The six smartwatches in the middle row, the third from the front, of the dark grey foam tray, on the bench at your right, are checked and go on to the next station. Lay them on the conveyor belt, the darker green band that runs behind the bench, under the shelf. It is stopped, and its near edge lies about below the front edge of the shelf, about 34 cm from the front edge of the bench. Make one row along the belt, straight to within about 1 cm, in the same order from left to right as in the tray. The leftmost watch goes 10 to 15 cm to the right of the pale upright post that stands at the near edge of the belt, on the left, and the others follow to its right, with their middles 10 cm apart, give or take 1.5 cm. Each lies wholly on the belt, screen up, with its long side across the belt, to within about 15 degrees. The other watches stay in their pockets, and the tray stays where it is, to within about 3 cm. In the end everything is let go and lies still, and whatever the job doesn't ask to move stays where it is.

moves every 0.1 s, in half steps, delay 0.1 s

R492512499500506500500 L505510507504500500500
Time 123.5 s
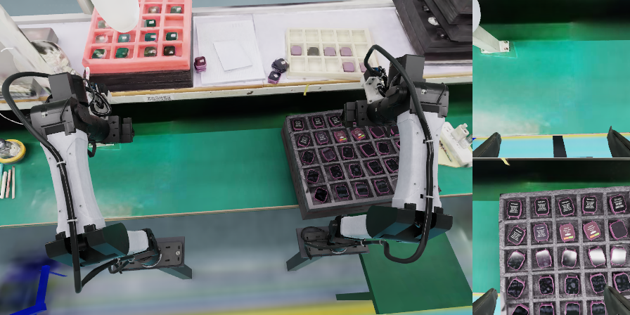C561 R587654366495588546600502507092 L417654354499589545600499505092

R482522498498510500500 L511522511508500499500
R472534495498518500495 L519530516512500499495
R467534491502524498495 L525528512518498500495
R467536489502530498491 L529530515520498500494
R471536489502534498491 L529534515520496500500
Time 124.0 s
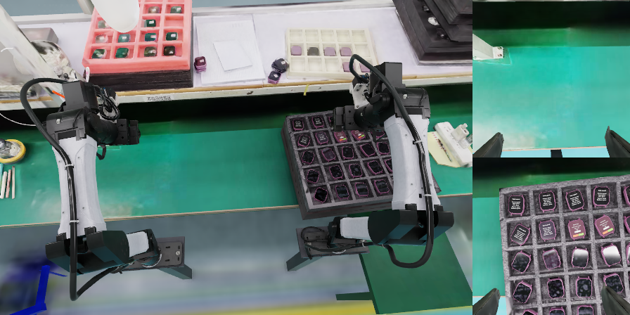C561 R581663366497590543600502502086 L420662358500587550600497504087

R473538491502538498491 L527538517518496500495
R473540491502538498491 L527540517518496500500
R473540493504540498491 L525542516520496500495
R473540493504540498491 L526542519520494500500
R473542493504542496491 L526544519520494500494
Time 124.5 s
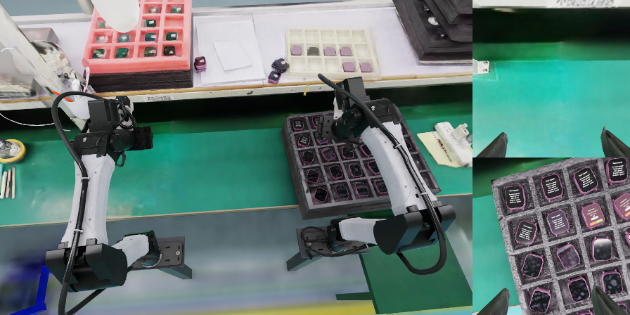C561 R571675363506592539599501484067 L427674364501578563600496504079

R470546495504544496491 L526546521520494500495
R472554499504544496491 L526550521522494500494
R476562502502546498491 L526550523522494500500
R486556501504536498491 L524550520522494500493
R492544503506524499491 L520546518520492500495
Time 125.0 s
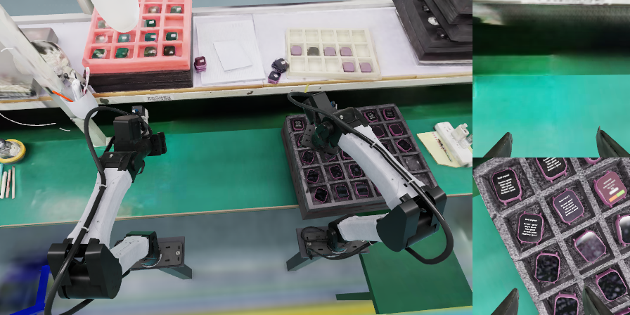C561 R564686362514592536594499465052 L433685370501568573600494503071

R498532502506514497494 L517538516516494500500
R500528502504508496500 L513530513512494501500
R502526502504506496500 L511528513508494501500
R502524504502504496500 L509526509506496501500
R502520502503502494500 L505520509506496501500
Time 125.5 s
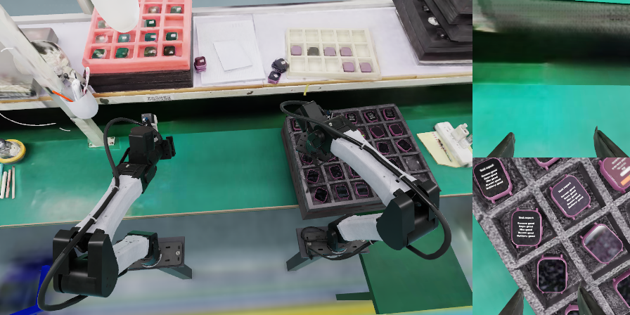C561 R563694362516592535591500458045 L438693374501559581600493504067

R502516504503502494500 L505516509506496503500
R504510504 L503510506504496502500
R504510504 L504510504504498502495
R502514504 L503508506506498501495
R502516502 L505510507506498501500
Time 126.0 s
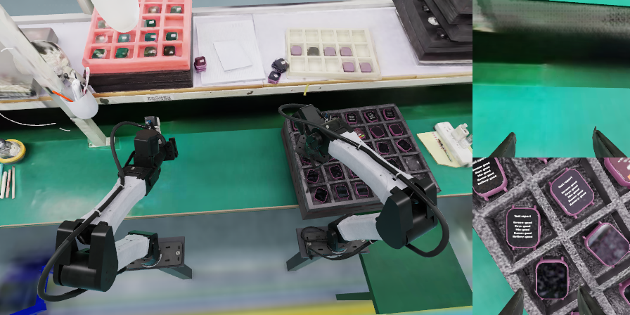C561 R563697362517592535591500458045 L438696375500557582600493505064

R504512502 L506510505
R504506502 L502504502
R502502504
R502500504 L500496502
R502500504 L500496502
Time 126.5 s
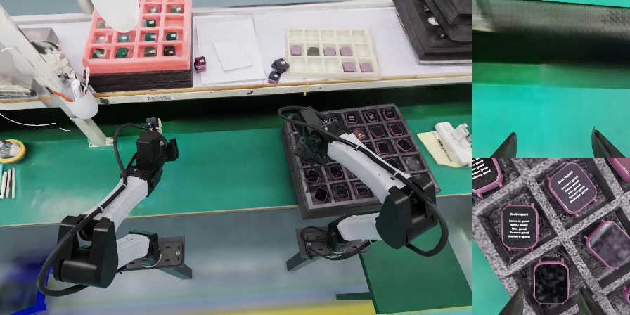C561 R563699362517592535591499458045 L439698376500556583600492506063

R502500504 L500496502
hold
hold
hold
hold
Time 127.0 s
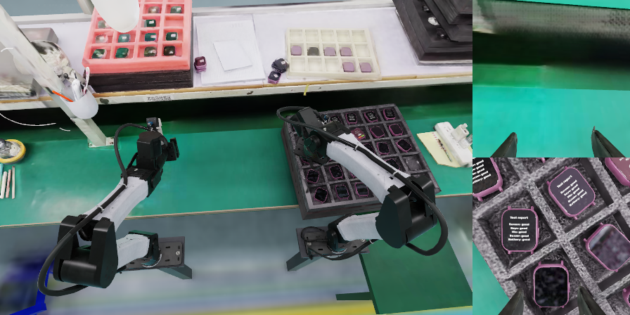C561 R563699362519591536590498457045 L439697376499555583600493506063

R500506498500498502500
R500514498500496502500
R500518496
R500518496
R500510498
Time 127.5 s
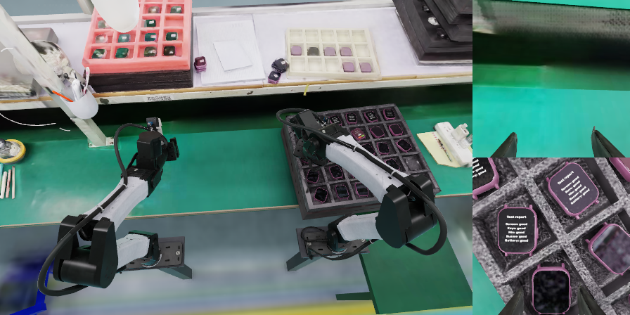C561 R563702362519591537590499457045 L439697376499555584600493506063

R500510496
R500510498
R500512498
R500512498
R500512498
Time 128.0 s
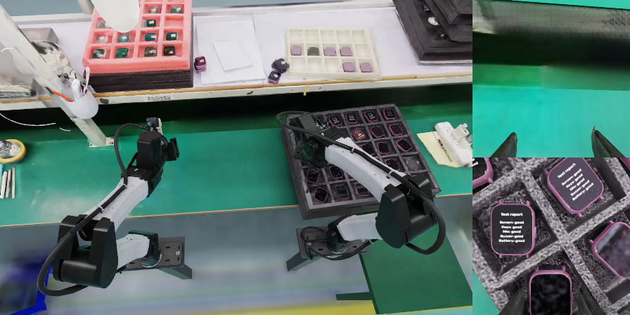C561 R563704362518591537590499457045 L439697376499555584600493506063

R500512498
R500508498
R500506498
R498506496
R498506496
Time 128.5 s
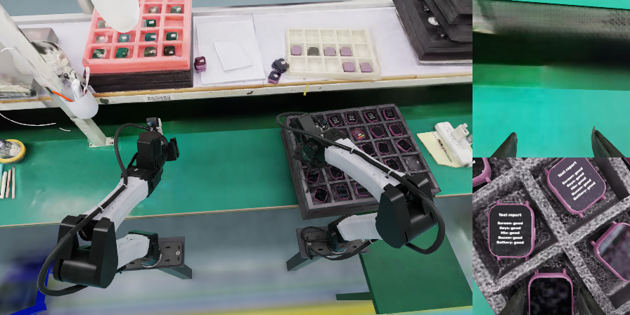C561 R563705362519591538590499457045 L439697376499555584600493506063

R498506496
R498504496
R498504496
R496506496
R496504496
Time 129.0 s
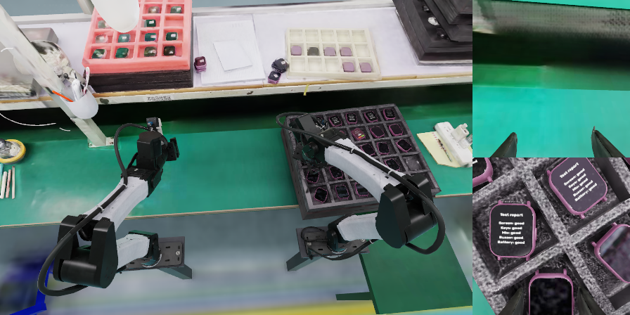C561 R563705362519591538591499458045 L439697376499555584600493506063

R498504496
R498504496
R498504496
R498504496
R498504496498500500495
R498504498498500500495
R500502498500500500491
R502500500500500500491
R502498500500500500491
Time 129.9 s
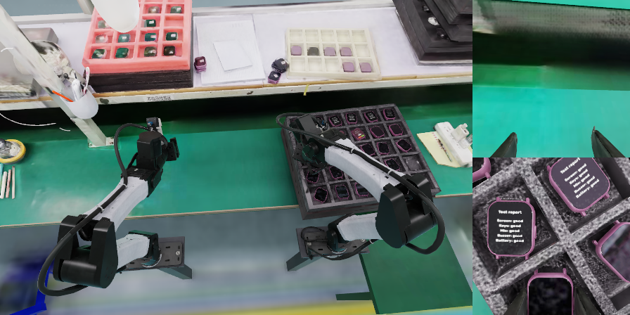C561 R563705362518591537591499459038 L439697376499555584600493506063

R500498500500500500495
R500498500500500500495
R500484502506500503495
R500470502512500505506
R500450502519500508500
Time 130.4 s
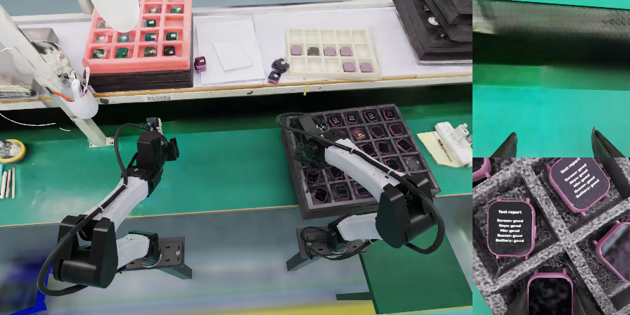C561 R563705362517591537591499459038 L439697376499555584600493506063

R499432506527502513500
R491422513531500513500
R482422516531498511500
R459440526522494504500
R438448538516490500500
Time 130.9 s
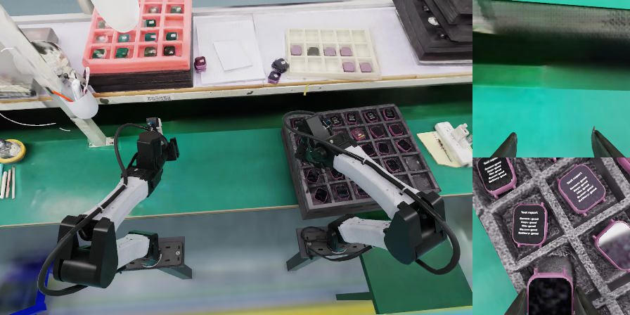C561 R561699361509589546592510462038 L439697376499555584600493506063

R425454549514488499500
R425462551512490497500
R427470551512492497500
R424474555514492497500
R426480557516492500500
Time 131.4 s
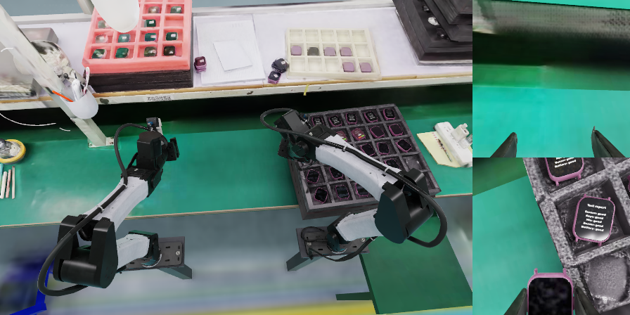C561 R546700365505590543597507475038 L439697376499555584600493506063

R426484557516490500500
R427490553514490497500
R425494553512488497500
R423498553512486497500
R423498553514486499500
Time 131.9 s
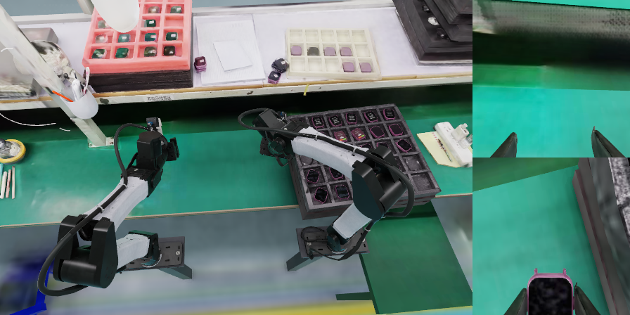C561 R532706371503591541599504485038 L439697376499555584600493506063

R421498551514486499500
R421498551512484499500
R421500551510484501500
R419500551510484501500
R421502547512484501500
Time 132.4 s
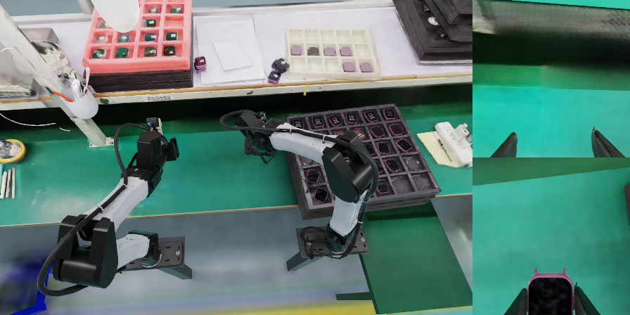C561 R518716377501592539600500497038 L439697376499555584600493506063

R427500545512486501500
R440496539512488501500
R452494538514494503500
R461492534514496505500
R465490531514500505500
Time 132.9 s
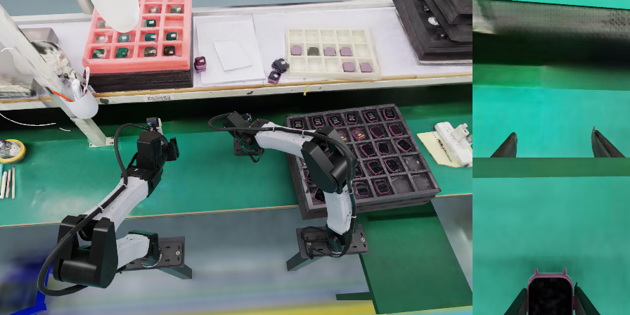C561 R510722379499593537600499504038 L439697376499555584600493506063

R467486529514500503500
R467484529516500505500
R469478531516502505500
R473480528514502503500
R475484526514502503500
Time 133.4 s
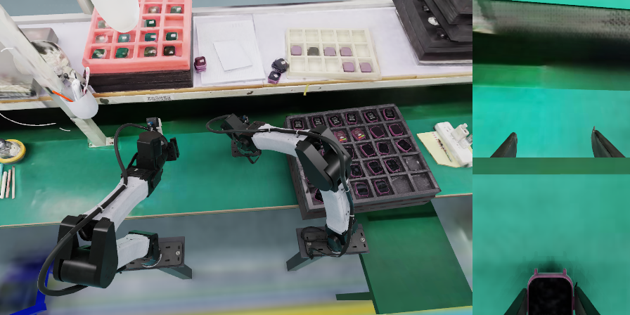C561 R508726380498593537600500506038 L439697376499555584600493506063

R475486528514502503500
R475480528514502505500
R479478526514502503500
R479472526514502503500
R480472524514502503500
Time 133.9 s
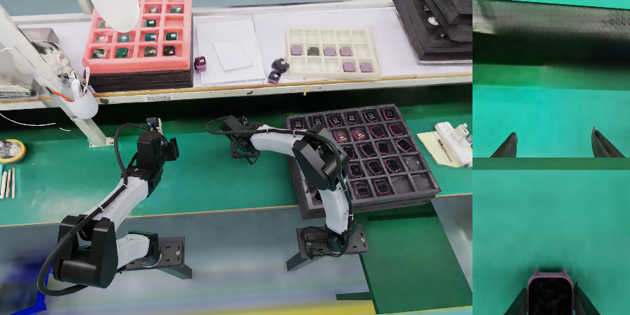C561 R507728380498593537600500506038 L439697376499555584600493506063

R480472524514502503500
R482472524514502503500
R484476523512504503500
R492482519510504501500
R497490512506504501500
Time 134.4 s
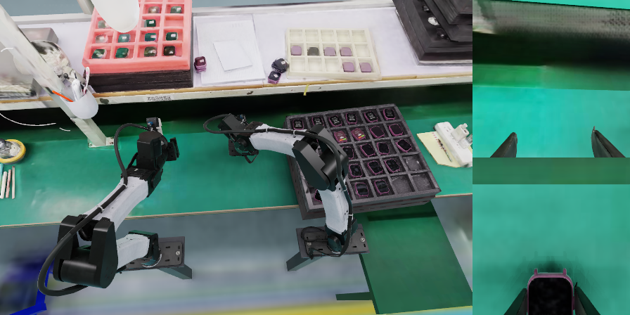C561 R505725382496591541600501506038 L439697376499555584600493506063

R502496504
hold
hold
hold
hold
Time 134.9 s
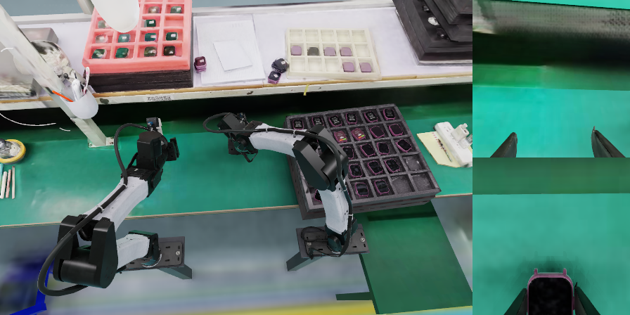C561 R505725383497590543600501505038 L439697376499555584600493506063

R500508498498500498500
R500518496
R503524494496498496500
R505526492496498496500
R507520493496498496522
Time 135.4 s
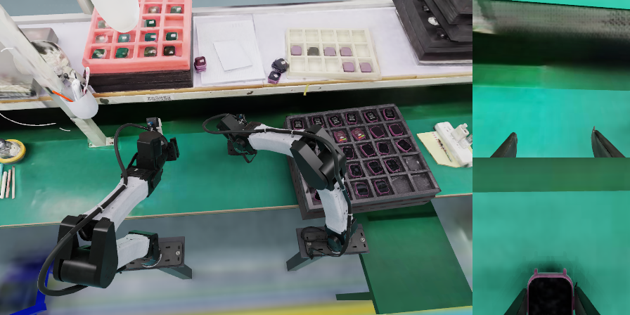C561 R505727383498591542600500505038 L439697376499555584600493506063

R507514493498498498522
R507510493498498498512
R509512491
R511512489496498496500
R511512489496498496500
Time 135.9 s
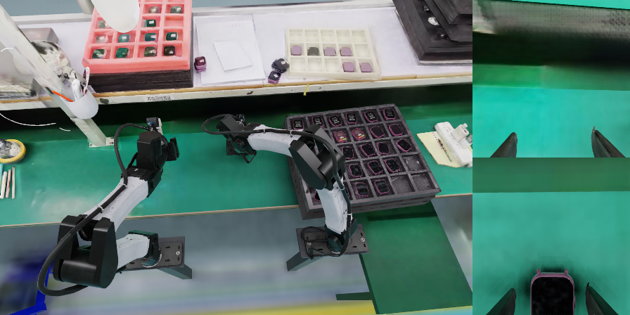C561 R504727384497590543600501505059 L439697376499555584600493506063

R509498491498498498500
R505482494502500502500
R502460500505500507500
R504440502509500511500
R520422500509496511500
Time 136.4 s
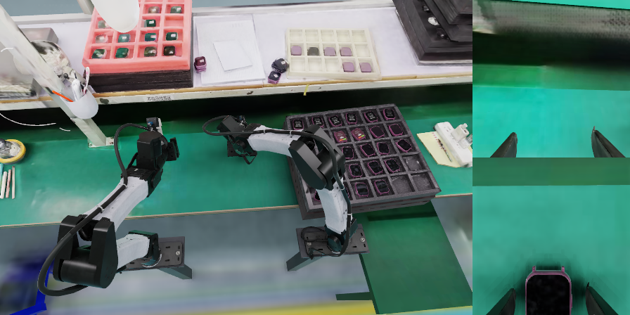C561 R505728383498591542600500505059 L439697376499555584600493506063

R536410497509494509500
R555414495505490507500
R569426492502490504500
R578434487498488502500 L514504503
R576436483498486502500 L528506505
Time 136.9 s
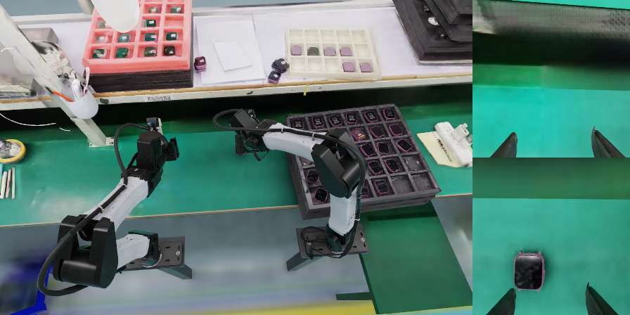C561 R515714381495589545600502508059 L440697376500555584600493505063

R572434481498486502500 L542512506
R572434481500486502500 L545514508
R550450485500488502500 L529508509502492500500
R552454485500486502500 L529504513504490498500
R560454480498486502500 L535500517504488498500
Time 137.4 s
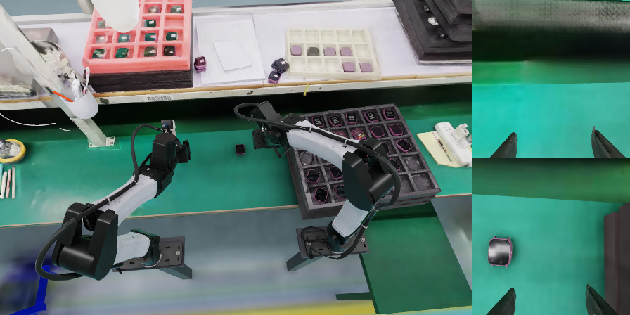C561 R528705379493589544599501514059 L450700376502555583600494501063

R558458481498488502500 L531504515502490498500
R558454483500488504495 L536494520504488496500
R564460480498486504495 L544486526508488497500
R560468480498486504491 L542484526508490497500
R562466480500484504491 L548490527508488497500
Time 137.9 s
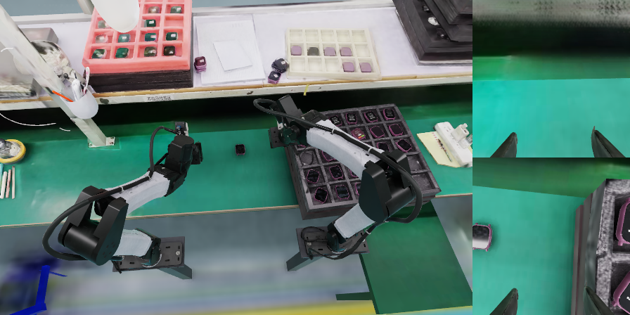C561 R540699377493590542599500517054 L459705376502557582600494501063

R567472474500484502491 L558492528509488495500
R552480477500486502495 L546488524507490495500
R550482477500486504500 L546490524507488495500
R557486475498484504500 L556490527509488495500
R567488472498484504500 L574498527506490497500
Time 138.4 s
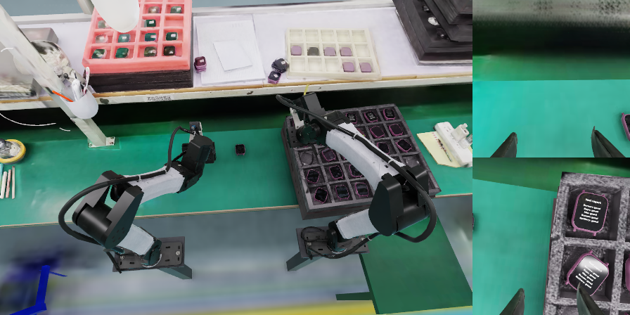C561 R553696374491591541598500521044 L471707379502556583600494502063

R565488474500484504500 L574500527506490497500
R559490473500482504500 L574498529509488495500
R557492473500482504500 L574502527509488495500
R555492473500482504500 L574504525506488497500
R551490475502482504500 L574504525506488497500
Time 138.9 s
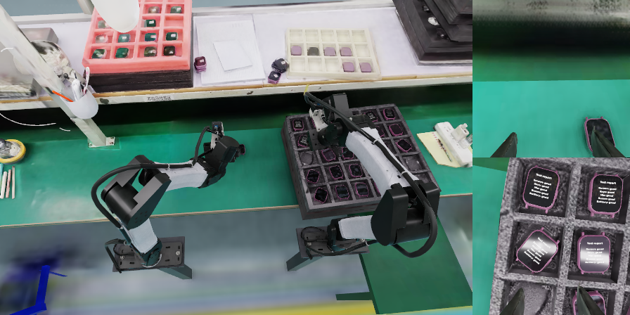C561 R569695371491592539597499524044 L489711381503555583600493501063

R528490481502482504500 L548496523506490497500
R522492482504482504500 L540498520506490497500
R522496482502484504500 L536500520506490497500
R526496480502488504500 L542502518504490496500
R514494483501490506500 L531500515504492498500
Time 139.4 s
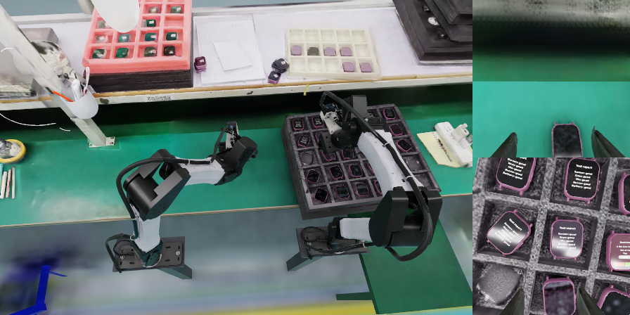C561 R578696369490592538596498529044 L500713383502554584600492502063

R505502484503490506500 L523500514504492498500
R501508486503492506500 L519502514504492500500
R501510488503494506500 L519506514502492500500
R501504494505496507500 L517506514502492500500
R500500496505496507500 L511502513502494500500
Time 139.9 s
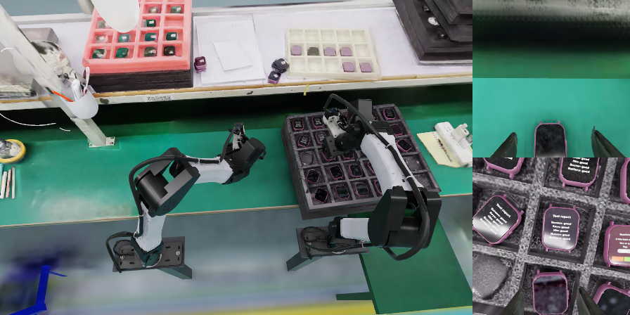C561 R580699367489593536595499532044 L505715384501555584600493503063

R496502496505496507500 L507502511502494500500
R496504496505496507500 L503506510502494502500
R495508493503496506500 L501510510502494502500
R494502495503498506500 L501506508502494502500
R494496495503498506500 L501500508502494502500
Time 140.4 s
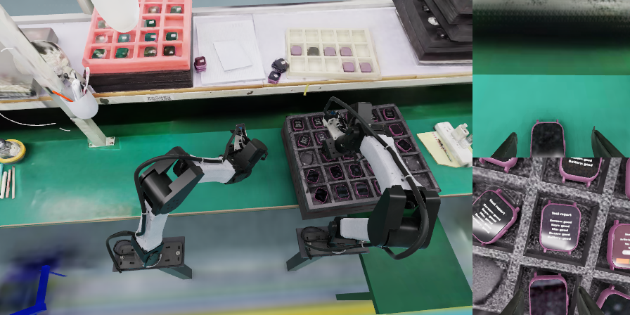C561 R581701367489592537594498533044 L505718384501556583600494503063

R494494497503498506500 L503496510504494500500
R494494497503498506500 L503494510504494500500
R494494497503498506500 L503494512504494500500
R494494497503498506500 L503494512504494498500
R496494498503498506500 L501496508
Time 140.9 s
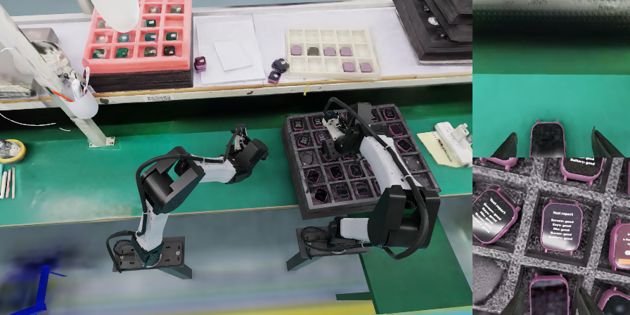C561 R580702367488592537594499533044 L506718385500556583600494504063

R498492498 L500498504
R498494500
hold
hold
hold
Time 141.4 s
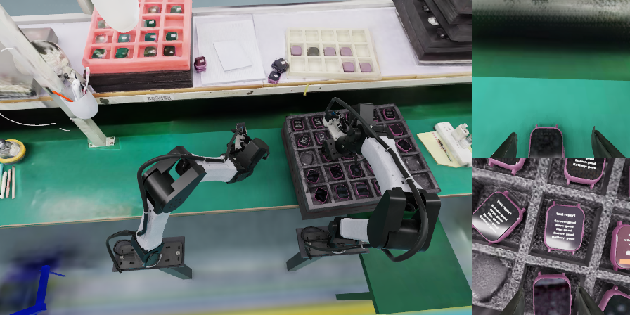C561 R580701367485591538594501534044 L506717385498554584600494506063

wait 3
R502506498500498498500 L498510500498500502500
R502510496500496498500 L496518500498500504500
R502514496 L496528502495502506500
R502514498 L494530501495502506500
R502510500 L496520504
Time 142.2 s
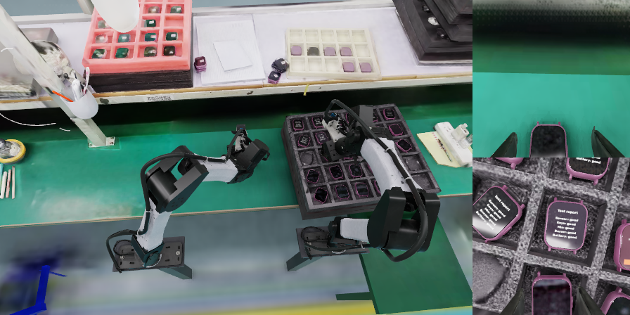C561 R580702366485591538594500535044 L505721385497556583600496506063

R500508500 L496514504498502504500
R500508500 L495514506
R500510500 L495516506498502504500
R500508498 L497514506
R500510498 L497512506498502504495
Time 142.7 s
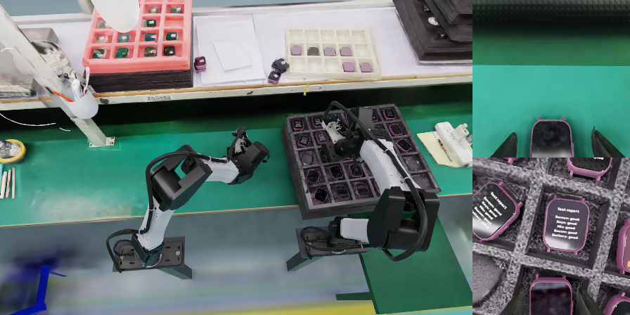C561 R580704366485591538593500535044 L505725385496557582600499506063

R500510500 L497514508498502504495
R500508500 L495512506498502504493
R500506500 L495510506498502504495
R500506500 L496504504
R500506500 L498500504
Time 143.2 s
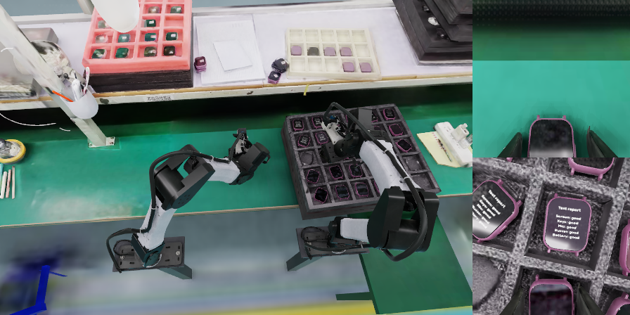C561 R580705366485591538593500536044 L505727385495558581600500506055

R500506500 L498500504
R500506500 L496502504
R500504500 L495502506
R500504500
R500504498
R500504498
R500504500
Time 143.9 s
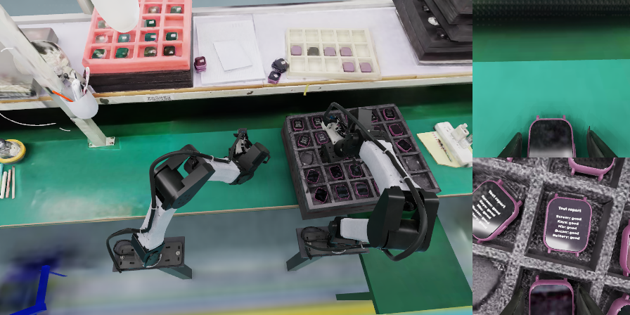C561 R580705366485591538593500536043 L505727385495558581600501505055

hold
hold
hold
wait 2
R502502500500500500495 L500500500500500500495
R502502500500500500495 L498500500500500500495
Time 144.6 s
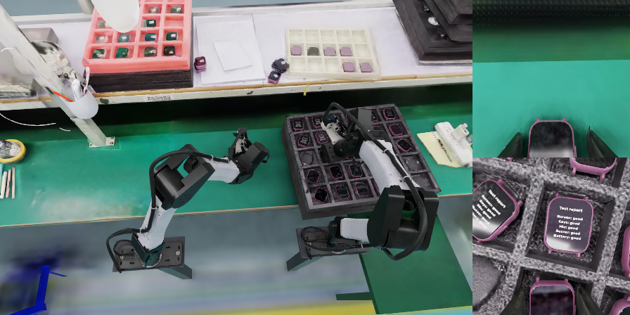C561 R580705366485591538593501536041 L505727385495559581600501505052

R502498500500500500491 L500500498500500500491
R500496500502500500491 L500500498500500500491
R502496500502500500491 L500500498500500500491
R502496500502500500495 L498500498500500500491
R500496500502500500495 L500500498500500500491
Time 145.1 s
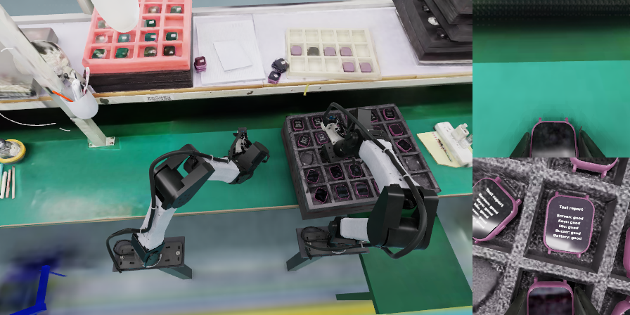C561 R580706366485591537593501536038 L505727385496558581600501505040

R500496500502500500495 L500500498500500500491
R500498500502500500506 L500500498500500500495
L500500498500500500495
R500482500506500499500 L502486500502500496495
R500470502512500497500 L504472502505500494506
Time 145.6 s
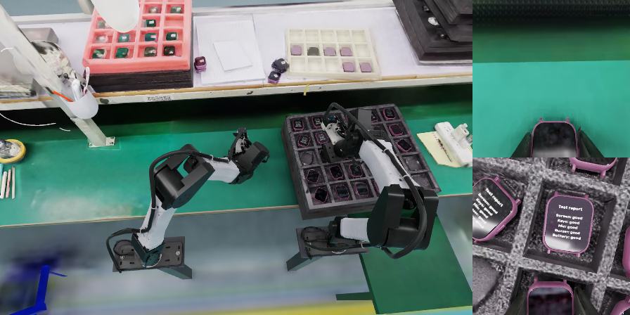C561 R580706366485591538593501536038 L505727385496558581600501505039

R500450502520500498500 L485460505507500493500
R500440502524500496500 L465448507507500491500
R494446501522500498500 L437450508505500492500
R488456501518500498500 L421456511505500494500
R484468502514502497500 L423470505
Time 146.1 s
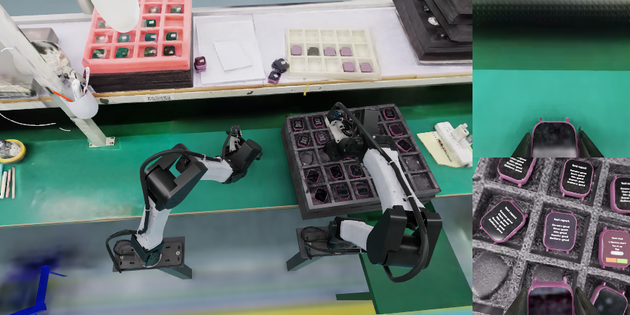C561 R580695367487585551593494535038 L497723387497556583600496507039

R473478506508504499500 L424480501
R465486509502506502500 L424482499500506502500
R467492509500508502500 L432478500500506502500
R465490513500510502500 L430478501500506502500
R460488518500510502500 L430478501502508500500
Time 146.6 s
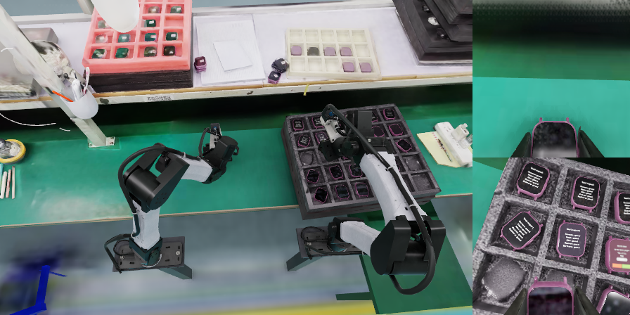C561 R575694367487584553593492536038 L481723388495557582600497508039

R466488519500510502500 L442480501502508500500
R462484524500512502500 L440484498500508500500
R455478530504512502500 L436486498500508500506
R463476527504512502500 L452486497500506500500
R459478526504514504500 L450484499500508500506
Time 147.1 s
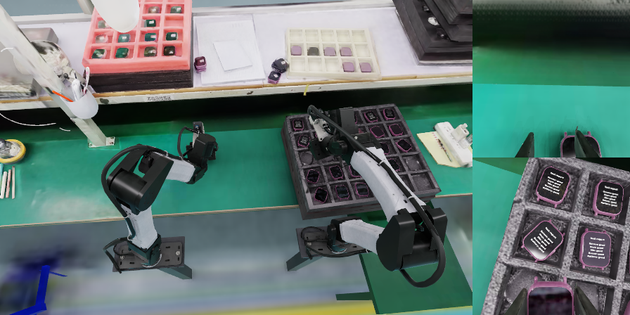C561 R566695368488586550594494534038 L464722389494558581600498508032

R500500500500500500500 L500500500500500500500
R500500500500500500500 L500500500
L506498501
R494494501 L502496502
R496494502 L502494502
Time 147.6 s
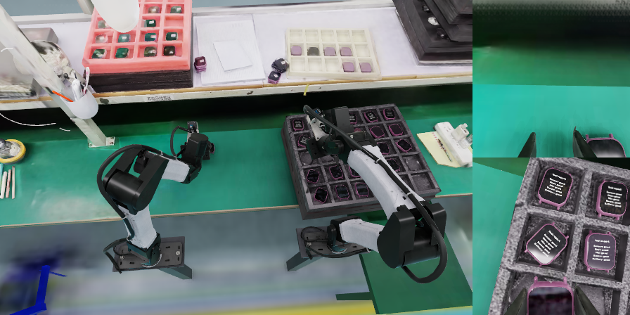C561 R566696368489586550595494532038 L462723389495558581600498508030

R494494501 L504484504504500498514
R494494501 L505474507506500497500
R496494502 L522462506511498495506
R496494502 L538450506515498493500
R496494502 L552446505515496491513
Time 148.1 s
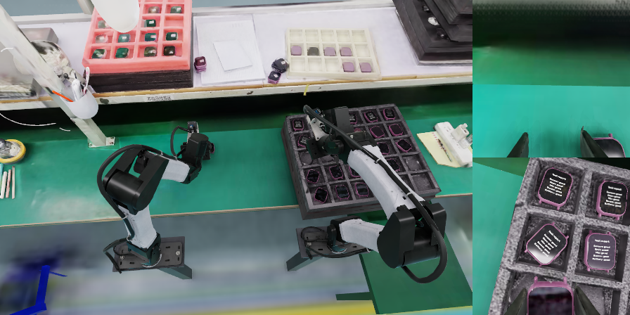C561 R566696368489586550595494532038 L464723389495558581600498507043

R496494502 L554448507515494491513
R496496502 L545450508515492491507
R496494502 L531458507513490491500
R498496502 L524472504509490495507
R498496502 L520480502506492497507
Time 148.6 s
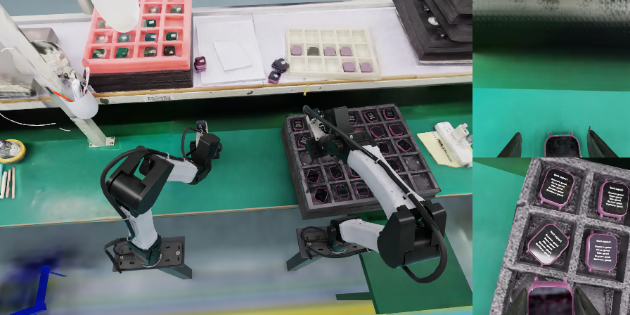C561 R565696368489586550594494532038 L472719389496555584600496508057

R500496502 L522484502506494497500
R500496502 L520492502504494498500
R500496502 L514500501
R500496502 L510506501500496500500
R500496502 L506502501
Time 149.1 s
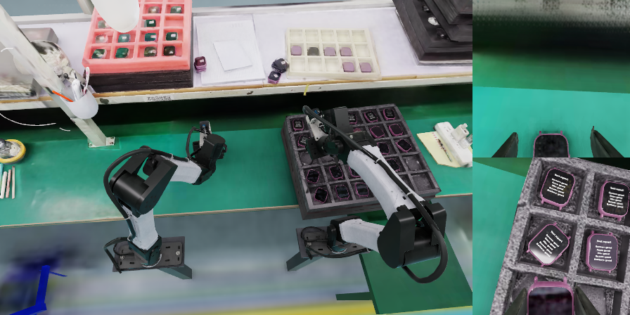C561 R565696368489586550594494532038 L474719389495554584599495509061

R500496502 L508496503
R500496502 L508492503
R500496502 L508492503
L508492503
L508492503
L506494503
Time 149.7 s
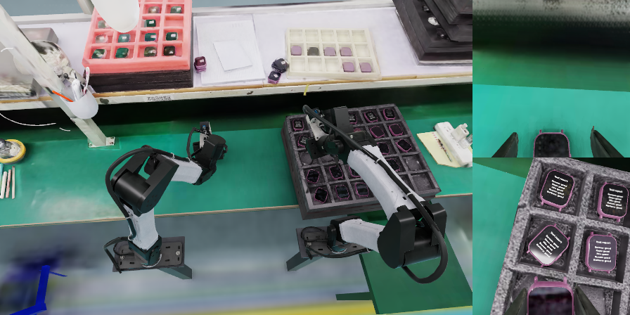C561 R565695368489586550594494532038 L474719389494554584599495510061

L504496502
hold
hold
hold
hold
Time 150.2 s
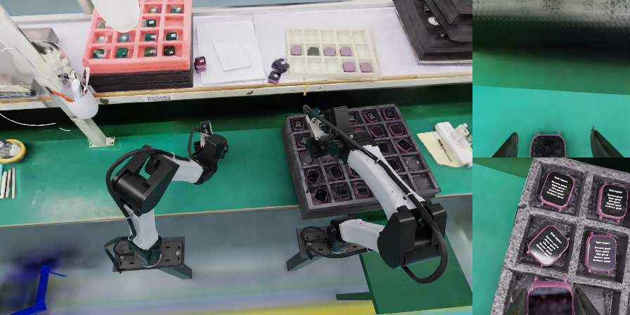C561 R565695368489586550594494532038 L475718389494553584599495511061

L500512498496500502500
L498522496494500503500
L498518496
L498518498496500502500
L500516498498502502500
L498520498496502504500
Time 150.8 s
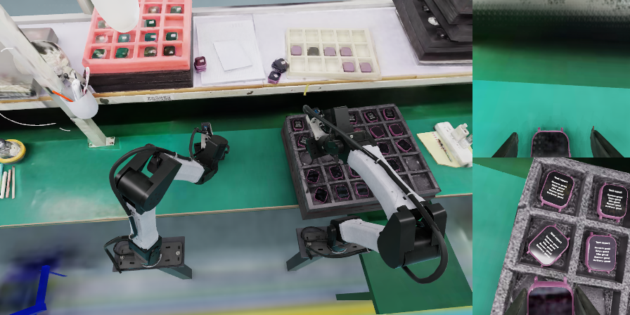C561 R565695368489586550594494532038 L475722388492556582599497511061

L498514498
L500512498498502502495
L500514498498502502495
L500516498498502504494
L500510498
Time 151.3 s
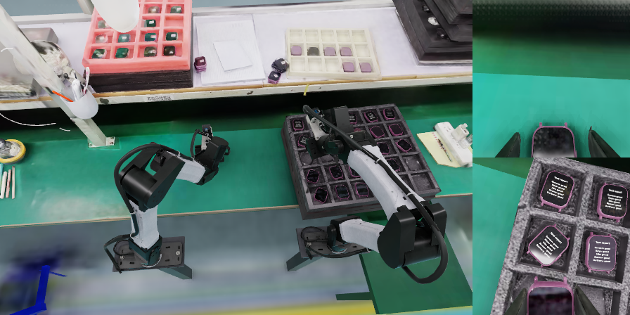C561 R565695368489586550594494532038 L474725388491558581599499511057

hold
hold
hold
hold
hold
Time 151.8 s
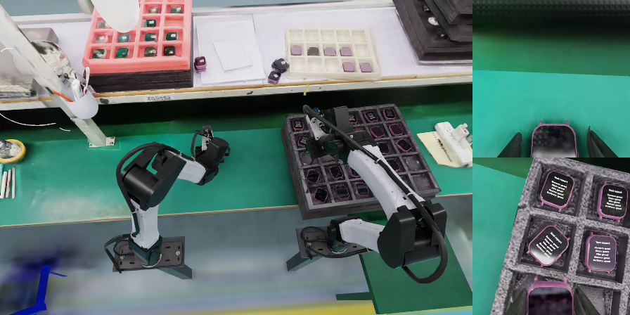C561 R565695368489586550594494532038 L474726388491558581599500511055

hold
hold
hold
L498504498
L498508498
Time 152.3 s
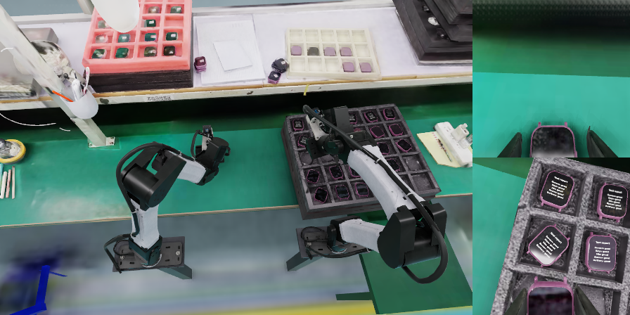C561 R565695368489586550594494532038 L474726388491558581599500511055

L498508498498500500495
L496510496496500500495
L496508496498500500491
L496508496498500500491
L496508496496500500491
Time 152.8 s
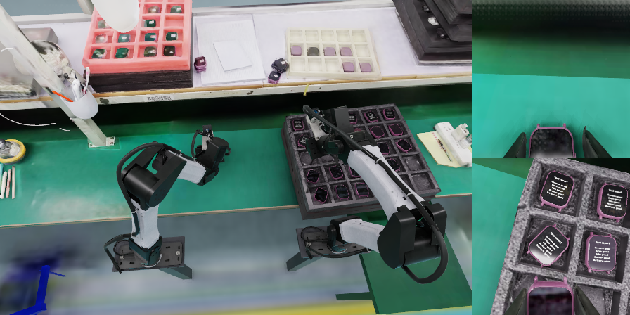C561 R565695368489586550594494532038 L475726388492557582599500510045

L496508496496500500491
L496508496498500500491
L496508496498500500491
L496508496498500500495
L496508496498500500495
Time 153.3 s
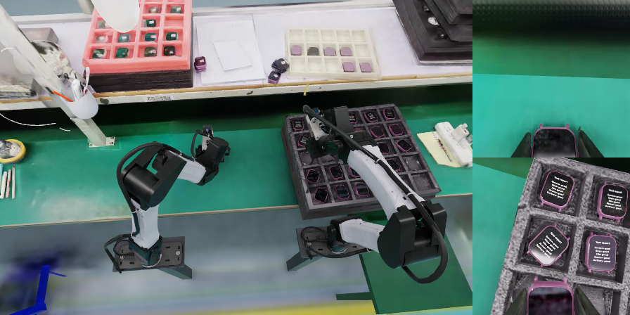C561 R565695368489586550594494532038 L475726388492557582599500510038

R494490501504500500500 L498494498500500498495
R488478503510500503500 L502480502502500496506
R467478509508504503500 L484468504507500495500
R452482516504508502500 L467454509509502491500
R442494521498512502500 L443454509509502493500
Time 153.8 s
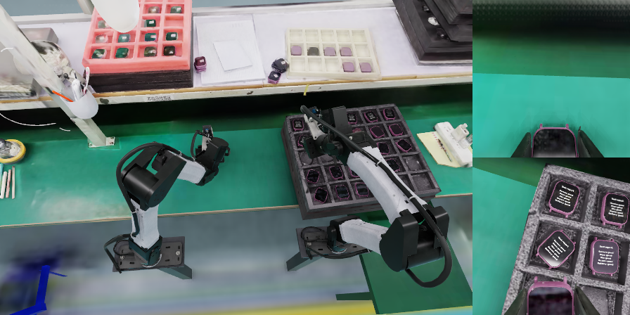C561 R561692368486584553594494534038 L474726388492557582599499510038

R439508524494518501500 L424456517507502495500
R437518524492520501500 L422462517506504499500
R435520526492522501500 L426466515504506498500
R435526528492522501500 L431468512506508501500
R435532528492522499500 L432468514506510499500
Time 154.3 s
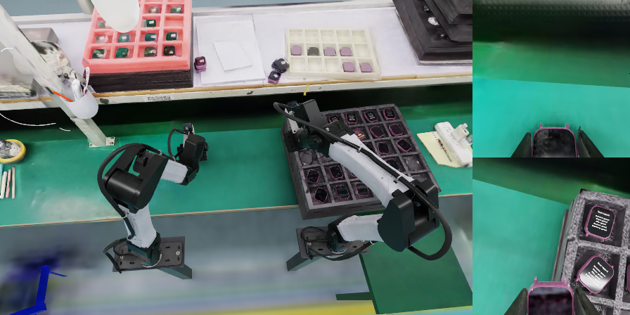C561 R545691373487585551595496530038 L457724389491558581599498513038

R439540526494522499500 L434468514506510501500
R441542527494522499500 L436468514506510501500
R443546525494522499500 L440466514508510501500
R441548527496520500500 L438466514508510499500
R441552525496520500500 L438466514508510501500
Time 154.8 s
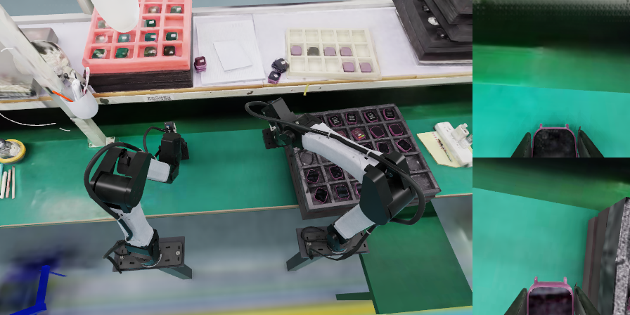C561 R531698377490587548597499523038 L440724390491559580599498513038

R444554523496518500500 L438466514508510501500
R446554523496518500500 L440464514508510501500
R446554523496518500500 L438464514508510501500
R446554523496518500500 L436462516510510501500
R446554521494516499500 L436462518510512501500
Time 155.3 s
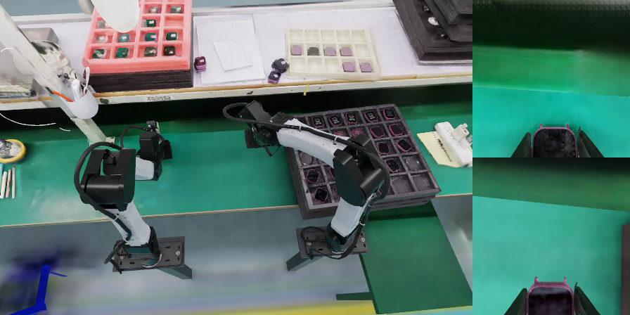C561 R516707381492589545599501515038 L424725390491561579599498513038

R448558519494516499500 L434462522510512503500
R448564519494516497500 L431460528510512503500
R463574513496514496500 L431460546512512505500
R473580508497510494500 L430468558510512505500
R491562505499508494500 L455476548508512503500
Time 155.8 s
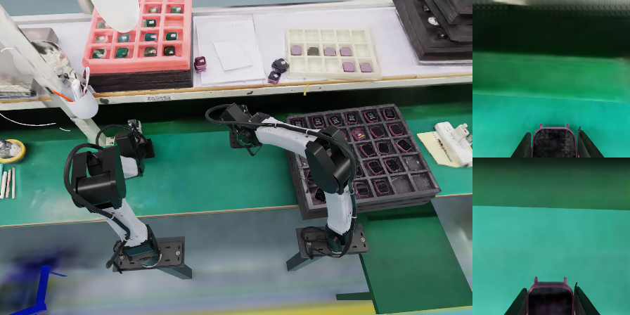C561 R505715384493590543600503509038 L409724392492561579599498511038

R498550504501506494500 L466480557510510503500
R500542504500506496500 L473482570510508503500
R504540500499504494500 L472486582510506503500
R508542497497504492500 L475484578510504503500
R508536497499502492500 L480482566510504503500
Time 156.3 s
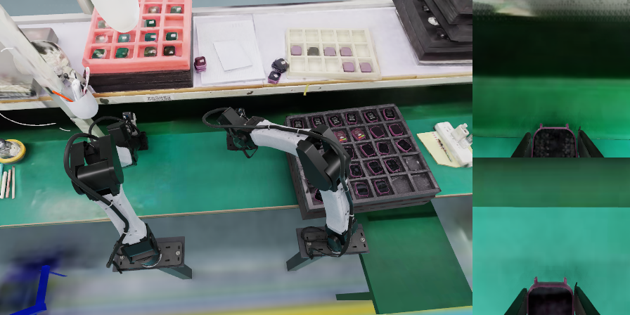C561 R503720385493590544600504507038 L403726402494560580600498508038

R508532497499502492500 L483486555508502503500
R510532497499502492500 L486486547508502503500
R511532495499502492500 L488486543506502503500
R509528495499502494500 L490486539506502503500
R509520493499502494500 L491486535506502503500
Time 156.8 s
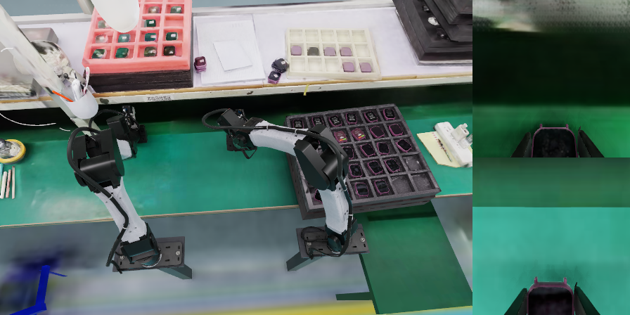C561 R503722386495590544600503507038 L401727411494559581600499508039

R511516493 L491484529506502503500
R509512495 L491484529
R506508497 L493484531
L493486533
L493486527
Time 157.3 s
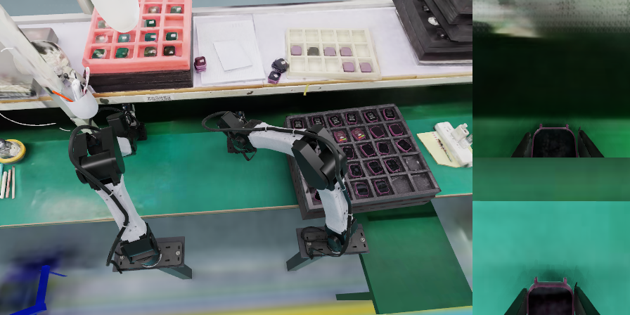C561 R504724385497590544600501506038 L400727413494558581600499508038

L494486522
L494486518
L497486516
L497486512
L499488508
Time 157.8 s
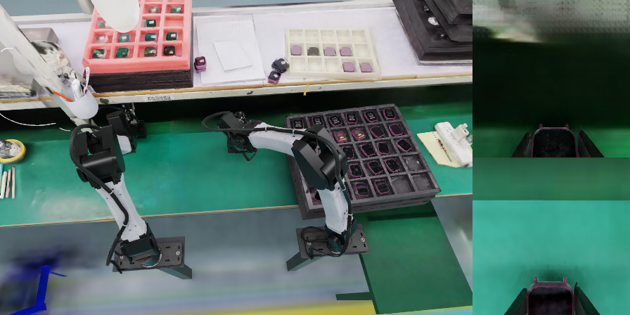C561 R504724385497590544600501506038 L399727415494558581600499508038

L499488508
L500492504
L500494502
L500496502
L502496502
L502496502
L500496500
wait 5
R500504500498500500500 L500502500
R502512500 L502506500498502498500
R504518498496500498500 L502510498
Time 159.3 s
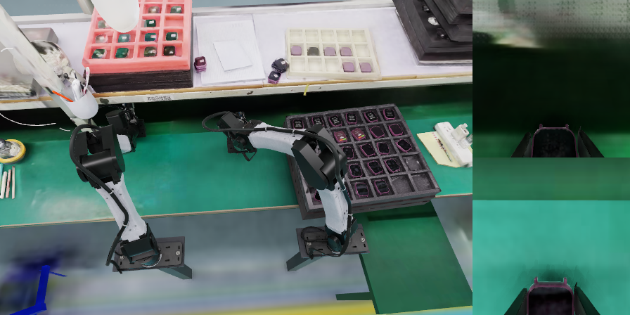C561 R504724385497590544600501506038 L399726416495557582600499507038

R506522497494498497500 L502512500496502498500
R506522497494498497500 L500512500
R504520496494498497500 L498512500
R502512498496498500522 L498512498498500500530
R500506498496498500522 L498514498498500500530
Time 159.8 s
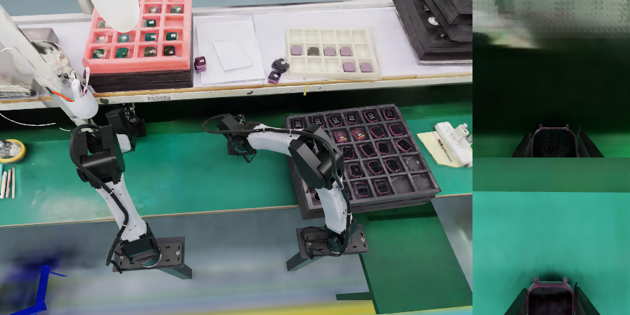C561 R505728384498591542600499506043 L400726417496557582600499506045

R500504500496498502513 L498514496498500500516
R500502500 L498514496
L498512498
L498508498
R498488504502498502500 L499496492
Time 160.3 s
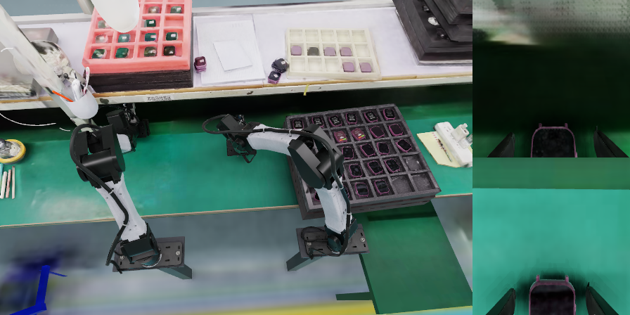C561 R505728384498591541600500506060 L400727416496558581600498506067

R497474506504498504500 L498484484
R497454506507500507500 L498476474
R499436508511500511500 L499468464
R520418504511502511500 L501460444
R538404500509502509500 L502456432
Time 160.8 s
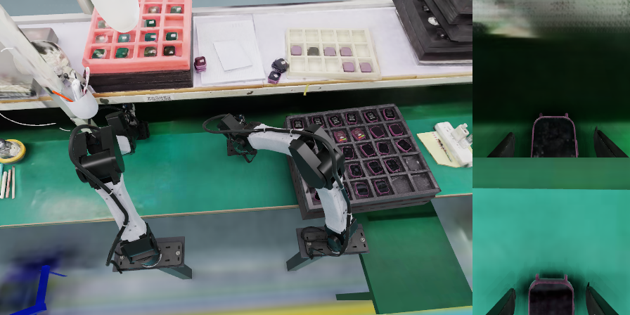C561 R505727384497591541600500507060 L400727413497559581600498506067

R557404497507504507500 L505460422
R565414490506502505500 L510464419
R547438490506500505500 L508470440
R547440488504500504500 L525472448
R556438483 L541474448
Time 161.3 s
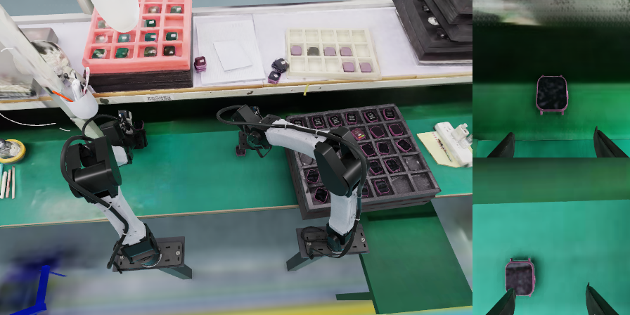C561 R516715383497590543600502503060 L401722401496559581600498506067

R547442486504500502500 L539478453
R549434491506502505500 L551478469
R556434485 L564482478502496498500
R554444485 L560488480502494498500
R555440487506500503500 L554486481502492498500
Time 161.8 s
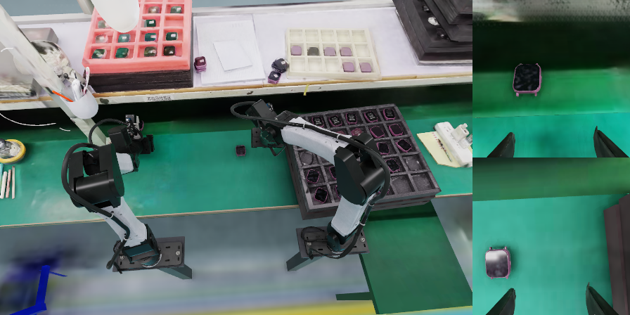C561 R529706380498591542600502500060 L413720395500558581600498501067

R560442482504500502500 L550488481502488498500
R558448481 L546488482502490498500
R562450484504500502495 L546486484502490498500
R568454480502500502495 L546488482502488498500
R564462478502500500491 L544486482502488498500
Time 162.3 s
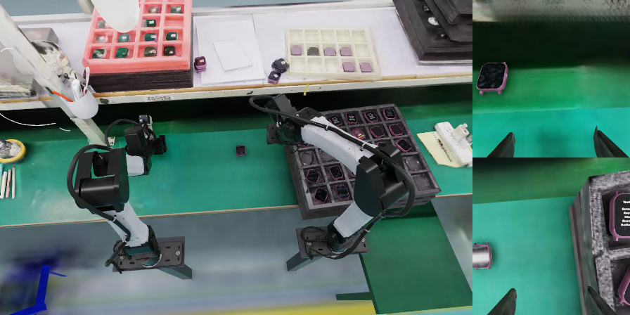C561 R540700378499591542600502498057 L423720394500558581600498501067

R566464480504500502491 L546488482502488496500
R571470477504498502491 L548486482504488496500
R560476478502498500494 L538490481504490498500
R560478478 L542488480504488498500
R565484476502496500500 L548488480502488498500
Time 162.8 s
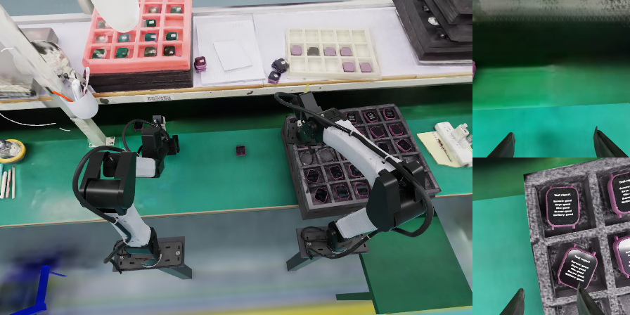C561 R556696375501591541600501494043 L435719393500558582600497502067

R575486473 L562486480502490498500
R573484475502498500500 L564484480504488496500
R569484476 L562482484504486496500
R565486476 L562482486504486496500
R561488476502494500500 L561478490506486497500
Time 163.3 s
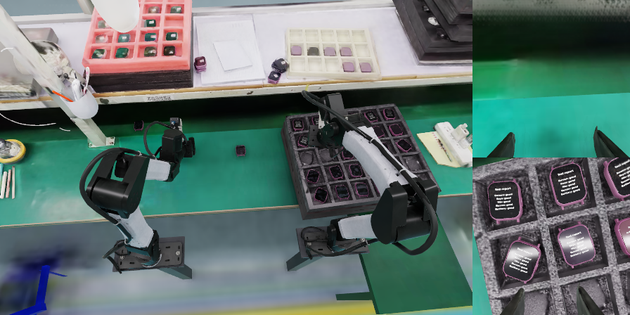C561 R571695372503591540600501490043 L450720390502558581600496500067

R557488475502494500500 L564474498508486497500
R554488477 L568476498508484497500
R554488477502494500500 L569484496506484497500
R550488479502494500500 L569490494504484496500
R548488478502494500500 L569492494504484496500
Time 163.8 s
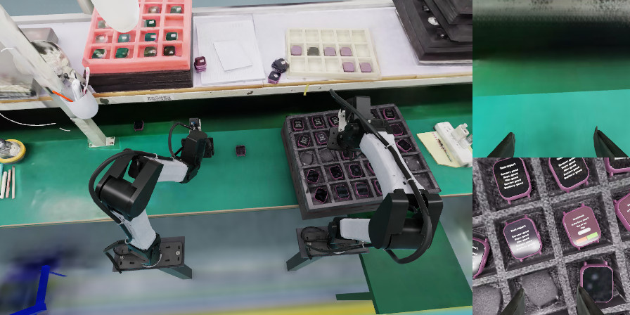C561 R586695369505592539599500487043 L468717389503556582600495500067

R530490483504492500500 L547490496506486497500
R526492484504492500500 L547488496506486499500
R528494485504494500500 L553490495504486498500
R527492487504496500500 L555490495504488498500
R517502490504494500500 L559488496506488497495
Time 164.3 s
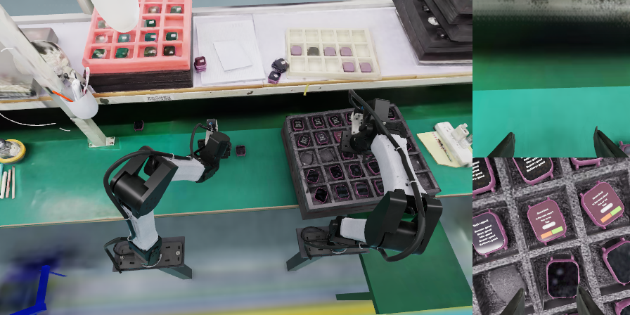C561 R595696366506592538599499487043 L483717388503556583600494501067

R507510493506494501500 L559488496506486497495
R503514494506494501500 L561488494506488497500
R498510496506494501500 L557488493506488497500
R496506498506496501500 L549490495506488497500
R496502500506496501500 L541492496506488499500
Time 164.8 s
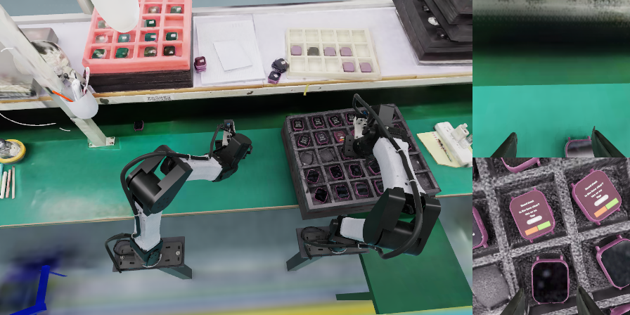C561 R598700365505592538599499488043 L497716387503556583600493501063

R496500500506498503500 L528492497506488499500
R496494500506498503500 L520496496504488500500
R496492500506498501500 L515500495504490500500
R496492500506498501500 L515502495504490500500
R496492500 L511504495504492502500
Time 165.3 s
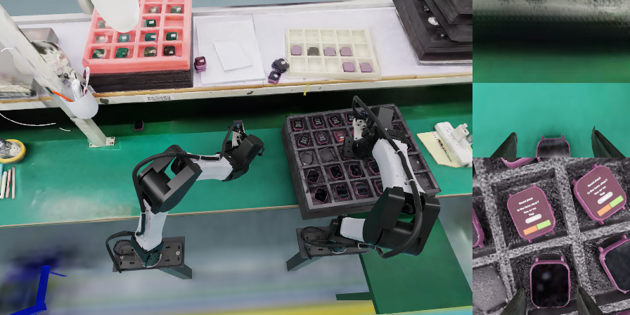C561 R598702364505592538599500488043 L504717387502555583600493503063

R496490500506498501500 L507500495504492502500
R496488502 L501502494502492502500
R498490502 L496506496502492504500
R498496502 L494510495502492504500
L494508495502494504500
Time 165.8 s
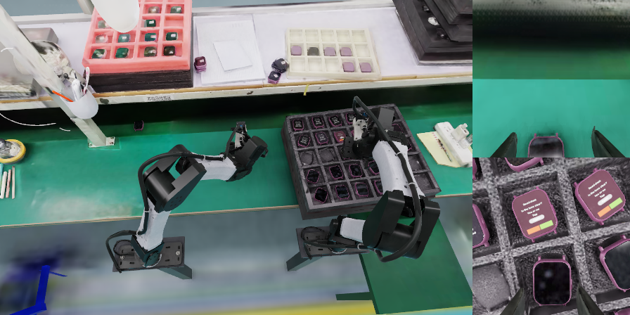C561 R598700364504592540599500489043 L506719387501556583600494503063

L494500495504494502500
L496496496504494502500
L496496496504494502500
L496496496504494502500
L496496496504494502500
L496496496504494500500
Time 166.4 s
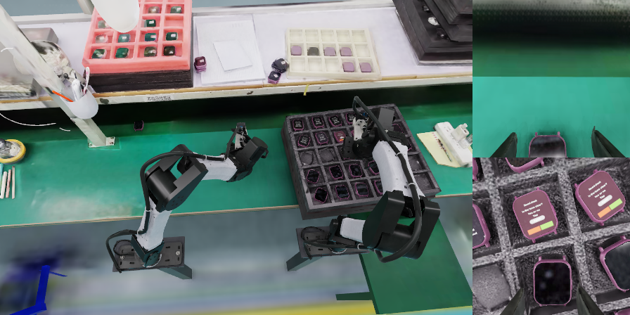C561 R598700365504591540599500489043 L506720387499556583600495504063

L496498498
hold
hold
hold
hold
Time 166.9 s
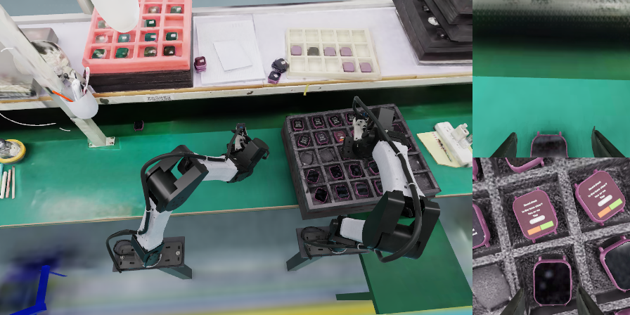C561 R598700365504591540599500489043 L505719386497555584600495507063

hold
R502506498 L498512496498502502500
R504512498500496500500 L499520494496502504500
R502514498 L497528494493502505500
R502512498 L497530492493502505500
R500512498 L499526492495502506500
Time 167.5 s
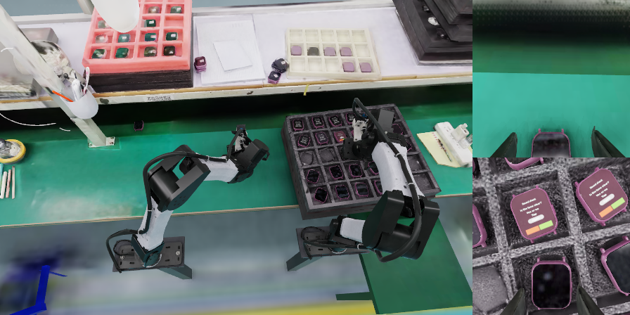C561 R598702365504591541599500490043 L505722386496556583600497507063

R500512498 L499522494496502504495
R500512498 L499520494496502504495
R502512500 L497518494498500504493
R502512500 L498512496498500502495
R502514498 L498508496
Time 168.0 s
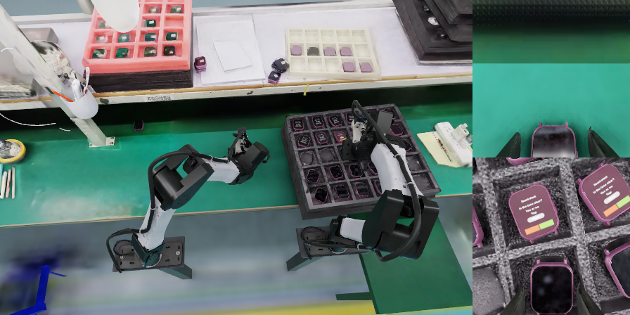C561 R598703365504591541600500490043 L505726385495558582600500506056

R500512498
R500510498
R500506500
R500506500
R500506500
R500506500
R500506500
R500506498
R500506500
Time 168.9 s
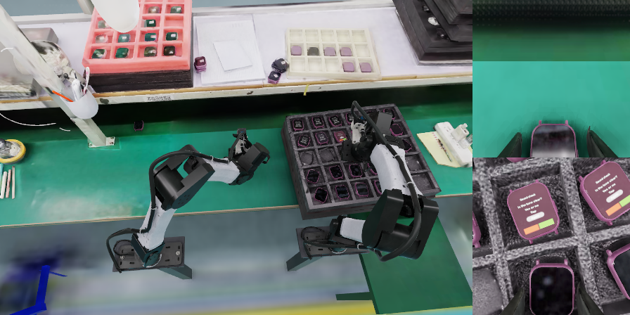C561 R598705364504591541600500491043 L505727385495558581600500506055

R502504500
hold
hold
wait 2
R500500500500502500495 L498502500500500500495
R500500500500502500495 L498502500500500500495
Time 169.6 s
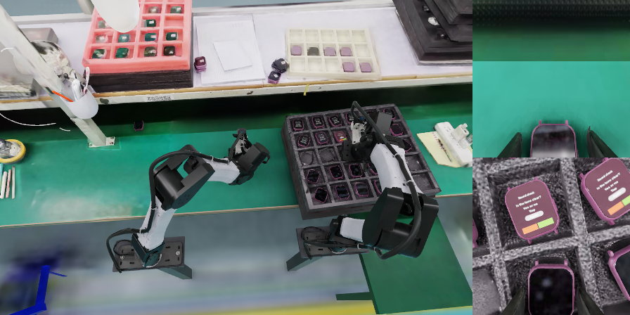C561 R598705364503591540600500491042 L505727385495558581600500506054

R500500500500502500491 L498502500500500502491
R500500500500500500491 L498502500500500502491
R500500500500500500491 L498500500500500500491
R500500500500500500495 L498500500500500500491
R500500500500502500495 L498500500500500500491
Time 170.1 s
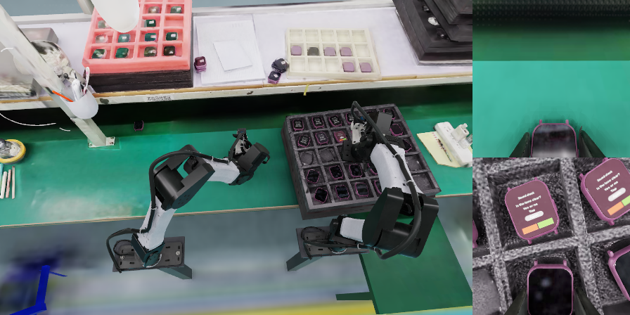C561 R598705364503591541600500491038 L505727385495558581600500506040

R500500500500502500495 L500500500500502500491
R500500500500500500506 L500500500500500500495
L500500500500500500495
R500486500504500498500 L502486502502502498495
R500472502510500497500 L504472504504502496506
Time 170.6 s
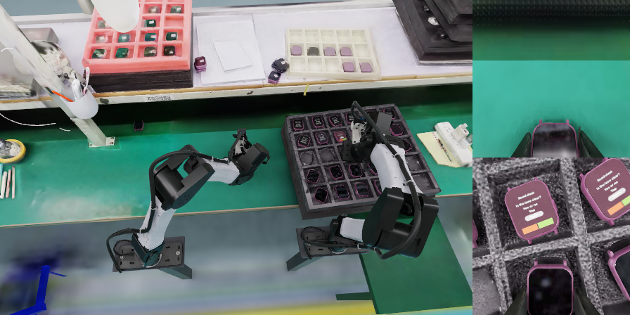C561 R598705364503591541600500491038 L505727385495558581600500506038

R500452502519500494500 L485460509505500492500
R500434502527500492500 L465448513507500491500
R496436502525500492500 L444448515507502493500
R490448499521500494500 L427452523505502492500
R488462501516502496500 L427460523
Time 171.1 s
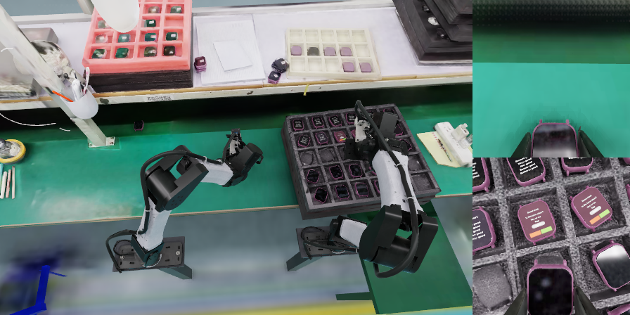C561 R598697365506586551600498491039 L498725384495557582600498507038

R474472502510500497500 L430468521502504498500
R463480505506500499500 L430470519502506498500
R468484503 L440470518502506498500
R468484503502502498500 L438468518502506498500
R465484505 L436468520502508496500
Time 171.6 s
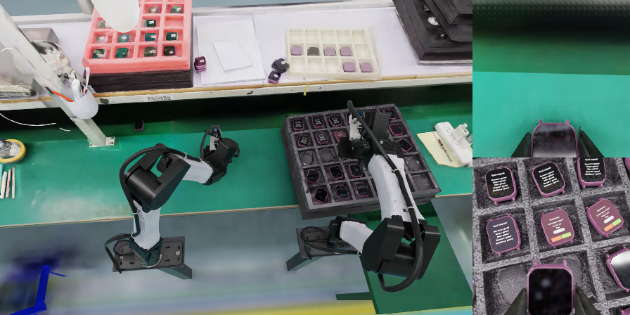C561 R592694366505584555600498493038 L481724387493558581600499509039

R471484505 L448470519504508496500
R469482507502504498500 L444470519504508496500
R463482509 L442472519502508496500
R471482507 L454470516504508496500
R471480511502504498500 L452468520506508497500
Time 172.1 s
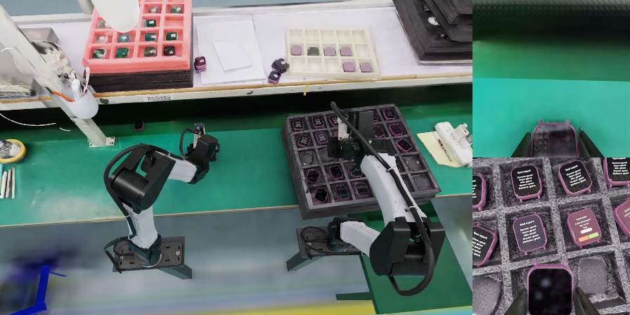C561 R583695366504584554600498495039 L466724388493559580600499510039

R464478515 L446470519504508496500
R450476519502502498500 L430472519504508498500
R446474521502504500500 L428470521506508499500
R444474523 L432470520506510499500
R442474523502506500500 L434472520504510498500
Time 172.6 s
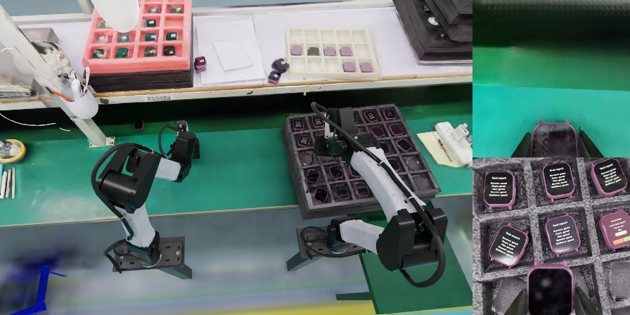C561 R571695368502586551600498498039 L449724390491560580599500511039

R438474522502506498500 L436470522506510499500
R435474524504506500500 L438468522506512499500
R429474525504506500500 L437470532508512499500
R425476525504506500500 L436472542508512499500
R450476521506506501500 L462472539508512499500
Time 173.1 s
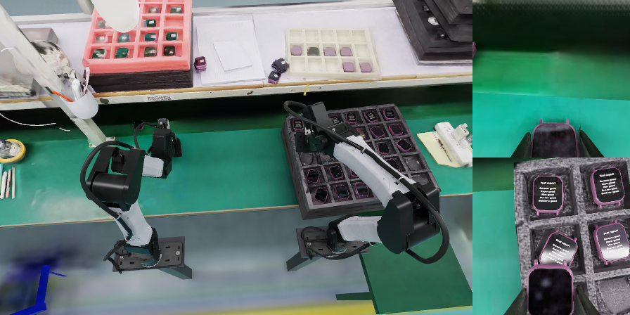C561 R557695370501588548600498500039 L434724392490561578599500512039

R450480521506506501500 L476476558510512499500
R439484524504504500500 L483482577510512499500
R444484521 L481484569510510499500
R442494519 L485482575510508499500
R436496522504502500500 L488482583512508499500
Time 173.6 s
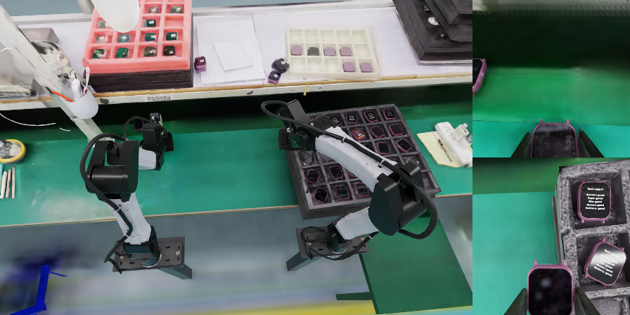C561 R545697373500589546600499501039 L427726401492561579600500509039

R448494521 L491480573512506499500
R446500523 L488484567510506499500
R437504526506502503500 L487484573510506499500
R443498525508502503500 L488482565510504499500
R444506523506502503500 L491484551508504499500
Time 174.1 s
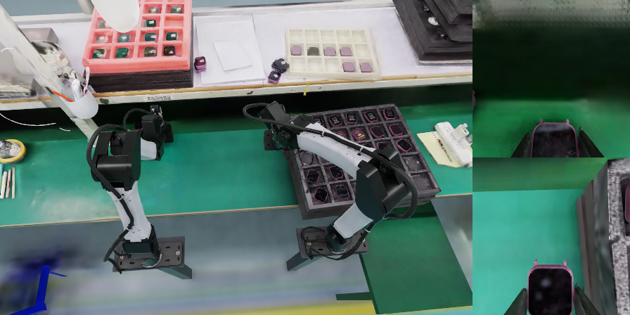C561 R534702374500590543600499503039 L426727411493559581600500509039

R435508524506500503500 L492484543506504499500
R446502523506500503500 L492480537506504499500
R446510521 L493478529506504499500
R437512524506500503500 L496478526506504499500
R421520527506498503500 L496476526508504499500
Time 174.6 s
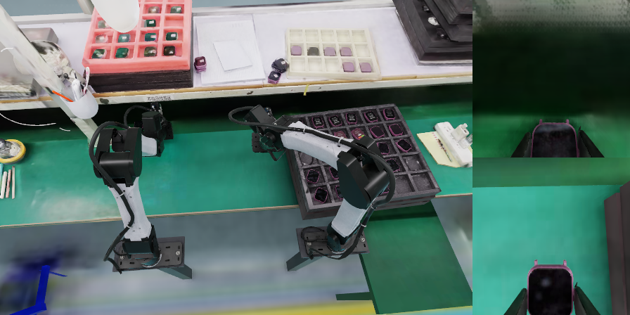C561 R524709376499591542600499504039 L425728414493559580600500509039

R422526523504498502500 L496476526508504499500
R425524523504500502500 L496478524508504499500
R436518522504500504500 L496482520506504499500
R444512521506500505500 L499490510
R458512518506500505500 L499494506
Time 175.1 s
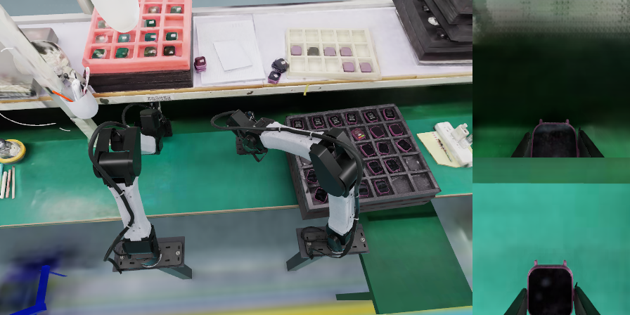C561 R512718379498592540600500506039 L424726417494557582600499508039

R464510515506500503500
R471508511
R473504511506500503500
R475500512506500503500
R479496512506500503500
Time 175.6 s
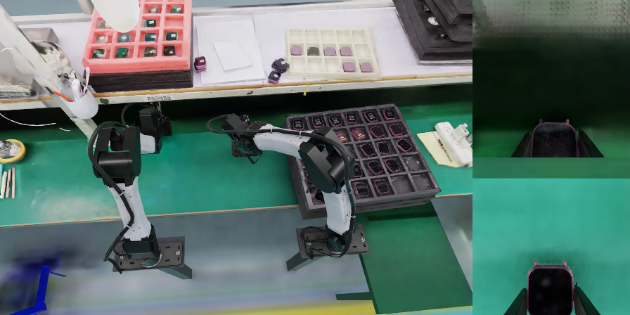C561 R508723380497592539600500506039 L424725417495557582600499506039

R479498510506500503500
R479500510506500503500
R479504508
R483502506
R485498507
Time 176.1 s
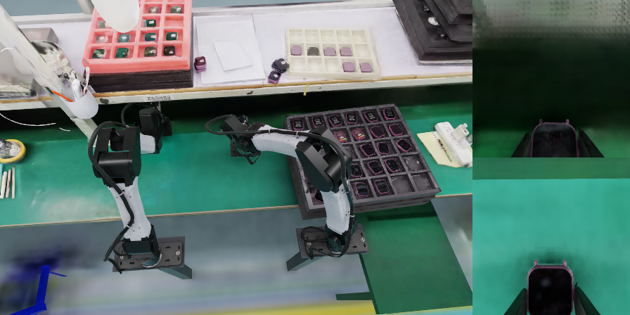C561 R507725380497592540600501506039 L424725418495557582600499507039

R485492507
R485492507
R485492507
R485492507
R487490507
R493490507
R497492508
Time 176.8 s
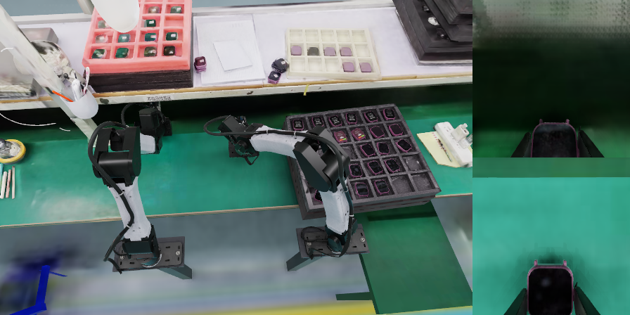C561 R505725381496591541600502506039 L424725418495557582600499507039

R499494506
hold
hold
hold
hold
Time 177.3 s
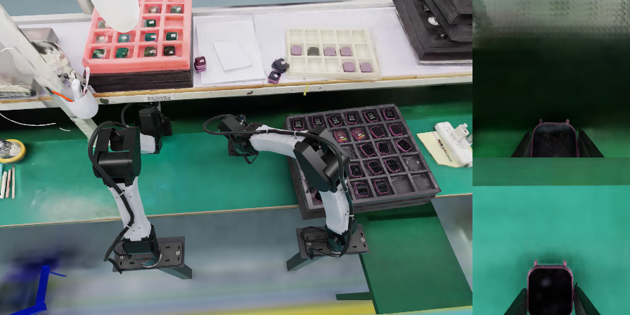C561 R505725381496591542600501506039 L424725418495557582600499507039

R502510496 L500506498
R504516496498500496500 L500514496498500500500
R507522495496500496500 L501520494496500500500
R507526493495500493500 L501522492494500499500
R505516492496500496522 L501514494496500500530
R503508494498500498522 L500508496498500500530
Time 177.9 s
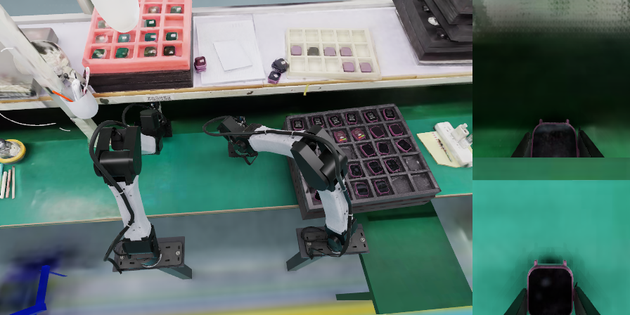C561 R506728381498591541600499506048 L424728417495558582600499507052

R502502496498500500512 L500506496498500500516
R502502496 L500506496
R502502496 L500504496
R502502496 L500506496
R500488498502500502500 L501498490
R498474500504500504500 L502492484
R500456502507500509500 L502486478
R500436504511500513500 L503478470
R522420502509496511500 L504472460
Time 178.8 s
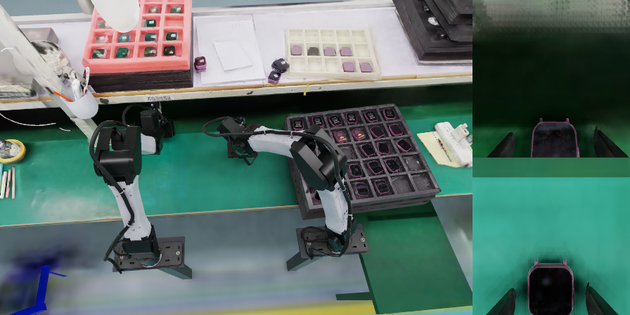C561 R505727381498591541600500505059 L424728416495558581600499507067

R544416498507494509500 L502464458
R565428492504492504500 L503464448
R581438490500490500500 L504468438
R561460490498490500500 L503474452
R557460487498488500500 L504474454
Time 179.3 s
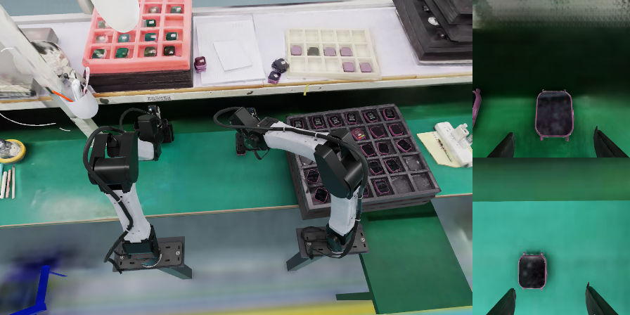C561 R513713382494589545600504506059 L425725408495560580600499507067

R564458482496486500500 L507474448
R558464483496488500500 L507476452
R559454488500488502500 L516472455
R566456482498486500500 L527474452
R564462480498488500500 L526476454
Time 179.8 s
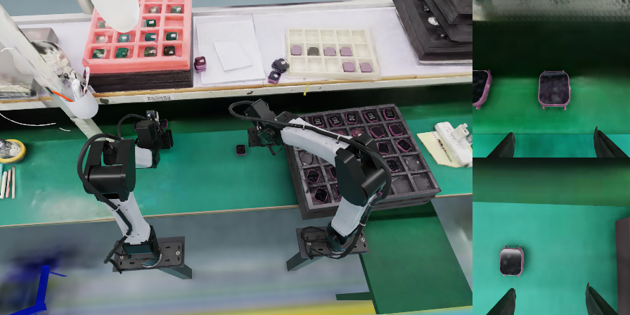C561 R524706381493589544599503510059 L425723400495560580600499507067

R566458484500486500500 L540478464
R570462481498484500500 L549480468
R566468480498486500500 L547482470504498496500
R568470480498484502495 L546482476504496496500
R573474477498482502495 L550484479504496496500
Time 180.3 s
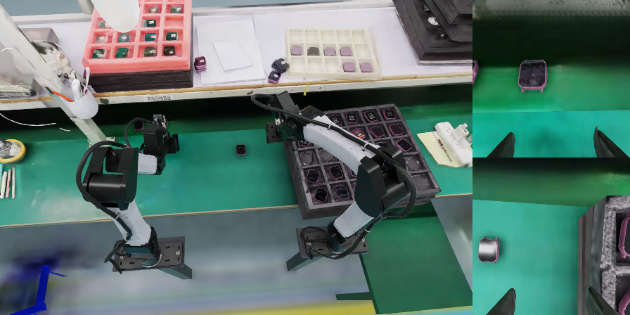C561 R538698380492590544599502513058 L433721395497559580600499505067

R560484478498484500491 L542486482504496496500
R558488477498484500491 L542486480504494496500
R565492476496484500491 L546484480504494496500
R577496475496484502494 L558482479504494496500
R575494477500482502500 L560482480504494496500
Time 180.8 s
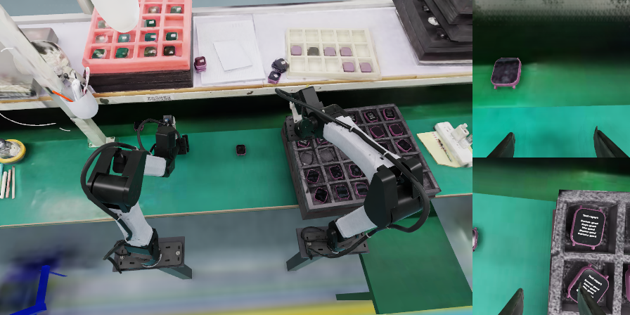C561 R552694379492590542599501517044 L443721394498558581600498504067

R569498474500480502500 L558482479504492496500
R565500472498480502500 L558478483506492497500
R563502474498480502500 L559476488506492497500
R559502475498480502500 L561474492507492495500
R557502475500480502500 L565470496509492495500
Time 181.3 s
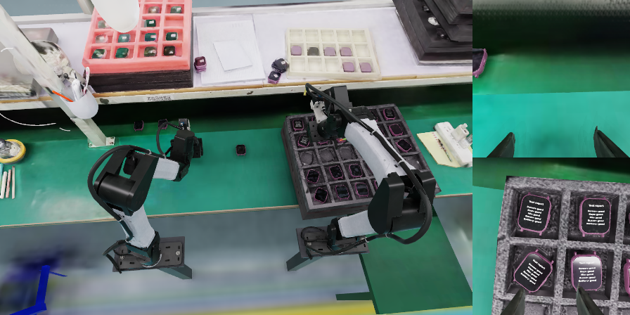C561 R570694378491591541598501521043 L458721391499559581600498503067

R555502475500480502500 L565474494509492495500
R555500475500480504500 L565480492507492495500
R555500475502480504500 L565488490504492496500
R554498479504480504500 L569492490504492496500
R552496481504480504500 L571490491504492496500
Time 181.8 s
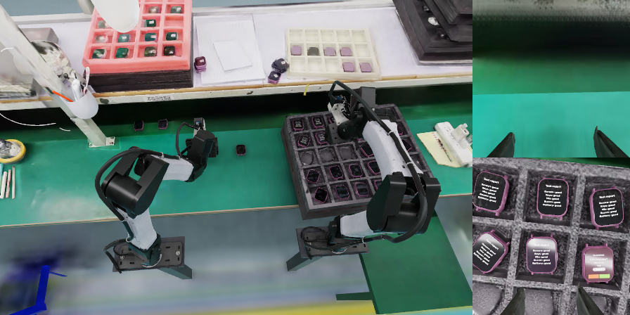C561 R584694376490592539597500524043 L471718390500556583600496503067

R552496483502480504500 L573488489504492496500
R553494487504480502500 L575488489505490494500
R557492495506480503500 L579486489507492495496
R557492495506480503500 L581488490507492495500
R534492499506482503500 L553490491506492497500
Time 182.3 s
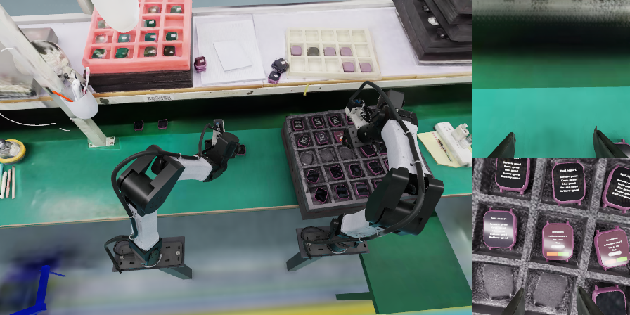C561 R600695372488592536596501529043 L490717388501556583600494502064

R538492500506480503500 L551490491504490496500
R546490498506482505500 L553490489504490496500
R540492500508486505500 L547490490504494496500
R534494499508484503500 L541492490506494497500
R530494499508484505500 L529496491504494498500
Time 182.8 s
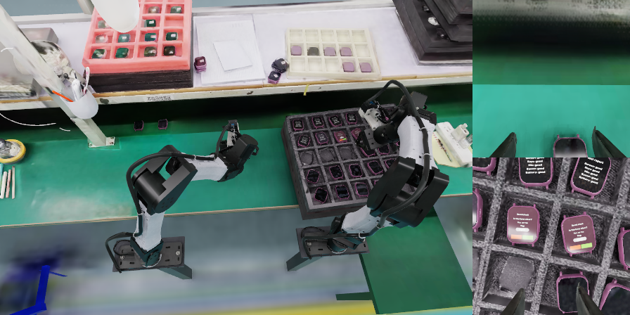C561 R609695371487593535594501533043 L500716387501555584600493504064

R534496501508486505500 L531500491504494498500
R520496502508488505500 L523498490
R508502503508490505500 L515502491502496500500
R502506502506492505500 L511506491500496502500
R502512502506494505500 L511508491
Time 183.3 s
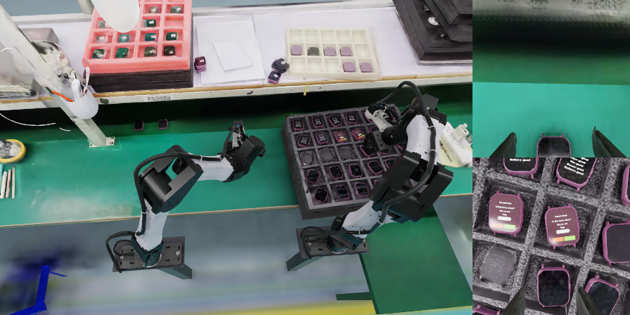C561 R615696370485593535593501537043 L504717387500554584600493505064

R502516502506494505500 L513508489500498504500
R500512500505496507500 L509504489
R494518495503496506500 L507502491
R490524495503496508500 L505504490
R489528493501496508500 L503508490500496502500
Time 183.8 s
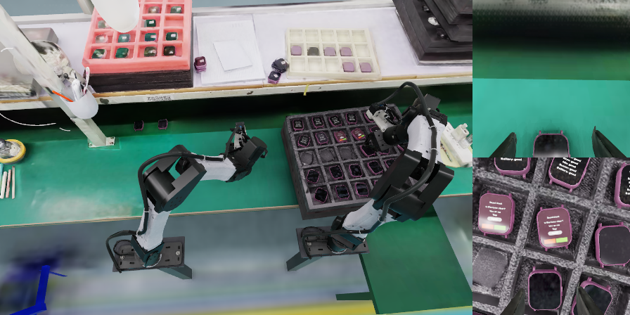C561 R616697372487592537593498538043 L505719387499555583600494505064

R489524491501496508500 L503506490
R489518493501496508500 L505500492
R489514493501496508500 L507496493
R491512493501496508500 L507496493
R491512493501496508500 L505498492
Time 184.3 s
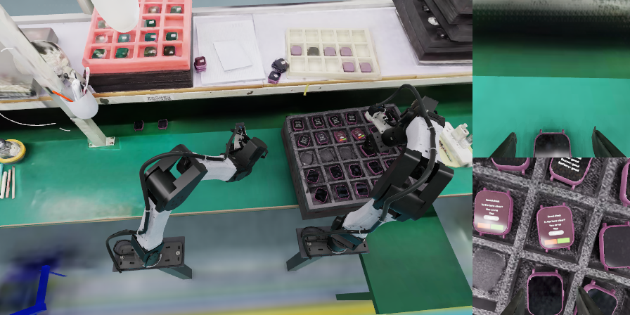C561 R616699372486592536593499538043 L505720387498556583600495506064

R491512493503496508500 L505498490
R490510495501498506500 L505498492
R492504497 L502498496
R496498500
hold
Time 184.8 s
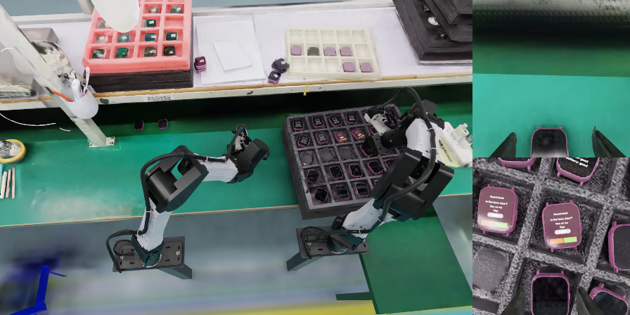C561 R615700371483591537592501539043 L506720386497555583600495506064

hold
hold
hold
R500504498 L500510500498502502500
R502508498 L498518500498502504500
R502512498 L498526498495502506500
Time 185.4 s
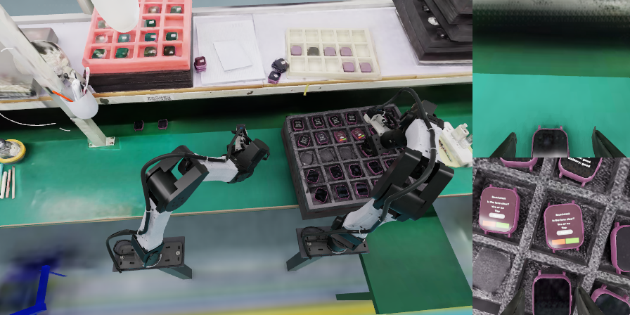C561 R615701371482591537592502539043 L505720386497555583600495507064

R502510500 L498526498495502506500
R502510500 L498520500497502506500
R502508500 L500516500498502504495
R502510500 L500516500498502504495
R502510498 L500514502498502504492
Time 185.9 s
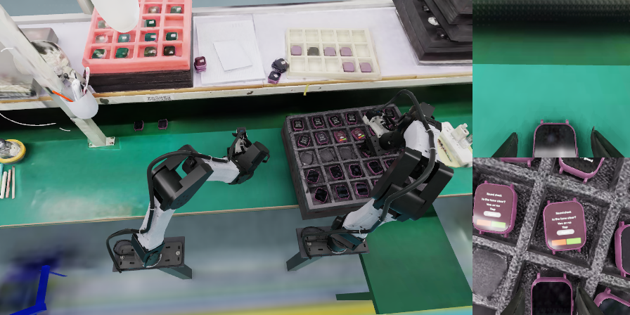C561 R615703371483591537592501539043 L505725385495558582600499507061

R502512498 L500508502498502502494
R502512498
R502510500
R502506500
R502504500
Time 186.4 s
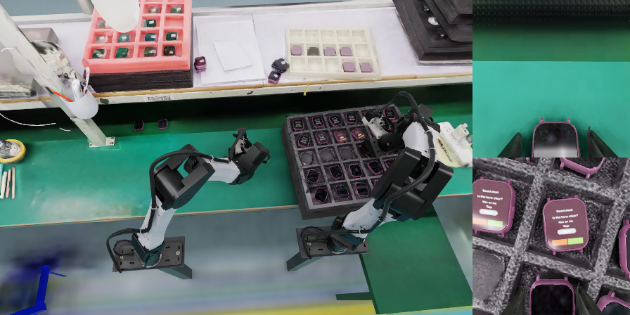C561 R615704370483591537592501539043 L505727385495558581600500507055

R502504500
R502504500
R502504500
R502504500
R502504500
hold
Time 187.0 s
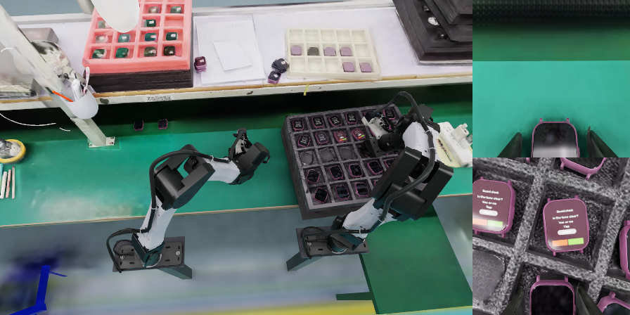C561 R615704371483591537592502539042 L505727385495558581600500506055

hold
hold
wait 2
R502502500500502500495 L500498500502500500495
R502502500500502500495 L500498500502500500495
R500502498500500500491 L500500500500500500491
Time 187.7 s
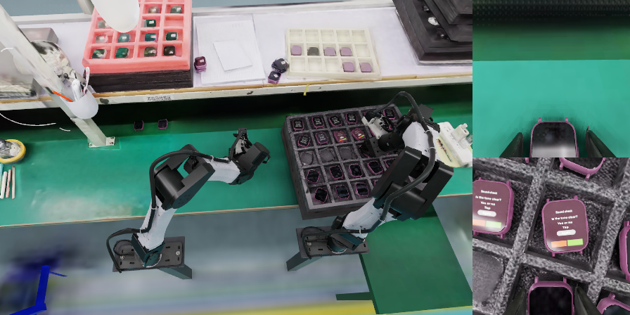C561 R615705371483591537592502539040 L505727385495558581600500506052

R500500496500500500491 L498500500500498500491
R500500498500500500491 L498500500500498500491
R500500498500500500495 L498500500500498500491
R500500498500500500495 L498500500500498500491
R500500498500500500495 L498500500500498500491
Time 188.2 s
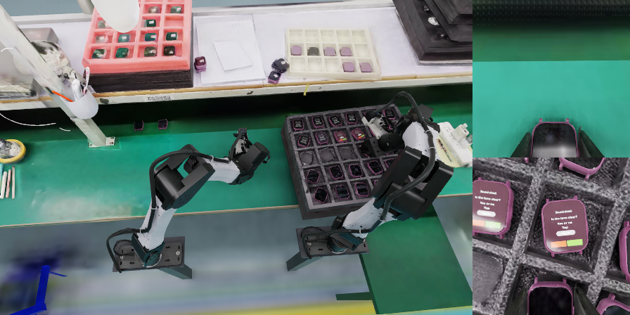C561 R615705371482591538592502539038 L505727385496558581600500505039

R500500498500500500506 L498500500500498500495
L498500500500498500495
R500486498502500496500 L500486502502498498495
R500472498507500493500 L504474504505500494506
R500452498513500489500 L487460509507500493500
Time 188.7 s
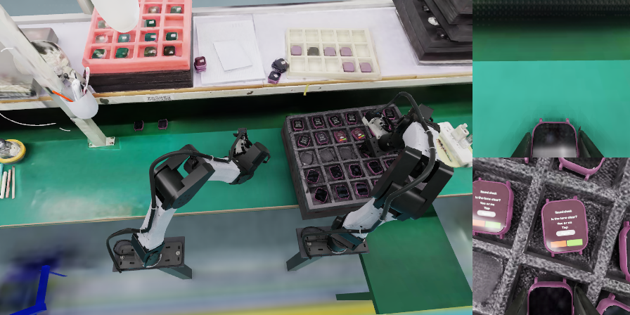C561 R615705371482591538592502539038 L505727385495559581600500506039

R500434500519500486500 L472448515509500491500
R493426505524500484500 L446450517507500493500
R487430505524500484500 L420464519
R485444505517500490500 L422482513
R469458509511502495500 L423492509498506504500
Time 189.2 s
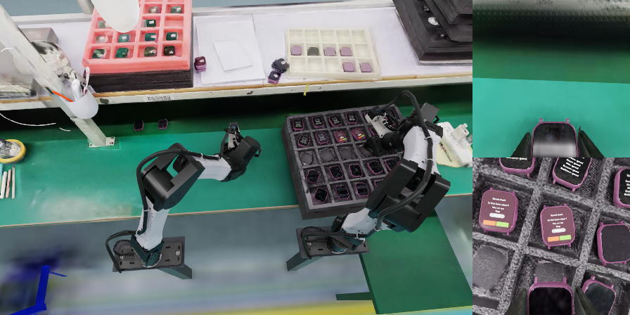C561 R616696370491588546592490538038 L495721389495555583599495509039

R451466513508506499500 L425494507498508504500
R449470513508506501500 L435490506498508504500
R447470513508510503500 L433490508498508504500
R444472515506512503500 L429490507498510504500
R451474513506510503500 L441490504498510504500
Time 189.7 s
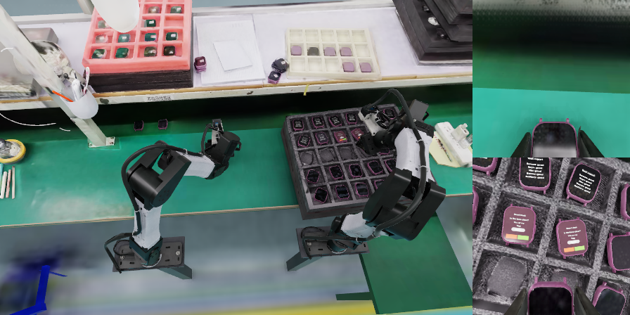C561 R608695371492588546593490536038 L482722392494556582599497510039

R451474513506510503500 L439492504498510504500
R447474513508512503500 L437490506498510502500
R455474512508510503500 L449490503498510502500
R455474512508512503500 L445490505500510502500
R449476513506512503500 L441490504500510500500
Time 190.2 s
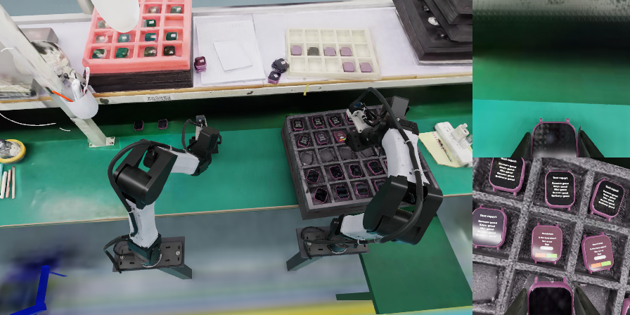C561 R599695373492588546594491533038 L469722395493558581600499510039

R436476514506512505500 L428494515498510502500
R436474514508514505500 L427496527498510502500
R438474514508514505500 L446498545502512502500
R439474512508516505500 L462504559502512500500
R457474510508514503500 L485506549502512500500
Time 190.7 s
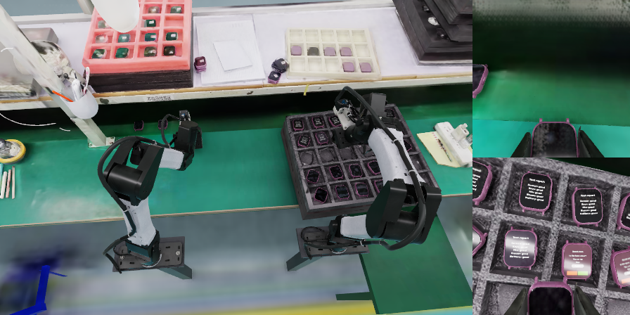C561 R587695375493589545595493529038 L453722402491558581599499511039

R457474510508514503500 L495510554502512500500
R451474513508514503500 L496510564502512500500
R438474516508512505500 L493510574504510500500
R434474518507514507500 L490512567502508500500
R434474522507516507500 L495512548502508500500
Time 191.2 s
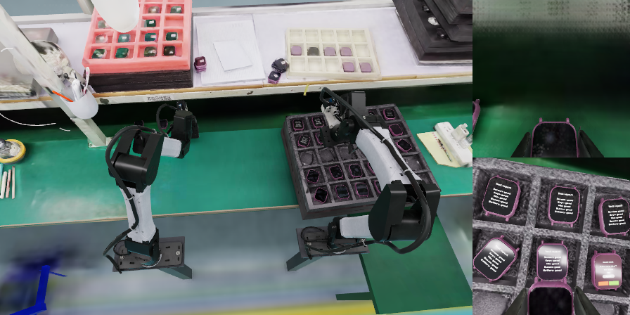C561 R576695376494589545597494525038 L450724416493557582600499509039

R431474526507518507500 L499510534500508500500
R429468529509518507500 L500512516498508500500
R427462533511518507500 L499516508498506500500
R424460535513520507500 L500520502496506502500
R420462535511520507500 L500524500496506502500
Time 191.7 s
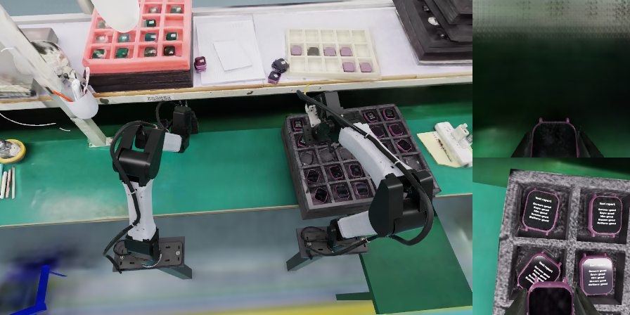C561 R563697378495590543598496520038 L449726419494557582600499508039

R416466534511520509500 L500514502498506500530
R412468534511522509500 L500508502498506500530
R411474532513520509500 L500504504500504500516
R406478533515520509500 L500504504
R431474528513516507500 L500504504
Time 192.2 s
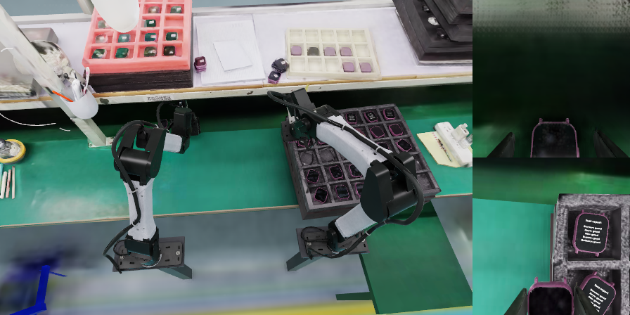C561 R545698382497590544599497511038 L449728419494558581600499508067

R431478528517514508500 L500498496
R425480531523510508500 L501490490
R427480527524506506500 L501488488
R425488523522506506500 L502482480
R423492527524506506500 L501476472
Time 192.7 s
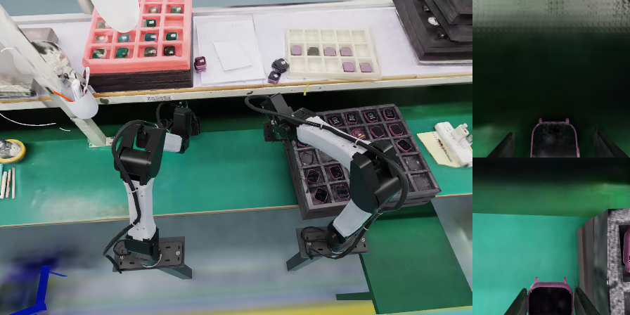C561 R534701385497586550600498508038 L449728419494558581600500507067

R424496523522506504500 L501472468
R422500521520506504500 L504464456
R417498524524506504500 L507464444
R427486525522506506500 L507470448
R425488523522506506500 L508470440
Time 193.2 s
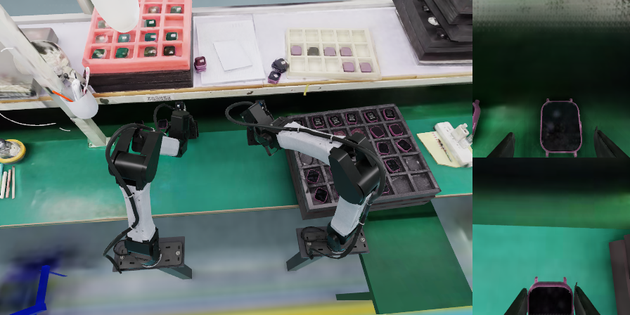C561 R520708388498581558600497508038 L448726413494560580600500507067

R417488528523506508500 L511470429
R429482523521504508500 L510472441
R430488517520504506500 L499470444
R424486523524506506500 L488470439
R407492525525504508500 L471468429
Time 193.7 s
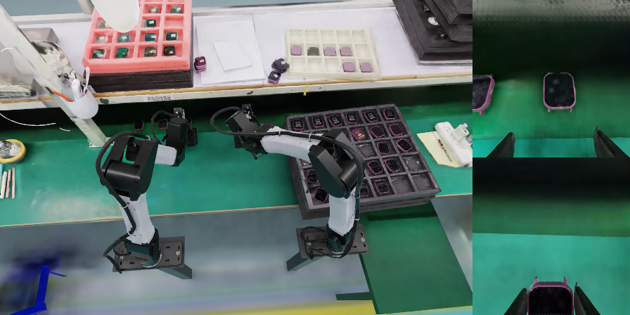C561 R509713391498576565600497508038 L448723402496560580600500505067

R408498521524504506500 L458464434
R412496520524504506500 L445466441
R414492522523506508500 L433470443
R434480516519504508500 L458478458
R436480518519504508500 L462480458502508500500
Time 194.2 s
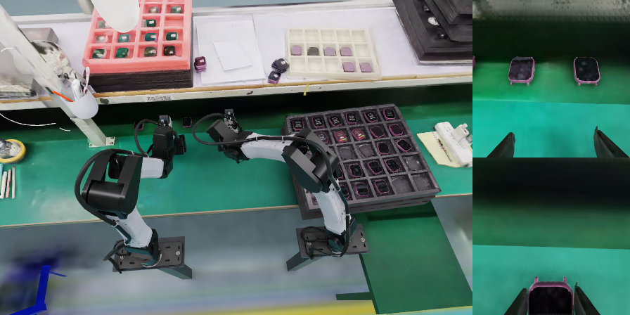C561 R495720394497570572600496508038 L438718392493558581600499509067

R428480521521504508500 L456482452500508500500
R419486530523504508500 L441482444498506500500
R421492531521502508500 L445480445500508500500
R432486542517502508500 L453482447500510500500
R441478551514502505500 L459486448500512500500
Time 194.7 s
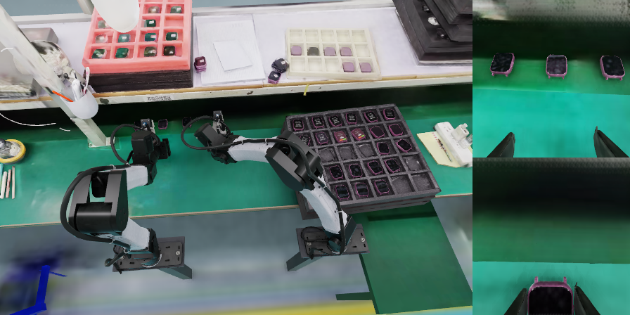C561 R484724399497563578600497506038 L424713385492558581599499511067

R447476555509500507500 L466488453500512500500
R459478550506500505500 L474492457500512500500
R470478543 L485494464500510500500
R474478540 L497498472500510500500
R475480534 L502502476500508500500
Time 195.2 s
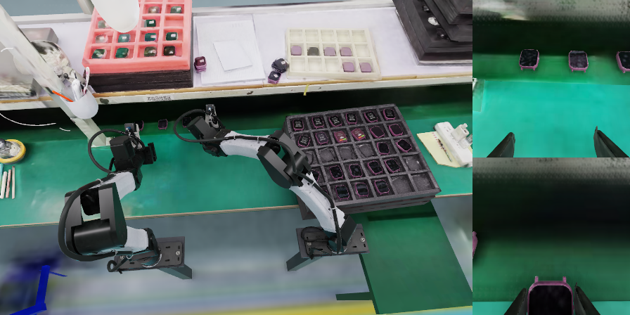C561 R478724408497560580600498505038 L415710379493558581600499509067

R475480530 L504504476500508498500
R477480526 L504506476498506498500
R478480522 L504504478
R478480522 L508504481
R480482522 L507502485
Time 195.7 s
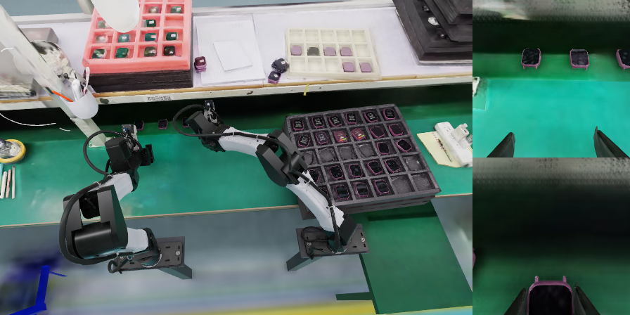C561 R476724413497560580600498505038 L413710377494558581600499508067

R480482520 L509502485
R481480514 L507504485
R481476508 L507504485
R482474504504498504500 L507504487
R482474504 L505504490
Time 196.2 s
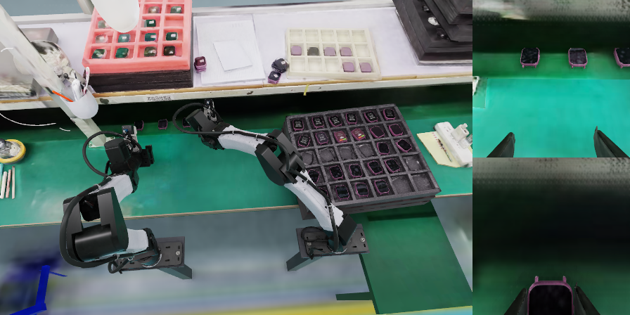C561 R476725415497561579600497505038 L414710376496558581600499506067

R482474504504498504500 L502502496
R482472504506498505500
R484478502
R490488499
R494492501
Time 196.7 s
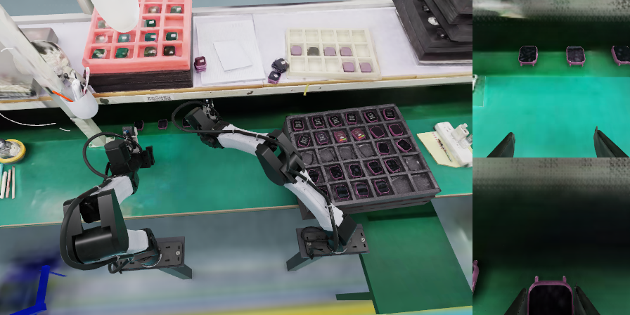C561 R475723416496559580600499506038 L415710375496558581600499506067

hold
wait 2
R500506504500500500509
R499516506
R501524510
R503530510
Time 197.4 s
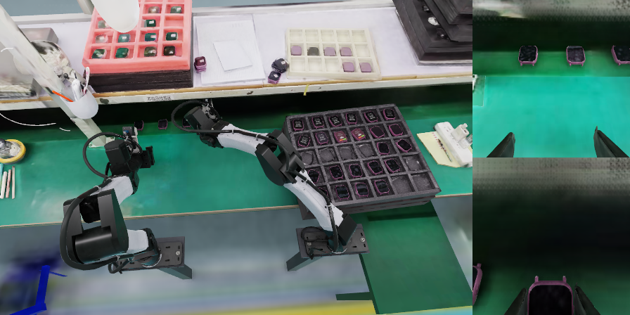C561 R474723417496559581600499506039 L415710375496558581600499506067

R503528510
R501522510
R501522512
R503526512
R505526509498500502530
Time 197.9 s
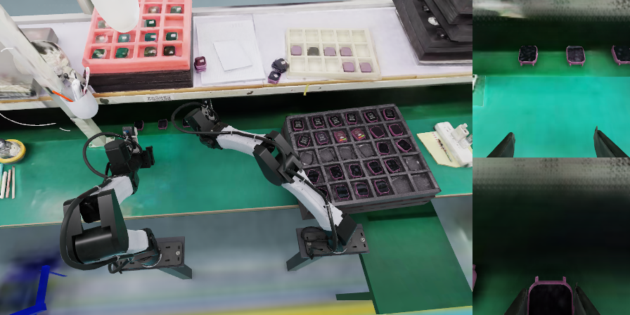C561 R473726418496558581600498506039 L415710375496558581600498506067

R506524505498500500530
R506518503496500500515
R506514501
R506512503
R506512503
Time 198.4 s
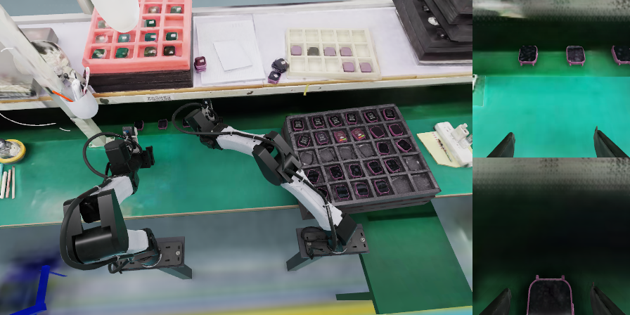C561 R473728419495558581600499506068 L415710375496558581600498506067

R507502493
R505492484
R505482472
R505472464
R509462447
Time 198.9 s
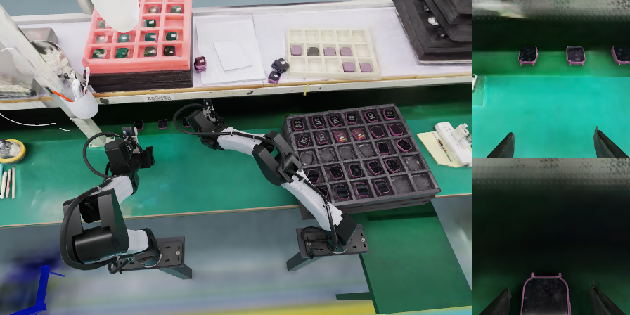C561 R474729418496559580600498506068 L415710375496558581600498506067

R505456430
R500450412
R499444403506500505500
R514438415503500506500
R527438426501502506500
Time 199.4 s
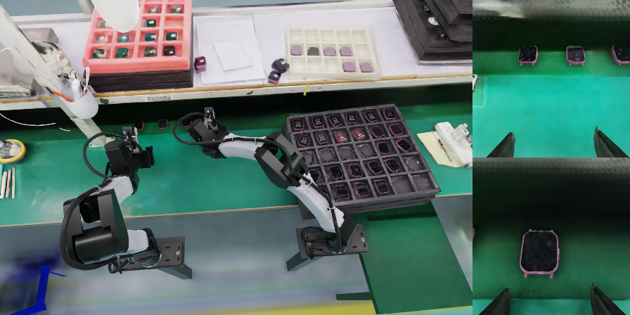C561 R477728402497562578600495508068 L415710375496558581600498506067

R545432450497504508500
R556424465495506508500
R565424472493504507500
R571432477491502509500
R580438481489502507500
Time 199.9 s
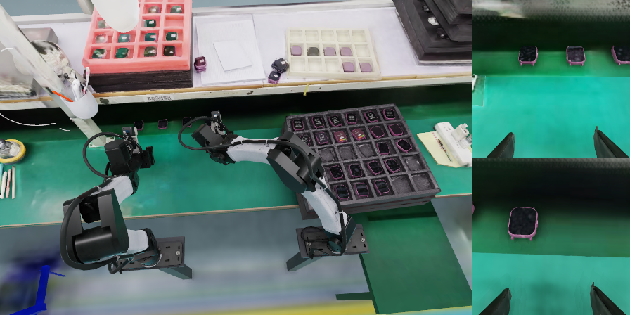C561 R487720395497566575600496508068 L415710375496558581600498506067

R582442480487502507500
R580442477485500505500
R579442475485500505500
R554454481491498505500
R554456479491498505500
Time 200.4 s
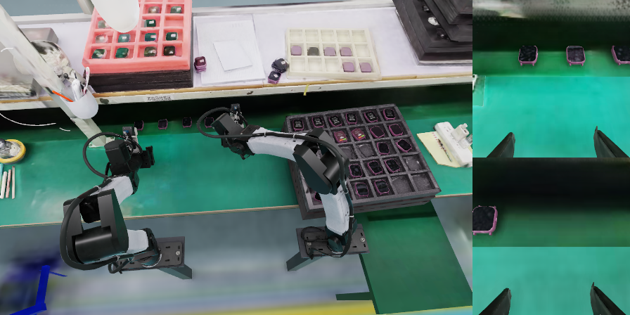C561 R502712393499573569600497505068 L415710375496558581600498506067

R565460474488496503500
R557462475490496503500
R560452480494496503500
R567454474490496503500
R563462474490496501500
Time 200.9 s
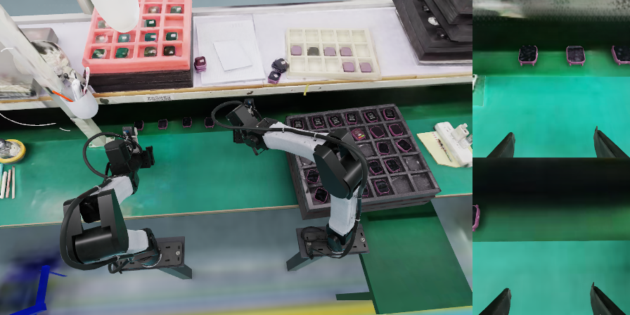C561 R513707391499578563600498505068 L415710375496558581600498506067

R566458478490496503500
R571458473488496503500
R571462471488496501500
R573458473490496503500
R575462469488494503500
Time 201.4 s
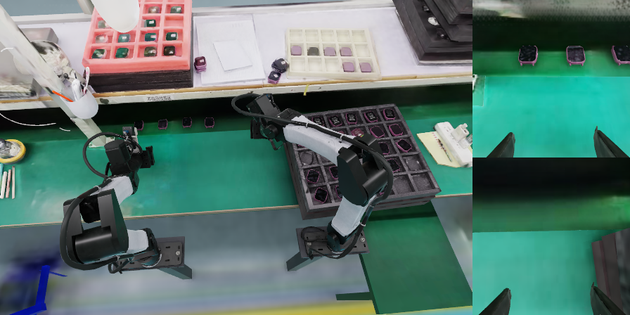C561 R529700389500584555600498503068 L415710375496558581600498506067

R567468470488494503500
R567472472492494503495
R571476471492494503495
R563480472494496501495
R565482472496498502495
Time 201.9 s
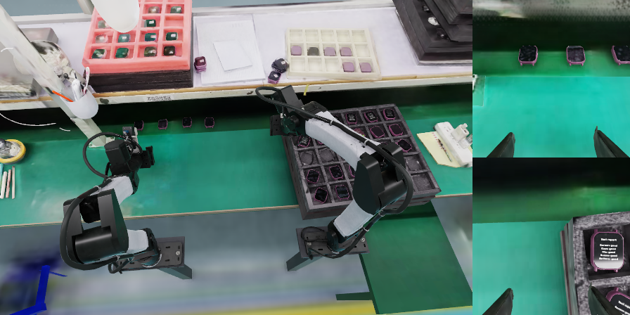C561 R545695387500587548600499501063 L415710375496558581600498506067

R569486470496500502495
R561492470496500502495
R563490472498500502495
R567494470498500502495
R553496473498498502495
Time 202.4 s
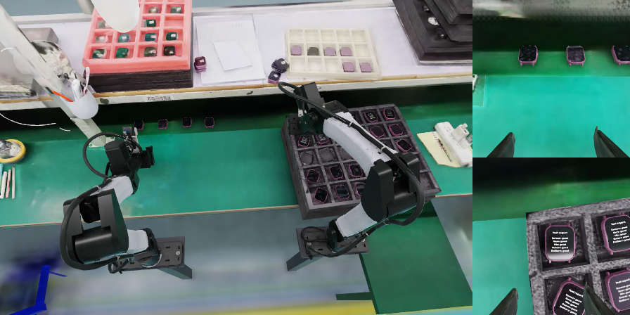C561 R559694385501589546600500497054 L415710375496558581600498506067

R553496473500498500495
R559498471498498502495
R573498471498502502495
R575496471498502502495
R569498468498500502500
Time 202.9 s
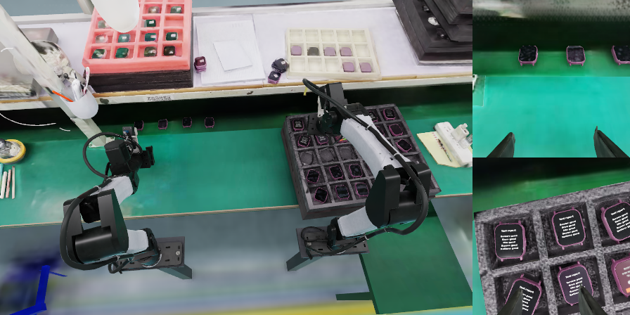C561 R572694384504589546600500492046 L415710375496558581600498506067

R567498468498498502500
R563498470498498502500
R561498472498498502500
R561498472498498502500
R561498472498498502500
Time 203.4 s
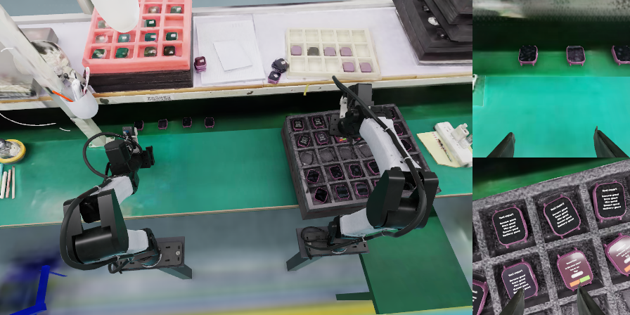C561 R589694381506590543599500486044 L415710375496558581600498506067

R561496474500498502500
R560496478500498502500
R562494480500498502500
R562494484500498502500
R565492490500498502500
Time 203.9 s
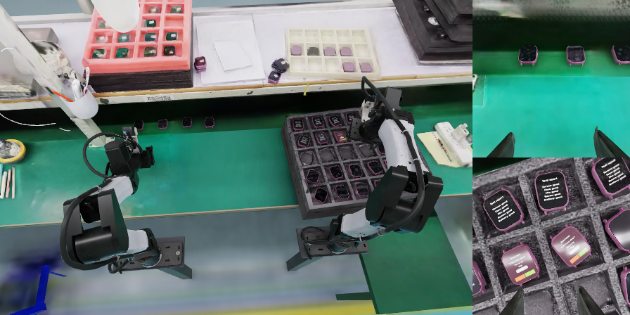C561 R608694377509591541598500480044 L415710375496558581600498506067

R569492492500498502500
R571492493502498502500
R567492492502498502500
R545490494
R534492497502496500500
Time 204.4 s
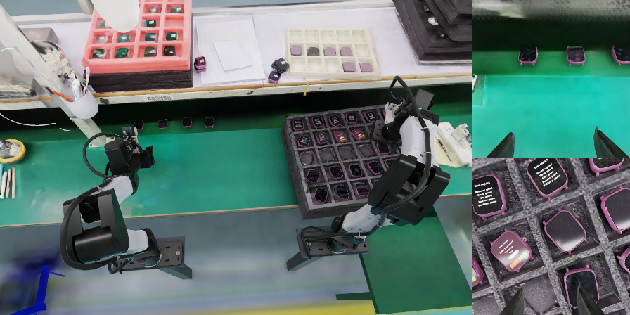C561 R624695374510592539597500475044 L415710375496558581600498506067

R530494499
R530496497502498502500
R518496498
R506502501
R500506502504496502500
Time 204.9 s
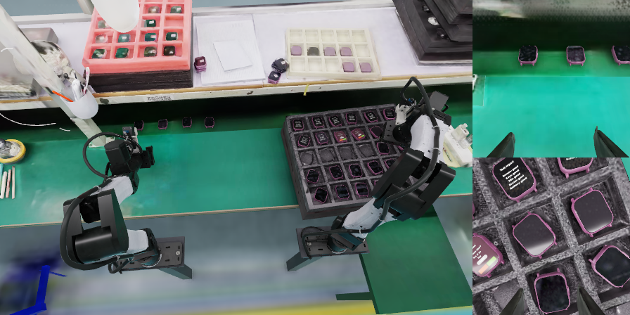C561 R631696374511592538597500474044 L415710375496558581600498506067

R500510500
R498514500
R492516495
R489522493
R487528493498496504500
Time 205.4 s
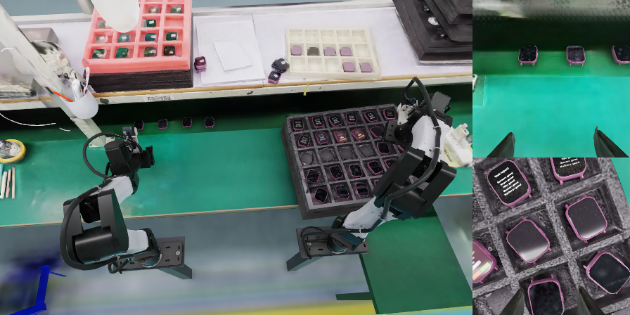C561 R633696375512591540597499475044 L415710375496558581600498506067

R487530493498496504500
R485526491497496506500
R485520491497498506500
R487514493
R487514493
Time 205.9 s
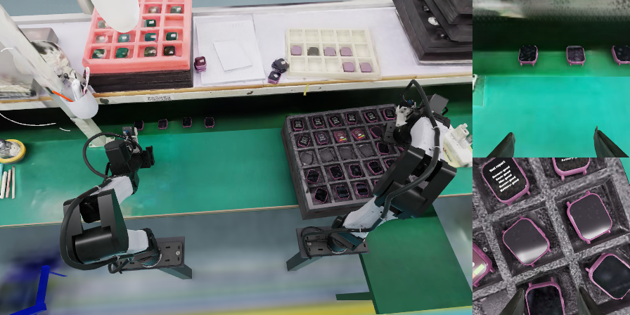C561 R633698375511591539597499475044 L415710375496558581600498506067

R487514493
R487512493
R488508495
R492502497
R494498497
R496496500
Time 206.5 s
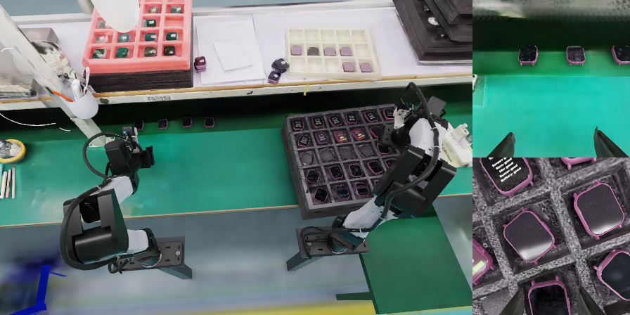C561 R631701374509592538597501476044 L415710375496558581600498506067

R498494500
R500494500
R500494500
R500494500
R500494500
R500494500
R500494500
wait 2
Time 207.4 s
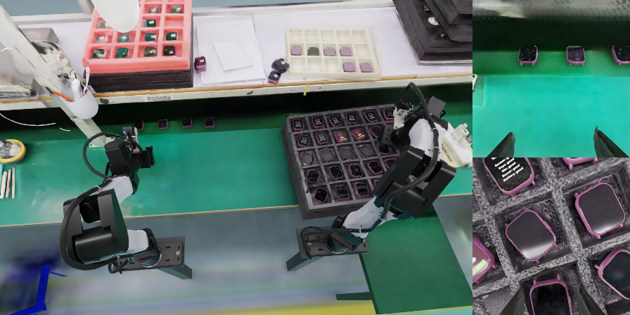C561 R631700374509592539597501476044 L415710375496558581600498506067

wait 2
R500504500
R498510500
R498516500
R498518498
R500516500
R500518500
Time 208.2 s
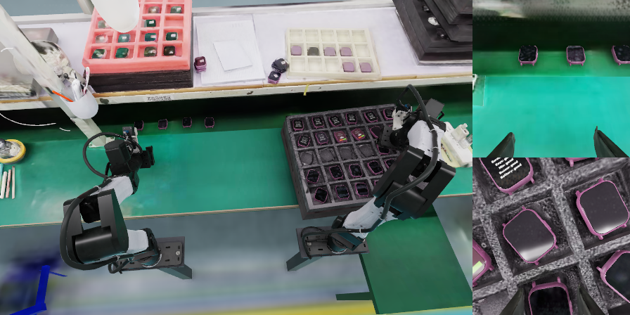C561 R631702374509591539597501476044 L415710375496558581600498506067

R500516498
R500516496498498502500
R501512494498494500500
R501510494498490500500
R501510490498486502500
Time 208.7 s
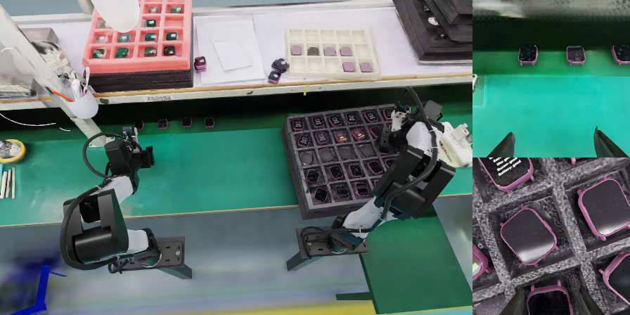C561 R631703374509591540597500477044 L415710375496558581600498506067

R501510488498484502500
R501510488498484502500
R501510486496484502500
R501512488496488502500
R501510492496492502500
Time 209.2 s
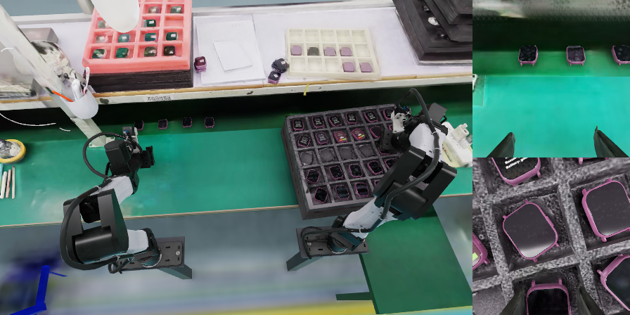C561 R632703373506591542599500486044 L415710375496558581600498506067

R501510494496496502500
R501510494
R501510494
R501510494
R500510496
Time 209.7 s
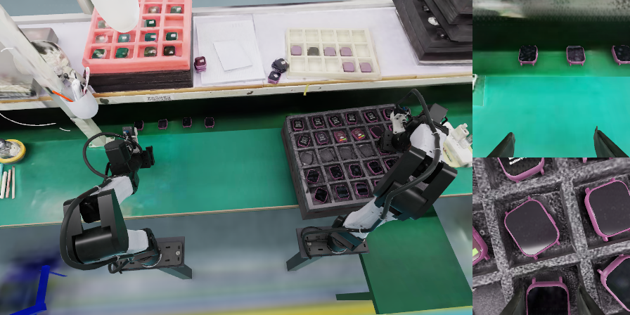C561 R632703372505591542599500488044 L415710375496558581600498506067

R500508498
R500508498
R500508498
R500506500
R500504500
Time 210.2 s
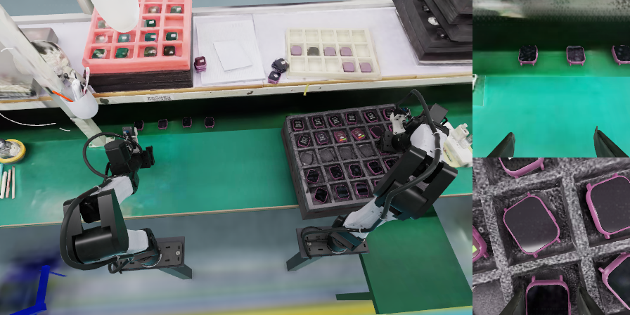C561 R632704372505591541599500488044 L415710375496558581600498506067

R500504500
R500504500
R500504500
R502504500
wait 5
R498498500500500500495
R500498500500500500495
R502498500500500500491
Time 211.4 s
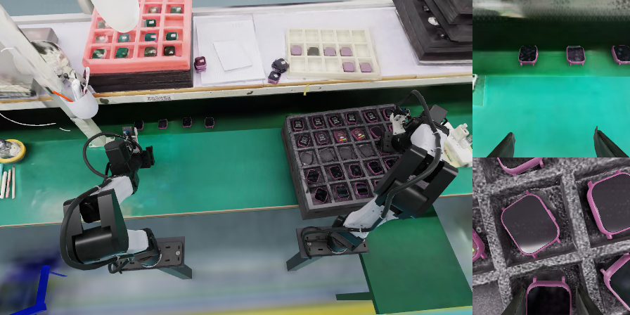C561 R631705372503591540599502488041 L414710375496558581600498506067

R502498500500500498491
R502498500500500498491
R502498500500500498495
R502498500500500498495
R504484500504500496495
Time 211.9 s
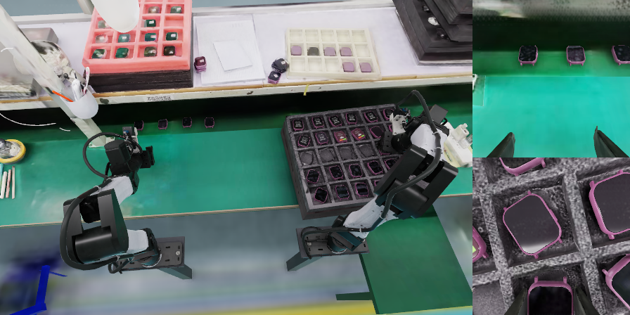C561 R631705372503591541599502488038 L414710375496558581600498506067

R504470500507500493506
R502450500513500489500
R502430502518500484500
R492418501522500482500
R482420502522498484500
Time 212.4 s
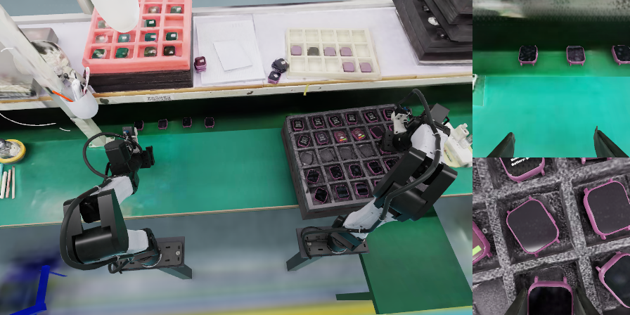C561 R632701372507590543599498488038 L414710375496558581600498506067

R451446505515496491500
R423468511508494497500
R406482513506496503500
R409484509506498505500
R413486506506502505500
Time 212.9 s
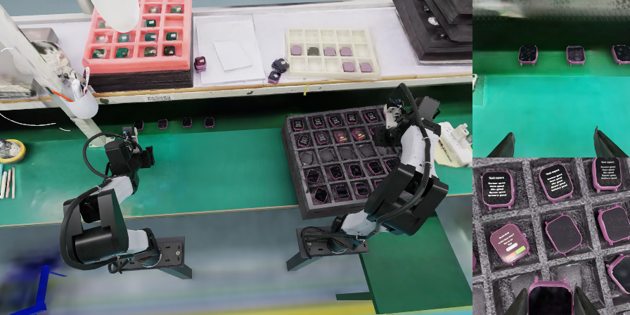C561 R622693374510587548599492493038 L414710375496558581600498506067

R415486506506502505500
R417488504506502505500
R419488504506504505500
R421488505503504506500
R423488505503504506500
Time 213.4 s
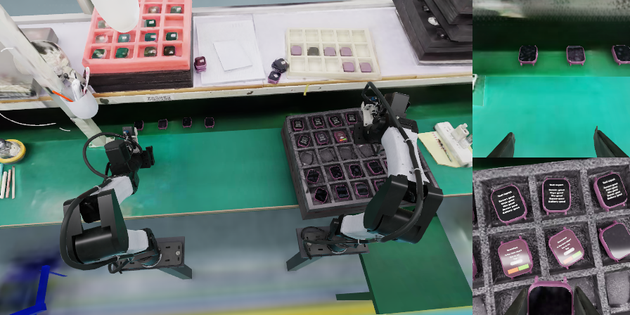C561 R603693377507587548600494497038 L414710375496558581600498506067

R425488503503504506500
R427486505506504505500
R427486503506504505500
R427486503506504505500
R427486503505504507500
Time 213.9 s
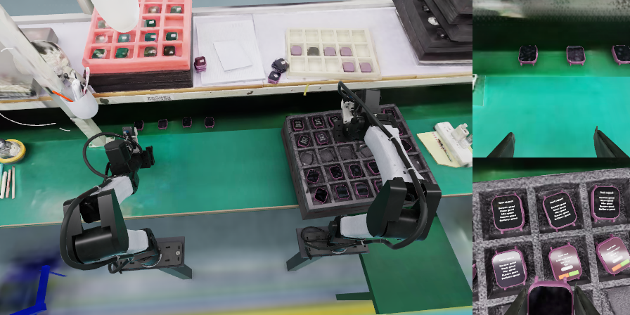C561 R589693379505588547600495500038 L414710375496558581600498506067

R425486505505504507500
R425486507505504507500
R423486511505504507500
R422486515503504506500
R420482519505504507500
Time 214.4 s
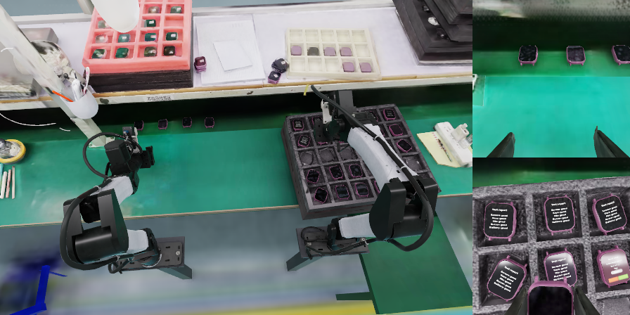C561 R573694379502588547600496504038 L414710375496558581600498506067

R416478520505504507500
R414478520505504507500
R440480518505506507500
R440484518507506507500
R430484519507506507500
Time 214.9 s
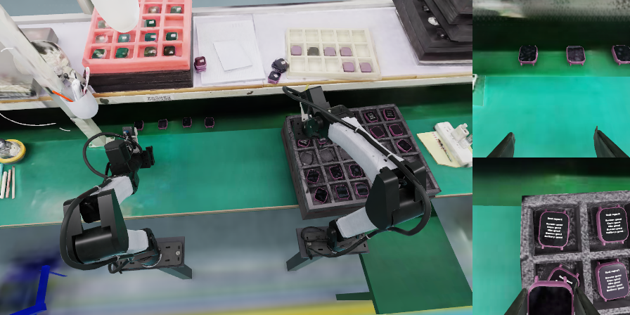C561 R557694381501589546600496506038 L414710375496558581600498506068

R432484518505502507500
R430490521509504509500
R427496523511504509500
R427496523511504507500
R427504527517504508500
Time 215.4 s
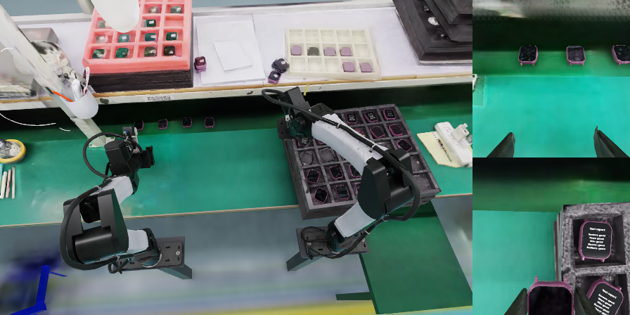C561 R543697384499589546600497508038 L414710375496558581600498506068

R427508533525506508500
R429514527526506506500
R438536518522506502500
R442550515520506502500
R453550514516506500500
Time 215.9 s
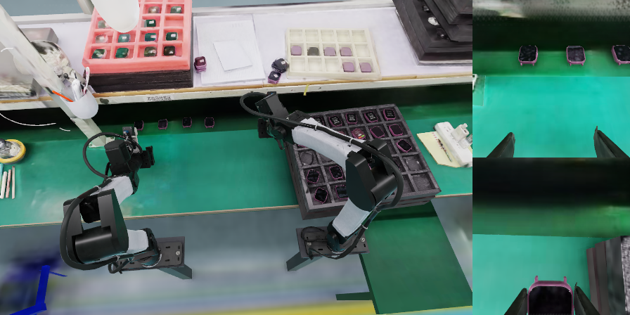C561 R528700391495579561600500508038 L414710375496558581600498506068

R453550512516508500500
R446548517520508500500
R461538508516506502500
R463540507514506499500
R459538512518506502500
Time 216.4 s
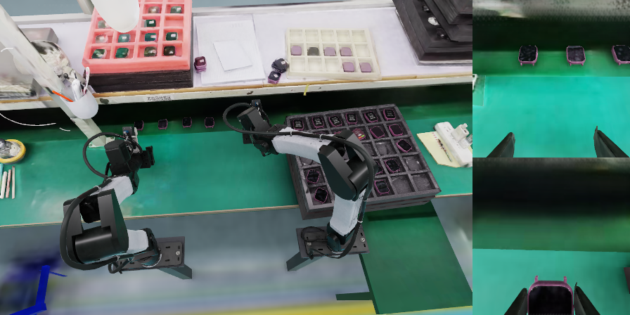C561 R517710395495571570600499508038 L414710375496558581600498506068

R448540519520504502500
R448542521518504500500
R453530534518504500500
R451514548518504504500
R454494562514502505500
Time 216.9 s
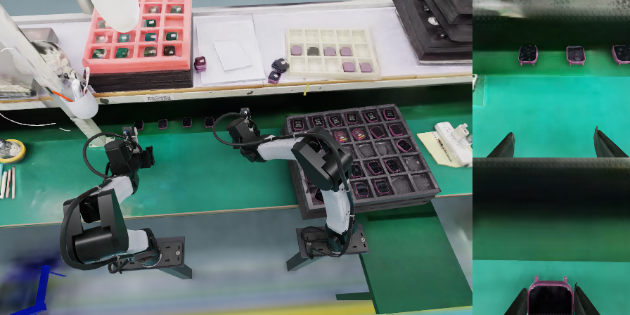C561 R507722401497563578600498506038 L414710375496558581600498506068

R460486564510502505500
R468482559508500505500
R479486552506500503500
R488490545
R488490539
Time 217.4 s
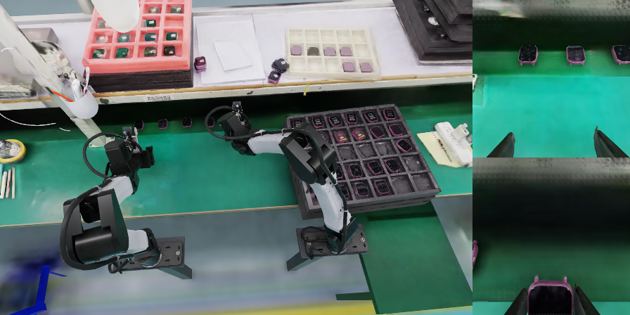C561 R501722410497560580600498505038 L414710375496558581600498506068

R487488533
R487488529
R488488525
R488490523
R488490523
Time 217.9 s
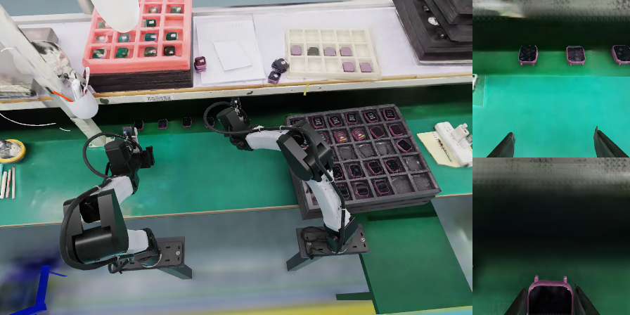C561 R501723414498560580600497505038 L414710375496558581600498506068

R488490525
R490490521
R491490515
R491490511
R491490509
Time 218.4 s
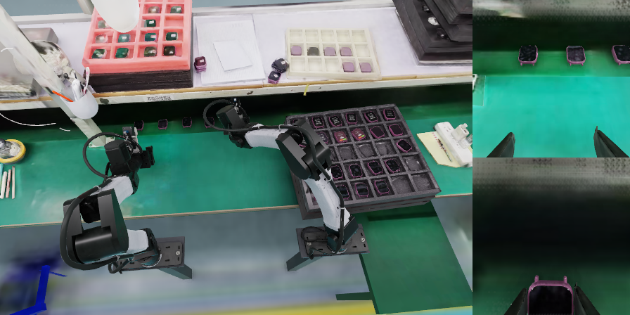C561 R500723417498560580600497505038 L414710375496558581600498506068

R491490509
R491490509
R493490507
R495494506
R498498502
hold
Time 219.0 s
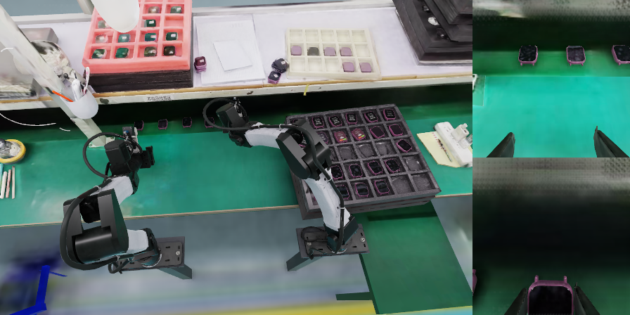C561 R499722418496559581600499506038 L414710375496558581600498506068

hold
hold
R500510504500500500509
R499520508500498500500
R499526510
R499526512
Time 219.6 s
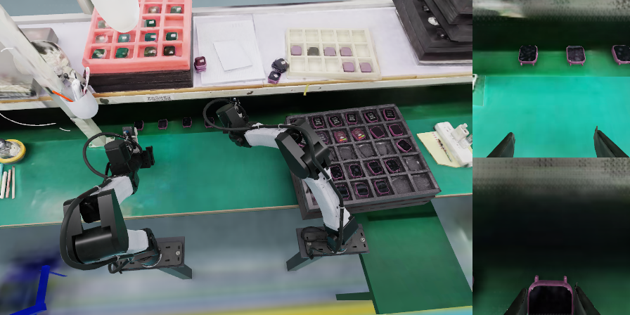C561 R499725418496560580600499506039 L414710375496558581600498506068

R497518512
R497522510
R499526508
R499528506
R502526504498498500529
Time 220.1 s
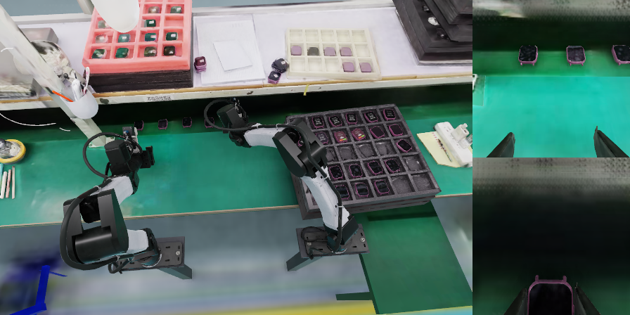C561 R499726421495558581600499506039 L414710375496558581600498506068

R502524500498498500529
R500516498498498500515
R498504498
hold
hold
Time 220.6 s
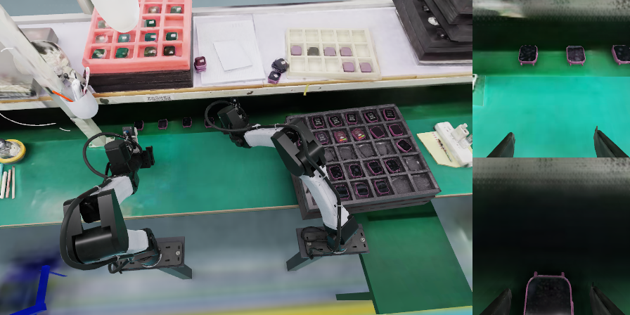C561 R499729421495559580600499507067 L414710375496558581600498506068

R501494490
R502486480
R503480470
R506468462
R507462442
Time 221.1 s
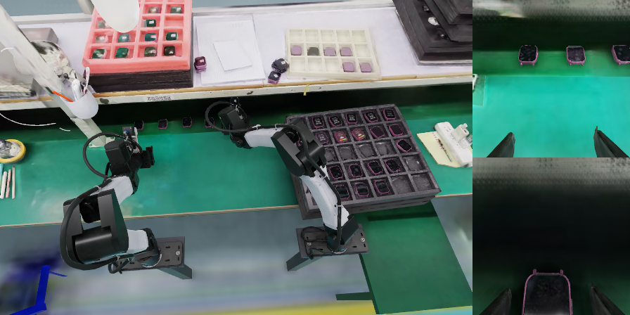C561 R500729420495560580600499507067 L414710375496558581600498506068

R501456426
R502448412
R504442410506502505500
R506446436505504507500
R517446449503506506500
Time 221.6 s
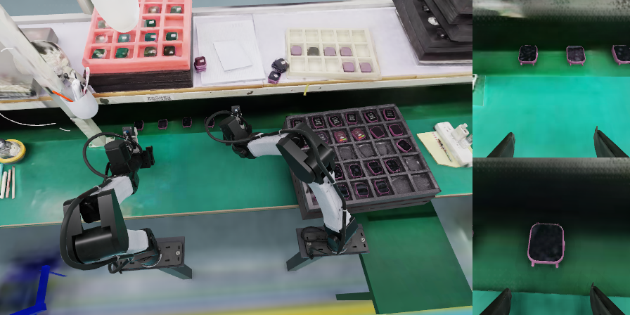C561 R501727406494562578599497510067 L414710375496558581600498506068

R533444451497506506500
R547434450492506503500
R550426459489506505500
R555424467489504509500
R563430470485504509500
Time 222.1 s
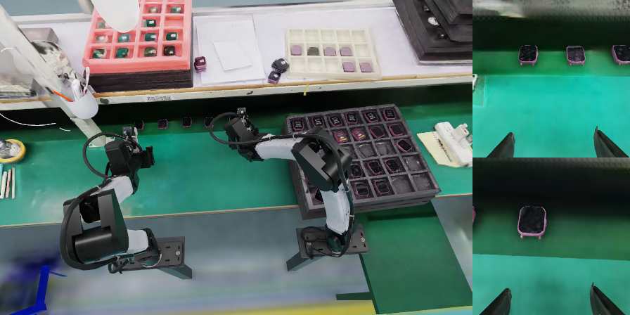C561 R509718396496568573599495509067 L414710375496558581600498506068

R573434469481504506500
R573432469481504508500
R578428465479502508500
R582426462477502508500
R578430465479500508500
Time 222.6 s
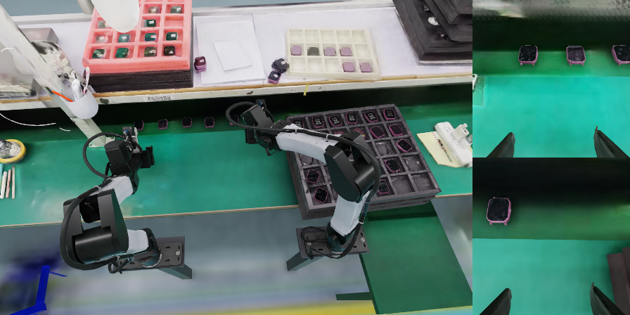C561 R525708391500579562600496506067 L414710375496558581600498506068

R567430472483498508500
R554432479487496509500
R556434483491494509495
R560436486493490507495
R547444488497490506495
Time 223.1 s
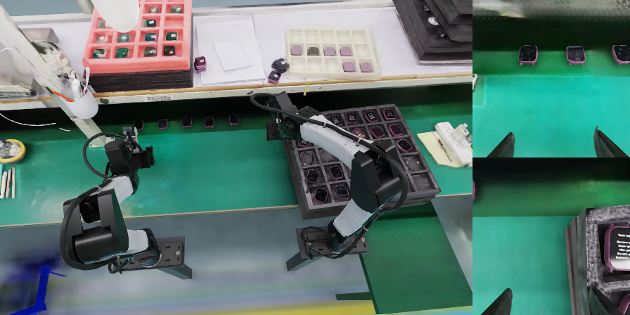C561 R543700385501589546600497504063 L414710375496558581600498506068

R547450488503486506495
R555458487503482506495
R570468481502482504495
R573484473498480500495
R567498470496478500495
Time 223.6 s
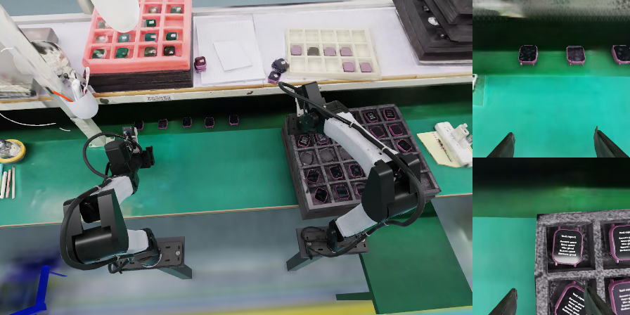C561 R557693385496588547600500509055 L414710375496558581600498506068

R563498472498478500495
R559498471498478500495
R557496471498478500495
R555496471498478500495
R555496473498478502500
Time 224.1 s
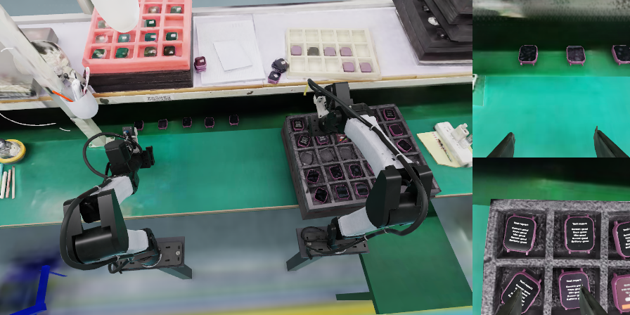C561 R572694384494589546599499515047 L414710375496558581600498506068

R553496473500478502500
R551496475500478502500
R549494474500478502500
R548492476500478502500
R550490481502476502500
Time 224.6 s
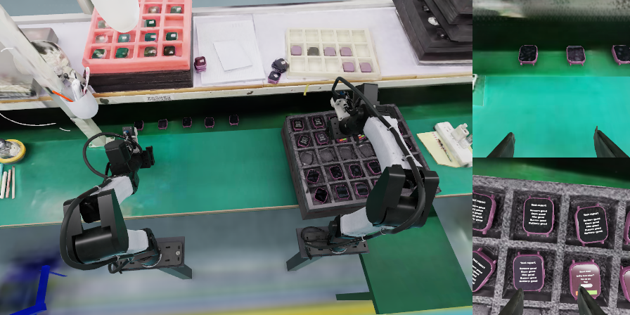C561 R586694381491590542598500522045 L414710375496558581600498506068

R551488487504476502500
R553486493504476502500
R555488495504476502500
R557488497504476500500
R561488496504476500500
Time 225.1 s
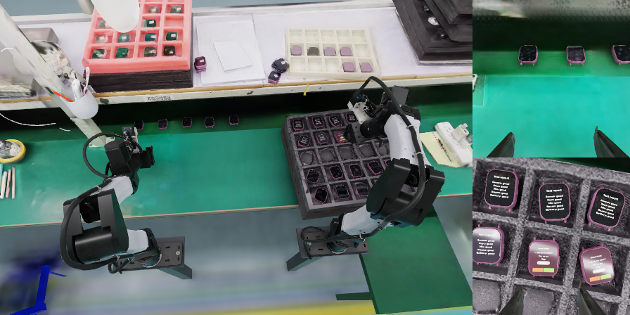C561 R601694378487591540595501530045 L414710375496558581600498506068

R565488496504476500500
R569488496504476500500
R571488497506474501500
R571488497506474501500
R546488498506478501500
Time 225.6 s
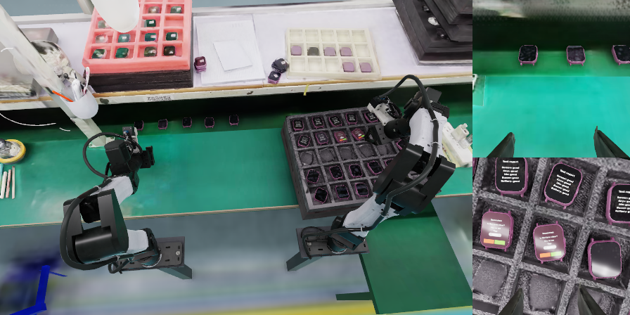C561 R618694376483591537592502538045 L414710375496558581600498506068

R546488500506478501500
R555488497506478503500
R569490496506480503500
R573492497506480501500
R564490498506478501500
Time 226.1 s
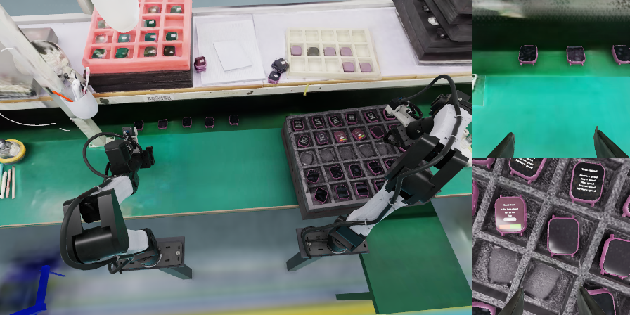C561 R633694374480592535588502547045 L414710375496558581600498506068

R560490500506478501500
R536492501506484501500
R530496503506486499500
R526494500504486500500
R528496501504488502500
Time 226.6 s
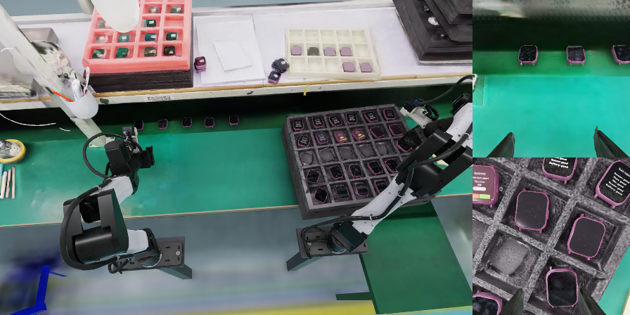C561 R646694374477592533583501555045 L414710375496558581600498506068

R520508498504492502500
R508514501504494502500
R500512502504496504500
R498514502502496504500
R496512502
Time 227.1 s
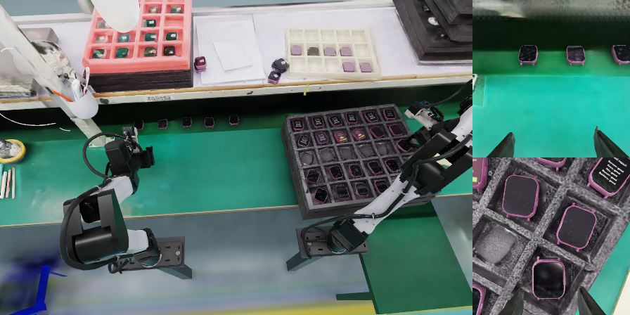C561 R650696373477592532582500558045 L414710375496558581600498506068

R494514501
R494516501
R492522499501500506500
R486520495499500508500
R486516495499500508500
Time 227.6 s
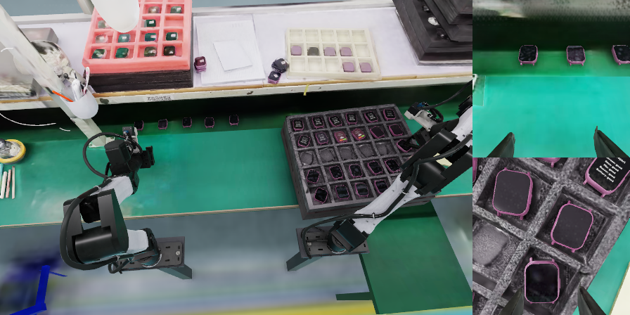C561 R651698374477592533581499558045 L414710375496558581600498506068

R486510495499500508500
R486510497499500508500
R486510497499500508500
R486508497499500508500
R488506497499500506500
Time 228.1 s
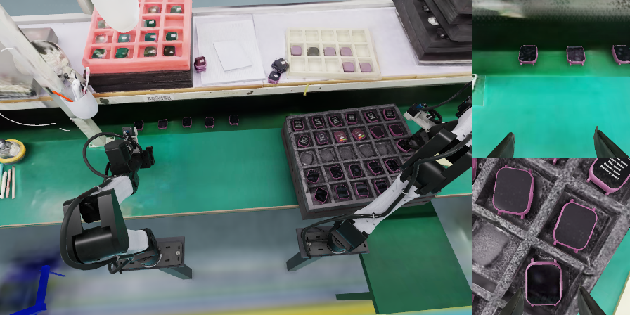C561 R651699374477592533581500558045 L414710375496558581600498506068

R492504497
R494502497
hold
hold
hold
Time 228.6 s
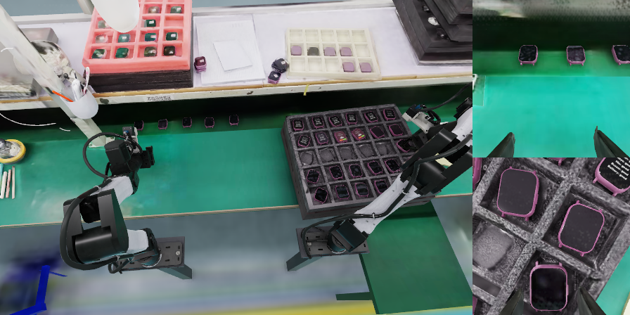C561 R649700373475591533581502558045 L414710375496558581600498506068

hold
R500506498
R498512496
R500510498
R502506500
R504504502
R504506502
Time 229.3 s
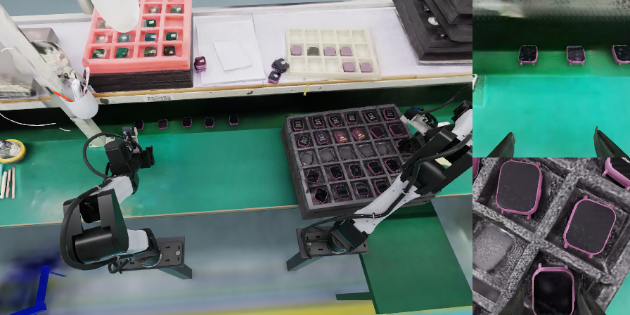C561 R649703372473591532581504558045 L414710375496558581600498506068

R504506502
R504506502
R502506502
hold
hold
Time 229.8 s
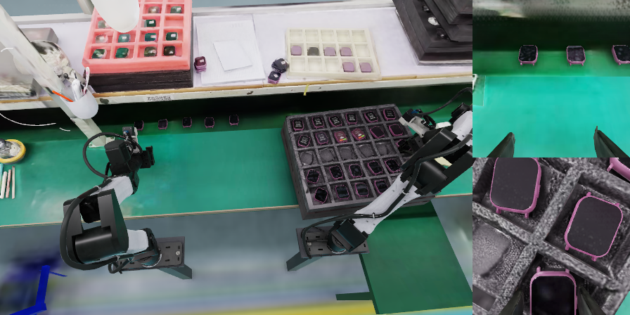C561 R649705373473591532581504558045 L414710375496558581600498506068

hold
hold
hold
hold
R504498500
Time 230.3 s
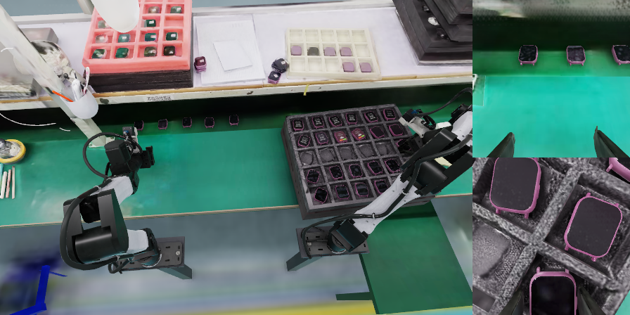C561 R649705373473591533581503558045 L414710375496558581600498506068

R504498498
R504498498
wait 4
R504498500500500498495
R502498500500500498495
R500498500500502500491
R498498498500502500491
R498498498500502502491
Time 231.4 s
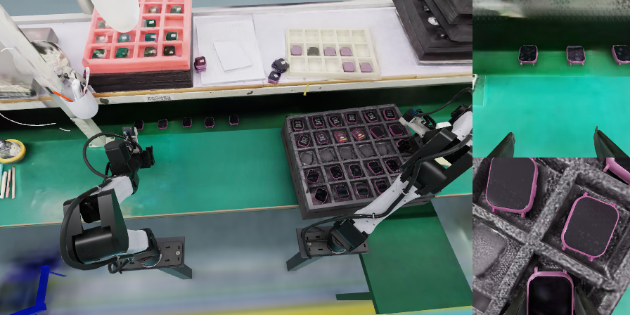C561 R649705373474591533581502558039 L414710375496558581600498506068

R498498498500502502495
R498498500500500502495
R498484500502500498495
R500470500505500494506
R500452500507500491500
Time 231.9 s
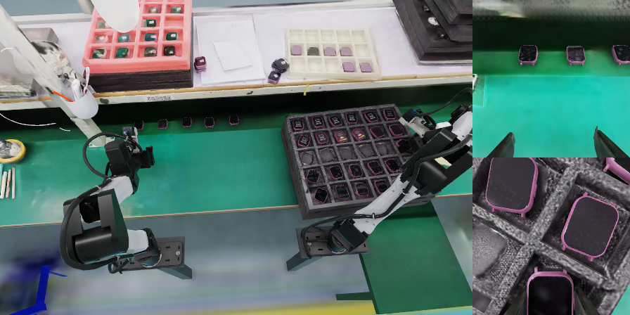C561 R649705373475591533581501558038 L414710375496558581600498506068

R498434502511500487500
R490428503515500487500
R482430504517502488500
R457450506513504495500
R437468510508508501500
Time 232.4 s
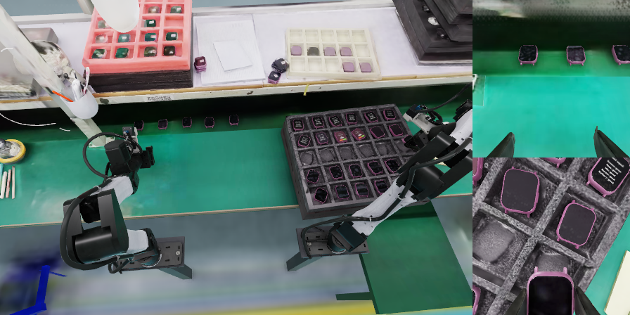C561 R649695372484591538581490558038 L414710375496558581600498506068

R414482516505510507500
R406486517505514509500
R404486515503516508500
R404486515503518510500
R428488513503514508500
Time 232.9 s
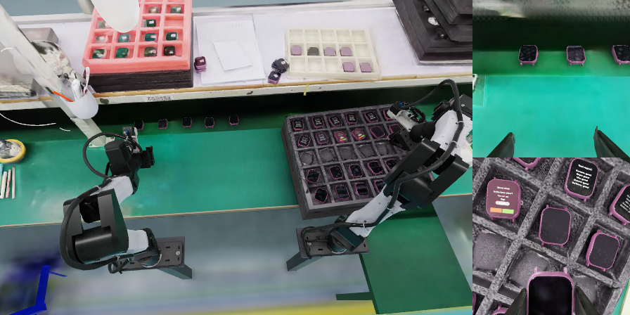C561 R634693373487591540584488553038 L414710375496558581600498506068

R431490512503516510500
R425494511503516510500
R431494510503512508500
R427490511503514508500
R423492511503516508500
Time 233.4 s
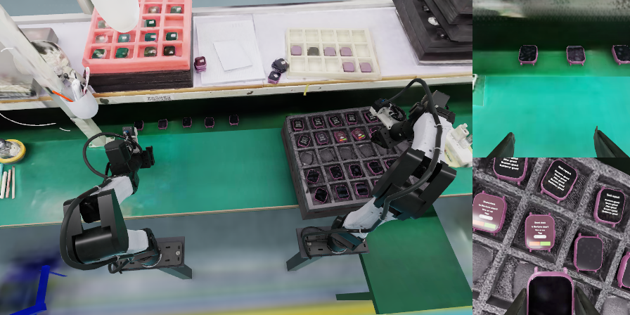C561 R620693375488590542587489547038 L414710375496558581600498506068

R411492512501516510500
R411492512501518510500
R417492510501518510500
R419496508501518510500
R423496509501518510500
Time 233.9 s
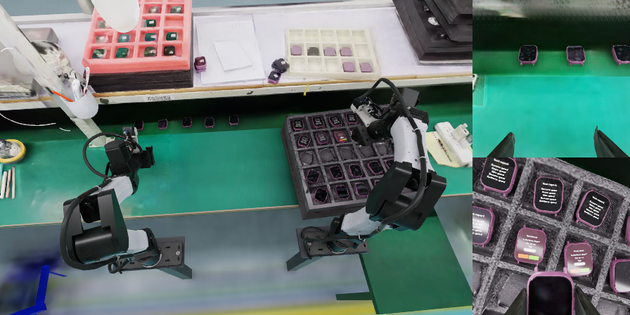C561 R603692377490590543590490542038 L414710375496558581600498506068

R425496507501518510500
R427496507501518508500
R429494507501518508500
R429494507501518508500
R431496508501518508500
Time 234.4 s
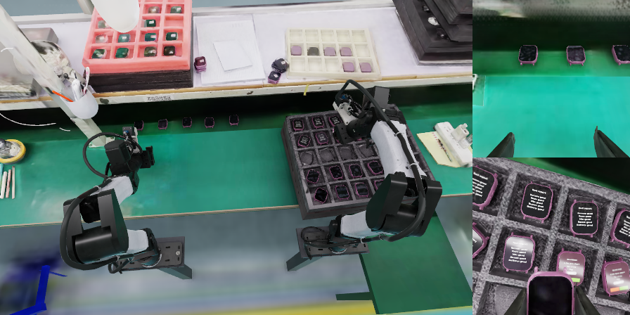C561 R588692378491589544593492536038 L414710375496558581600498506068

R431496506501518508500
R431496506501518508500
R431496506501518508500
R431496508501518506500
R431496508501520506500
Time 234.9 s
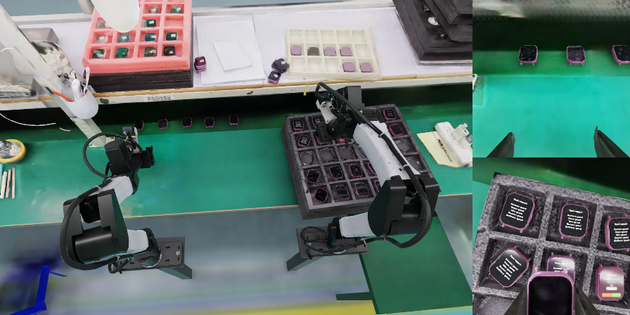C561 R573692379492589546595494530038 L414710375496558581600498506068

R431498510501520506500
R428498513499520508500
R426498517499520508500
R422494523501520506500
R417488524503520506500
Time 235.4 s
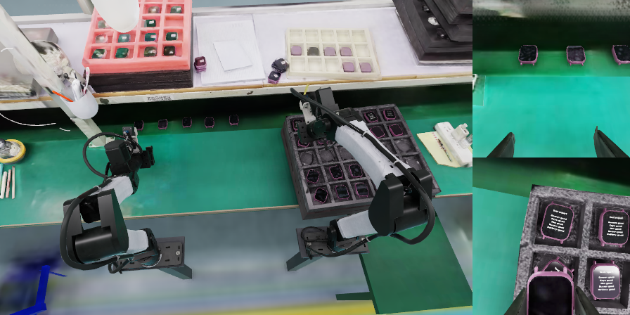C561 R558693379494589545597495523038 L414710375496558581600498506068

R415486524505520507500
R413488524503522508500
R438490520503518506500
R439500524501520506500
R433510526501520506500
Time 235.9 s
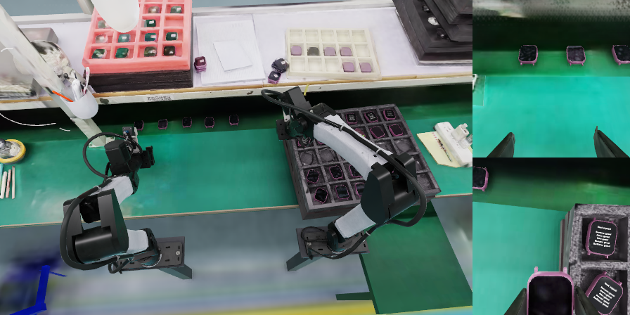C561 R543693381496588547599497514038 L414710375496558581600498506068

R439510524501516506500
R447524529514512505500
R450532541527510507500
R462560539532508503500
R481594526524506496500
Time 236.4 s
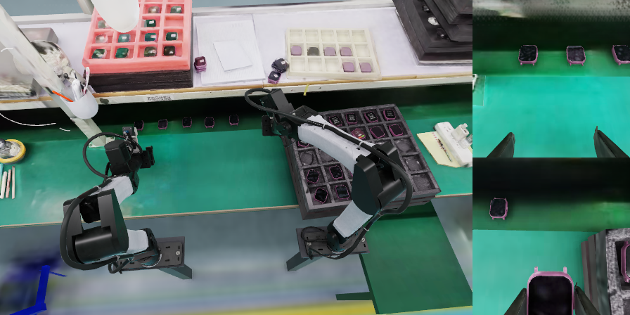C561 R531695389493581559600503508038 L414710375496558581600498506068

R498602524523506492500
R504600526523504492500
R504578516515502491500
R504574516513498489500
R498566526519498492500
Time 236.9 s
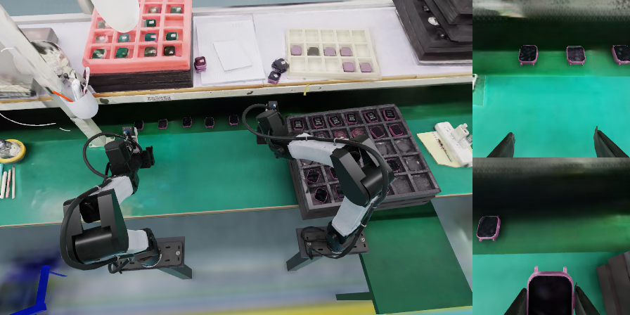C561 R529711396494566575600504504038 L414710375496558581600498506068

R494566538515498489500
R498570538505498486500
R495554552499498488500
R488532561499498494500
R484510567
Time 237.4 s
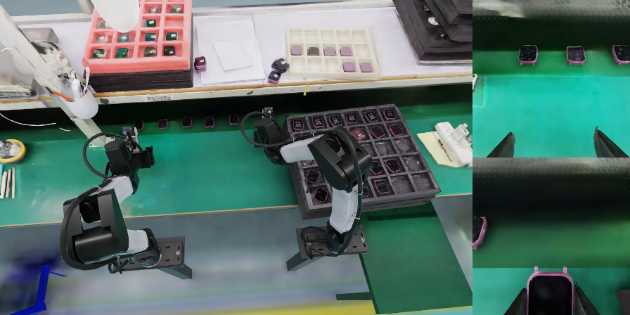C561 R528722403496560580600500505038 L414710375496558581600498506068

R480502558
R479508548
R480510540
R483512535
R483510531
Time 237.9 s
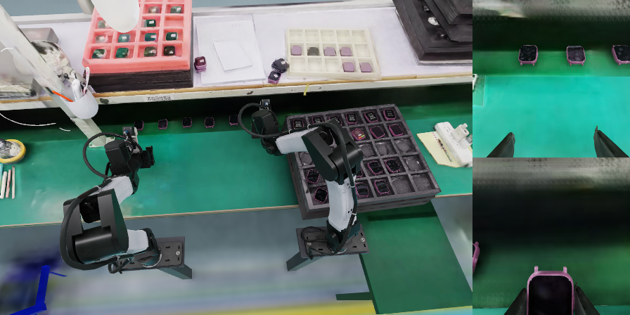C561 R526722412497559581600500504038 L414710375496558581600498506068

R485510527
R486510525
R485510527
R485510529
R488510523
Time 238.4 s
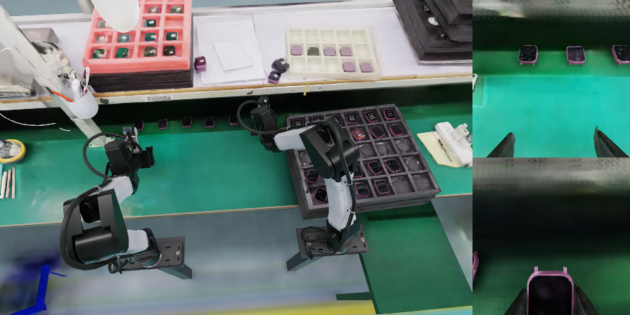C561 R525722415497559581600500504038 L414710375496558581600498506068

R488510517
R489510513
R489510513
R489510511
R489510511
R493510507
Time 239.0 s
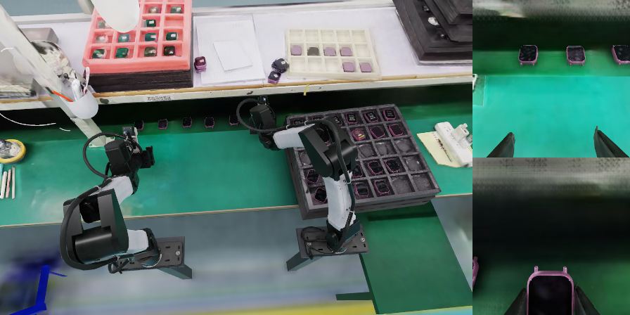C561 R525723417496559581600500505038 L414710375496558581600498506068

R495506506
R498502504
hold
hold
hold
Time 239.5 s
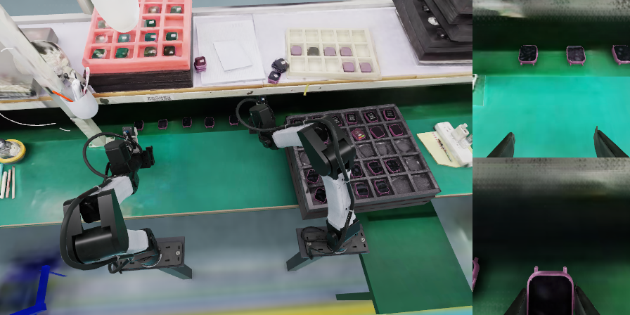C561 R524724418495559580600500506038 L414710375496558581600498506068

hold
R500510504500500498509
R499520508
R501524510
R501520512
R499514512
R501520510
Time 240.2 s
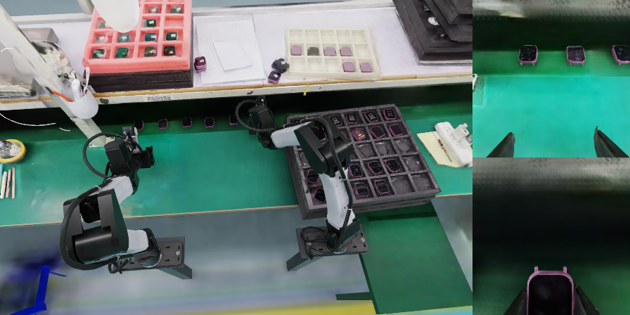C561 R524727419495560580600499507039 L414710375496558581600498506068

R501518506500498502529
R502514502500498500529
R500506500500498500515
hold
R496502498
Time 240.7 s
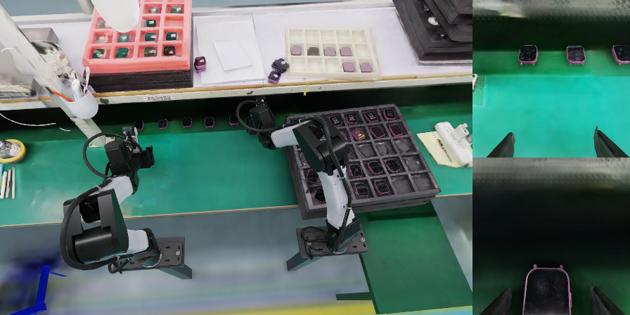C561 R524729421495560580600499507067 L414710375496558581600498506068

hold
R499494490
R500486482
R501478470
R506470460
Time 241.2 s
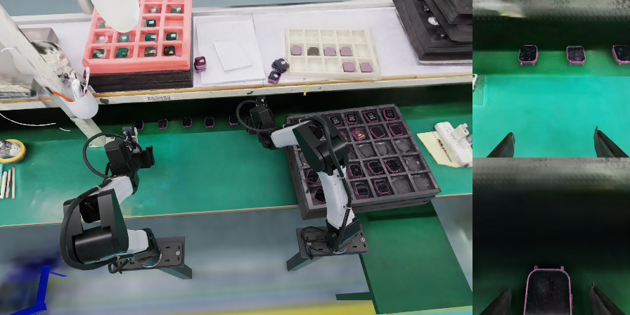C561 R524729420495560580600499507067 L414710375496558581600498506068

R506462440
R501456424
R498452413
R502450410506504505500
R504458434506506505500
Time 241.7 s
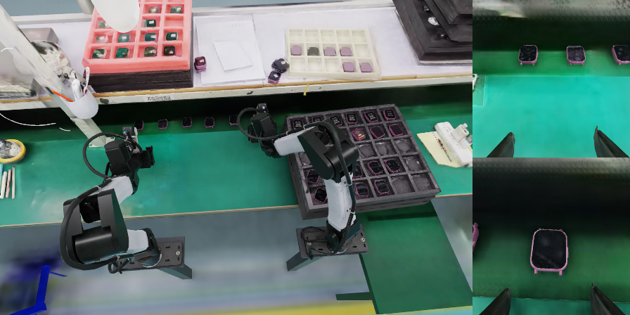C561 R525727408494562578599497510067 L414710375496558581600498506068

R503454442508508505500
R505456444506508505500
R505456442506506505500
R501450442506506505500
R502448438504506502500
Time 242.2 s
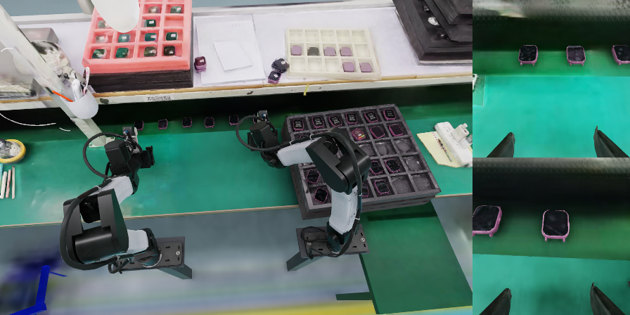C561 R524721396493561579600498510067 L414710375496558581600498506068

R501452446504506502500
R504456458506508505500
R509470473506508503500
R512482479504508502500
R512486483502506500500
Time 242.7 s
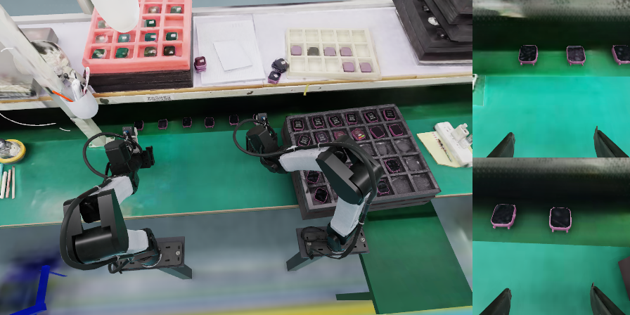C561 R522715390493560580600499509067 L414710375496558581600498506068

R512488483
R509486485
R507484487504504502500
R507486491
R507494495
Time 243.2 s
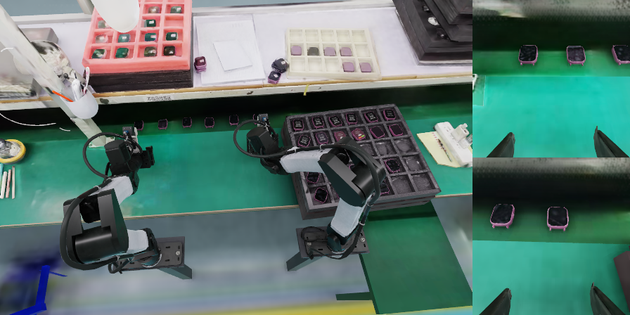C561 R523714389494559580600499508067 L414710375496558581600498506068

R504500496
hold
hold
hold
hold
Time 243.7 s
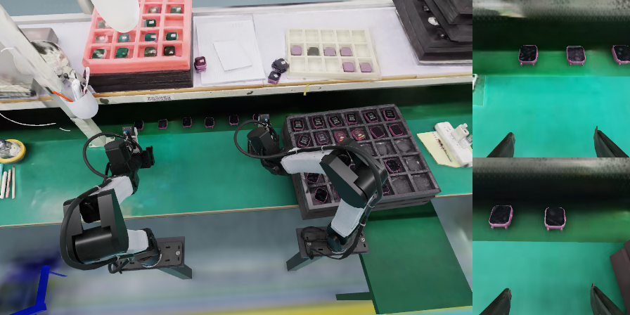C561 R524714389495559581600499507067 L414710375496558581600498506068

hold
hold
hold
hold
hold
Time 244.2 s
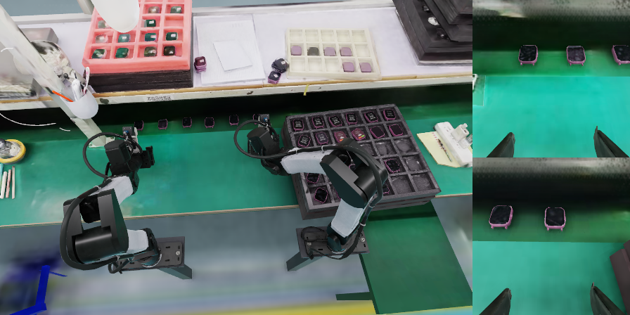C561 R524714389495559581600499507067 L414710375496558581600498506068

hold
hold
hold
hold
hold
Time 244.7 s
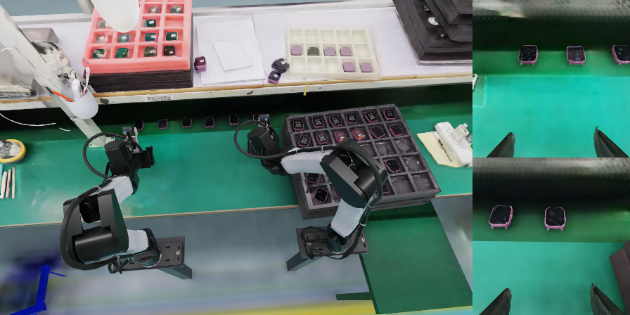C561 R524714389495559581600499507067 L414710375496558581600498506068

done
